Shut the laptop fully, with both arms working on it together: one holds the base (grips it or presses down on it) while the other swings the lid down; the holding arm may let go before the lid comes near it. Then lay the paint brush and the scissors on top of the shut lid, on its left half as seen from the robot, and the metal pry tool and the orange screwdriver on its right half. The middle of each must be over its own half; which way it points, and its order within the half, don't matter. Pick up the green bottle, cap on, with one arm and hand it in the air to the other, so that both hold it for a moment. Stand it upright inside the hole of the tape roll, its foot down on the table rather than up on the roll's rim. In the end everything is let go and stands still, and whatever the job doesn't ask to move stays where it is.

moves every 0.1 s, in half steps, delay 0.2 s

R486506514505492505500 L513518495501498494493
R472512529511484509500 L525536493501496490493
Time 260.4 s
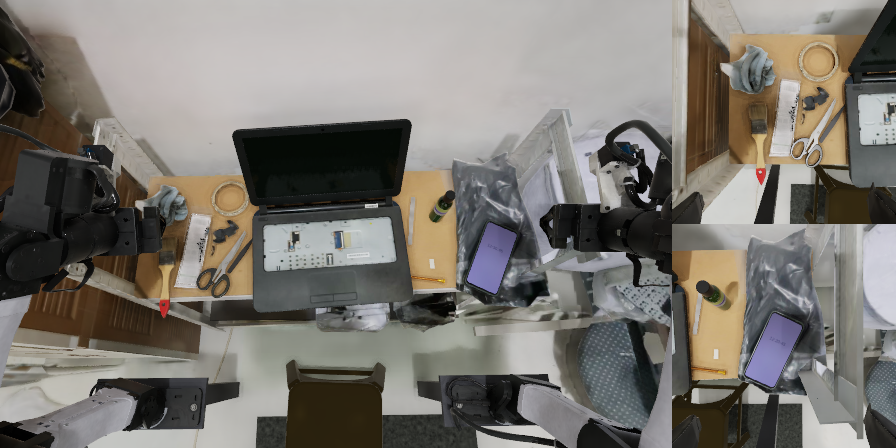C569 R593644307500589545600500501092 L420644305497589546600501503092

R454518545516472514500 L538552486504494484487
R440520549520464518500 L545552479506494481490
R427520552522458523500 L547552475507492479485
R422520549521456525500 L549556476507490477489
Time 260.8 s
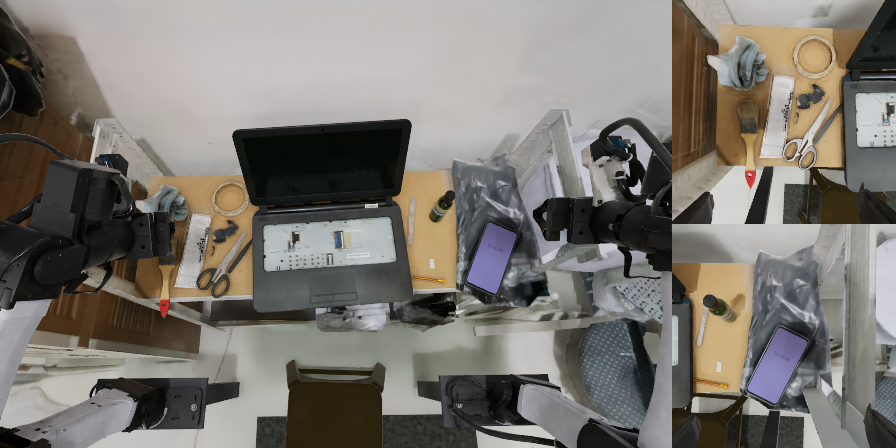C569 R591646313494586551600502507092 L423652305500589546600498505078

R438512531516466520500 L536538482504492482495
R438514531514466520500 L537542480502492482489
R435514541518464520500 L542546485507492479489
R444514532512470516500 L532536484504494482495
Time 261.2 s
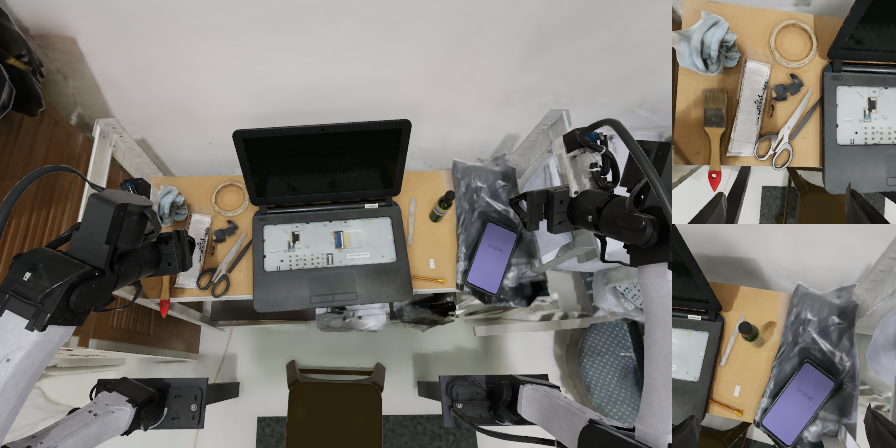C569 R583650321478579558597509524092 L431662302507588547599488508063

R440520529512466518500 L532540482504492482489
R435516539518464520500 L542544485506492481489
R444514530512468518500 L532538484504494484495
R438520527510466519500 L530542483502490484490
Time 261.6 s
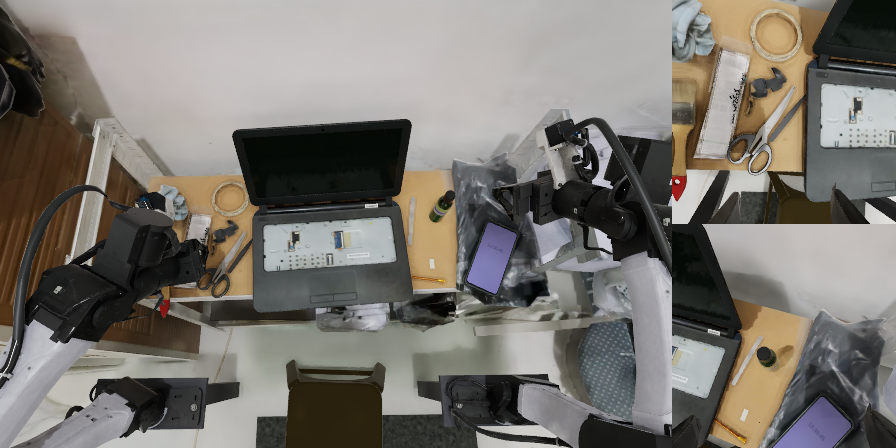C569 R577652328465571562592512538092 L437670300514586550597479510047

R435516537518464520500 L538546486506490481490
R442514527514468518500 L530536485504492486495
R441520525510466517500 L528542483504490486489
R436516533516464520500 L536544488508490483489
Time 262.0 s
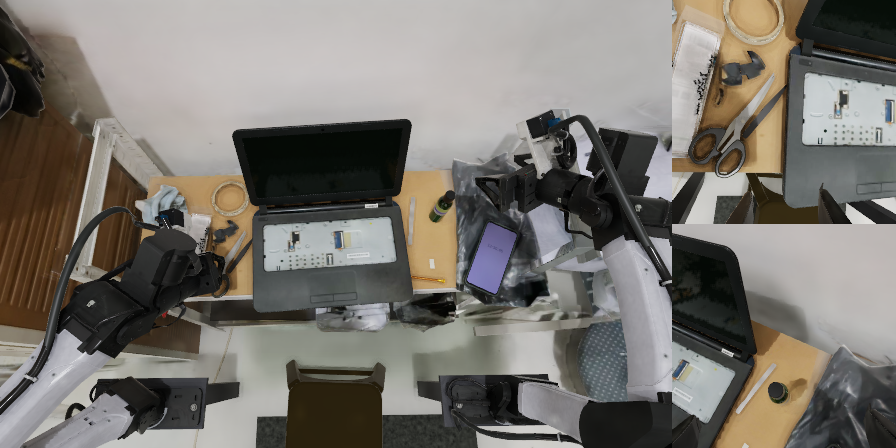C569 R569655336450561561583515553092 L444680297520584550594470513035

R445512524514468516500 L524538487506492487495
R441520521512466518500 L522542486503488488489
R436516531518462520500 L533544490506488485489
R445514522512468518500 L523536491505490489495
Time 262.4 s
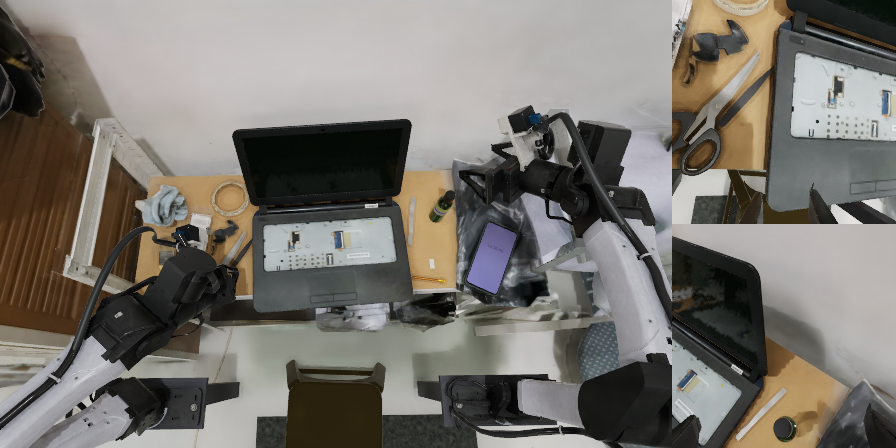C569 R563658343439553559575514565092 L450687296526581553591461515018

R441522521510466519500 L519548490501490490495
R436514531518462520500 L527554495503490488495
R427520540520456522500 L529566493503490490491
R425520541520454522500 L525570493501490494494
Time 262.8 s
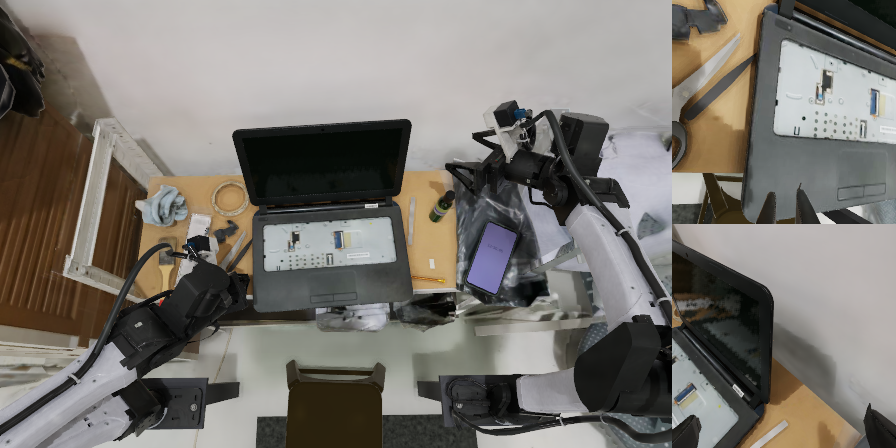C569 R557660350429543555565513575092 L456693294531577556587453516008

R424502543525454523500 L516562500500490498500
R424490543529454526500 L511558505500492502500
R418494533527452523500 L505546507502494502500
R417506520520450522500 L502536504
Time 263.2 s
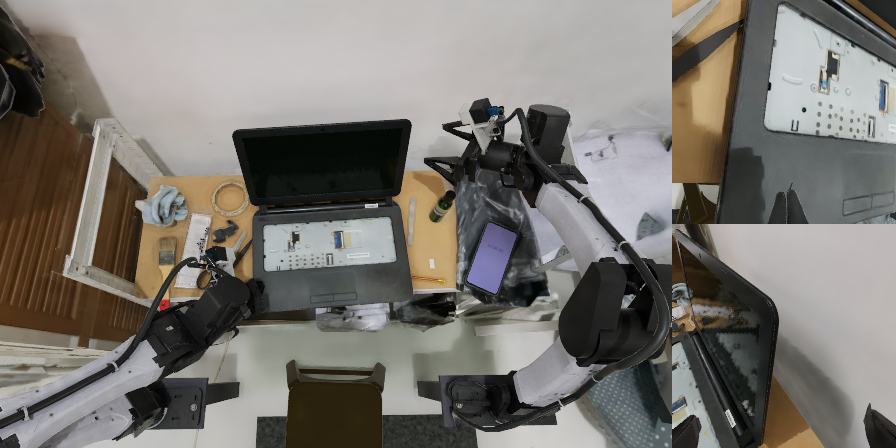C569 R547668359416531544549510587092 L461704294534575556584449518000

R437500505514462516500 L496522502
R445498489511466511500 L496516500
R450492484511472509500 L496512502
R450494484511472507500 L496512502
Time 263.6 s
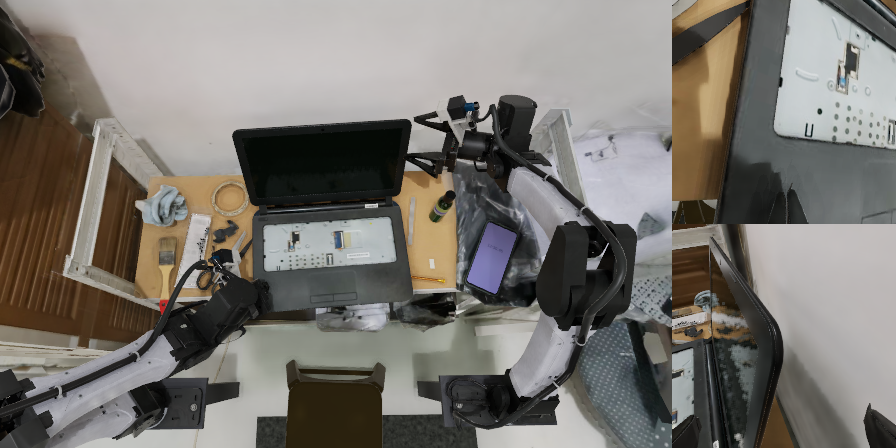C569 R537673363406520529531507595092 L462710294533576556584449519000

R454502482509476507500 L496510502
R461502485507480505500 L496510502
R469500486507484505500 L496510502
R473496489505484505500 L496508500
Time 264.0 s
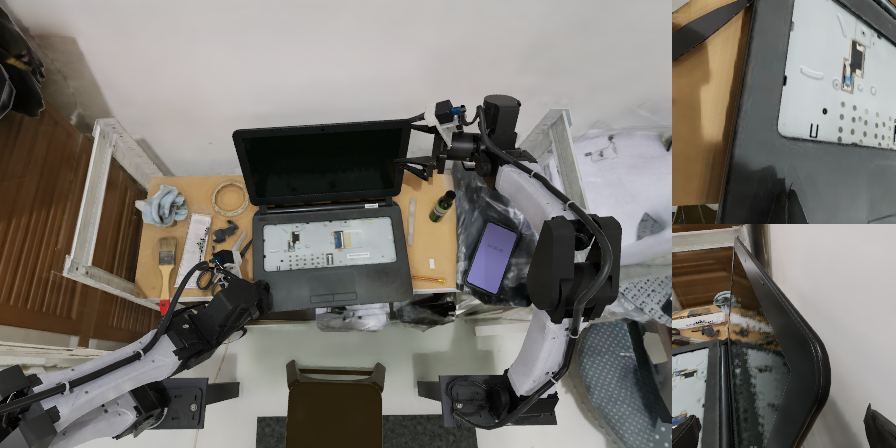C569 R531674361403517519521505598092 L463711295533576556583449520000

R473496489505486505500 L494510499
R473498489505486505500 L494510497
R473498489505486505500 L492512497
R475498491506486503500 L492514497
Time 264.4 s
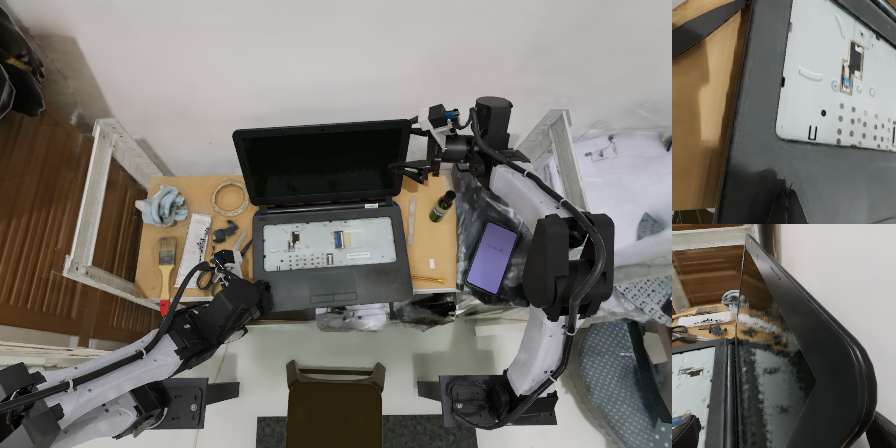C569 R528675360403517515516504599092 L463711295534575557583448519000

R481496494504490502500 L492514497
R484490496506492503500 L491514495499500506500
R488488497505492505500 L491514495499500506500
R488488497505492505500 L491514495499500506500
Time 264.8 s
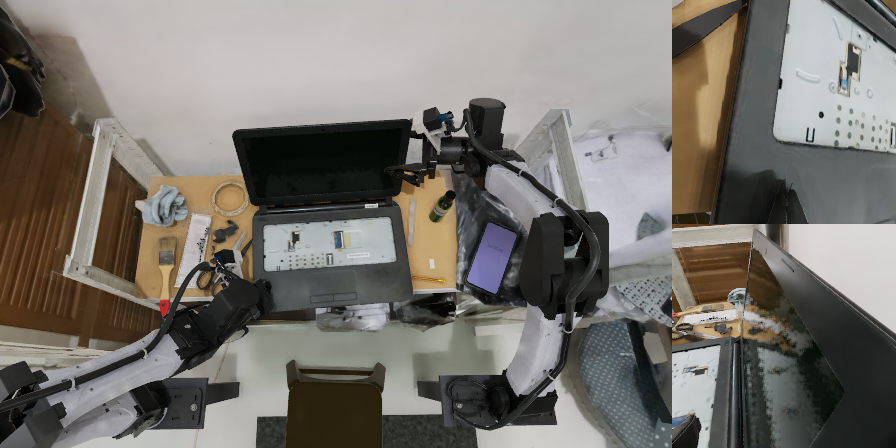C569 R526677359402517513514504599092 L463711295534574558583447519000

R488488497505492505500 L491514495499500506500
R488488499505492505500 L491512495499500506500
R490490499504494502500 L491512495499500506500
R494494499 L491512495499500506500
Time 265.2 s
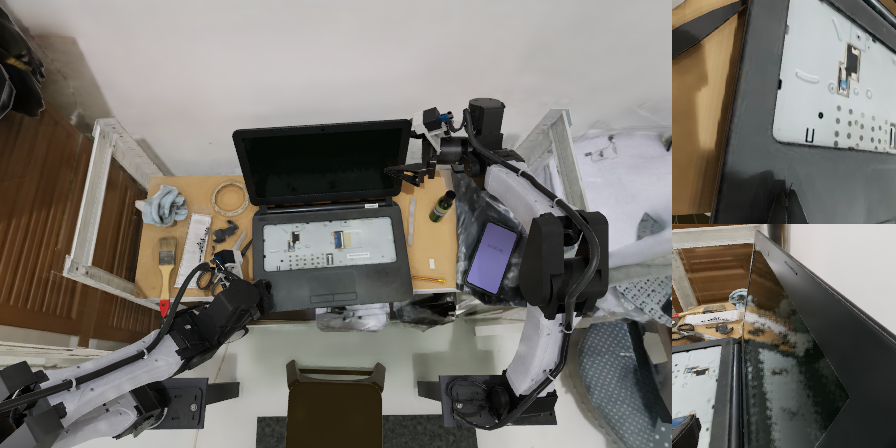C569 R526676359402516512512504599092 L463711295534574558583447519000

R498496500 L491512495497500506500
L491512495497500506500
L491512495
L491512495
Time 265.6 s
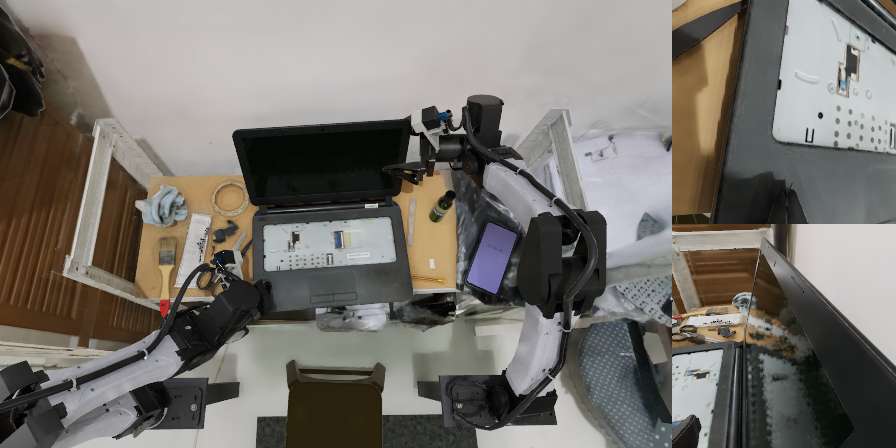C569 R525675359402515510510501599092 L463711295534574559583447518000

L491512495
L491512495
L491512495
R501490472500500498500 L491512495
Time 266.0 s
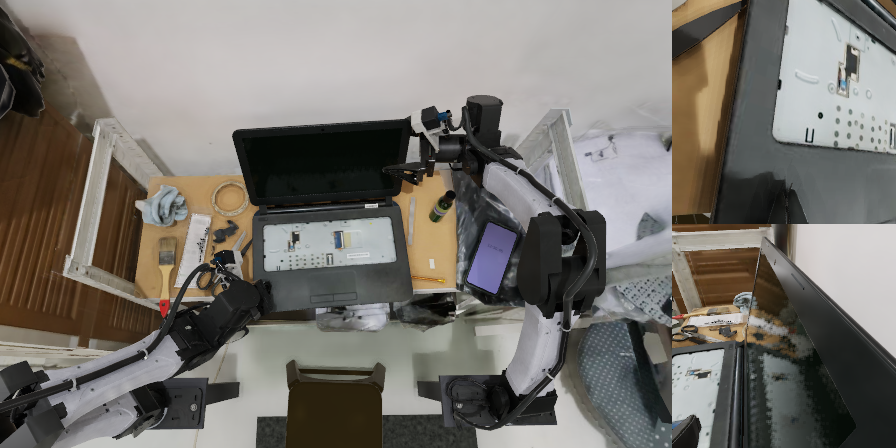C569 R525675359402515509510502599092 L463711295534574559583447518000

R505480444501500494500 L491512495
R504480446 L491512495
R505460438509502491500 L491512495
R507452426510502487500 L491512495
R506460428510502487500 L491512495
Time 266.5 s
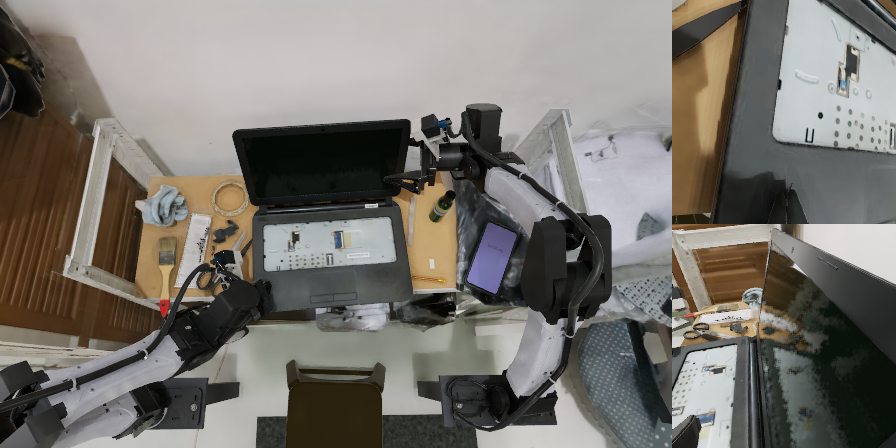C569 R525676353402517508509507599092 L463711295534574559583447518000

R505464420514500487500 L491512495
R505466410514498486500 L491512495
R502466416512496487500 L491512495
R500472413512496483500 L491512495
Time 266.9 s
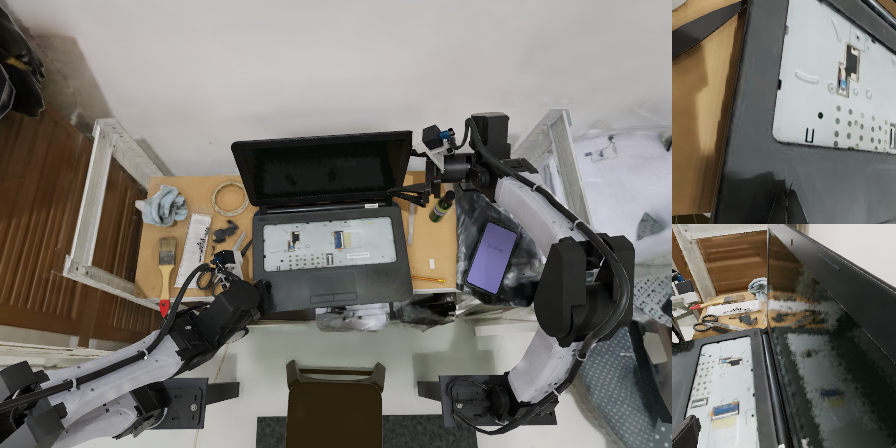C569 R527673342404527510512508599092 L463711295534574559583447518000

R501478403511498479500 L491512495
R501478409508498481500 L491512495
R500486411508498481500 L491512495
R501500407505500478500 L491512495
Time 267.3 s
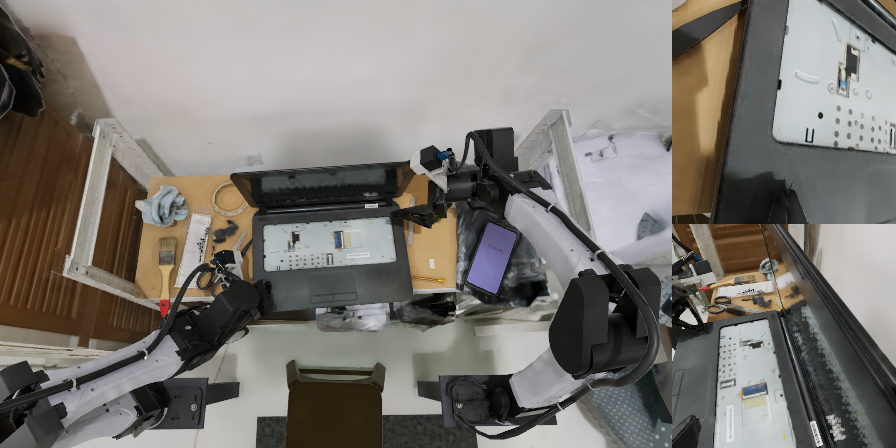C569 R527672331407537510513506599092 L463711295534574559583447518000

R501506422502500482500 L491512495
R499512421500504480500 L491512495
R499524419501506478500 L491512495
R500538413495510475500 L472494479
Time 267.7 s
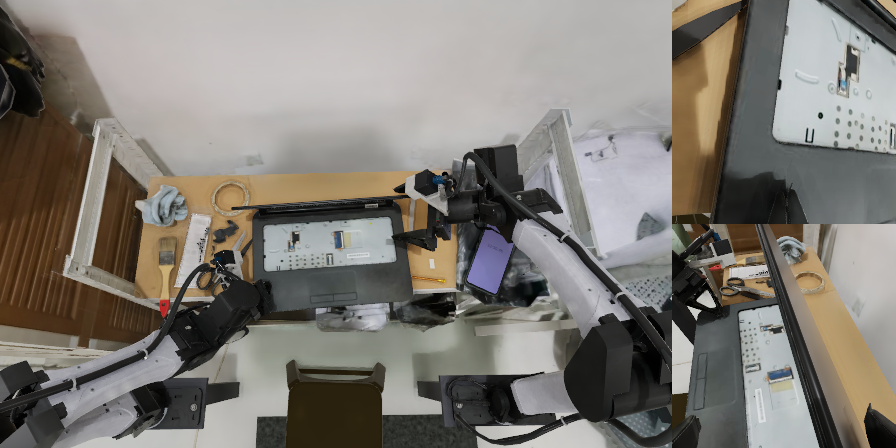C569 R527672319412547511513501599092 L463711295534573559583447518000

R502542418495512475500 L454476464
R505538440494514479500 L456470467
R508540451494516479500 L454464479502502498514
R507542457494516479500 L447456490504502496505
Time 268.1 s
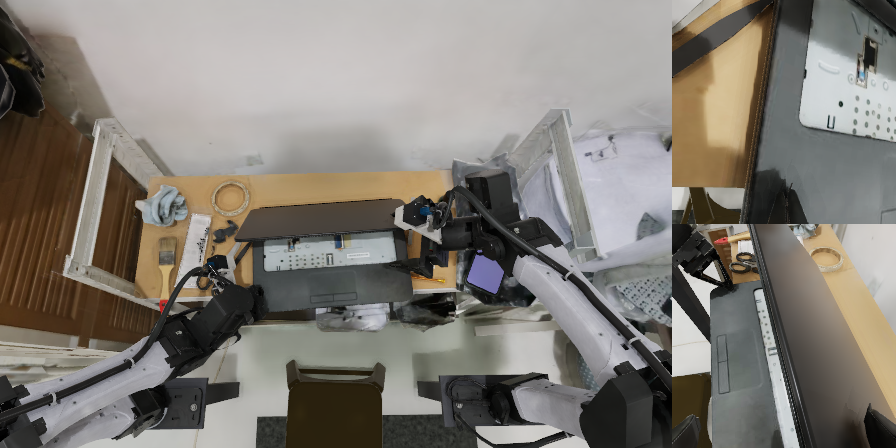C569 R526676308418556512514500599092 L458711291531577556585451520000

R508548453492518479500 L437448489507504495500
R508538465494514485500 L464454498509506493500
R509550461492518481500 L471460505500514504507
R507562455493522475500 L461468505488520519507
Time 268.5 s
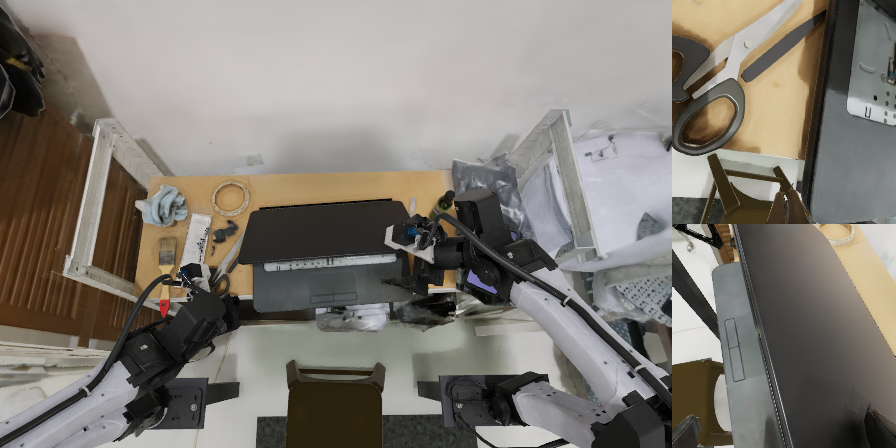C569 R525681301424564514519500598092 L447708286528578556586454522001

R508580447490526467500 L469456521487526523508
R510586451488530464500 L493438539492532519506
R514590465490534465500 L499444540491534521509
R519584476492536467500 L498452538491532521506
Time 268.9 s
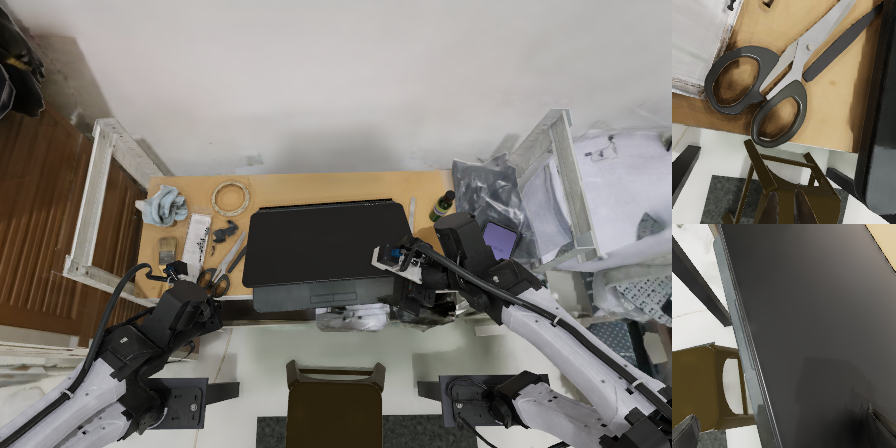C569 R523689293433573514523502597092 L437708284517588543593470523009

R521566488493532473500 L502456534499524512500
R523562495493530475500 L500458536499522512505
R521558496495528475500 L496458536496520514505
R519556494495524477500 L496458538498518514500
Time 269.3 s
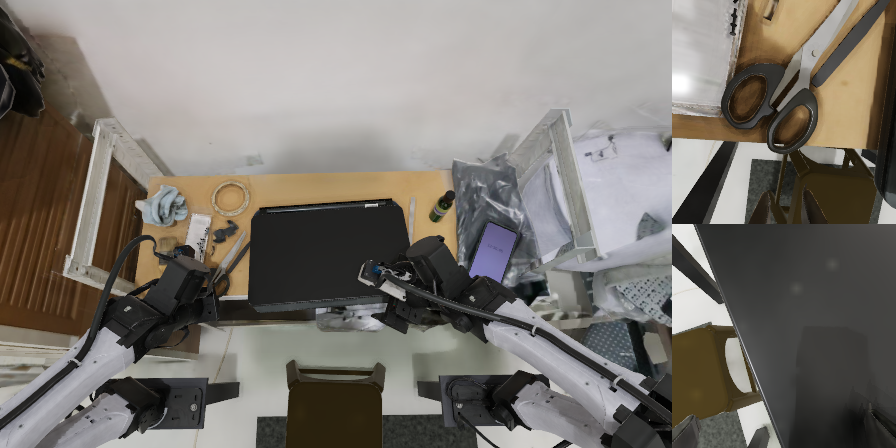C569 R522700289447583517534502594092 L434706286508595530599488512019

R521550496496520481500 L498460538503516512500
R520542498499518488500 L496462536505512511500
R520538498499514490500 L496464536505510507500
R521532494499512492500 L498466534508506503500
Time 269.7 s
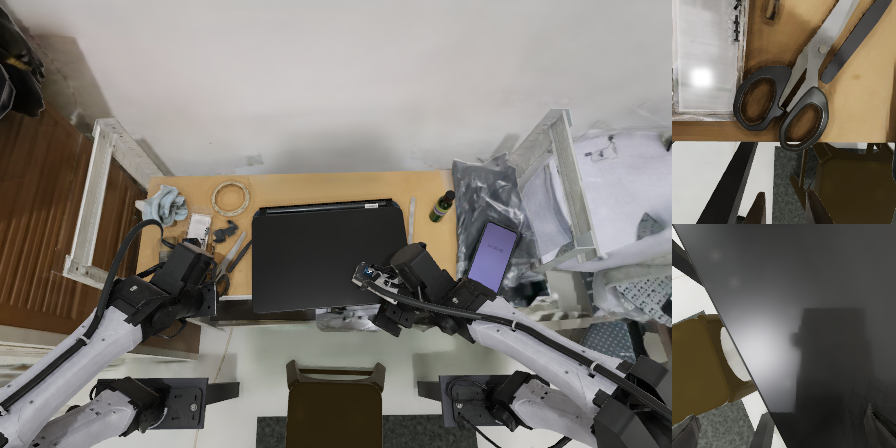C569 R522706288455587518540502592092 L432705287501597522600497505021

R521532496501510492500 L502466532510504499500
R519530496501508494500 L505468529510502497500
R519534496501508494500 L505468529510500497500
R519532494501506494500 L505468529510500497500
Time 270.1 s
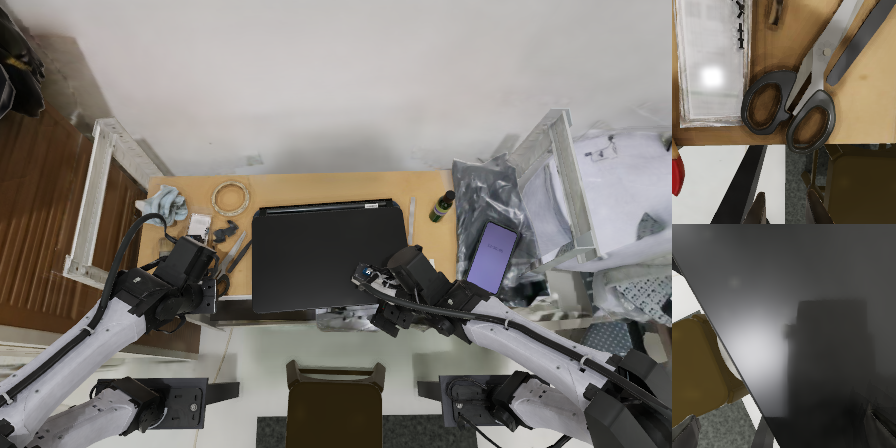C569 R522708288456588519542502591092 L431704288498598520600502501021

R521530490499506494500 L505468529511500495500
R523530489497506492500 L503474523509500495500
R524528487497506492500 L503484510506500497500
R524528487497506492500 L504488504
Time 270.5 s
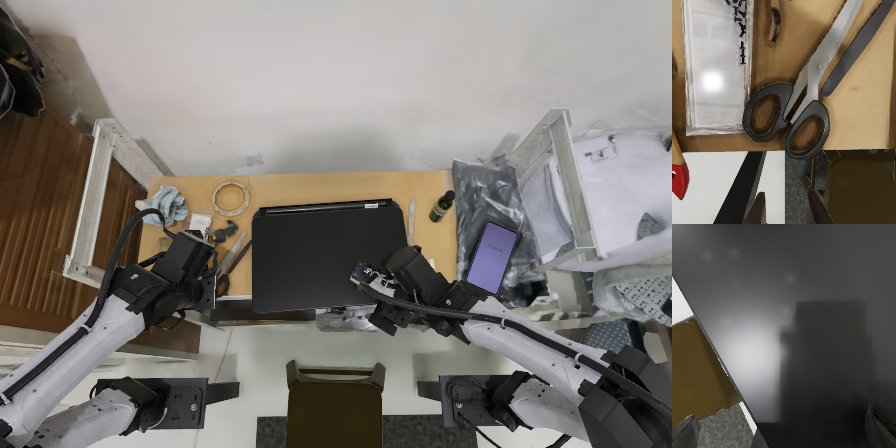C569 R521709289455587520543501590092 L431702291499597523600501501021

R524528487497506492500 L502492502
R524528487497506492500 L502492502
R526528487495506491500 L502496502
R526528487495506491500
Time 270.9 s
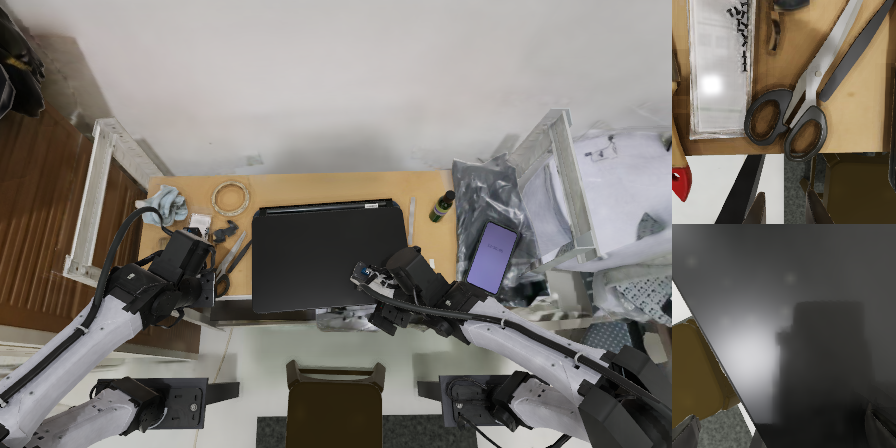C569 R521709289456587521543500590092 L432701292500597524600500501021

R524528487495506491500
R524528487495506491500
R524506487495506491500 L485500506494498499500
R524484487495506491500 L471502511488498501500
R521458488497506494500 L456504515480498500505
R512438499 L454514513474502497505
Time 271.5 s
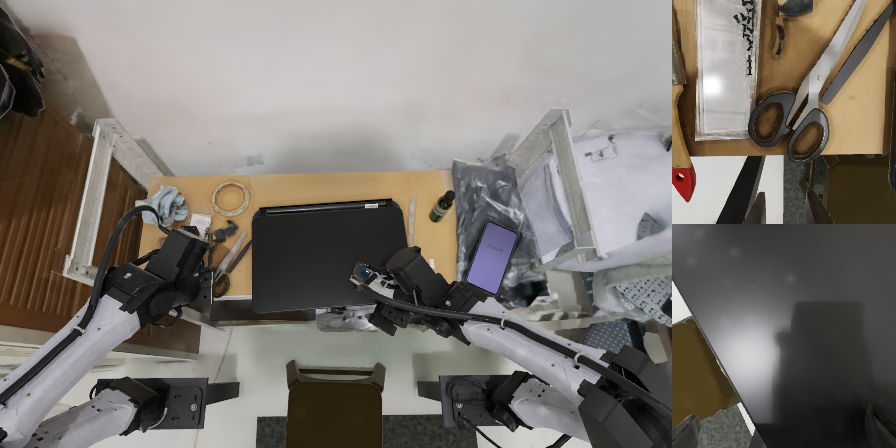C569 R522709289457588520543500590092 L430700293499597524600500502021

R525438525504496498482 L450518514470504497500
R543442547507484495482 L450518516468506494500
R562458558507474491471 L452516516471506493500
R564472556507466491479 L456516515473506493500
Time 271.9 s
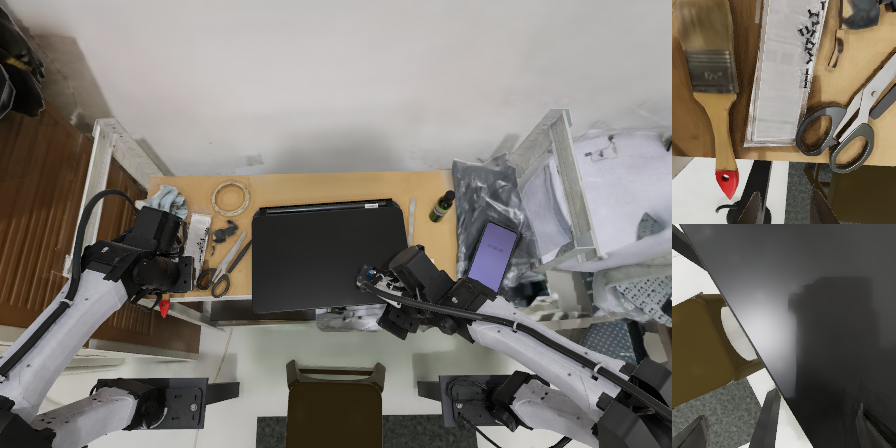C569 R528706286465593513543504590079 L419700296497599513600503507026

R547482544507468493490 L471514511479506493500
R542486537507468495480 L481516508483506494500
R536484534505470495480 L485514504485506492500
R536486534505474495491 L488514503485504494500
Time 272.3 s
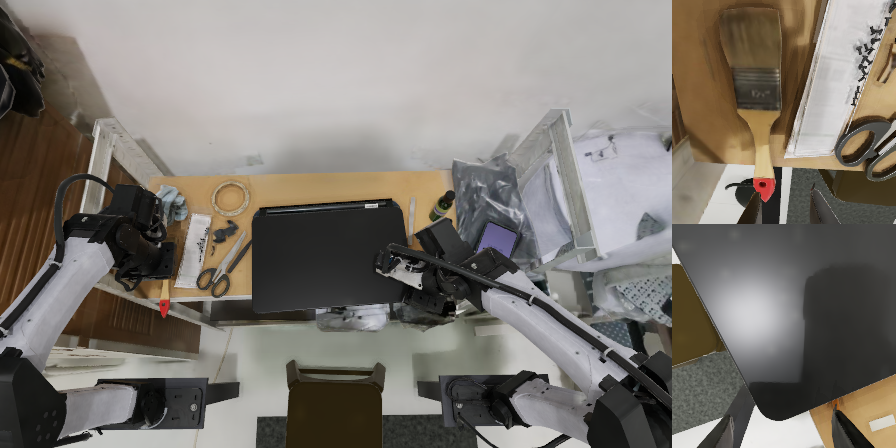C569 R539703292471596507531503595043 L410700300497600501600503507026

R531486532506478497500 L490514501485502494500
R525486527506482499500 L494516499487502494500
R521486525506486499489 L494516499489500495500
R520486522506490499489 L496514498489500495500
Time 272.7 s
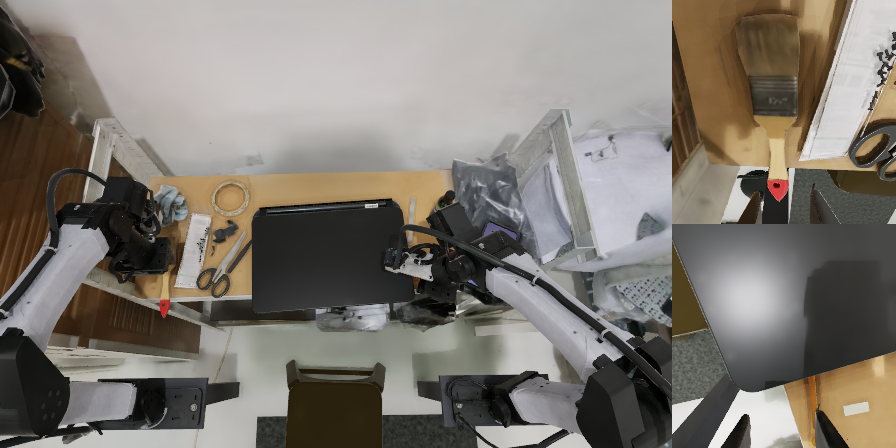C569 R545703296475597502521503598034 L407701301498600496600502506026

R520488522506492499495 L496514498489500495500
R520488522504492498500 L494514499489500495500
R522488523504494496500 L494516499489500495500
R518488520506494499500 L498516498489500495500
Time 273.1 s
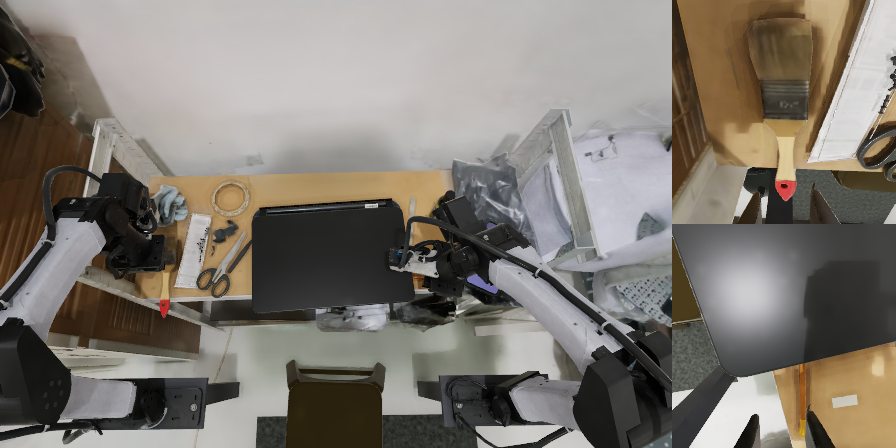C569 R547703297476597501516503599024 L405701302498600494600502506026

R514486518506496499500 L503514494491500495500
R510488515506498499500 L505514495493500495500
R508488515 L505514495493500495500
R510488515 L505514495493498495500
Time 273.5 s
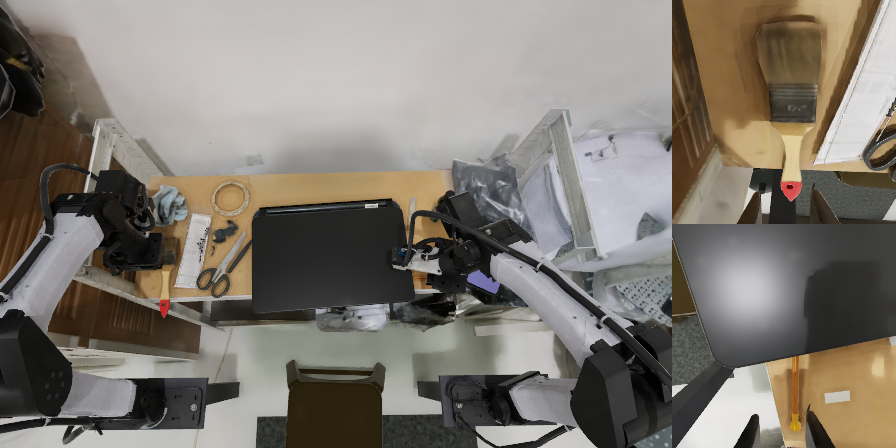C569 R548703298477597500513503599024 L404701302498600492600502506026

R511488513 L505514495493498495500
R509490513 L505512495495498495500
R505494507 L504506496
R504494504 L504504496
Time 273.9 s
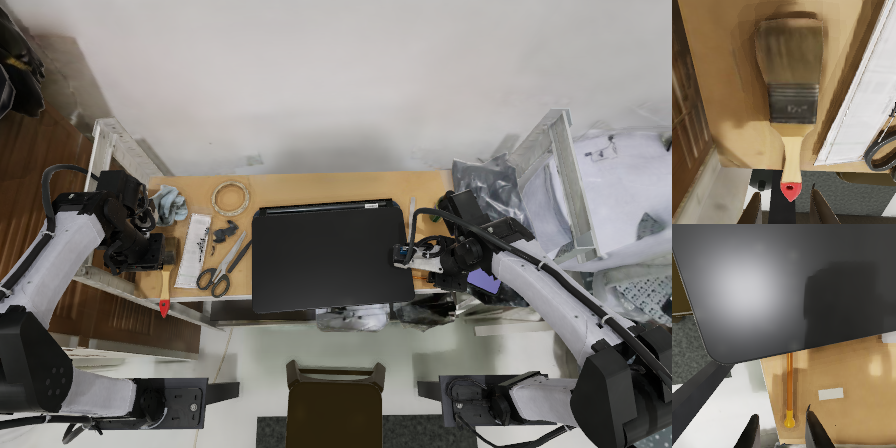C569 R549703299477597501513502599024 L404702302499600490600502506026

R502496502 L502504496
R500496502 L500502496
R500496502
R500496500
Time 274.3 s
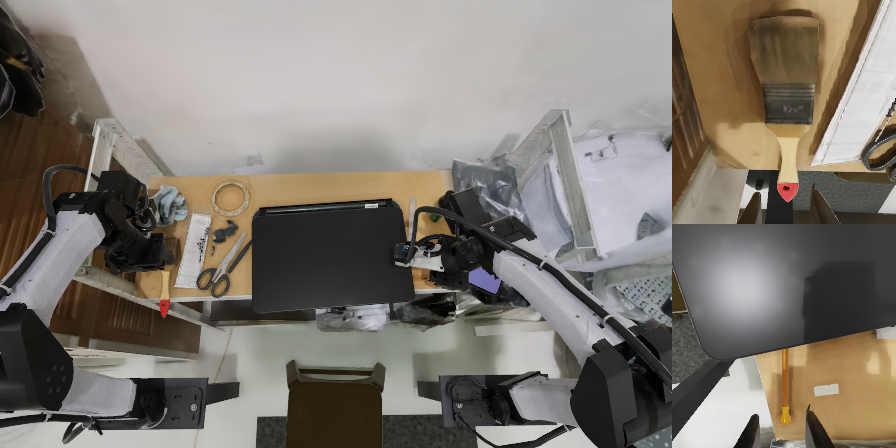C569 R549702300477597502513501599024 L405702302500599490600500506026

R498496500
hold
hold
hold
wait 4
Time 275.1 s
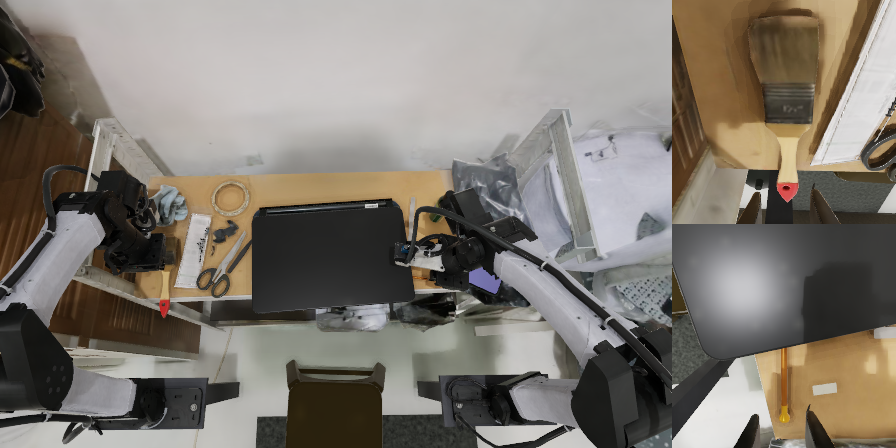C569 R549702300477597503513500599024 L405702302501599490600500506026

R506522497500504500500 L503506490497502510505
R513542493 L504510482498502520505
R516562488496506500500 L505522474498502532500
R519574478492506497500 L505528472499504542500
R514572480492504497500 L499542488504502535500
R513572477488504497500 L492554499507500523500
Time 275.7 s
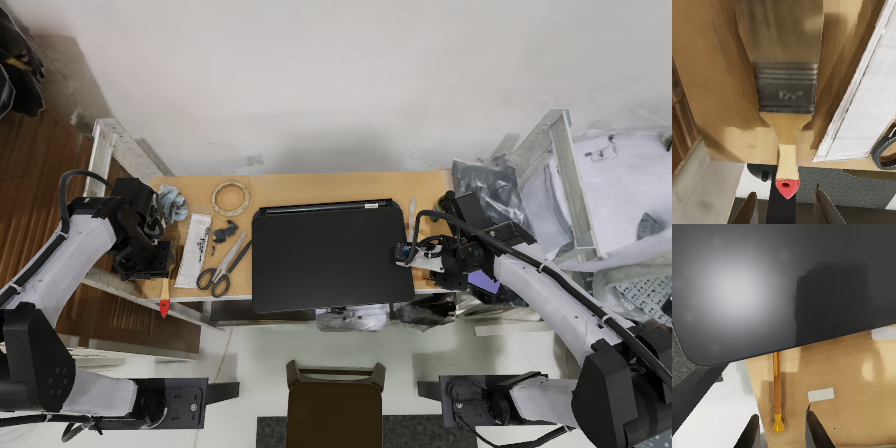C569 R550706301476597507515497599024 L406706297493599485600508505030

R513566477486504496500 L490552503504498515500
R513560475486504496500 L492544497501500510500
R513554477488502497500 L496534502501502508500
R511552477488502497500 L498530504503502506500
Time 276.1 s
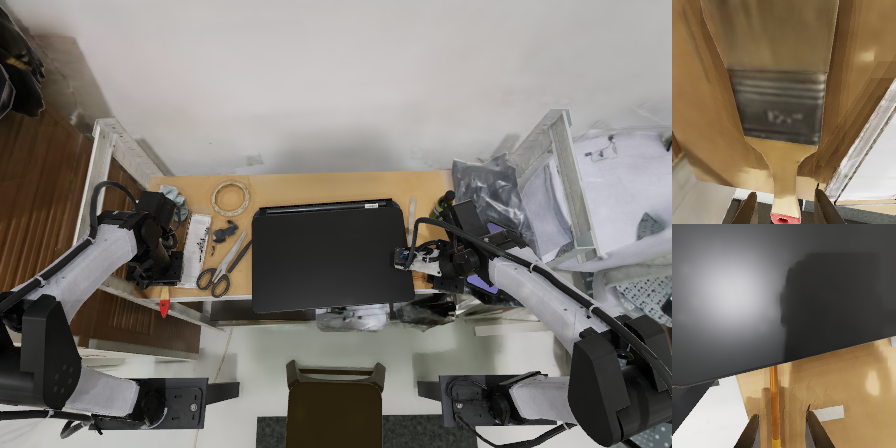C569 R550713301476597507515496599024 L406715296484598486598517505030

R511544477488502497500 L500522504501502506500
R511538477488502497500 L500520502501502506500
R511532477490502497495 L500520502501502506495
R511532477490502497495 L500520502501502506495
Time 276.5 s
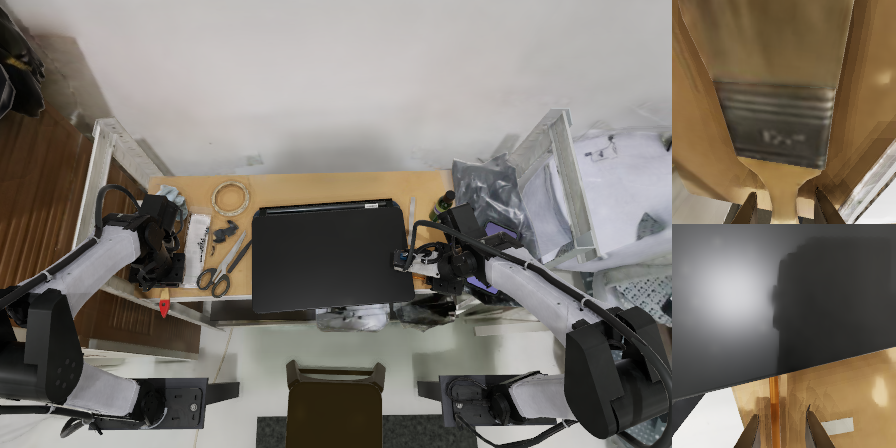C569 R550715301476597507515497599024 L406716296483598486598518505030

R511532477488502497494 L498518502501502506494
R511530479490502497494 L496518502501502506494
R508524483492502497494 L494518501501500506494
R508520485492502497495 L492518499501500508494
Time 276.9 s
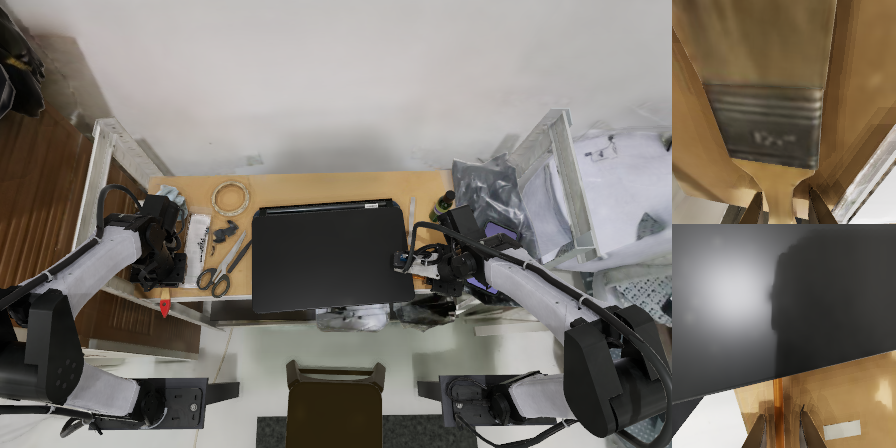C569 R551716300476597506515498599016 L407716296484598487598517505023

R508520485492502497495 L492518499499502508494
R510520485492502497495 L492516499499502510494
R510520487495502495495 L492516499499502510494
R510520487495502495495 L490516499499502510495
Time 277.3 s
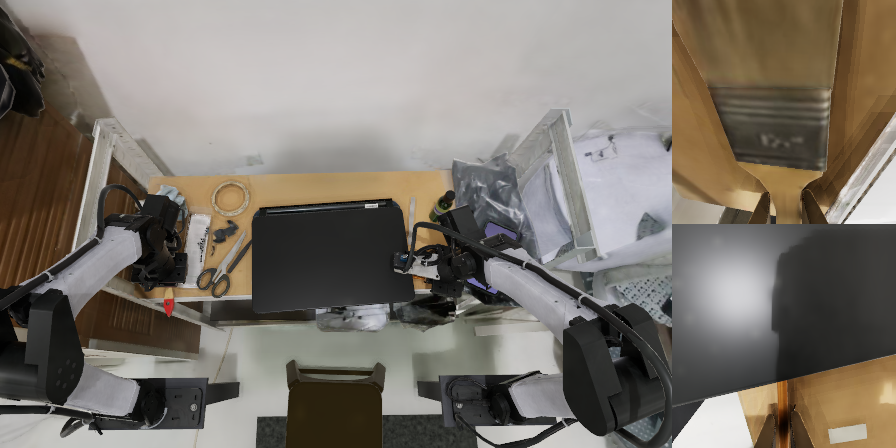C569 R550717300475597505515499599006 L407717297484598488599516505016

R510520487495502495500 L490516499499502510507
R510518487495502495500 L490516499499502510500
R510518487495502495507 L490516499499502510500
R514512484495512495500 L490502499499502510500
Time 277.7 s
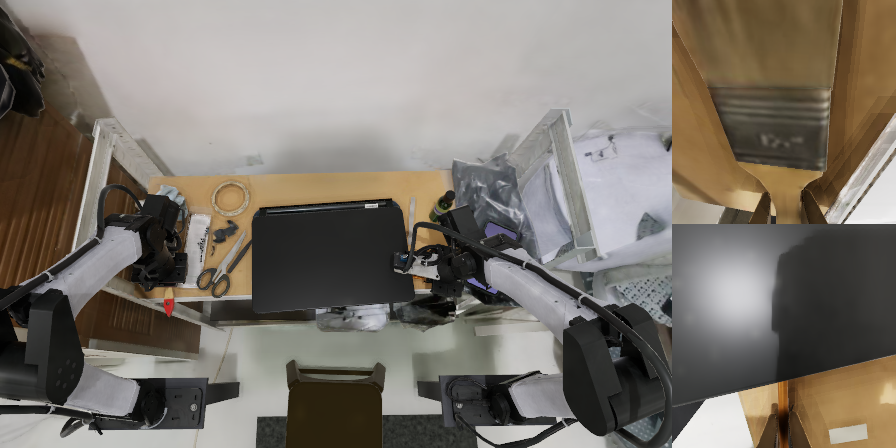C569 R550717300475597505516499599005 L407717297484598488599516505016

R519506478495520495500 L490490499499502510500
R524504471493532495500 L490460499499502510500
R528500465493538493500 L492432503501502508500
R523500473495534493500 L495430522509502505500
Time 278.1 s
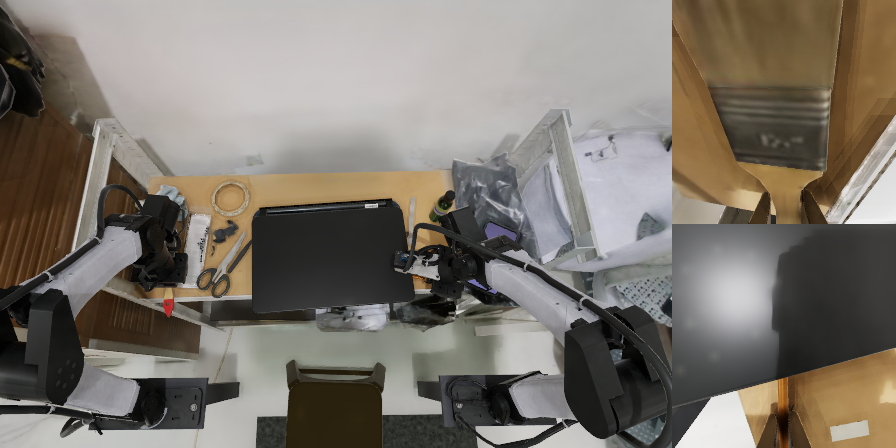C569 R551717299475597506520499598005 L407716295484598485598517504016

R526498471495536491500 L498422538520502504500
R528496469495542491500 L498416534520502504500
R533492460495544489500 L498434530518502504500
R533488456495546487500 L498456532518502504500
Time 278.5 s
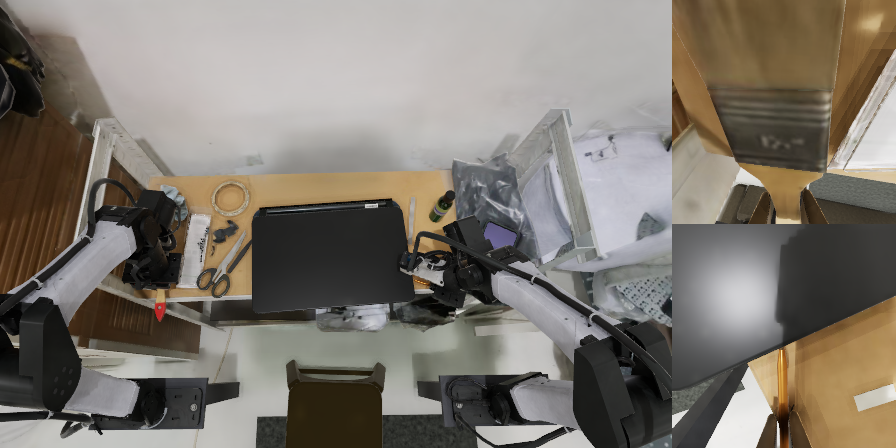C569 R554717295478597507537501593005 L406708293482596480598519503016

R525472455497546492500 L499472526513502506500
R517456460501546494500 L498476520511502505500
R505462478504532498500 L497476522513502506500
R493462487506528501500 L497478522513502506500
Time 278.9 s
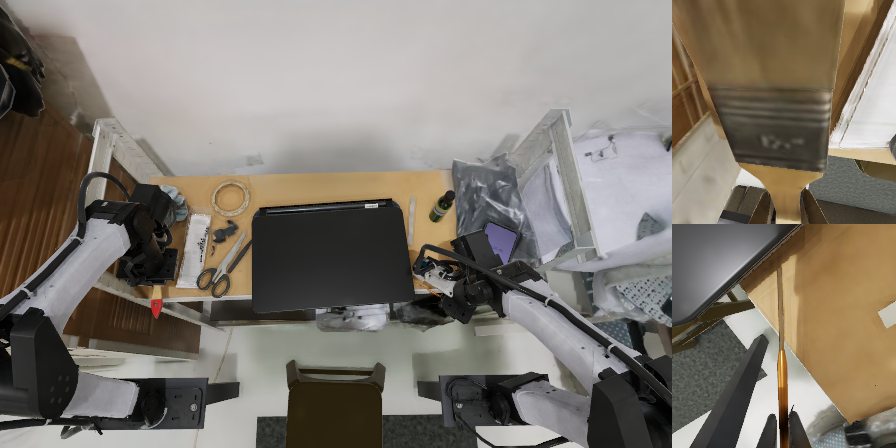C569 R560714286487599507560502580005 L406704294483597482598518504016

R492464485504524500500 L498480518512502503500
R487456488506522503500 L500484514510502503500
R486456498507520505500 L501492508
R485458504507516505500 L502498504
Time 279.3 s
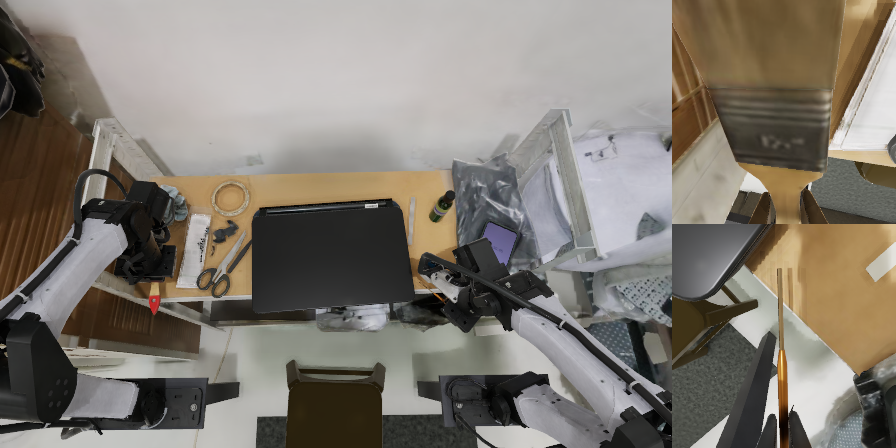C569 R560710283488599509569502573005 L406702296481597486598520505016

R483458510509512505500
R482456512512510503500
R483458510512510503500
R483458510512510503500
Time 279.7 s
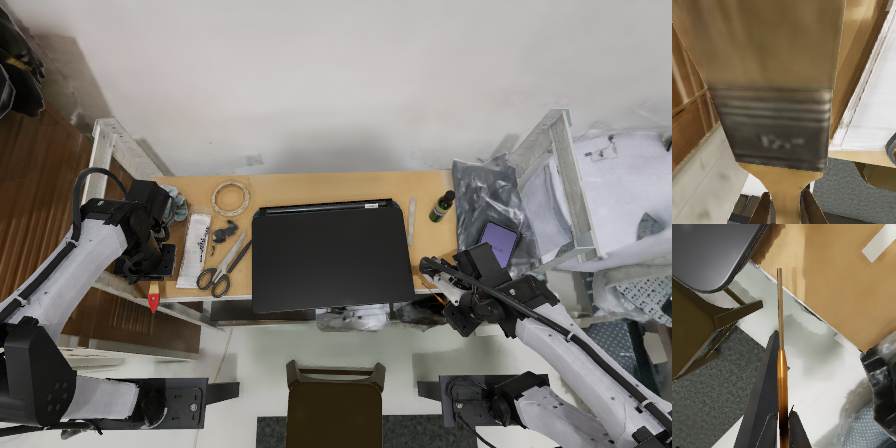C569 R560707281489599509575502566005 L406701297480597488598521504016

R485458510511510505500
R486464513511506505500
R486468514510502503500
R488472513510500503500
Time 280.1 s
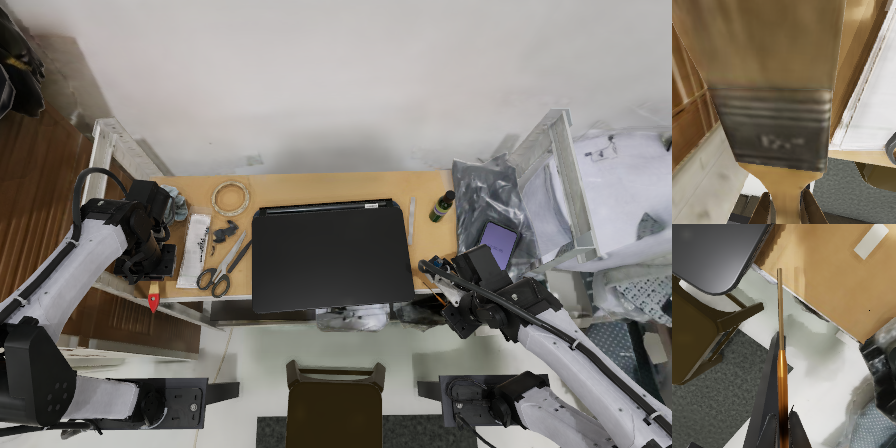C569 R559704280489599511578502562005 L406701297480597488598521504016

R488474513510498503500
R488476513508498503500
R488476513508498503500
R491478511508498503500
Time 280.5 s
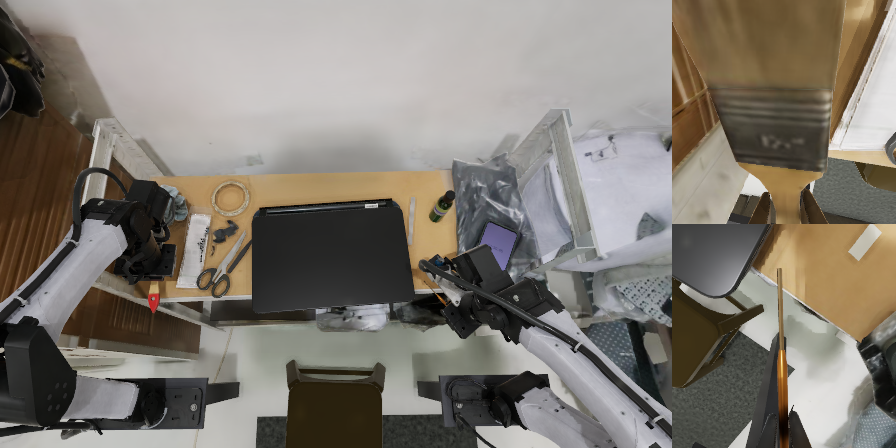C569 R559703281489599512579502561005 L406701297480597488598521504016

R493486505
R498494502
hold
hold
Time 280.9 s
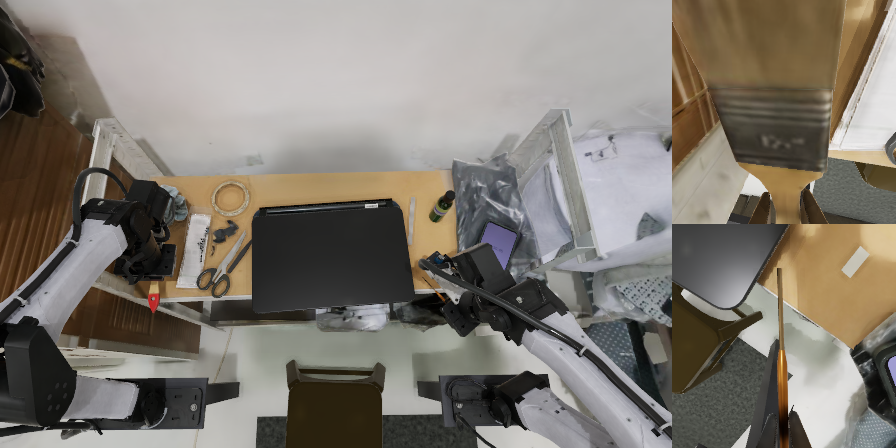C569 R557701282488598515579500562005 L406701297480597488598521504016

hold
R476500515500510500500 L530500505
R454502529500518500500 L559500511
R454504529500522500500 L561502513
R452508533500528500500 L565508514496492498500
R445508538500532500500 L572514508490490499500
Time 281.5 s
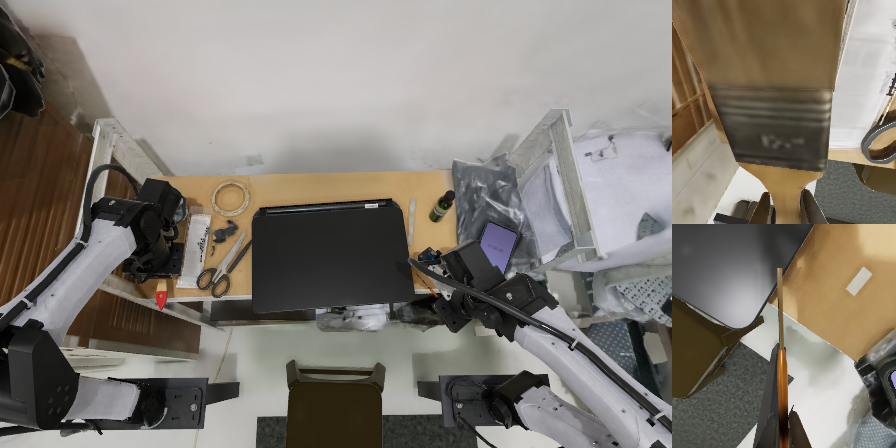C569 R553700284488598516580500560005 L411700299479597492598521502016

R434508547502536500500 L583514512492490499500
R454508535500530500500 L564514507492490499500
R456508535500532500500 L562514505492490499500
R449508540502532500500 L568514508492490499500
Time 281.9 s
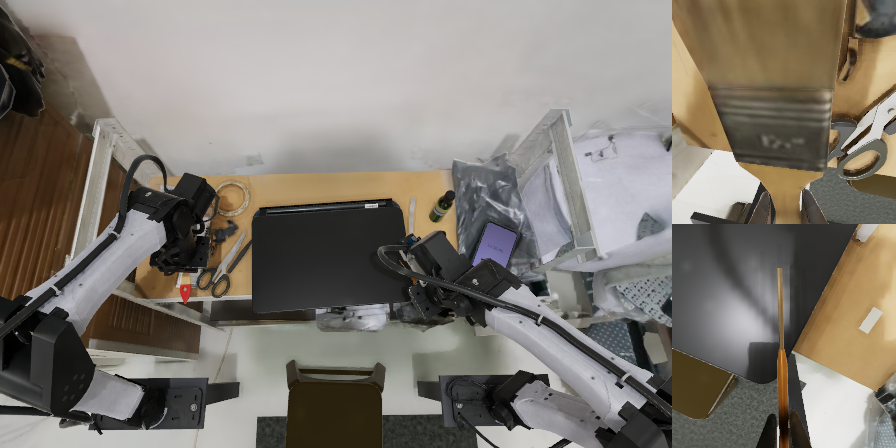C569 R543700290490598517587500550005 L423700302479598492598521502016

R436510545502534500500 L583516512492492499500
R454510533502528498500 L564516505492492499500
R454510535502530498500 L562516505492492499500
R449510540502532498500 L568516506492492501500
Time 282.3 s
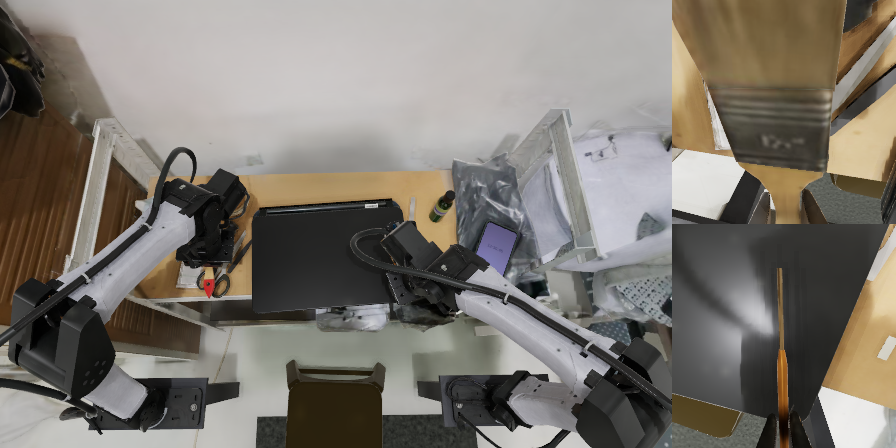C569 R534700296492598519593500537005 L435700304480598492598520503016

R438514545502534498500 L583516510492492501500
R460516532500528498500 L562520503492494501500
R462520530500528498500 L560522505492492501500
R458520533498530496500 L566522508492492503500
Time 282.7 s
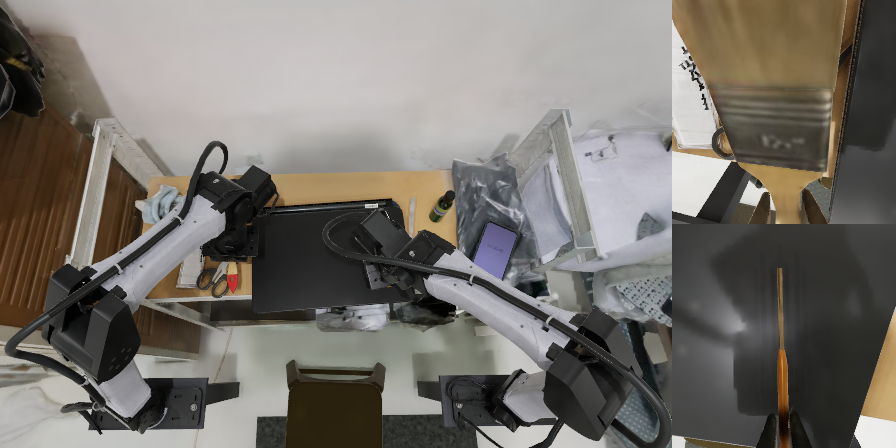C569 R523700302494597522597501525005 L447700307481598492598520504016

R445524538500530496500 L579524511492494501500
R463546526500524496500 L562550503492494503500
R484564514500518496500 L538570498490494503500
R499566508498512496500 L515574496490494503500
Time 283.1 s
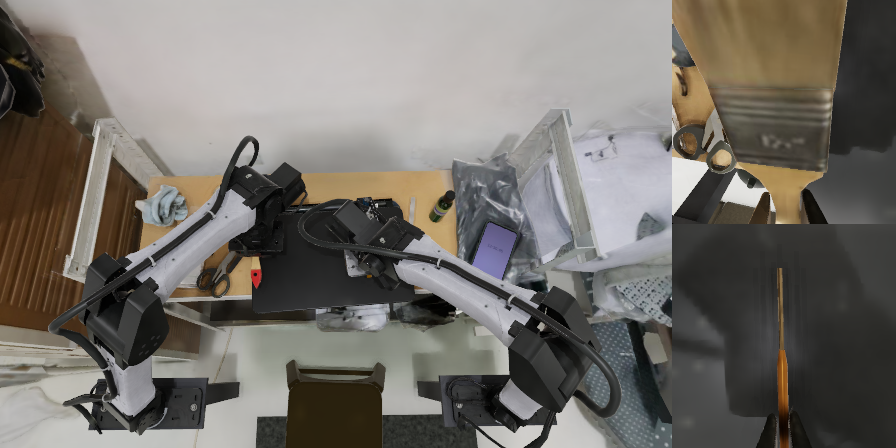C569 R515702307496597523599501512005 L458700309481598492598520505016

R510562501497506494500 L504566496492494503500
R517554494495504491500 L495548487489496505500
R519546490495502489500 L490542483487496507500
R519540490495502489515 L490540481487498507515
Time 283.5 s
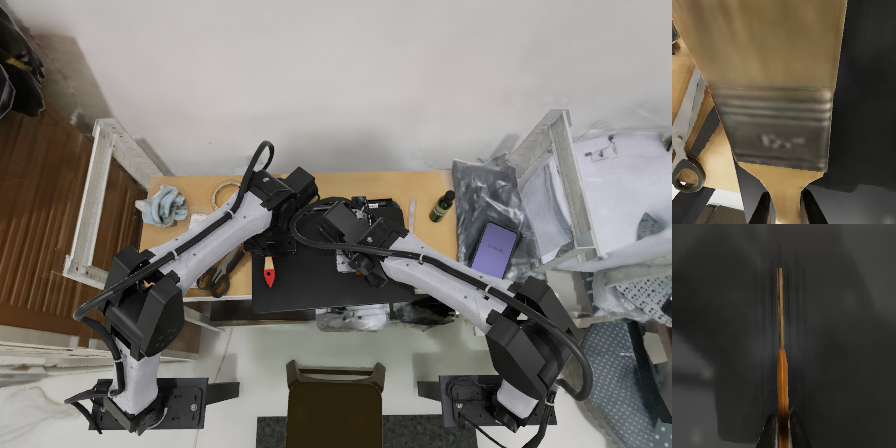C569 R511706310495597525600503507005 L463706311482598492598518507016

R519538490495502491515 L490538481487498507515
R519538490495500491509 L490538481487498507508
R519538490495500491500 L490538483487498507500
R517532490495500491500 L492532485489498505500
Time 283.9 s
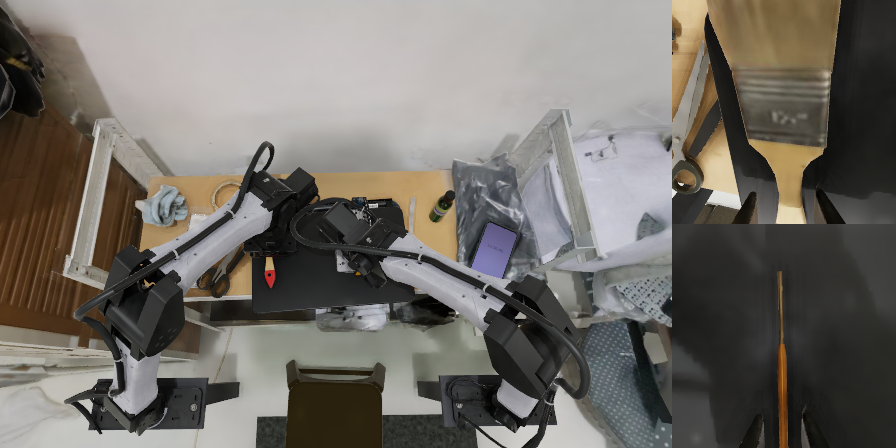C569 R511707310496597525600503506019 L463707311482598492598519507030

R511518495 L495520489494500503500
R510494497 L495496489494500503500
R510470497 L495472489494500503500
R508446499 L495450491494498501500
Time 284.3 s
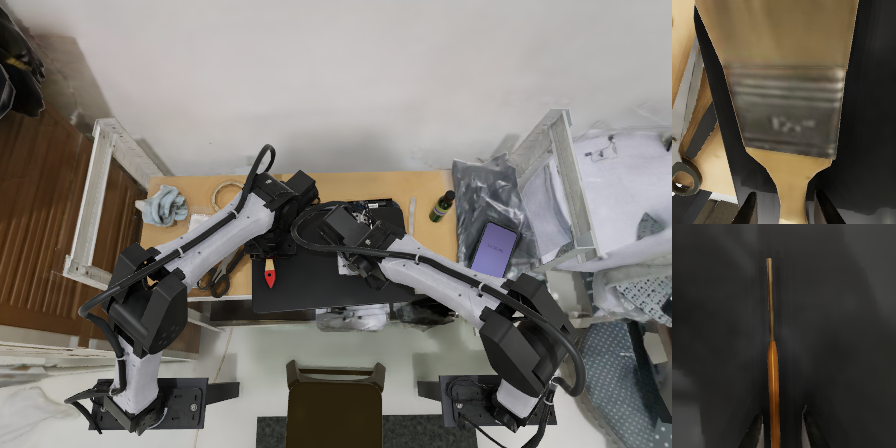C569 R512710309497597524600501506020 L462709310481598490598520507030

R501422510 L502430502500498496500
R514430536514496514495 L480448496509490491515
R538448551522492521495 L457468487518482488515
R559464549522488519500 L443476475518478486507
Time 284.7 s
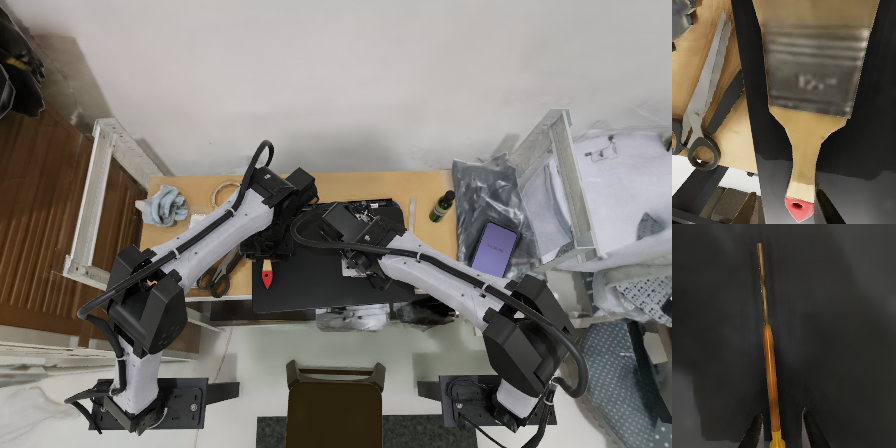C569 R515706307503598519600496506019 L460704307478596486597523506034

R577478543516486514494 L430478476518472486515
R576486539516482514495 L426484475518470488515
R574488537514480514500 L425490471516470488507
R568486534514480514500 L429490472516472488515
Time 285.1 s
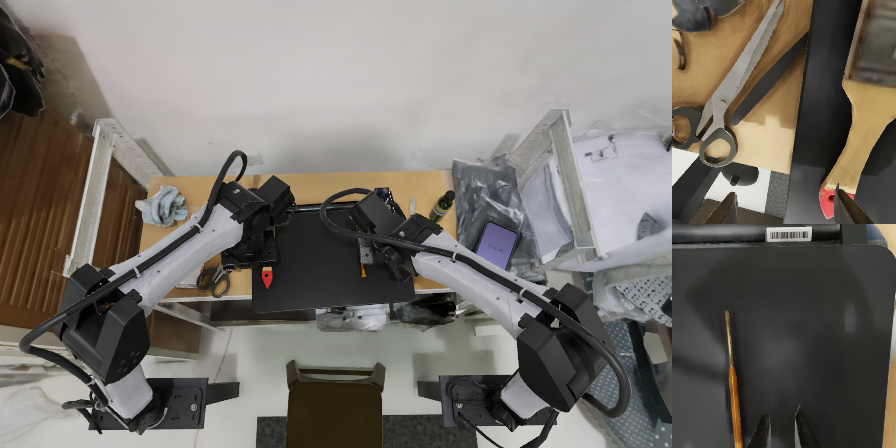C569 R524704316494595531600504508011 L452703303485599493597516518056

R557484531514480516500 L437490474515476490515
R548484524513480514500 L446490480513478491507
R536484518511480513500 L455492485511482491500
R525482513511482511500 L465494490509486493500
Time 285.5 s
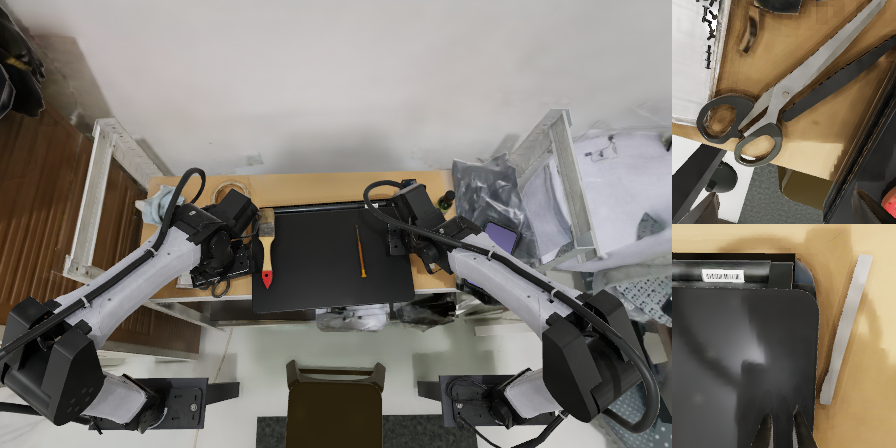C569 R536705323487592538599508513010 L441703298491600499594509531074

R519480510509484511495 L471492491509488493507
R515478510509488511495 L475492491507490495507
R515476512509490511495 L477492493507490495500
R513478510509490511500 L480492496507490495500
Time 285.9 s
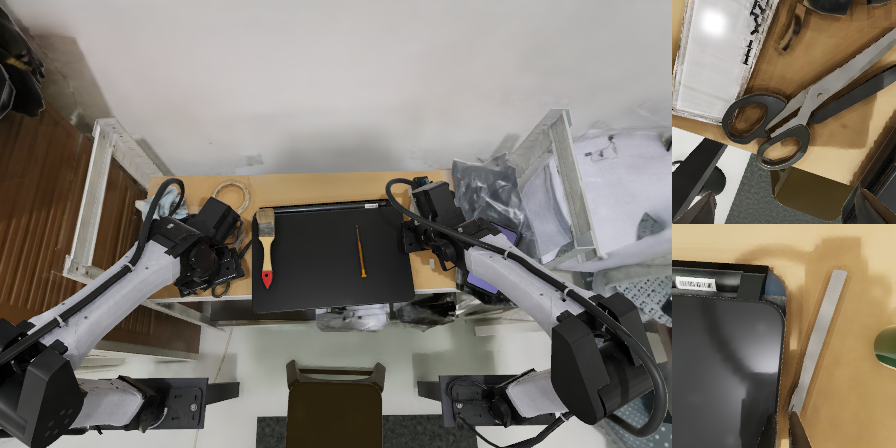C569 R542706325483590540598510518003 L436703296493600502592506538079

R513478510509490511500 L480492496507492495500
R511478509509492511500 L480492496507492495500
R511476509509492509507 L480492496507492495500
R505474505507492509500 L486492498504494496500
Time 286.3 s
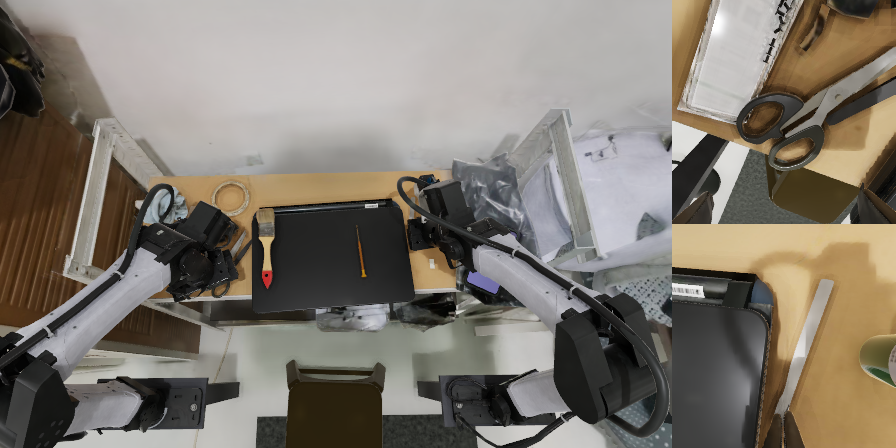C569 R544707327480589541597512521000 L434704295494600504591504541081

R502474504507494509500 L490492499504496496500
R500474502507494509500 L494492501504496496500
R500474502505496509500 L494492501502496496500
R500474502505496507500 L494492501
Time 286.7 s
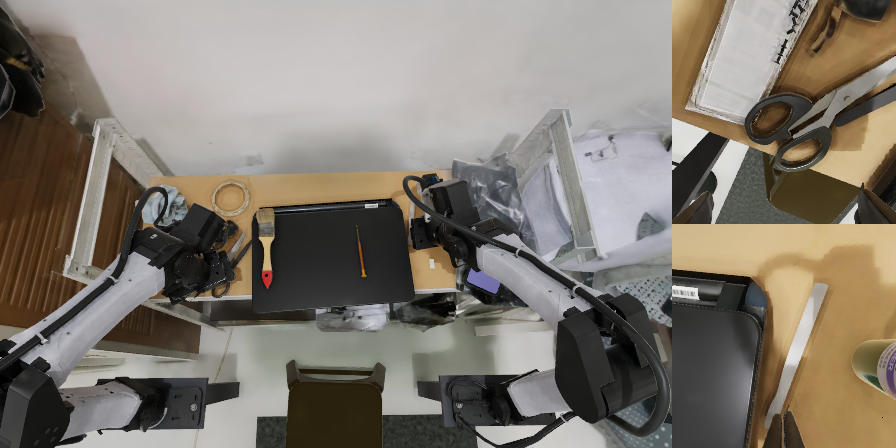C569 R545707327479588542597513522000 L433704294495600505591503542081

R500474504505496507500 L494492501
R500478502505498507500 L496492502
R498488500 L498496500
hold
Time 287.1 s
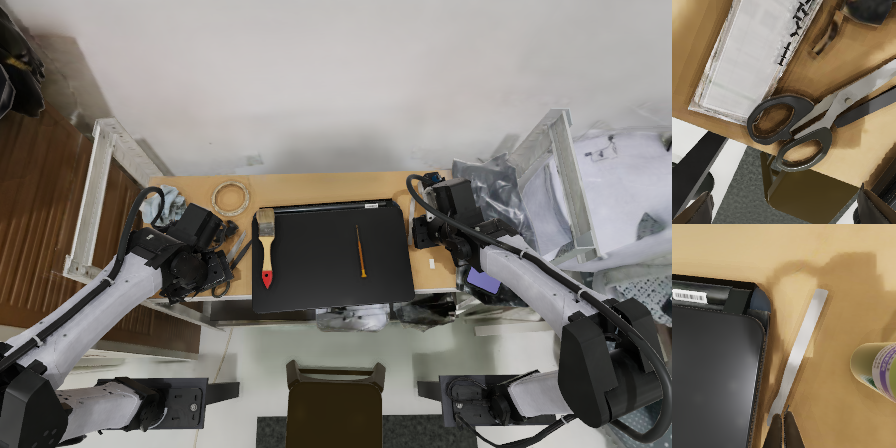C569 R545704328476587543596515524000 L432703295496600506590501544081

hold
hold
hold
hold
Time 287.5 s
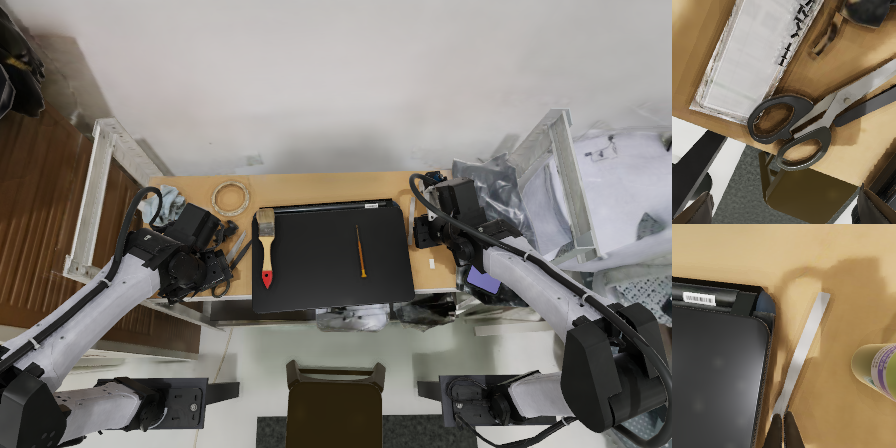C569 R545703328475587543596516524000 L432703294496600506590501544081

hold
R494522497 L500524500500508500506
R487544494 L502550498500516500505
R487558488 L500566496498516502500
R491570487493500495500 L499574492496514504500
R492572485491500495500 L499566492494510503500
R491566487491500495500 L497554490491508505500
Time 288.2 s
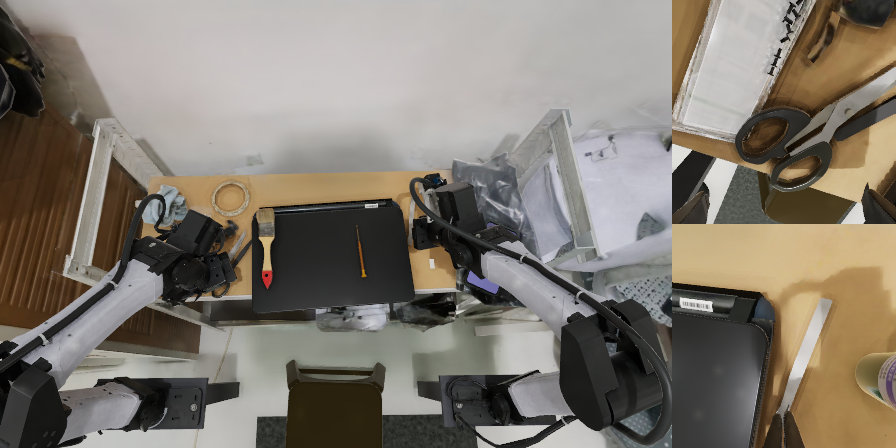C569 R545707329473584547595517525000 L432709295498599510591498541086

R493556487493500495500 L499542494494506503500
R495548489492500497500 L499540494494506503500
R495538489493502495500 L499532492494506503500
R495530489493502495500 L499522494494506503500
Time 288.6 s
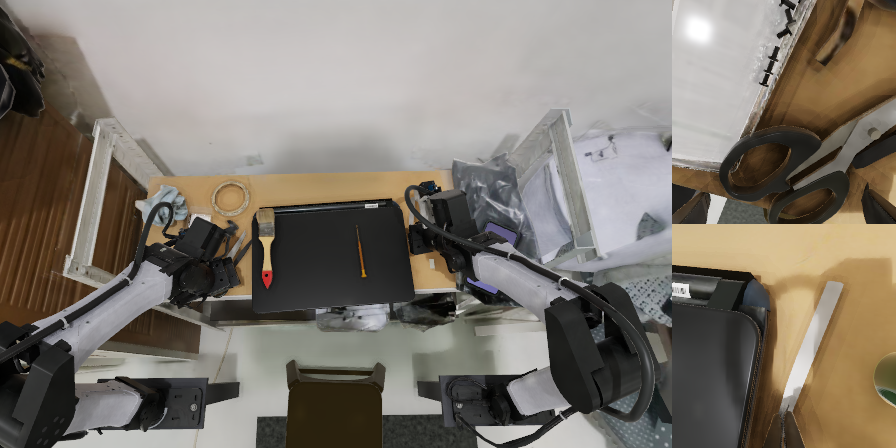C569 R544714328473585546595517525000 L432716295498600509592498539086

R495524491494502497500 L499520492494506503495
R495524491495500495500 L499522492494506503495
R497524492493500495500 L499520494494506503494
R497524492493500495500 L501520494494506503494
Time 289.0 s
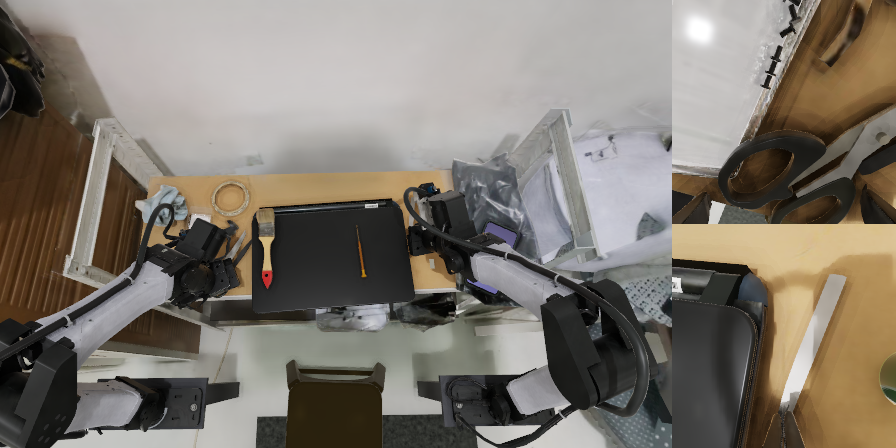C569 R544715328473585546595517525000 L432717295497600509592499539083

R497520494494500497500 L503520494494506501494
R497518494494500497500 L503520494494506501494
R497518492494500497500 L503520494494504501494
R499518492494500497500 L503520492494504501494
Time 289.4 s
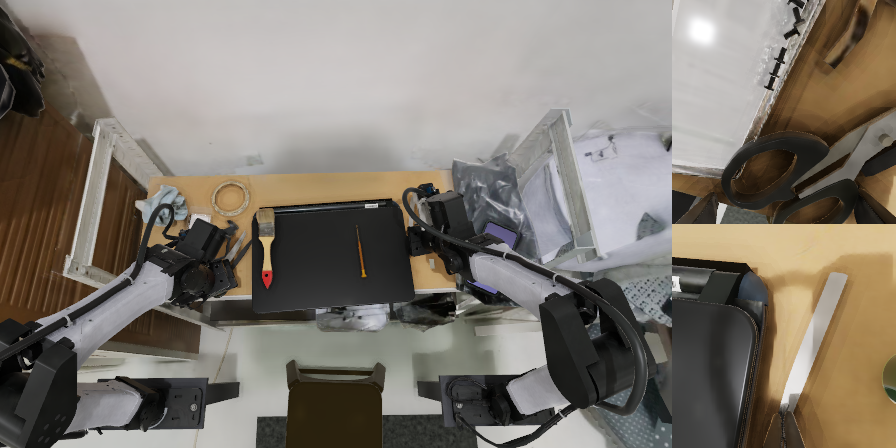C569 R544715328474585546596516525000 L431717295496599510592499539074

R499518492494500497500 L503516492494504501494
R499518492494500497500 L503516490492504501494
R499518492494500497500 L503516490492504501494
R499518492492500497500 L503516490492504501494
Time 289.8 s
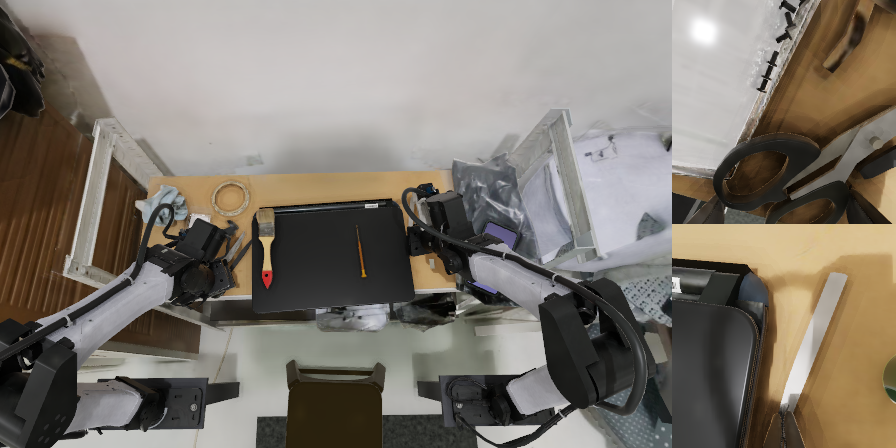C569 R544715328474585546596516524000 L431717295496599510592500539066

R499518492492500497500 L503516490492504501495
R499518492494500497500 L503516490492504501495
R509518479494492497500 L503502490492504501507
R520518468492484497500 L503490490492504501500
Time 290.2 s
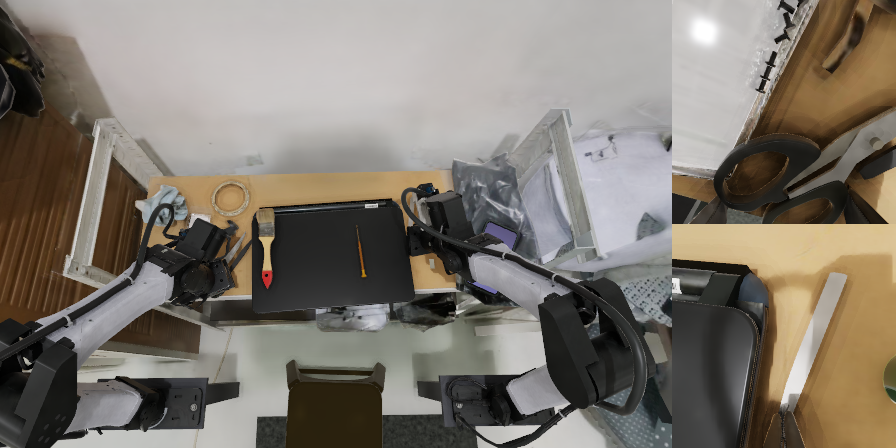C569 R544715328474585546596516524000 L431717295496599511592500539064

R527518457492478497500 L505460493494504499500
R533518445492474497500 L506430499
R532518451492480497500 L511428513
R534518450492478497500 L515420528513502495500
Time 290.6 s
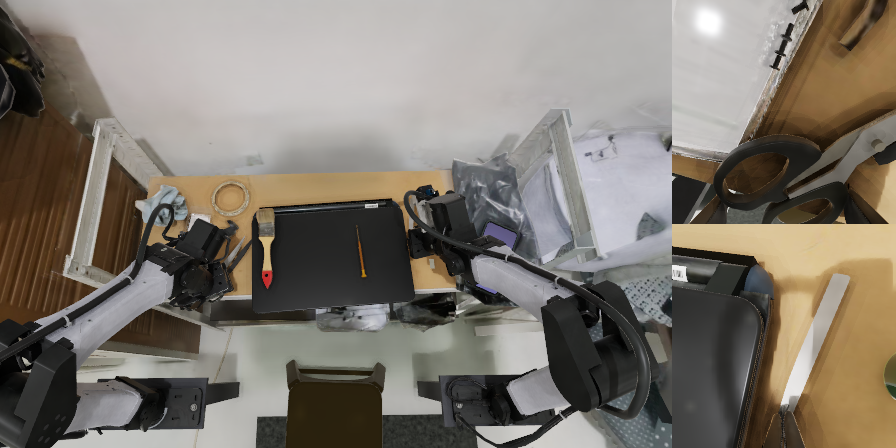C569 R545715325471584545594515531000 L430715291494600502592504538064

R539516446492476497500 L513418524508502497500
R541516442492476497500 L512436520508502497500
R539514444492474497500 L513456524511502495500
R525508461496480498500 L510472517508502497500
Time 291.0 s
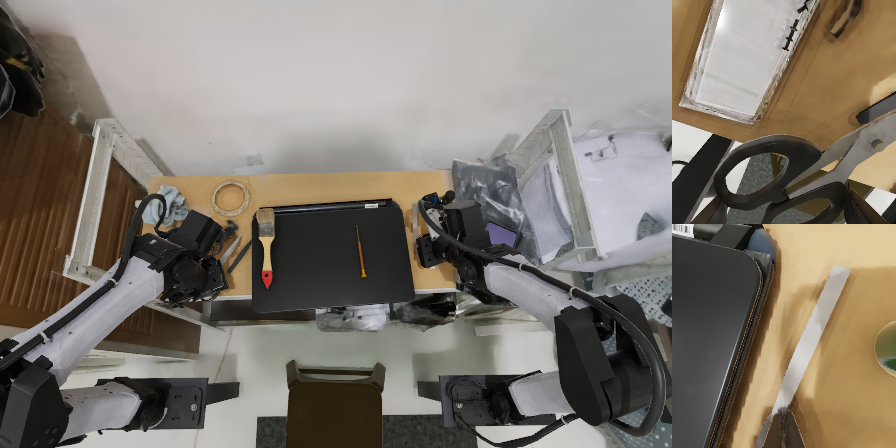C569 R549716320467585541590516540000 L431705292495600504592503538064

R517508472496486498500 L508476515506502497500
R511498479496492498500 L508476515506502497500
R511488479494496499500 L508476515506502497500
R510466485496500500514 L507480513506502499500
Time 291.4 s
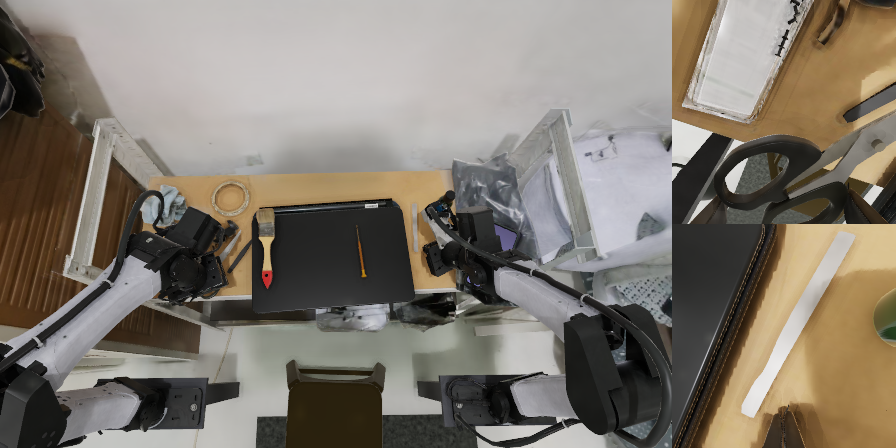C569 R551716318465585539588515546000 L431704293496600504592502538064

R509444495500502500505 L503486506
R505446509 L502494502
R496438534516516498500
R491436545521528494509
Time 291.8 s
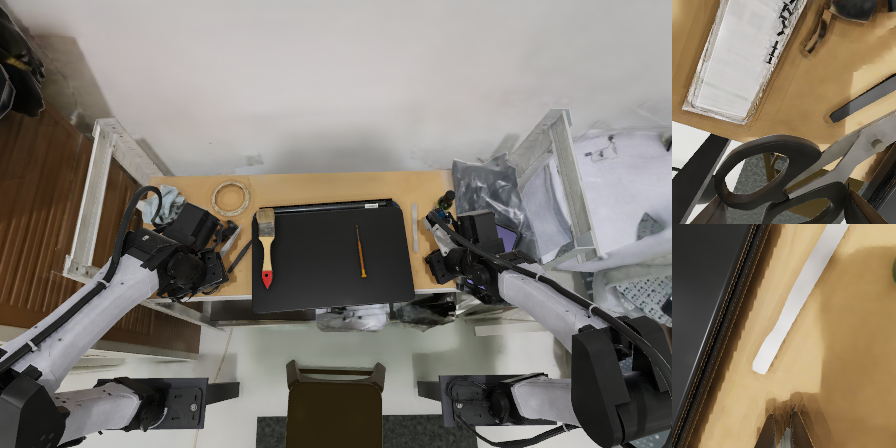C569 R552716311467589531587517545004 L432702295497600507592500538064

R490434547521540490515
R490436547521544490511
R499444542521538492500
R504446539519536494508
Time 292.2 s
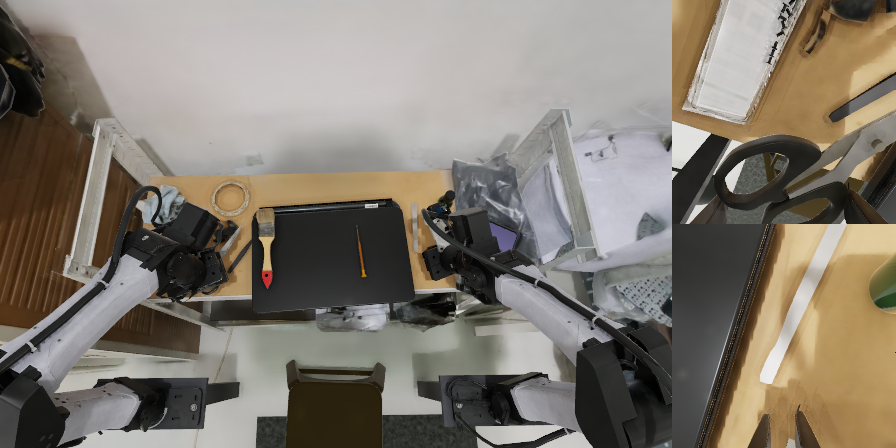C569 R550711314474589538592511537014 L432702295497600507592500538064

R502446538519534494508
R498444538519532496500
R498446536519530496500
R500452534517528496500
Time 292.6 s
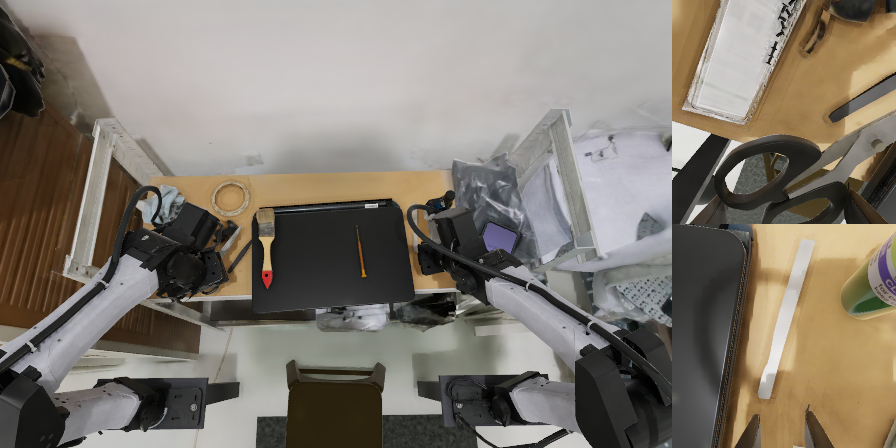C569 R550709316485588545597505523023 L432702295497600507592500538064

R498452534517528496500
R498458530514522498500
R501468524510516499500
R504474521508510499500
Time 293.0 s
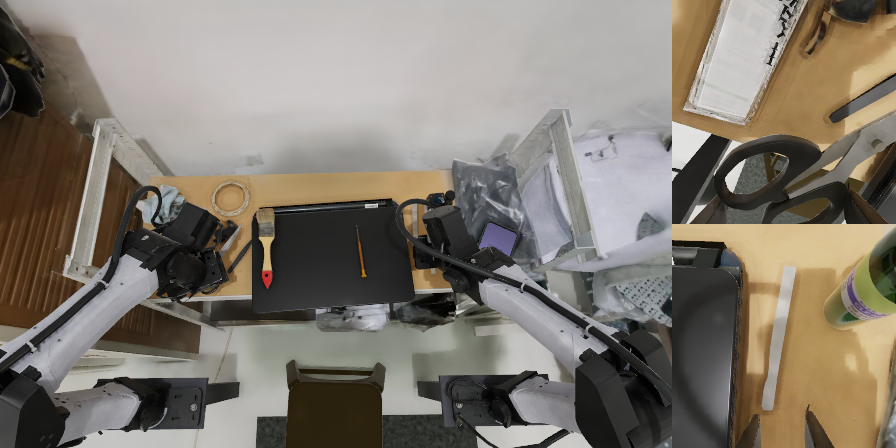C569 R549705319493586551599501511023 L432702295497600507592500538064

R500476518508506499500
R498474518508504501500
R496476518506502501500
R496480514
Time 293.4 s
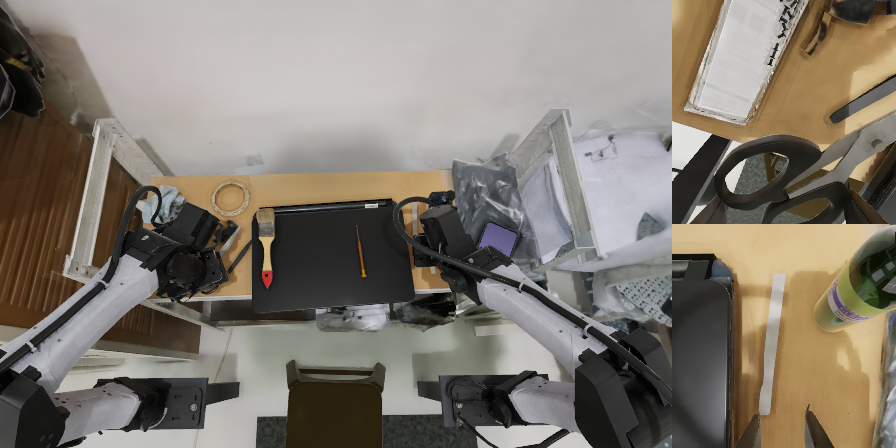C569 R550704319497585552600500507023 L432702295497600507592500538064

R499486508
R502494502
hold
R500496502
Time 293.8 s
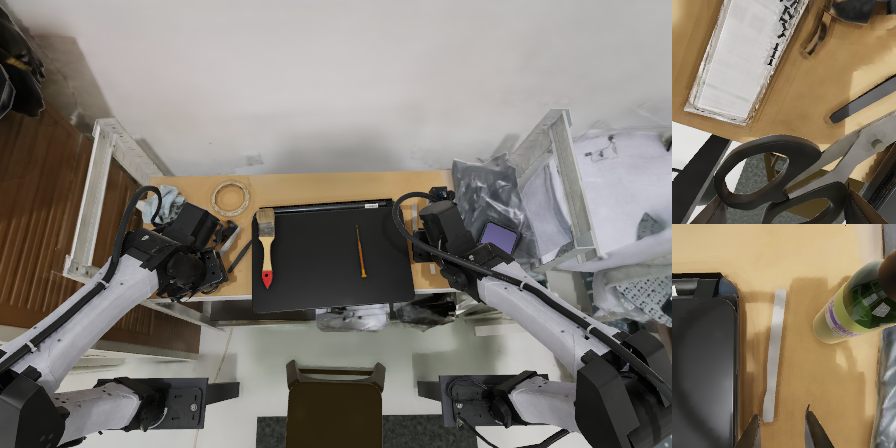C569 R549702321497584554600500506023 L432702295497600507592500538064

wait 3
L530500505
L559500509
L581504512500496500500
L584516508496490502500
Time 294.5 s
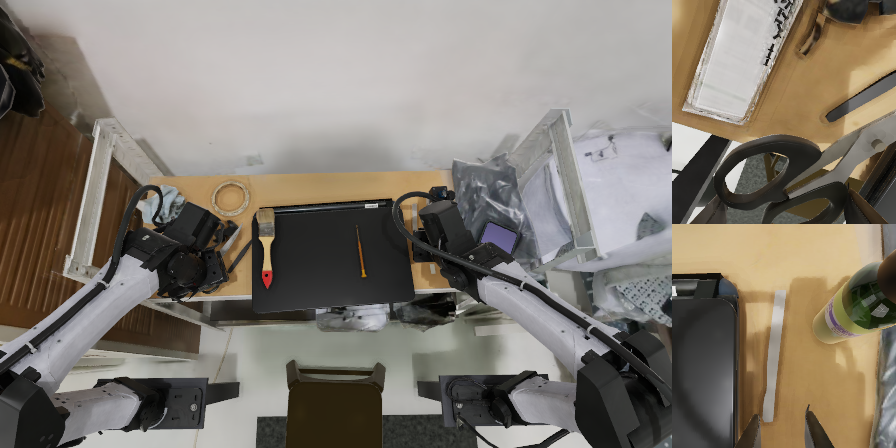C569 R549702321497584554600500506023 L436700296498600509593499536064

L578520507494488503500
L577518509494488503500
L580518507496488504500
L578518507496488504500
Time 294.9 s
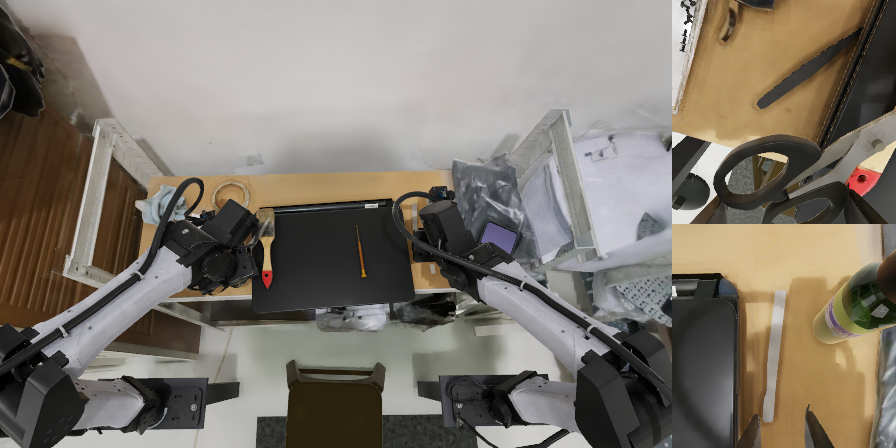C569 R549702321497584554600500506023 L449700298498600509593498536064

R496508516494496499506 L578520505496488504500
R492518531488490499506 L580520507496488504500
R487530539484486498500 L578522507496488504500
R493560523484488500500 L578528507496488504500
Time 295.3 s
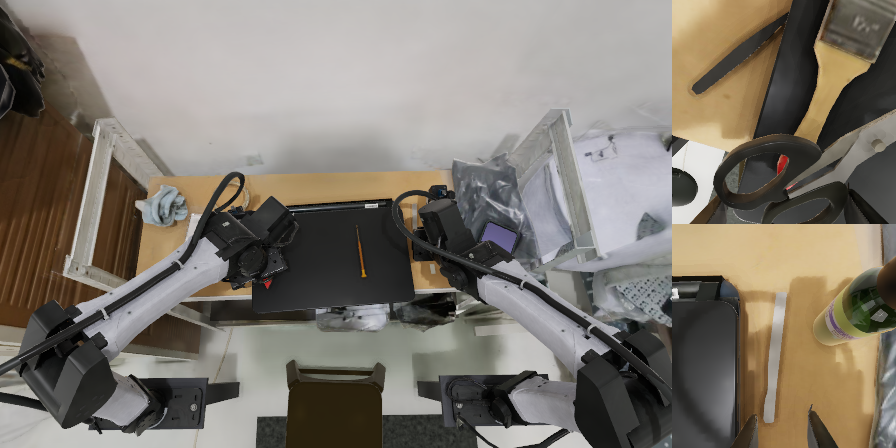C569 R548701324497584554600499507028 L464700301498600509592498538064

R495578509488490501500 L578536507495488505500
R496570502490492501500 L562536503495490505500
R503570488488494501500 L534554498495492505500
R508570481490496501500 L513568495495492505500
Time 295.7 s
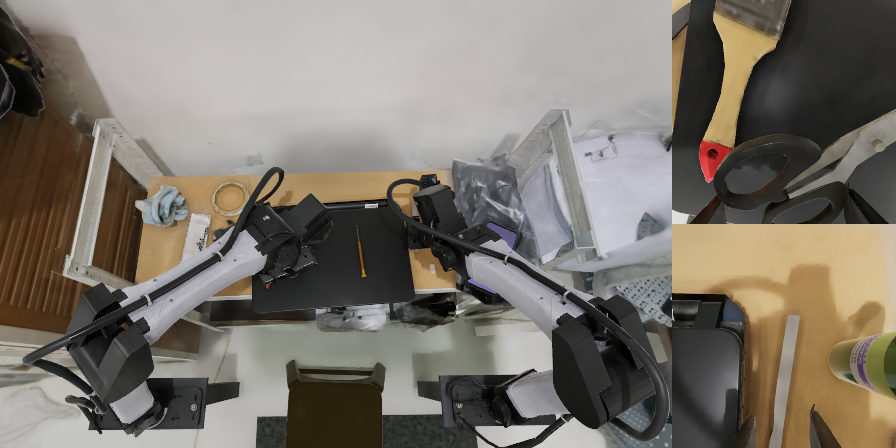C569 R546707329495586551599499511028 L476701303499600509591498541064

R511574477490498499500 L501570494495494505500
R511576473486498498500 L493572487493496509500
R511562473486498498500 L486564480491498511500
R511548475488498499500 L488552482491498509500
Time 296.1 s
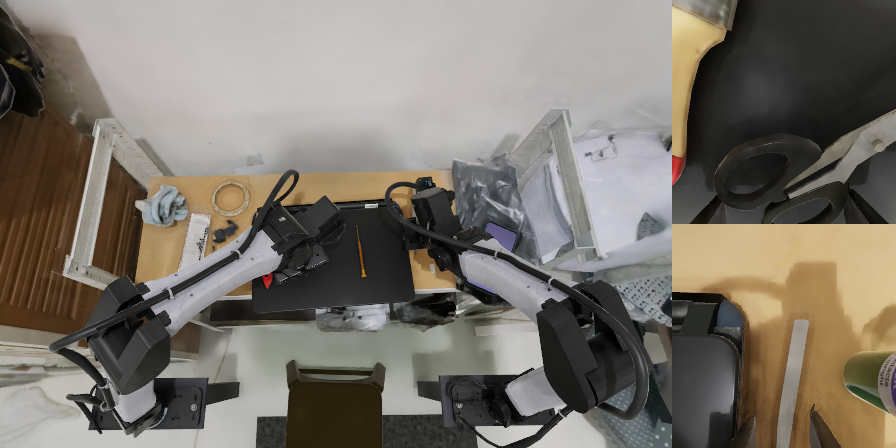C569 R546713330494586551599500512028 L480705304500599510590496543064

R511538477490498499495 L488546482493498509515
R511536477490500499495 L490542483493498509515
R511536477490500499494 L488544482493498509508
R511536477490500499494 L488542482493498509500
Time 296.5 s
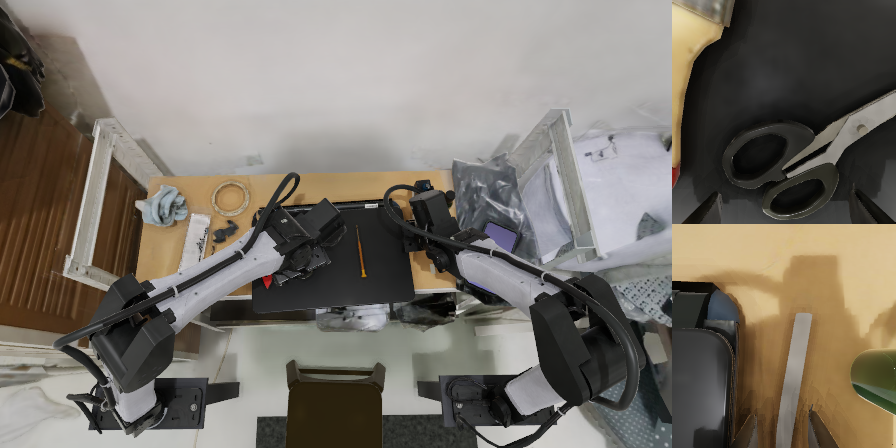C569 R546715330494586550599500513025 L480707304500599510590496543074

R508530481492500499494 L490536485493498509500
R508522485494500499494 L495522491495498505500
R508522485492500497494 L497516494
R510522483492500497495 L497516494
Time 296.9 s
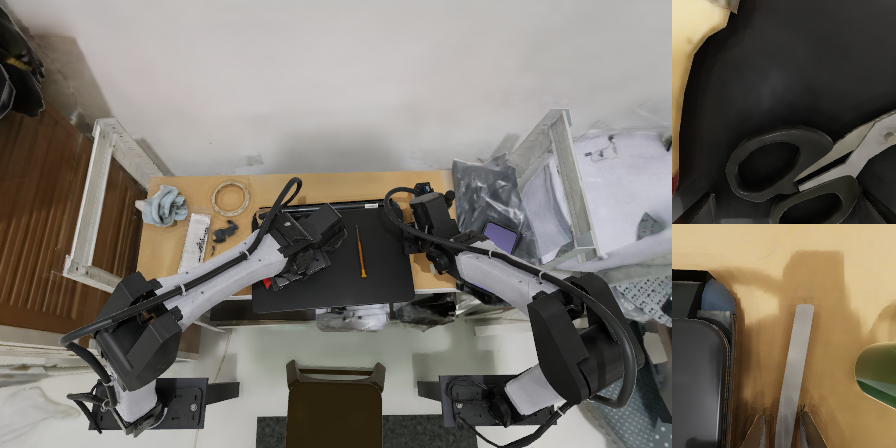C569 R546716329493587550599501513016 L479710303497600509590499544078

R512522485493500495495 L497516494
R514522484493502495495 L497516494
R514522486493502495495 L497516494
R514522486493502495495 L497516494
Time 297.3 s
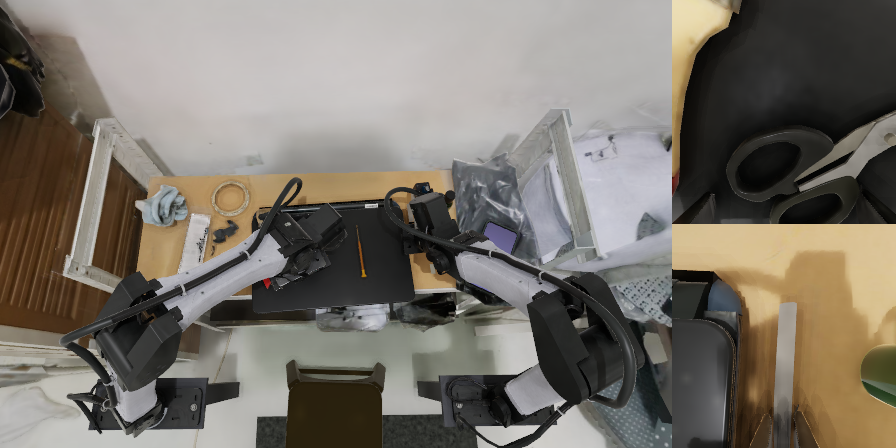C569 R545716329492586549599502514010 L479710303496600509590499544078

R514522486493502495495 L497516494
R514508486493502495507 L497492494
R514494486493502495500 L497468494
R512458487495502495500 L500444498498502500500
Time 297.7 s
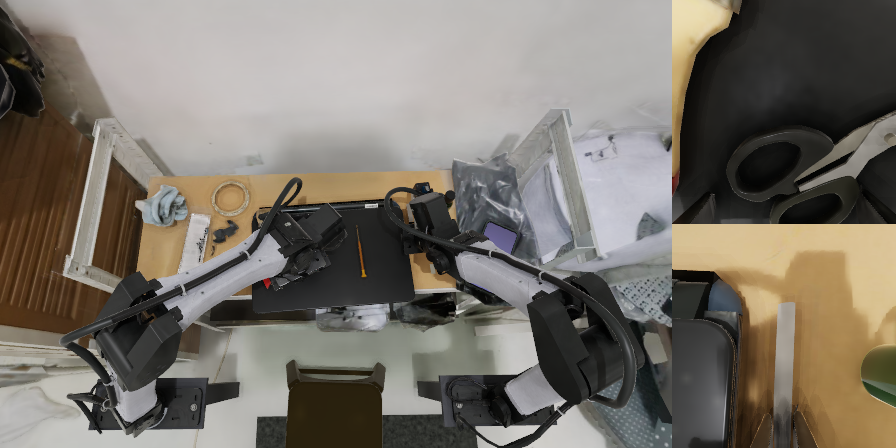C569 R545716329492586549599502514010 L479710303496600509590499544078

R509426491 L509420507503504494500
R499404506 L520422522516514488500
R489384529515500506500 L520430533524526483500
R483392542523500509500 L514432536532536482500
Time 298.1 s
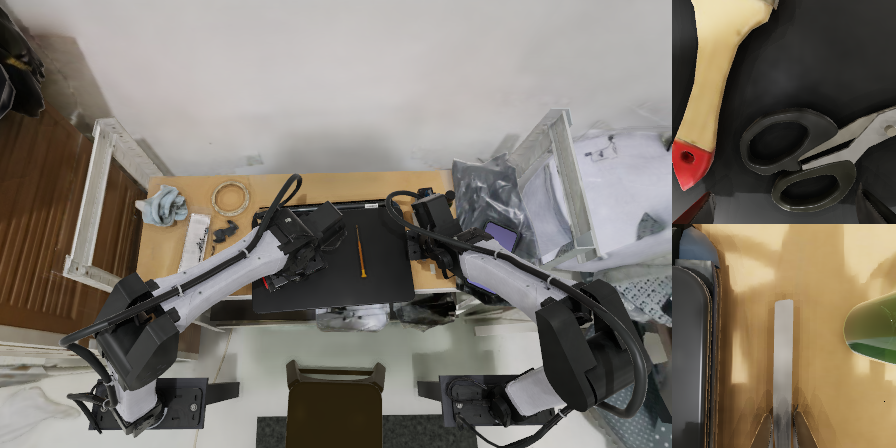C569 R549715322497593538599497513010 L478705301492600505590505544078

R483410542523500509500 L506428535534540482500
R486434533519500506500 L500430532536542484495
R489442529515500506500 L498436534536544486495
R487442529517500506500 L494440534534544488494
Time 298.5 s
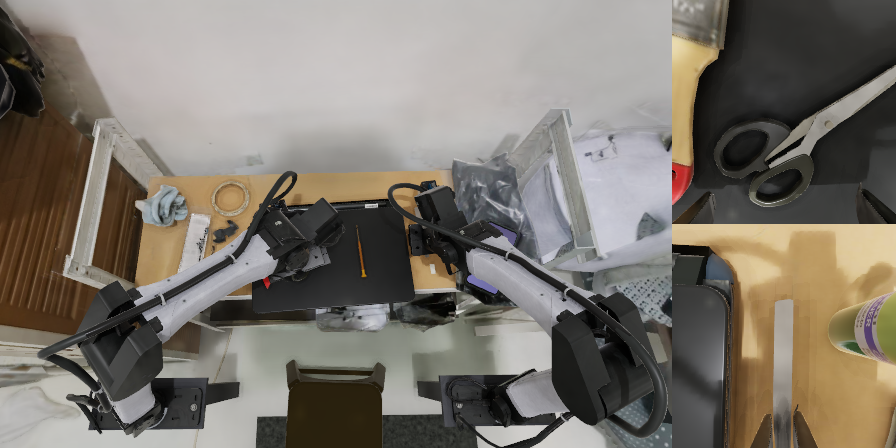C569 R549709324496592540599498513010 L481701307504598520596490528076

R487442529517500506500 L492438531533544490500
R489450525515500506500 L492438535535542490500
R492466517510500503500 L490438535533540490500
R497486508 L489444527527532493500
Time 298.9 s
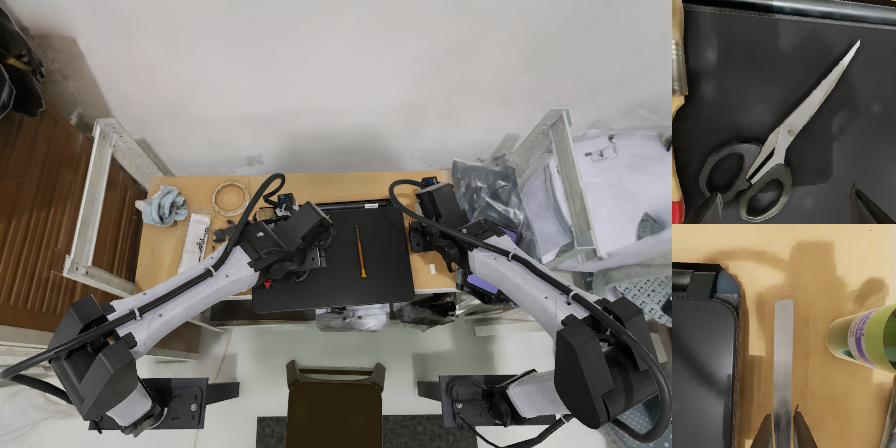C569 R548705326495590543599499513010 L482698310515594531598482508071

L489448523523528493495
L493448521521526490495
L496448520521526488500
L498448516520524488500
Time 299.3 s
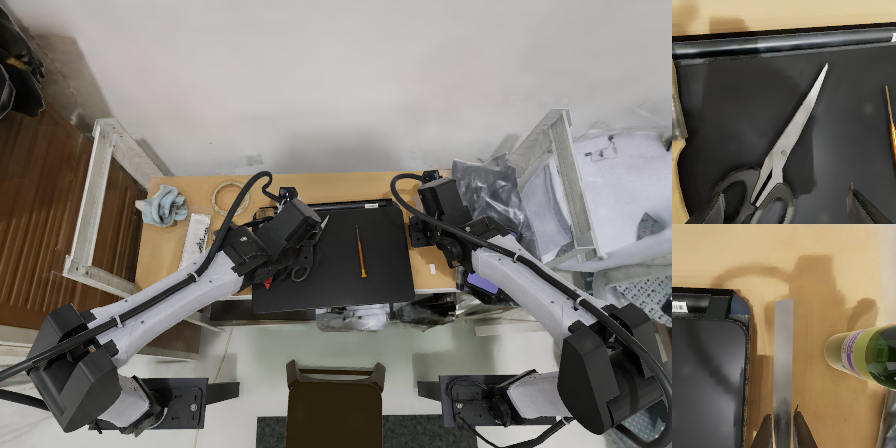C569 R547701327494588546599500513010 L482696314522589539598480491067

L498446514520524488500
L498446516520524488500
L498450514515518490500
L497454508511512491500
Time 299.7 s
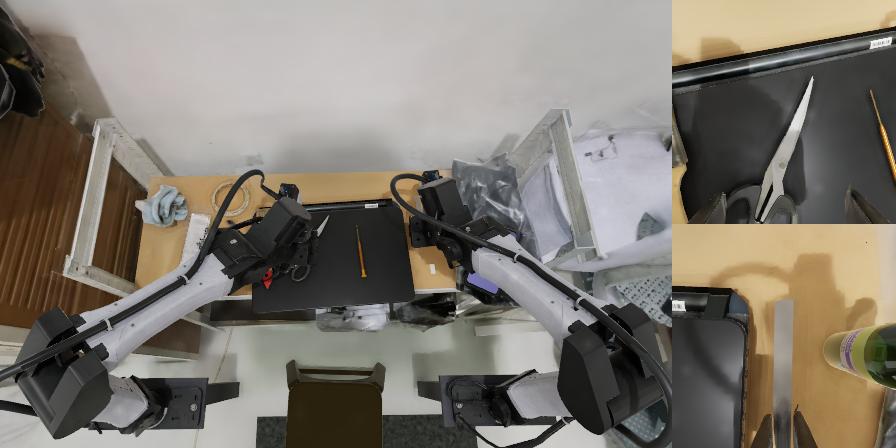C569 R547701327494589546599500513010 L482694316529586543595478480066

L500456504509508493500
L499456506509506491500
L499454506509506491500
L499454506509506491500
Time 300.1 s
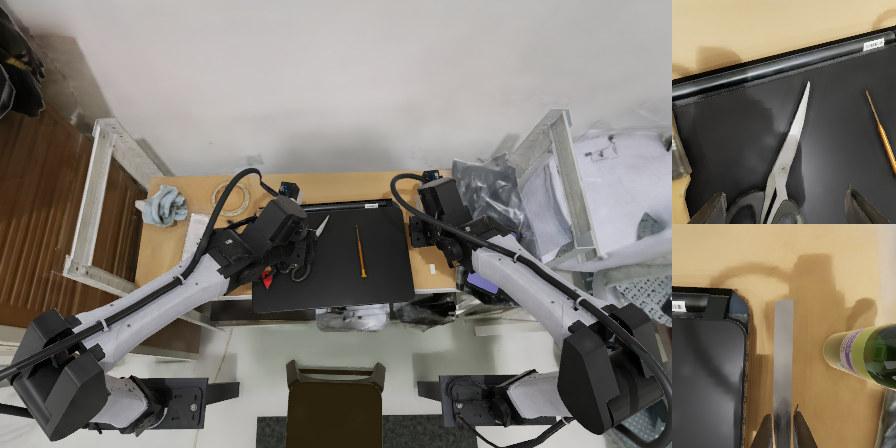C569 R547701327494588546599500513010 L481694317530585544595479476066

L499460506507504493500
L500476504505502495500
L502492502
hold
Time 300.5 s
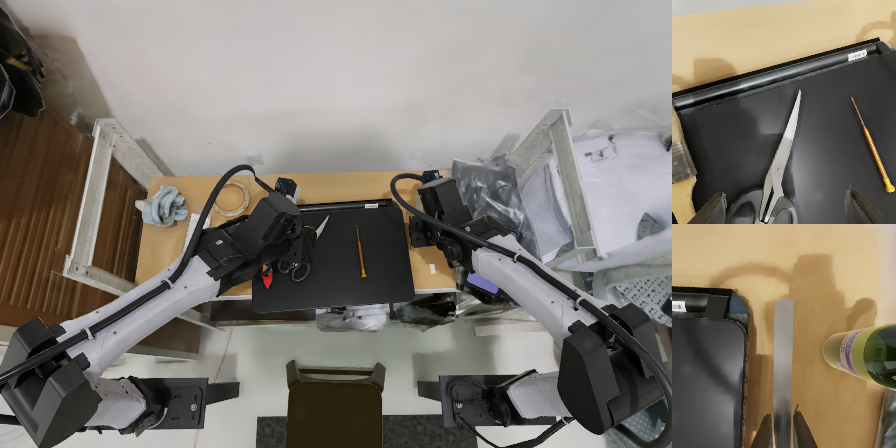C569 R547701327494588546599500513010 L481689317534582546593477473066

hold
hold
R478502481500502500500
R458502463500504500500
R442504447500508500500
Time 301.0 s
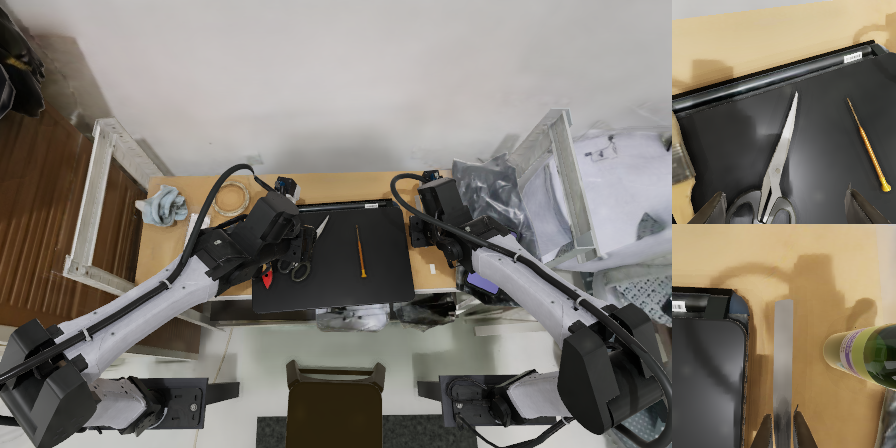C569 R547701327494588546599500513010 L482688317535582546593476472066

R437504438502512502500
R450506442502514502500
R457518441500516502500
R459532437498518500500
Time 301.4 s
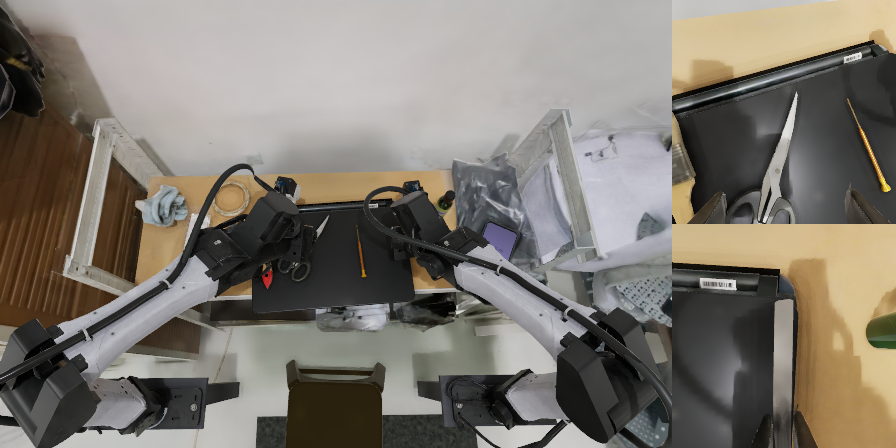C569 R536701321494588547599499514010 L482688317535581546593476472066

R478534449496516498500
R500552466494514497500
R516572482495512495500
R518578482493508493500
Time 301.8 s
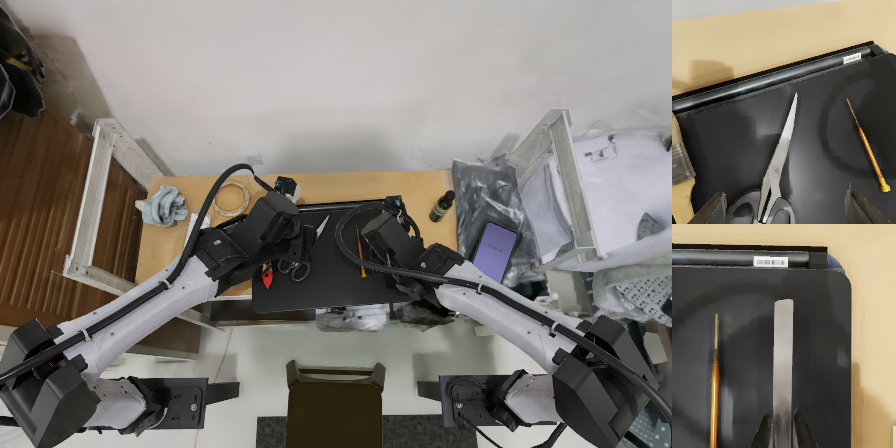C569 R527700314493587549600502510010 L482688317535581546593476472066

R518576480491506491500
R516556480493504493500
R514542482495504493500
R514536482495502493515
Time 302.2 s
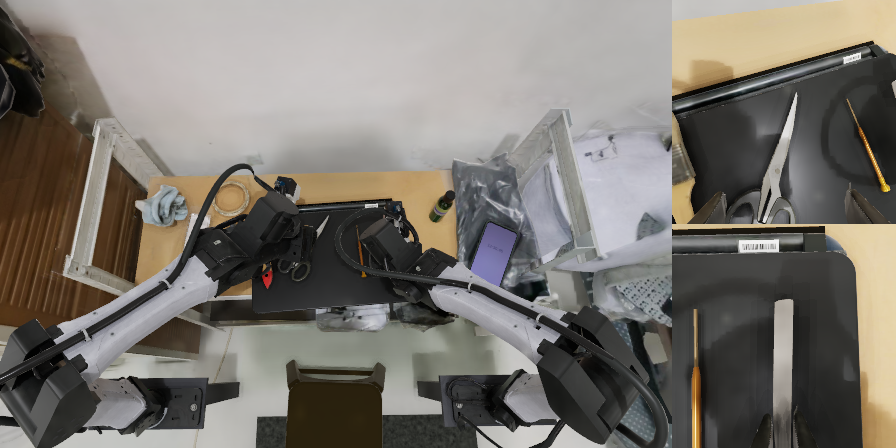C569 R528706314495587549600502507010 L482688317535581546593476472066

R514536482495502493515
R512536481493502493508
R512536481493502493500
R510528485495502495500
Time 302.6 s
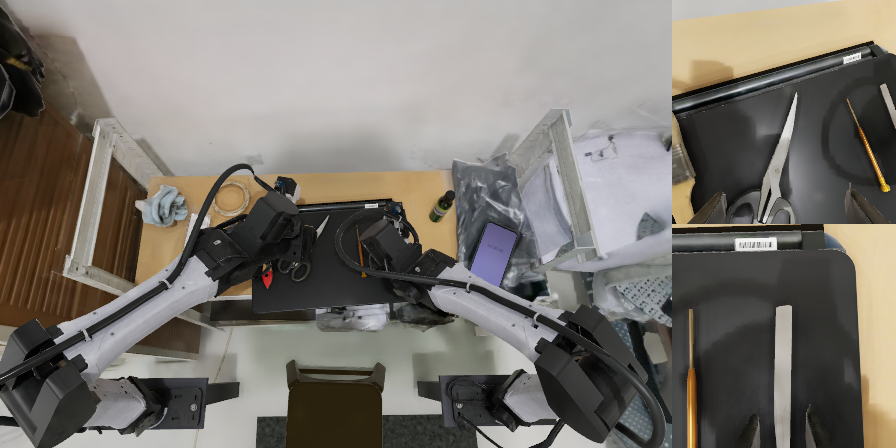C569 R528707314495587549600502507024 L482688317535581546593476472066

R507518491
R507492491
R507466491
R507440495
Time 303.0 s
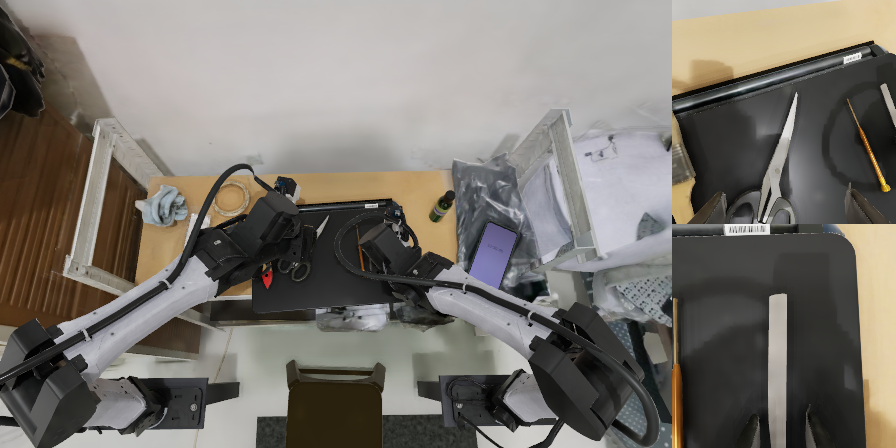C569 R529709313497587549600501506024 L482688317535581546593476472066

R501418506505498505500
R511424529527494513508
R527434545542490517508
R556462541547486512511
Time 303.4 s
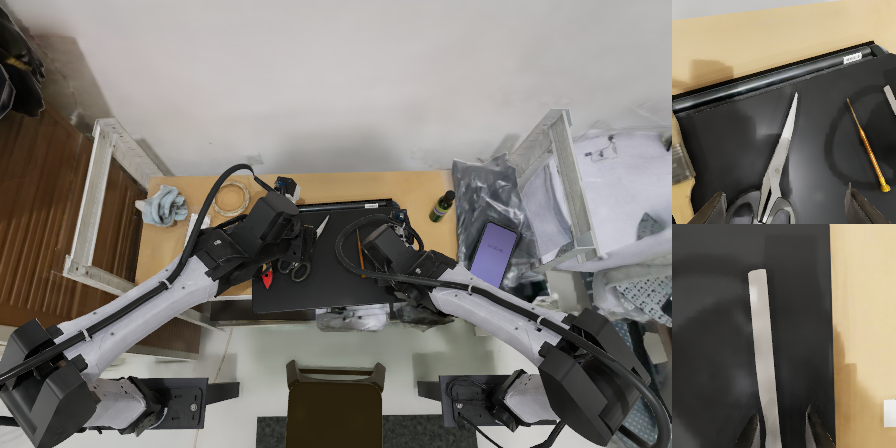C569 R532707309501589545600496506026 L482688317535581546593476472066

R583488534544488501508
R585494532543486497511
R581492532545484497507
R575490531545482497510
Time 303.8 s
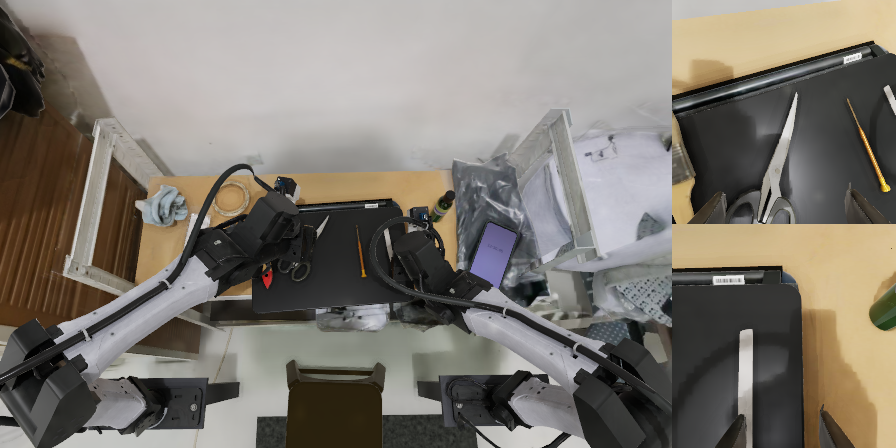C569 R539703316489574567599505510041 L482688317535581546593476472066

R566496524539480496507
R541496513525480495500
R529500511519480494508
R521500512519480496508
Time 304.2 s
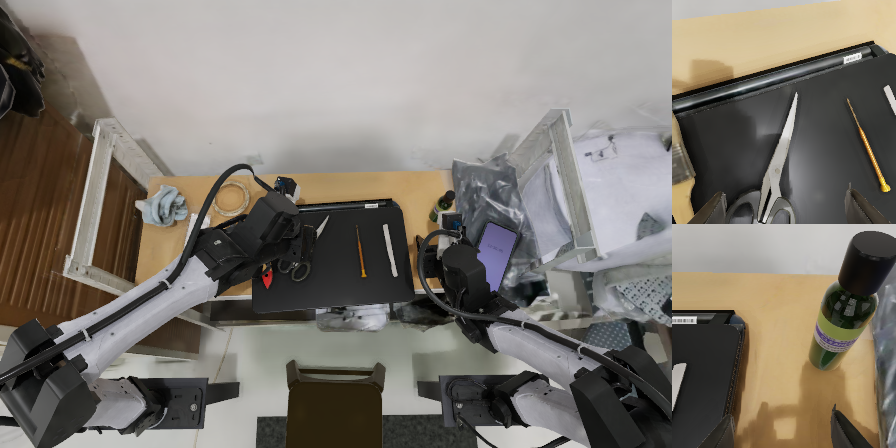C569 R554703322487553584599504513053 L482688317535581546593476472066

R523504513518484498500
R517504508514484498500
R511502507510486499500
R509498509510486499500
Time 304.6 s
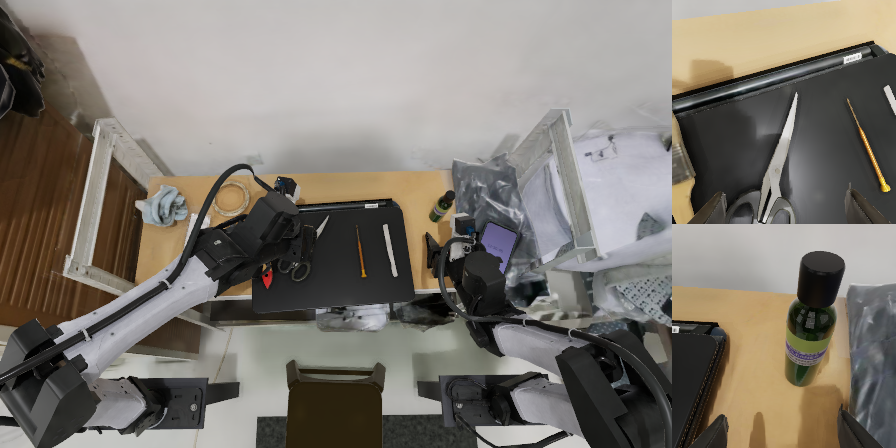C569 R558703323483544588598502518060 L482688317535581546593476472066

R509496511512488499500
R509498509510488499500
R509498507510490499500
R507494509510490501500
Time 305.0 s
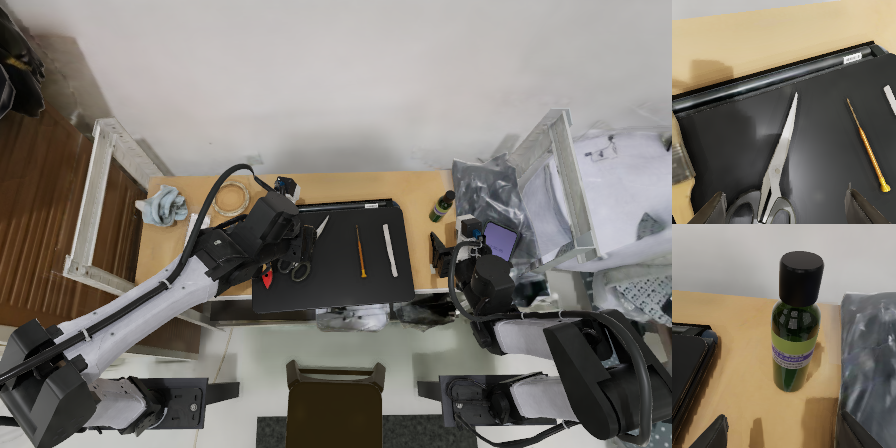C569 R561704325480538590598501521060 L482688317535581546593476472066

R503494506506492501500
R500494504504492498500
R497490506504492498500
R499490506504494498500
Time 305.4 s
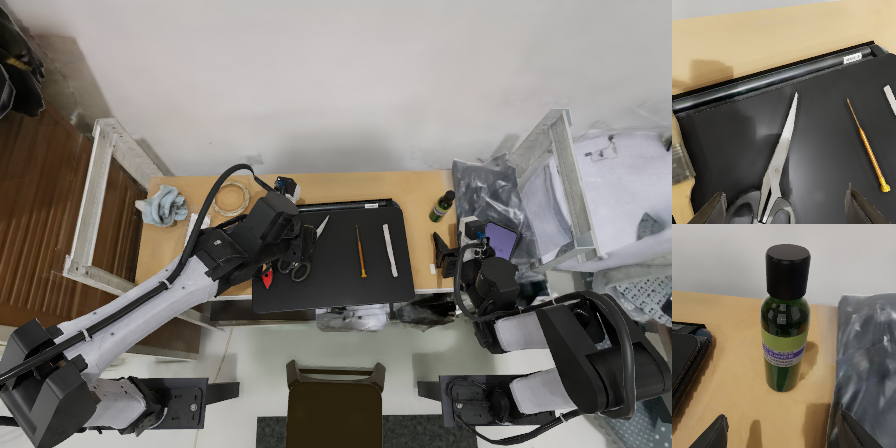C569 R562705325478536591597501523060 L482688317535581546593476472066

R499488506504496500500
R499488506504496500500
R499490506
R499490506
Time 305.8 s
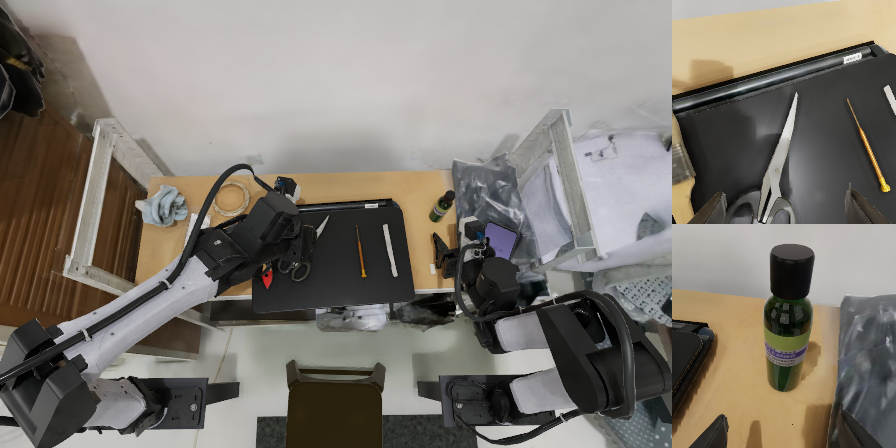C569 R562705325477536591597501524060 L482688317535581546593476472066

R499490506
R499490506
R499490506
R499490506
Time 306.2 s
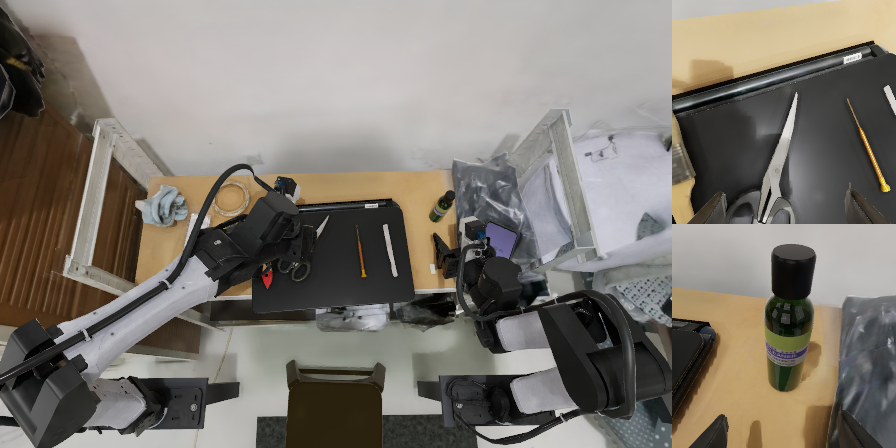C569 R562705325476536590597501525060 L482688317535581546593476472066

R499490506
R499490506
R499490506
R499492506
R500494504
hold
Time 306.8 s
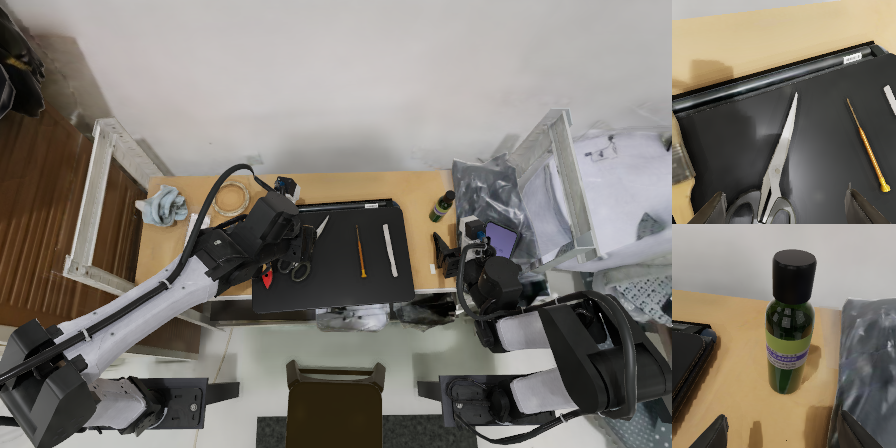C569 R562704325476535591597501525060 L482688317535581546593476472066

hold
hold
hold
hold
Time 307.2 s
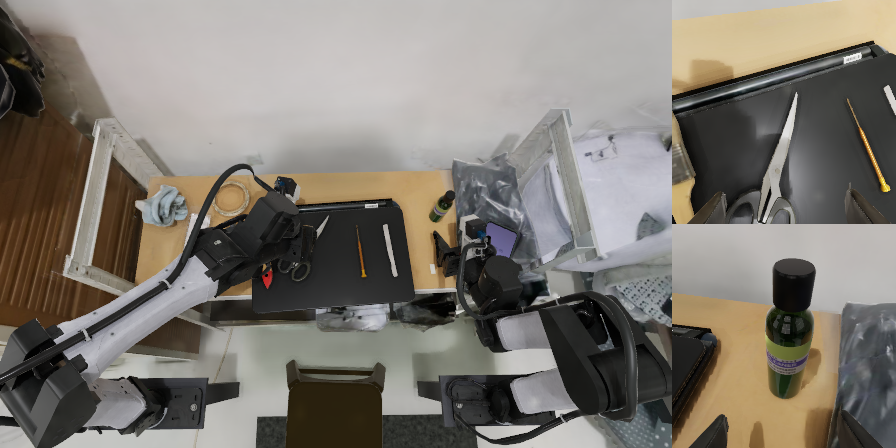C569 R562704326476534591597501525060 L482688317535581546593476472066

R495508526
R489514545
R491522541
R492532531
R491530527
R491530527
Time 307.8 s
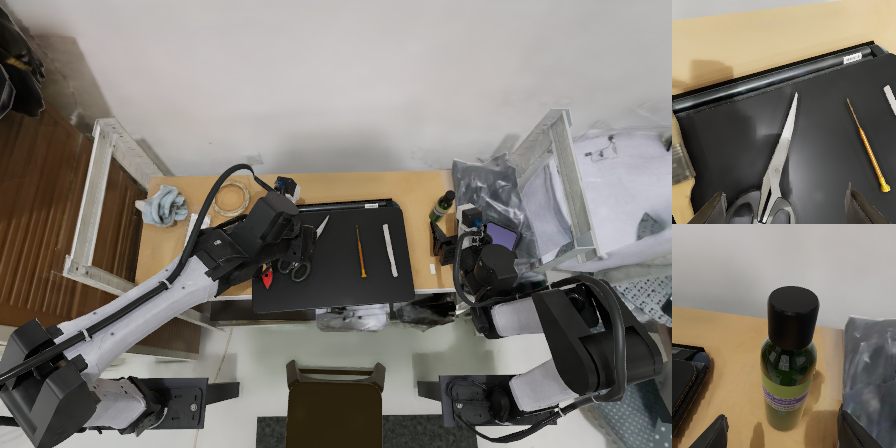C569 R561703332476533591597501525060 L482688317535581546593476472066

R491528521
R494526517
R497524508
R497524508
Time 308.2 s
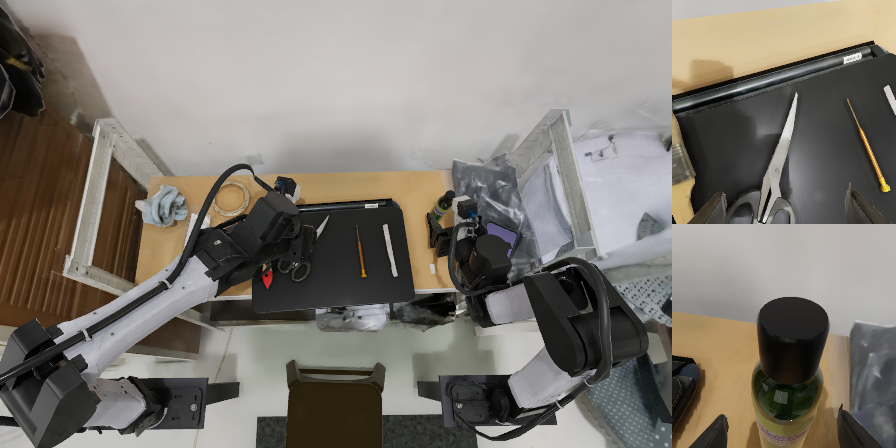C569 R560705337476533591597501525060 L482688317535581546593476472066

R497526508
R497526512
R497526512
R497526508
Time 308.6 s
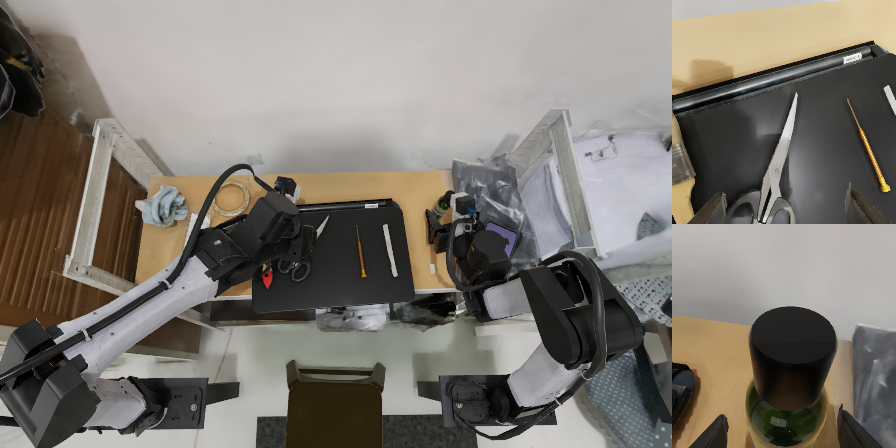C569 R559706340476532591597501525060 L482688317535581546593476472066

R498526500
R498524496
R500524496494500497486
R500524496494500497486
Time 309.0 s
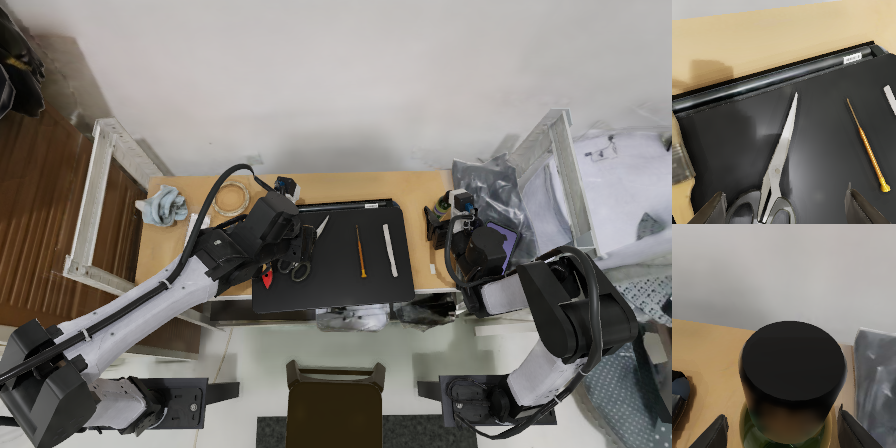C569 R559706341476532592597501525060 L482688317535581546593476472066

R500524496494500497493
R500518496
R500508498
hold
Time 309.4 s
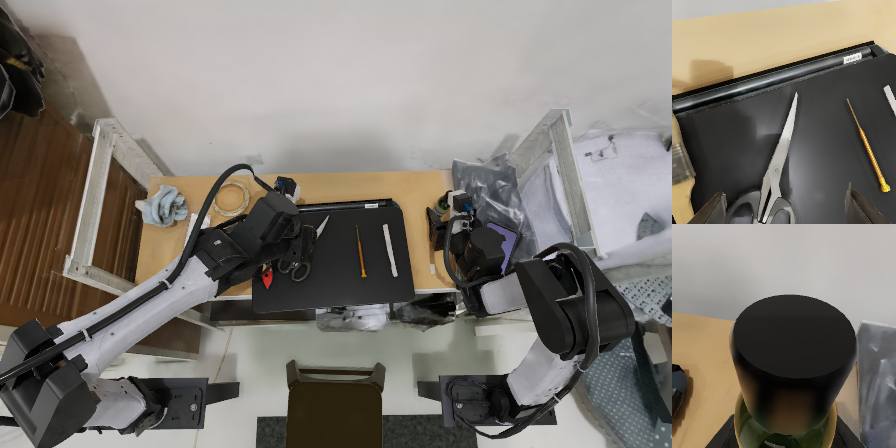C569 R559709341476534591597501525047 L482688317535581546593476472066

R500502500500500500474
R500502498500500500474
R500502498500502500488
R500502498500500500489
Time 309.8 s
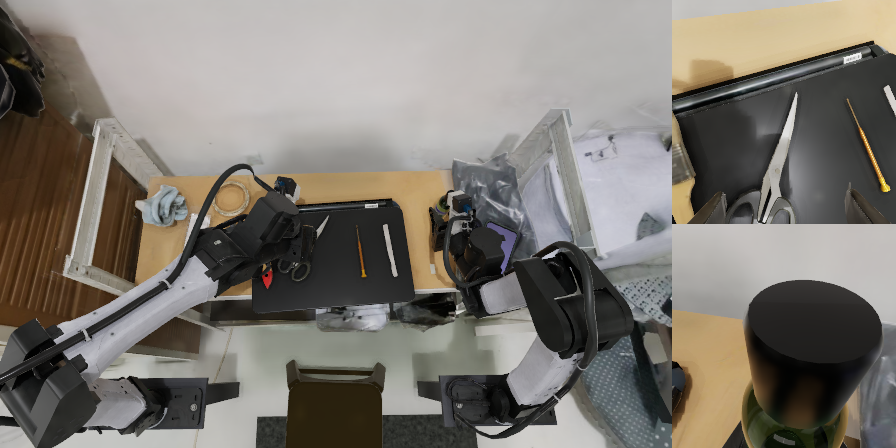C569 R559709341476534591597500525033 L482688317535581546593476472066

R500502498500500500489
hold
hold
hold
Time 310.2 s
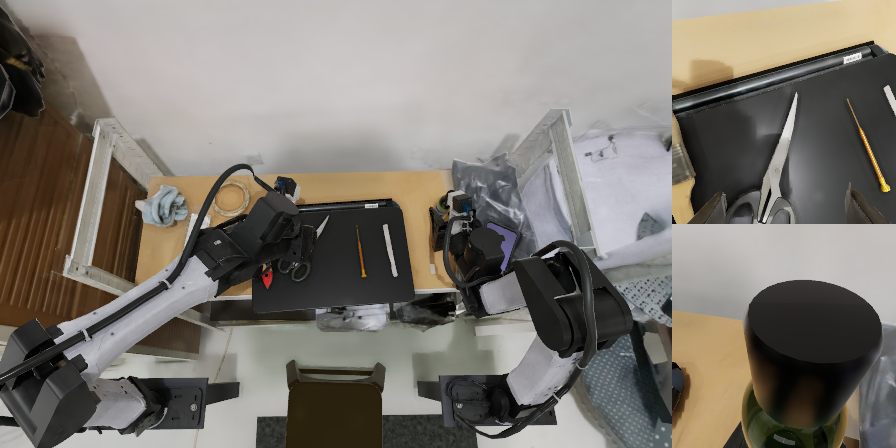C569 R559709341476534591597500525032 L482688317535581546593476472066

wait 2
R498484498 L499496506504508498500
R498466498 L501490512511514495500
R498436498 L500488514515520496500
R496408502 L501486512517526496500
R493388509512498503490 L503488510516526498500
R466384516516488504490 L503490508516528498500
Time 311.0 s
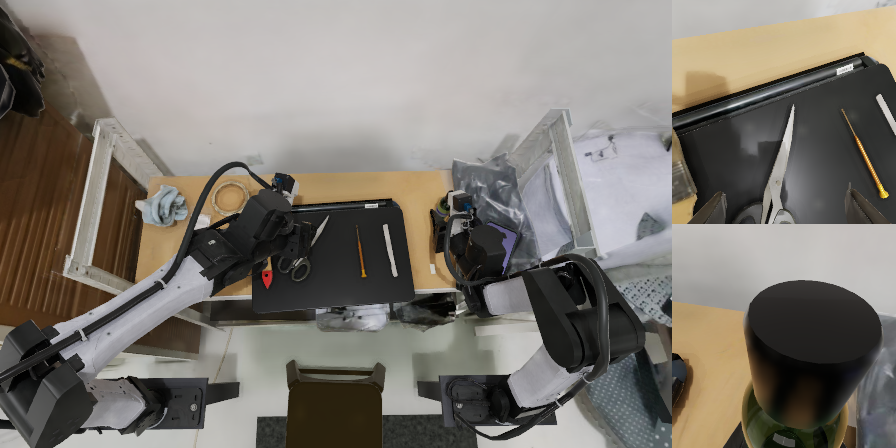C569 R560708339477540589597501525032 L482686320540577549591474467066

R441392519515478506490 L505488509518530498500
R436408515513474506490 L503490506516528498500
R422426511513468506490 L505488509516530498500
R409440507513460506490 L507486511519532496500
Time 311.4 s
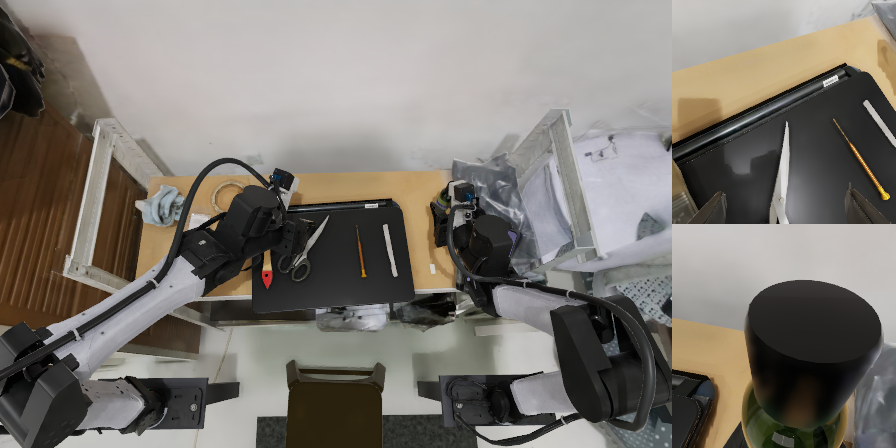C569 R555696340472540587595501530032 L482684323549570552585475453066

R415450506511464505490 L507488507517528496500
R413462504507460505490 L505490505516530498500
R407476503504458502490 L507490505519532496500
R417478502504462502490 L507488507519530496500
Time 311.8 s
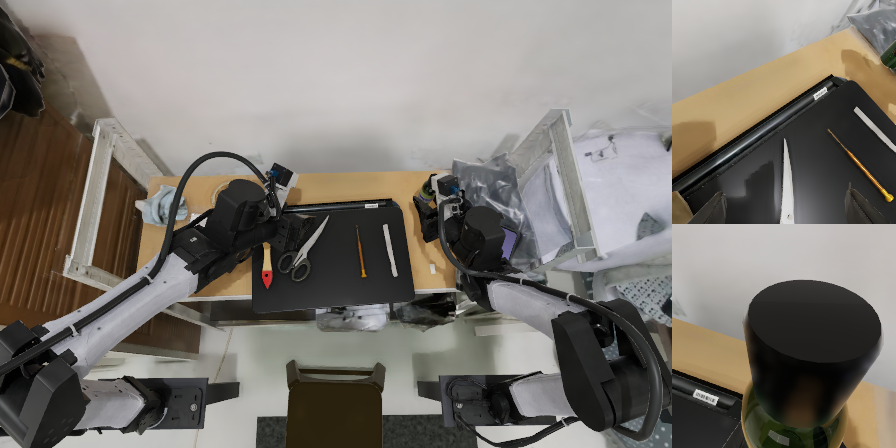C569 R545691341460537584590500543032 L482682326557564552579476443066

R411474500505460505490 L507492505517530496500
R405472501505458505490 L509492505519532496500
R415474500505462505490 L510496503516528498500
R412474498505460505490 L510502503514530498500
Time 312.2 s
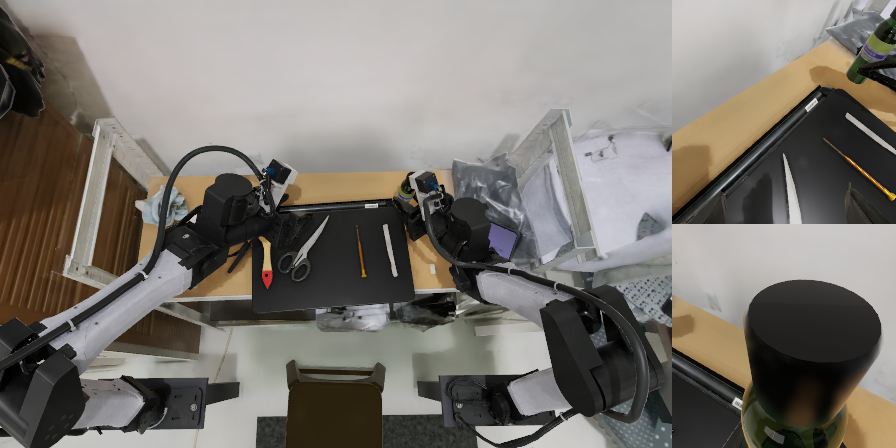C569 R531692341444537574580501560032 L482678329566555551569480431066

R408474497504456504490 L509504505516532498500
R416474498504460504490 L509510507512530497500
R412470494505458505490 L511516507512530499500
R408470493505458505490 L513516510514532498500
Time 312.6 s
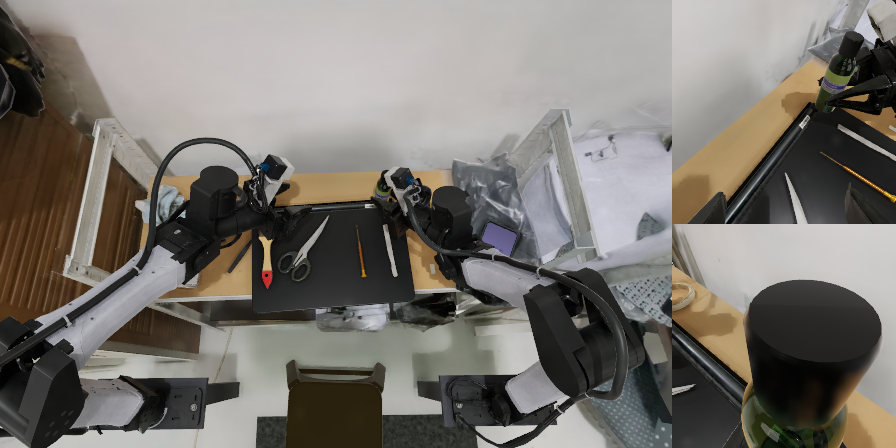C569 R520692342434538565570502571032 L482674331573548549561485422066

R416472494505462507490 L513510510514528498500
R422472493505462507490 L513506510512528497500
R432474492503466506490 L515504508512526497500
R436472493505468505490 L515498512512524497500
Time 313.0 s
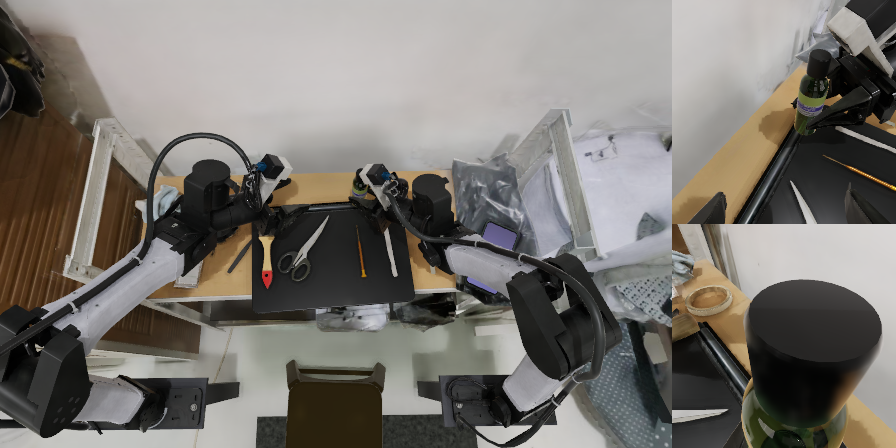C569 R508691342423537552557502582032 L482674332579543543552490415066

R443472491505470505490 L514492514512520497500
R453472492505474507490 L514490514512518497500
R461474493503478506490 L513494514510514497500
R465476492503480506490 L512498516508514497500
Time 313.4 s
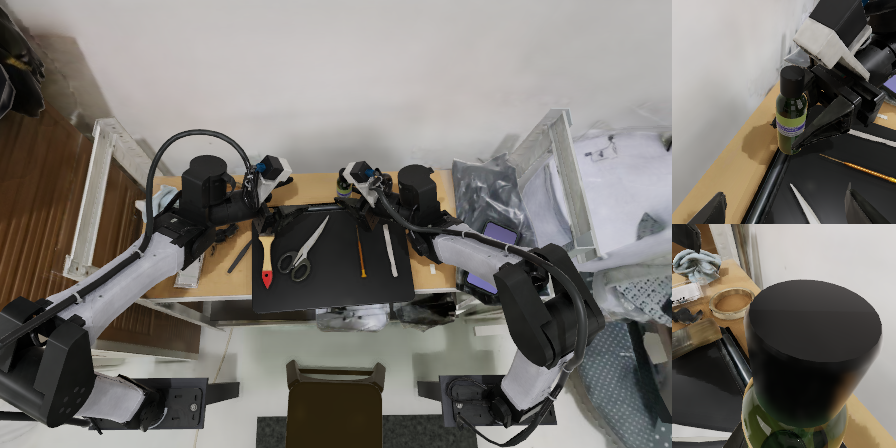C569 R501691342418537543547502588032 L482674333583540538544493410066

R467476492504482504490 L510498515506512497500
R467474492504482504490 L510498515506512497500
R466474494504482504490 L510496515508512497500
R468474494503484506490 L512496516508510497500
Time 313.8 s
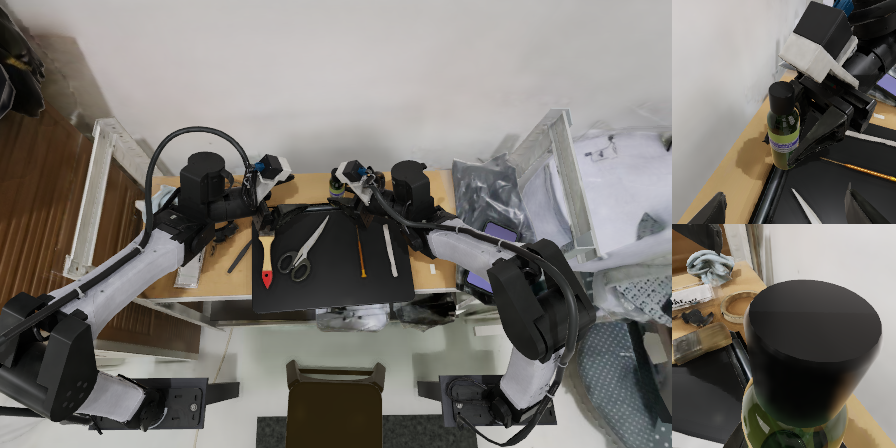C569 R497691342415537538541502591032 L483673333585538536540495408066

R474476495503486506490 L511500513506508499500
R483478494501488506490 L511502511504506500500
R485476494502490504490 L509502513502506500500
R487474494502492504490 L511502513
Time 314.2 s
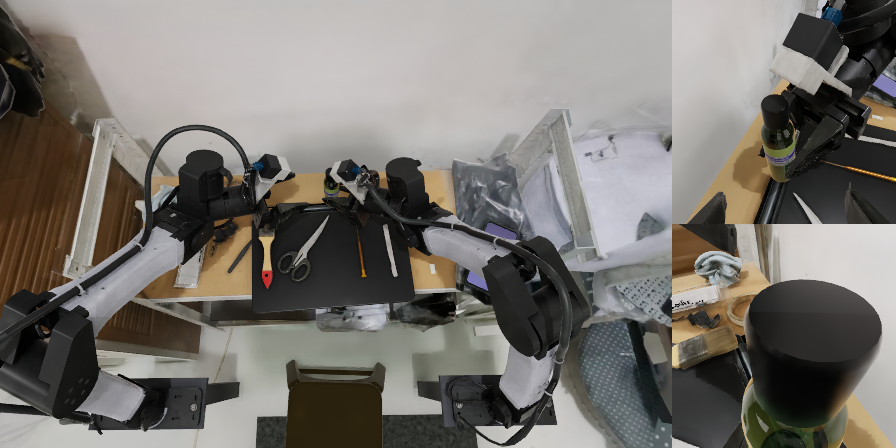C569 R495691341414537535538502592032 L483673334587536534538497407066

R486474496503492506490 L507504507
R488476497504492504490 L504506502
R492484497502494504490
R496490498
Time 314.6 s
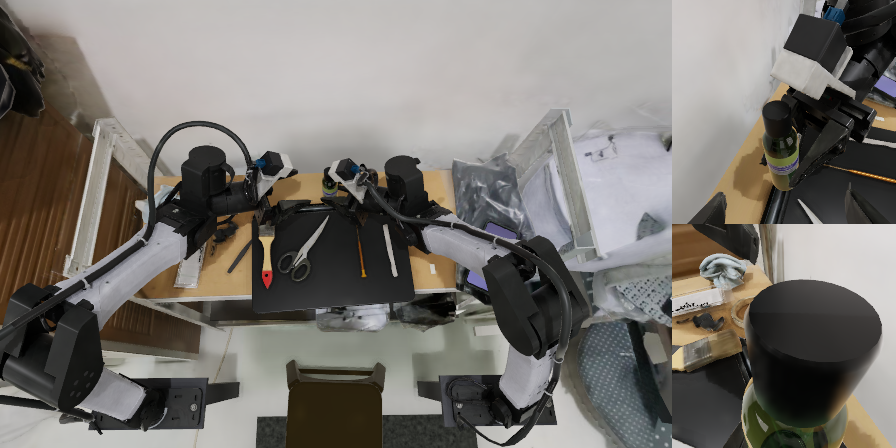C569 R493690341413536533536502593032 L484673335588535533536499407066

R498496498
hold
hold
hold
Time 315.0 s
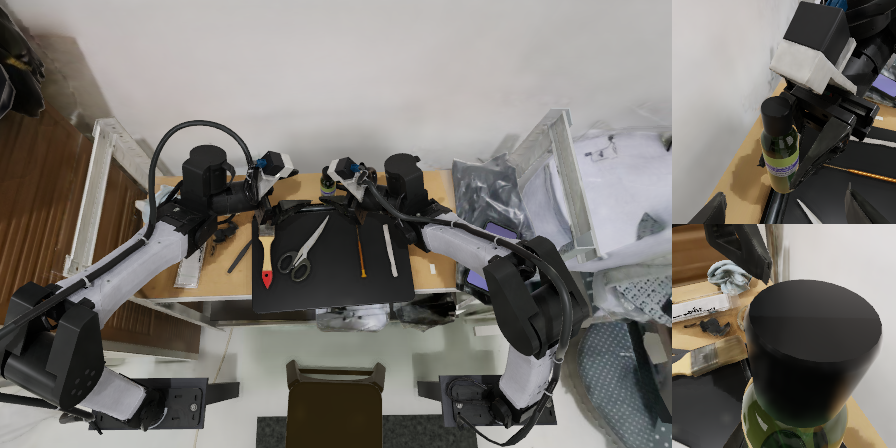C569 R493688341411534531534502594032 L484673335588535532535498406066

L521508512
L538512521
L538514519
L541514513
L541506511
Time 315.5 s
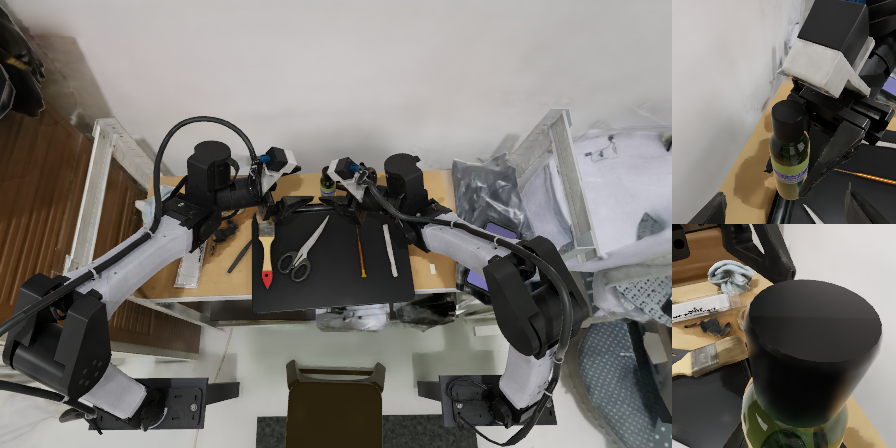C569 R493688341411534531534502594032 L486674338588536532535498406066

L541506511
L535506508
L529506507
L522502505
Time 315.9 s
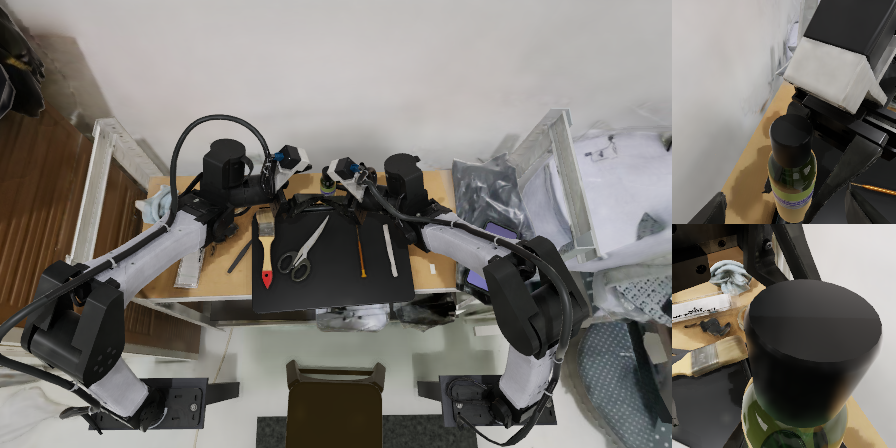C569 R493688341411534531534502594032 L491677340588536531534498406066

L522502505
L524502505
L528502505
L528506503
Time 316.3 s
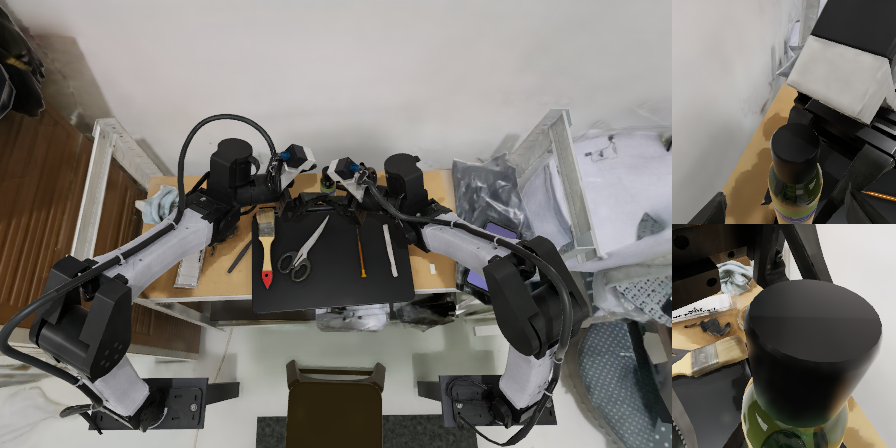C569 R493688341411534531534502594032 L493678341588536532535498406066

L522502503
L516500500
L512498499
L512496499500496498481
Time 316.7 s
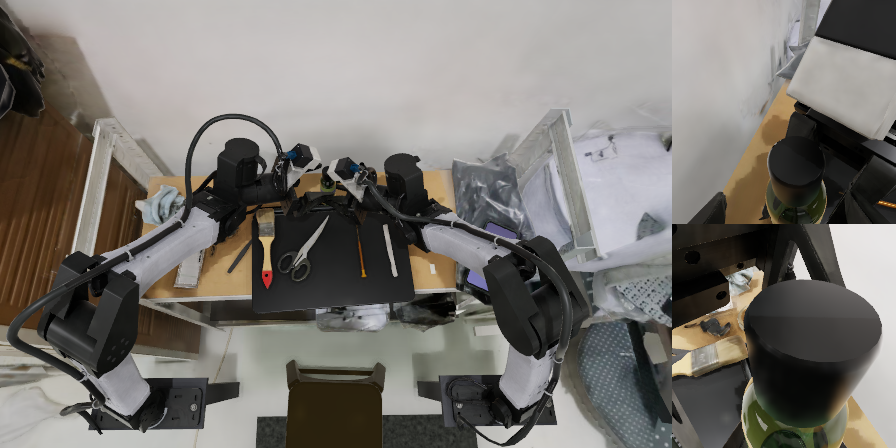C569 R493688341411534531534502594032 L495679342588536532535498406066

L512498497502498498481
L512498497500498500491
L506502501
L504502500
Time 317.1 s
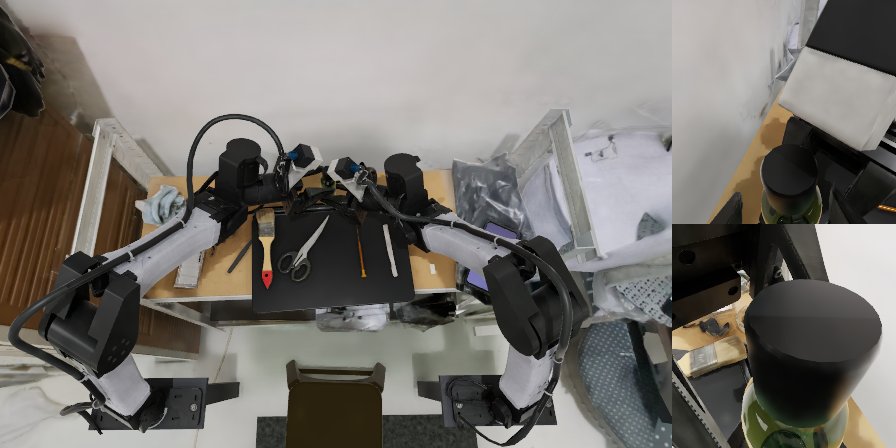C569 R493688341411534531534502594032 L496678342588535532534499406047

hold
L502502500500498500474
L500502500500500500474
R498500496 L496500504500498500488
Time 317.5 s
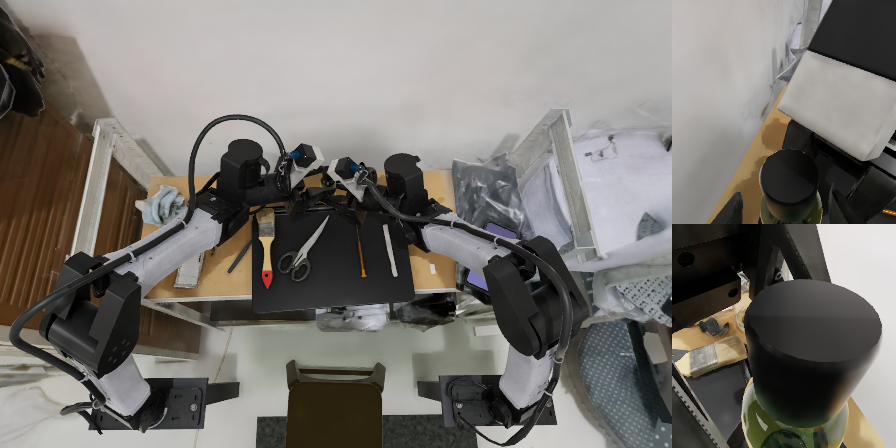C569 R493688341412535532535502594032 L497678342588535532535498406040

R499498494 L495500505500498500489
R499500494 L496500504500498500489
R499500494 L496500504500498500489
R498500496
R498500496
R498500496
R498500496
R498500496
R498500496
R498500496
R498500496
R498500496
R498500496
R498500496
R498500496
R498500496
R498500496
R498500496
R498500496
hold
R498500496
R498500496500498500533
R498500496500498500533
R502502502500504498519
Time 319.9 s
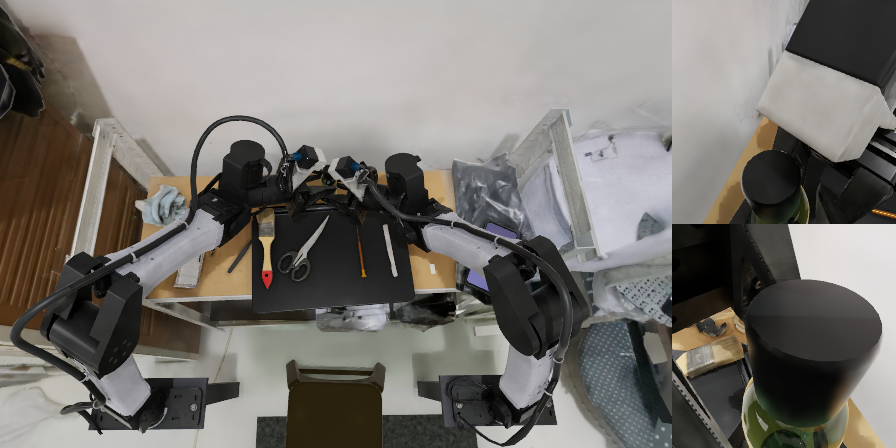C569 R493688341411534531534502594039 L498678341588536532535498406032

R510506517500512496500 L505498491502506500490
R510506517500512496500 L503498492502506500490
R510506517500512496500 L503498492
R531498510500512496500 L476504495502496500490
R550490500500510496500 L450510500502486498490
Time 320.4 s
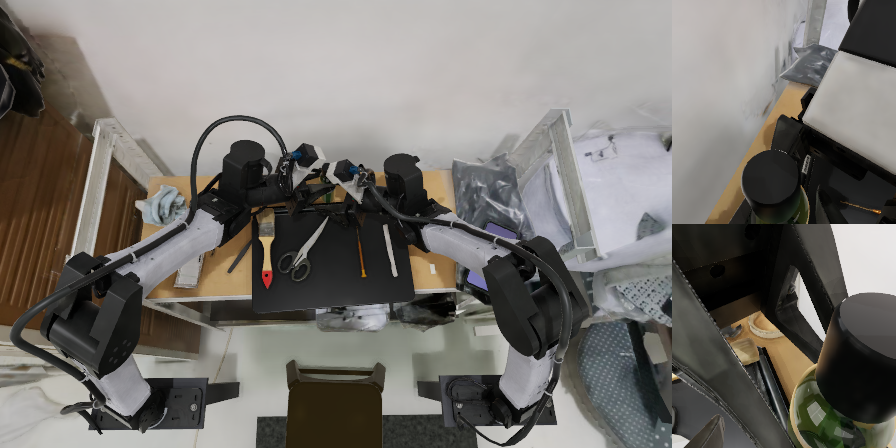C569 R491688339410533527529502596064 L497678342587536534538498407032

R570478488500508498500 L423514505500474500490
R582468487500506498500 L408496515502466498490
R578474489 L417472518506466497490
R570474484 L417466518509466495490
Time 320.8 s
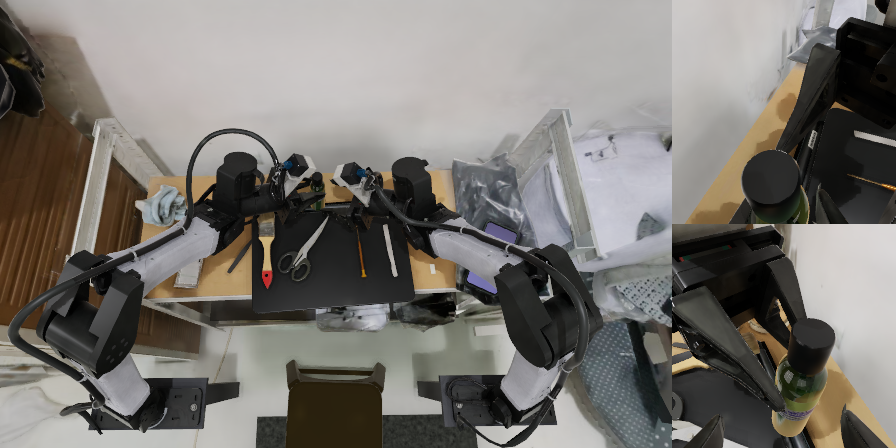C569 R499684337411534531533501594064 L488687342582539541546496411032

R567474478 L414476516506464497490
R565476479 L418484516504466496490
R554478484 L413486518502464496490
R544484485 L411486518504462496490
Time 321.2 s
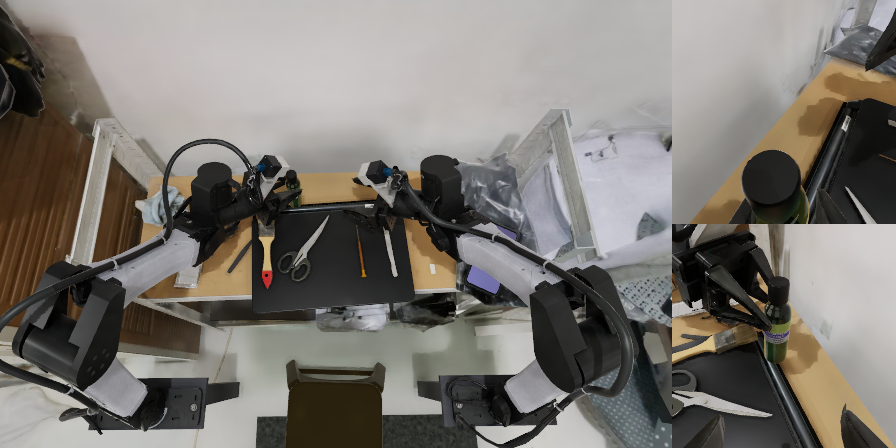C569 R508680335412535532534501594064 L477687344576538553558498418032

R538494486 L416482514504464496490
R527500491 L414482516504464496490
R519506494 L411484518506464497490
R515510496 L416484516506466497490
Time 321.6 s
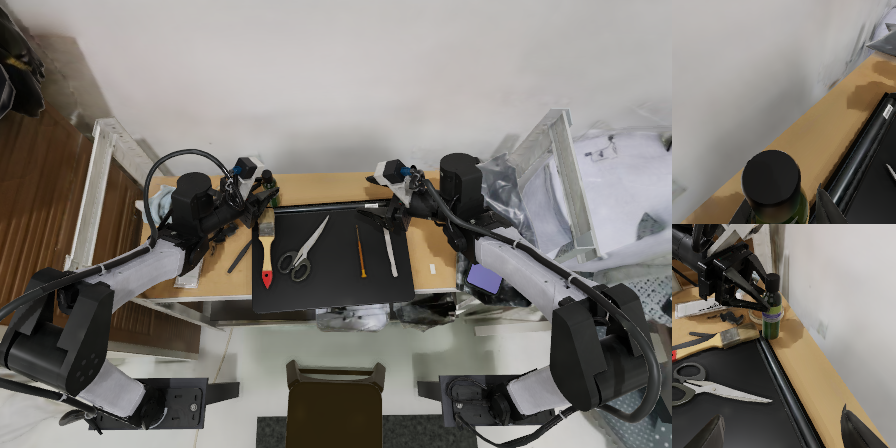C569 R513675333411534532534500594064 L464690346566539565571498429032

R514512498 L420486515504466498490
R514510498 L428484512504470498490
R514510498 L436478511506472497490
R512508499 L445476510508476497490
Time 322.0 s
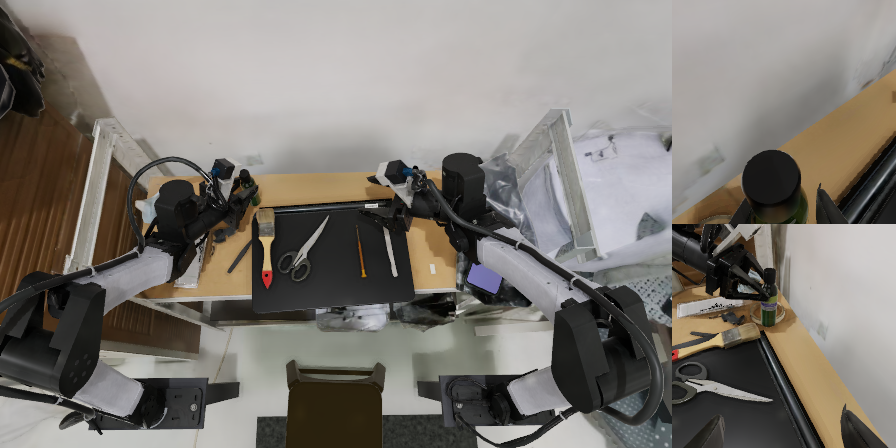C569 R514675332411534531533500594064 L451693348553540575582498443032

R506504499 L455476509506480497490
L461476507506482497490
L465474506506484497490
L467474504506486497490
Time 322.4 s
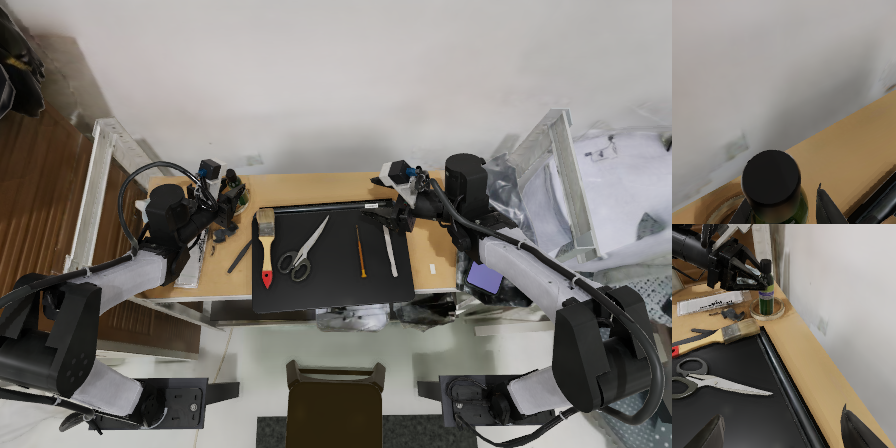C569 R515676332411534531533501594064 L445694349547539579586499450032

L469474504506488497490
L469472504508488497490
L471472505508488499490
L475474503506490499490
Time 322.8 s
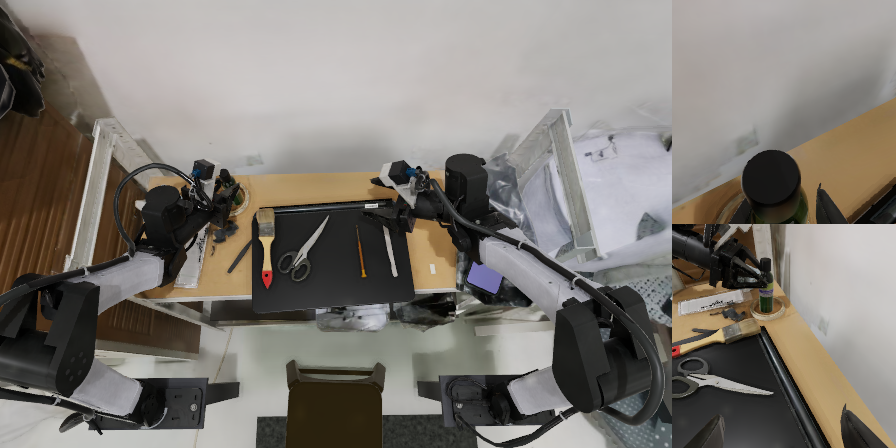C569 R515676332411534531533502594064 L441695349543539582589498454032

L481472504506492499490
L486472502506492497490
L488472501506494497490
L488472501506494497490
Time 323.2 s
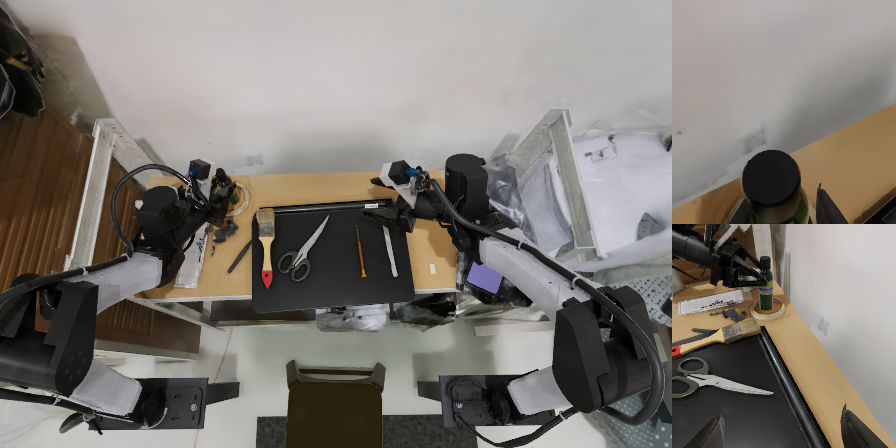C569 R515676332411534531533502594064 L440695350541539582590499456032

L490472501506494497490
L492474503506496499490
L494484503
L496494502
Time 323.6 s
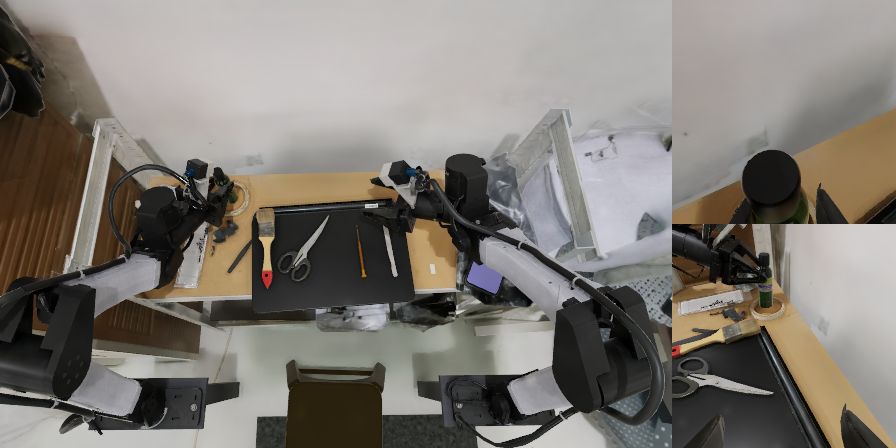C569 R515676332411534531533502594064 L439693350540537584590499457032

hold
hold
hold
L500516500
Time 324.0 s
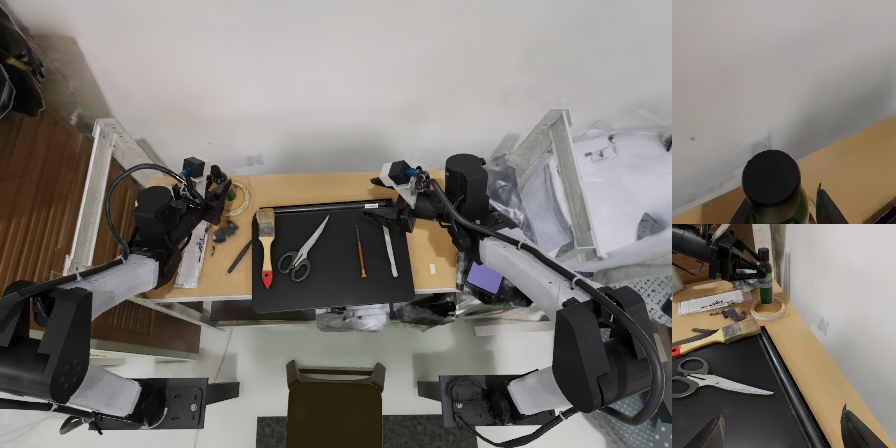C569 R515676332411534531533502594064 L438692350539536585591499458032

L500532500
L500548498
L500570496492500501490
L499578494488500503490
L499572494488500503490
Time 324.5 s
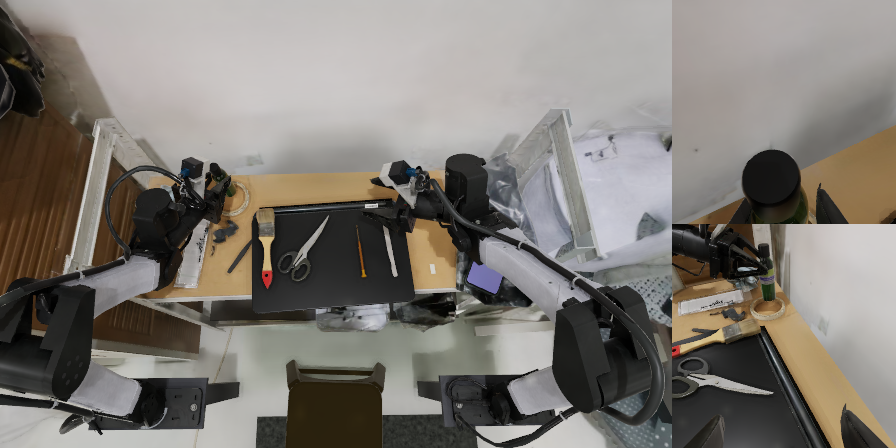C569 R515676332411534531533502594064 L438692351540531586591501458032

L498554496490500501490
L500544496492500501490
L500538496492500501490
L500536496492500501490
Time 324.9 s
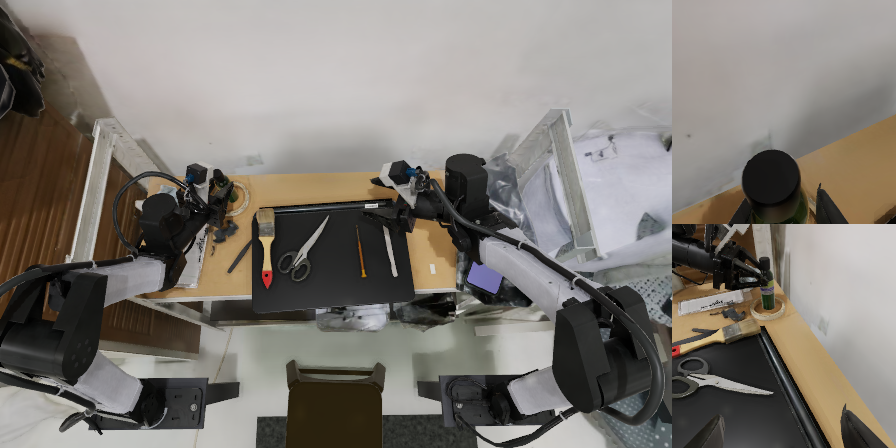C569 R515676332411534531533502594064 L438696350540532586591500458032

L500538496490500501533
L500538496490500501533
L500532496492500501519
L500522496
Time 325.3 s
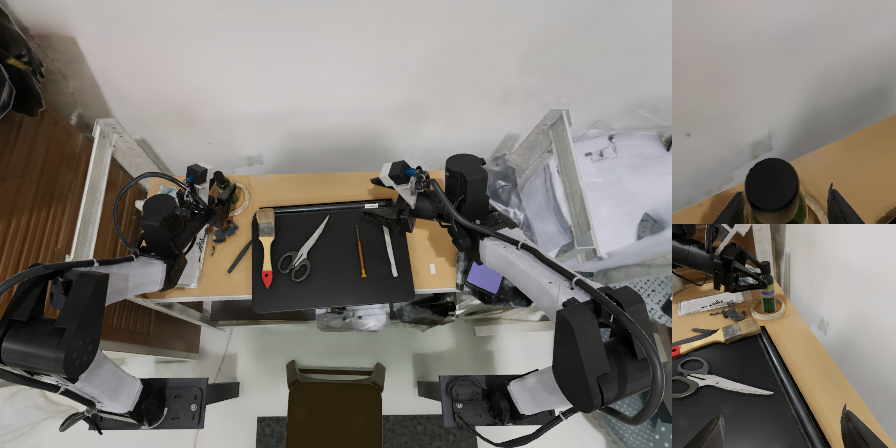C569 R515676332411534531533502594064 L438698350539533586591500458064

L500512498
L500506498
L492494481
L484484464
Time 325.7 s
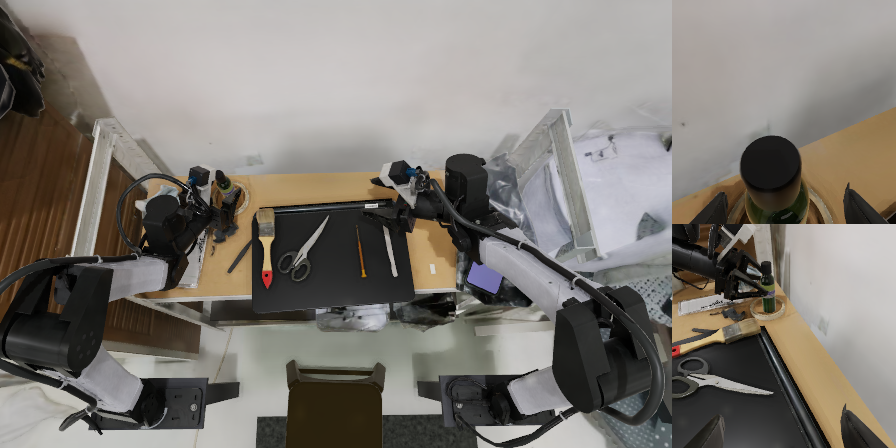C569 R515676332411534531533502594064 L438700350539535585591499458064

L478460451
L476428451506500499500
L482396462510502499500
L490386469510504499500
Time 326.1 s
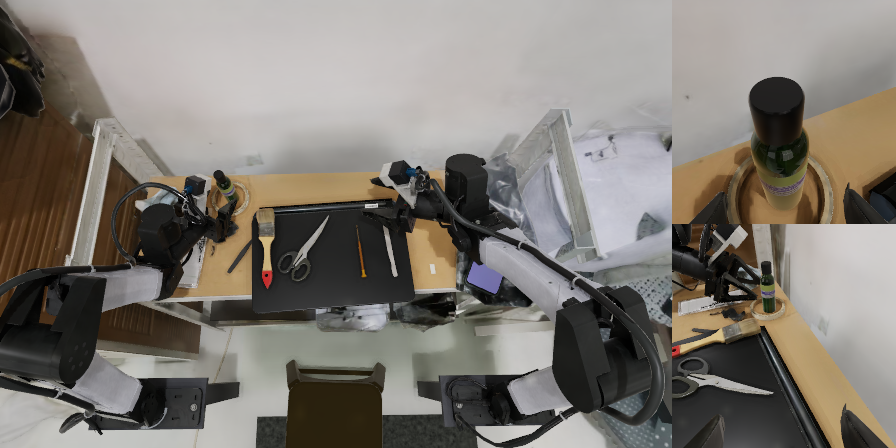C569 R515676332411534531533502594064 L435701344537540584592498460064

L496394479512506499500
L501406488512506499500
L504434498510506501500
L505444507512506501500
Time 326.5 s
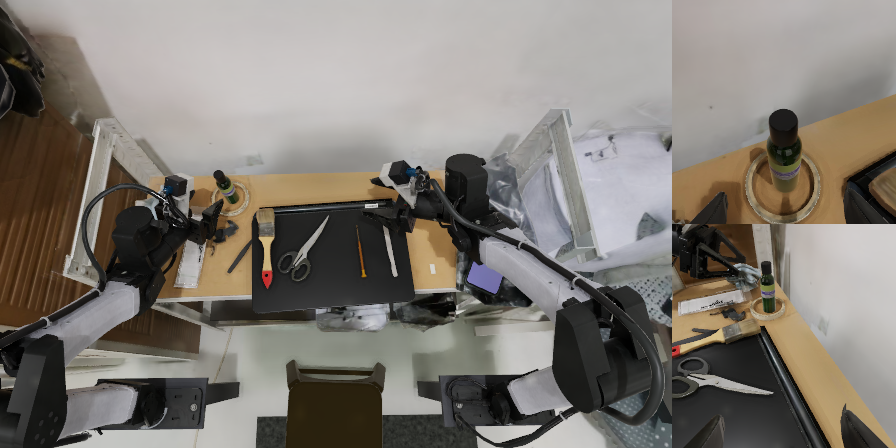C569 R515676332411534531533502594064 L432689338536540584592497462064

L507450511514506500500
L507452509514506500500
L507454509512506499500
L505454509512506499500
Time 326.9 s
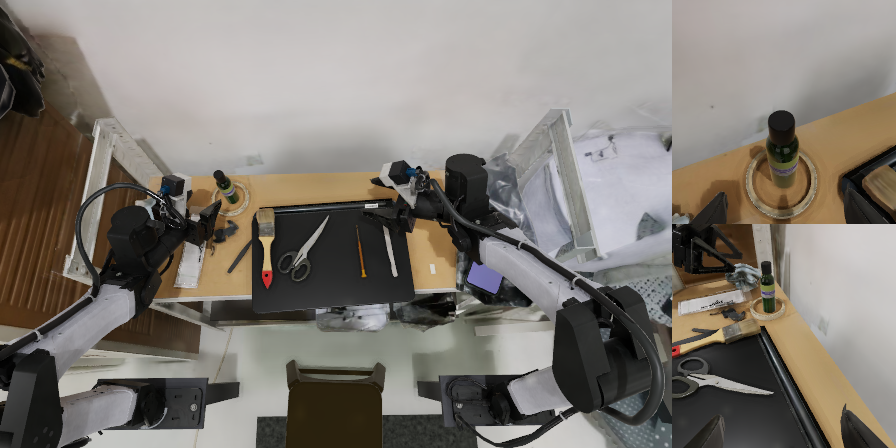C569 R515676332411534531533502594064 L432687337536541584592497461064

L505458509512506501500
L504474504508504501500
L504492500
hold
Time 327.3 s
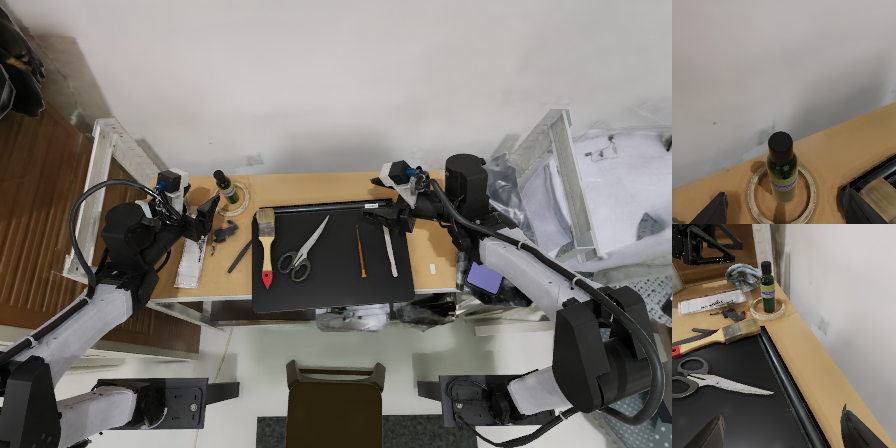C569 R515676332411534531533502594064 L432682338538536585591499459064

hold
hold
hold
hold
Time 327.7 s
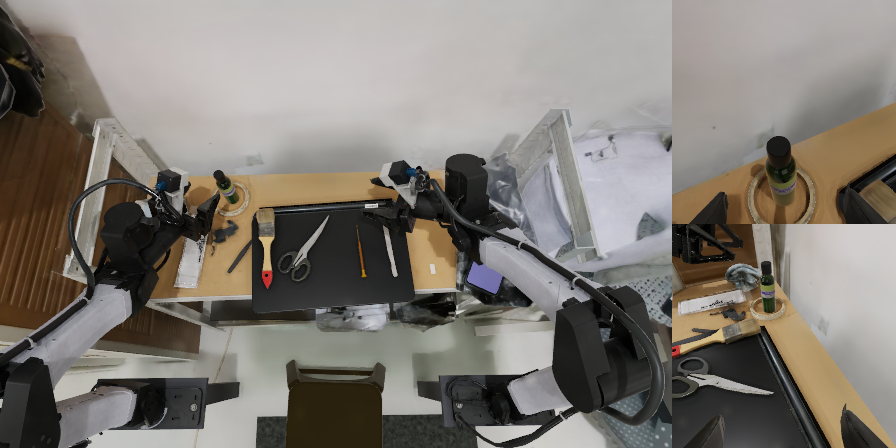C569 R515676332411534531533502594064 L433681338539535585591499459064

hold
hold
hold
hold
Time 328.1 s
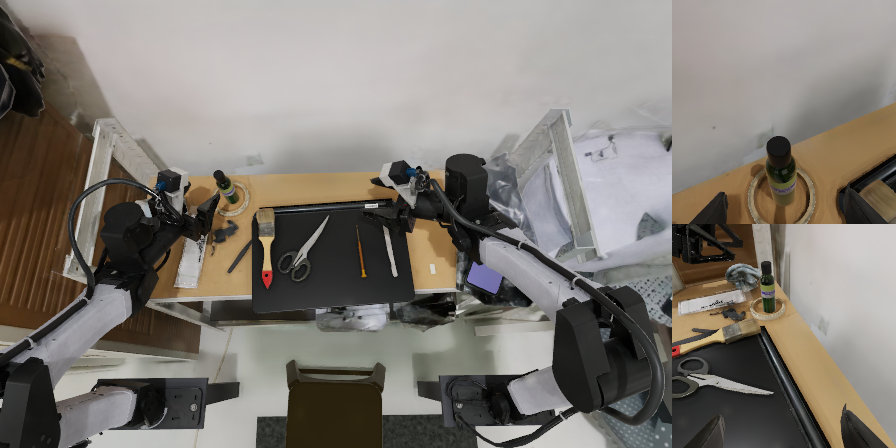C569 R515676332411534531533502594064 L433681338539535585591499459064

hold
hold
hold
hold
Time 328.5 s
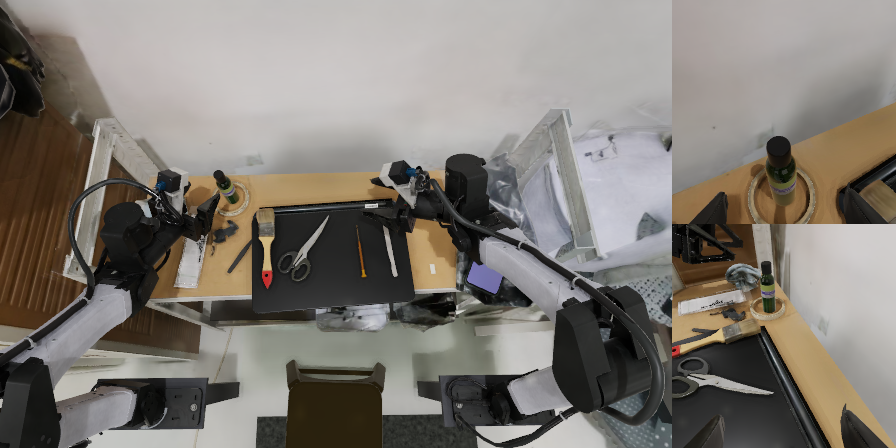C569 R515676332411534531533502594064 L433681338539535585591499459064

done
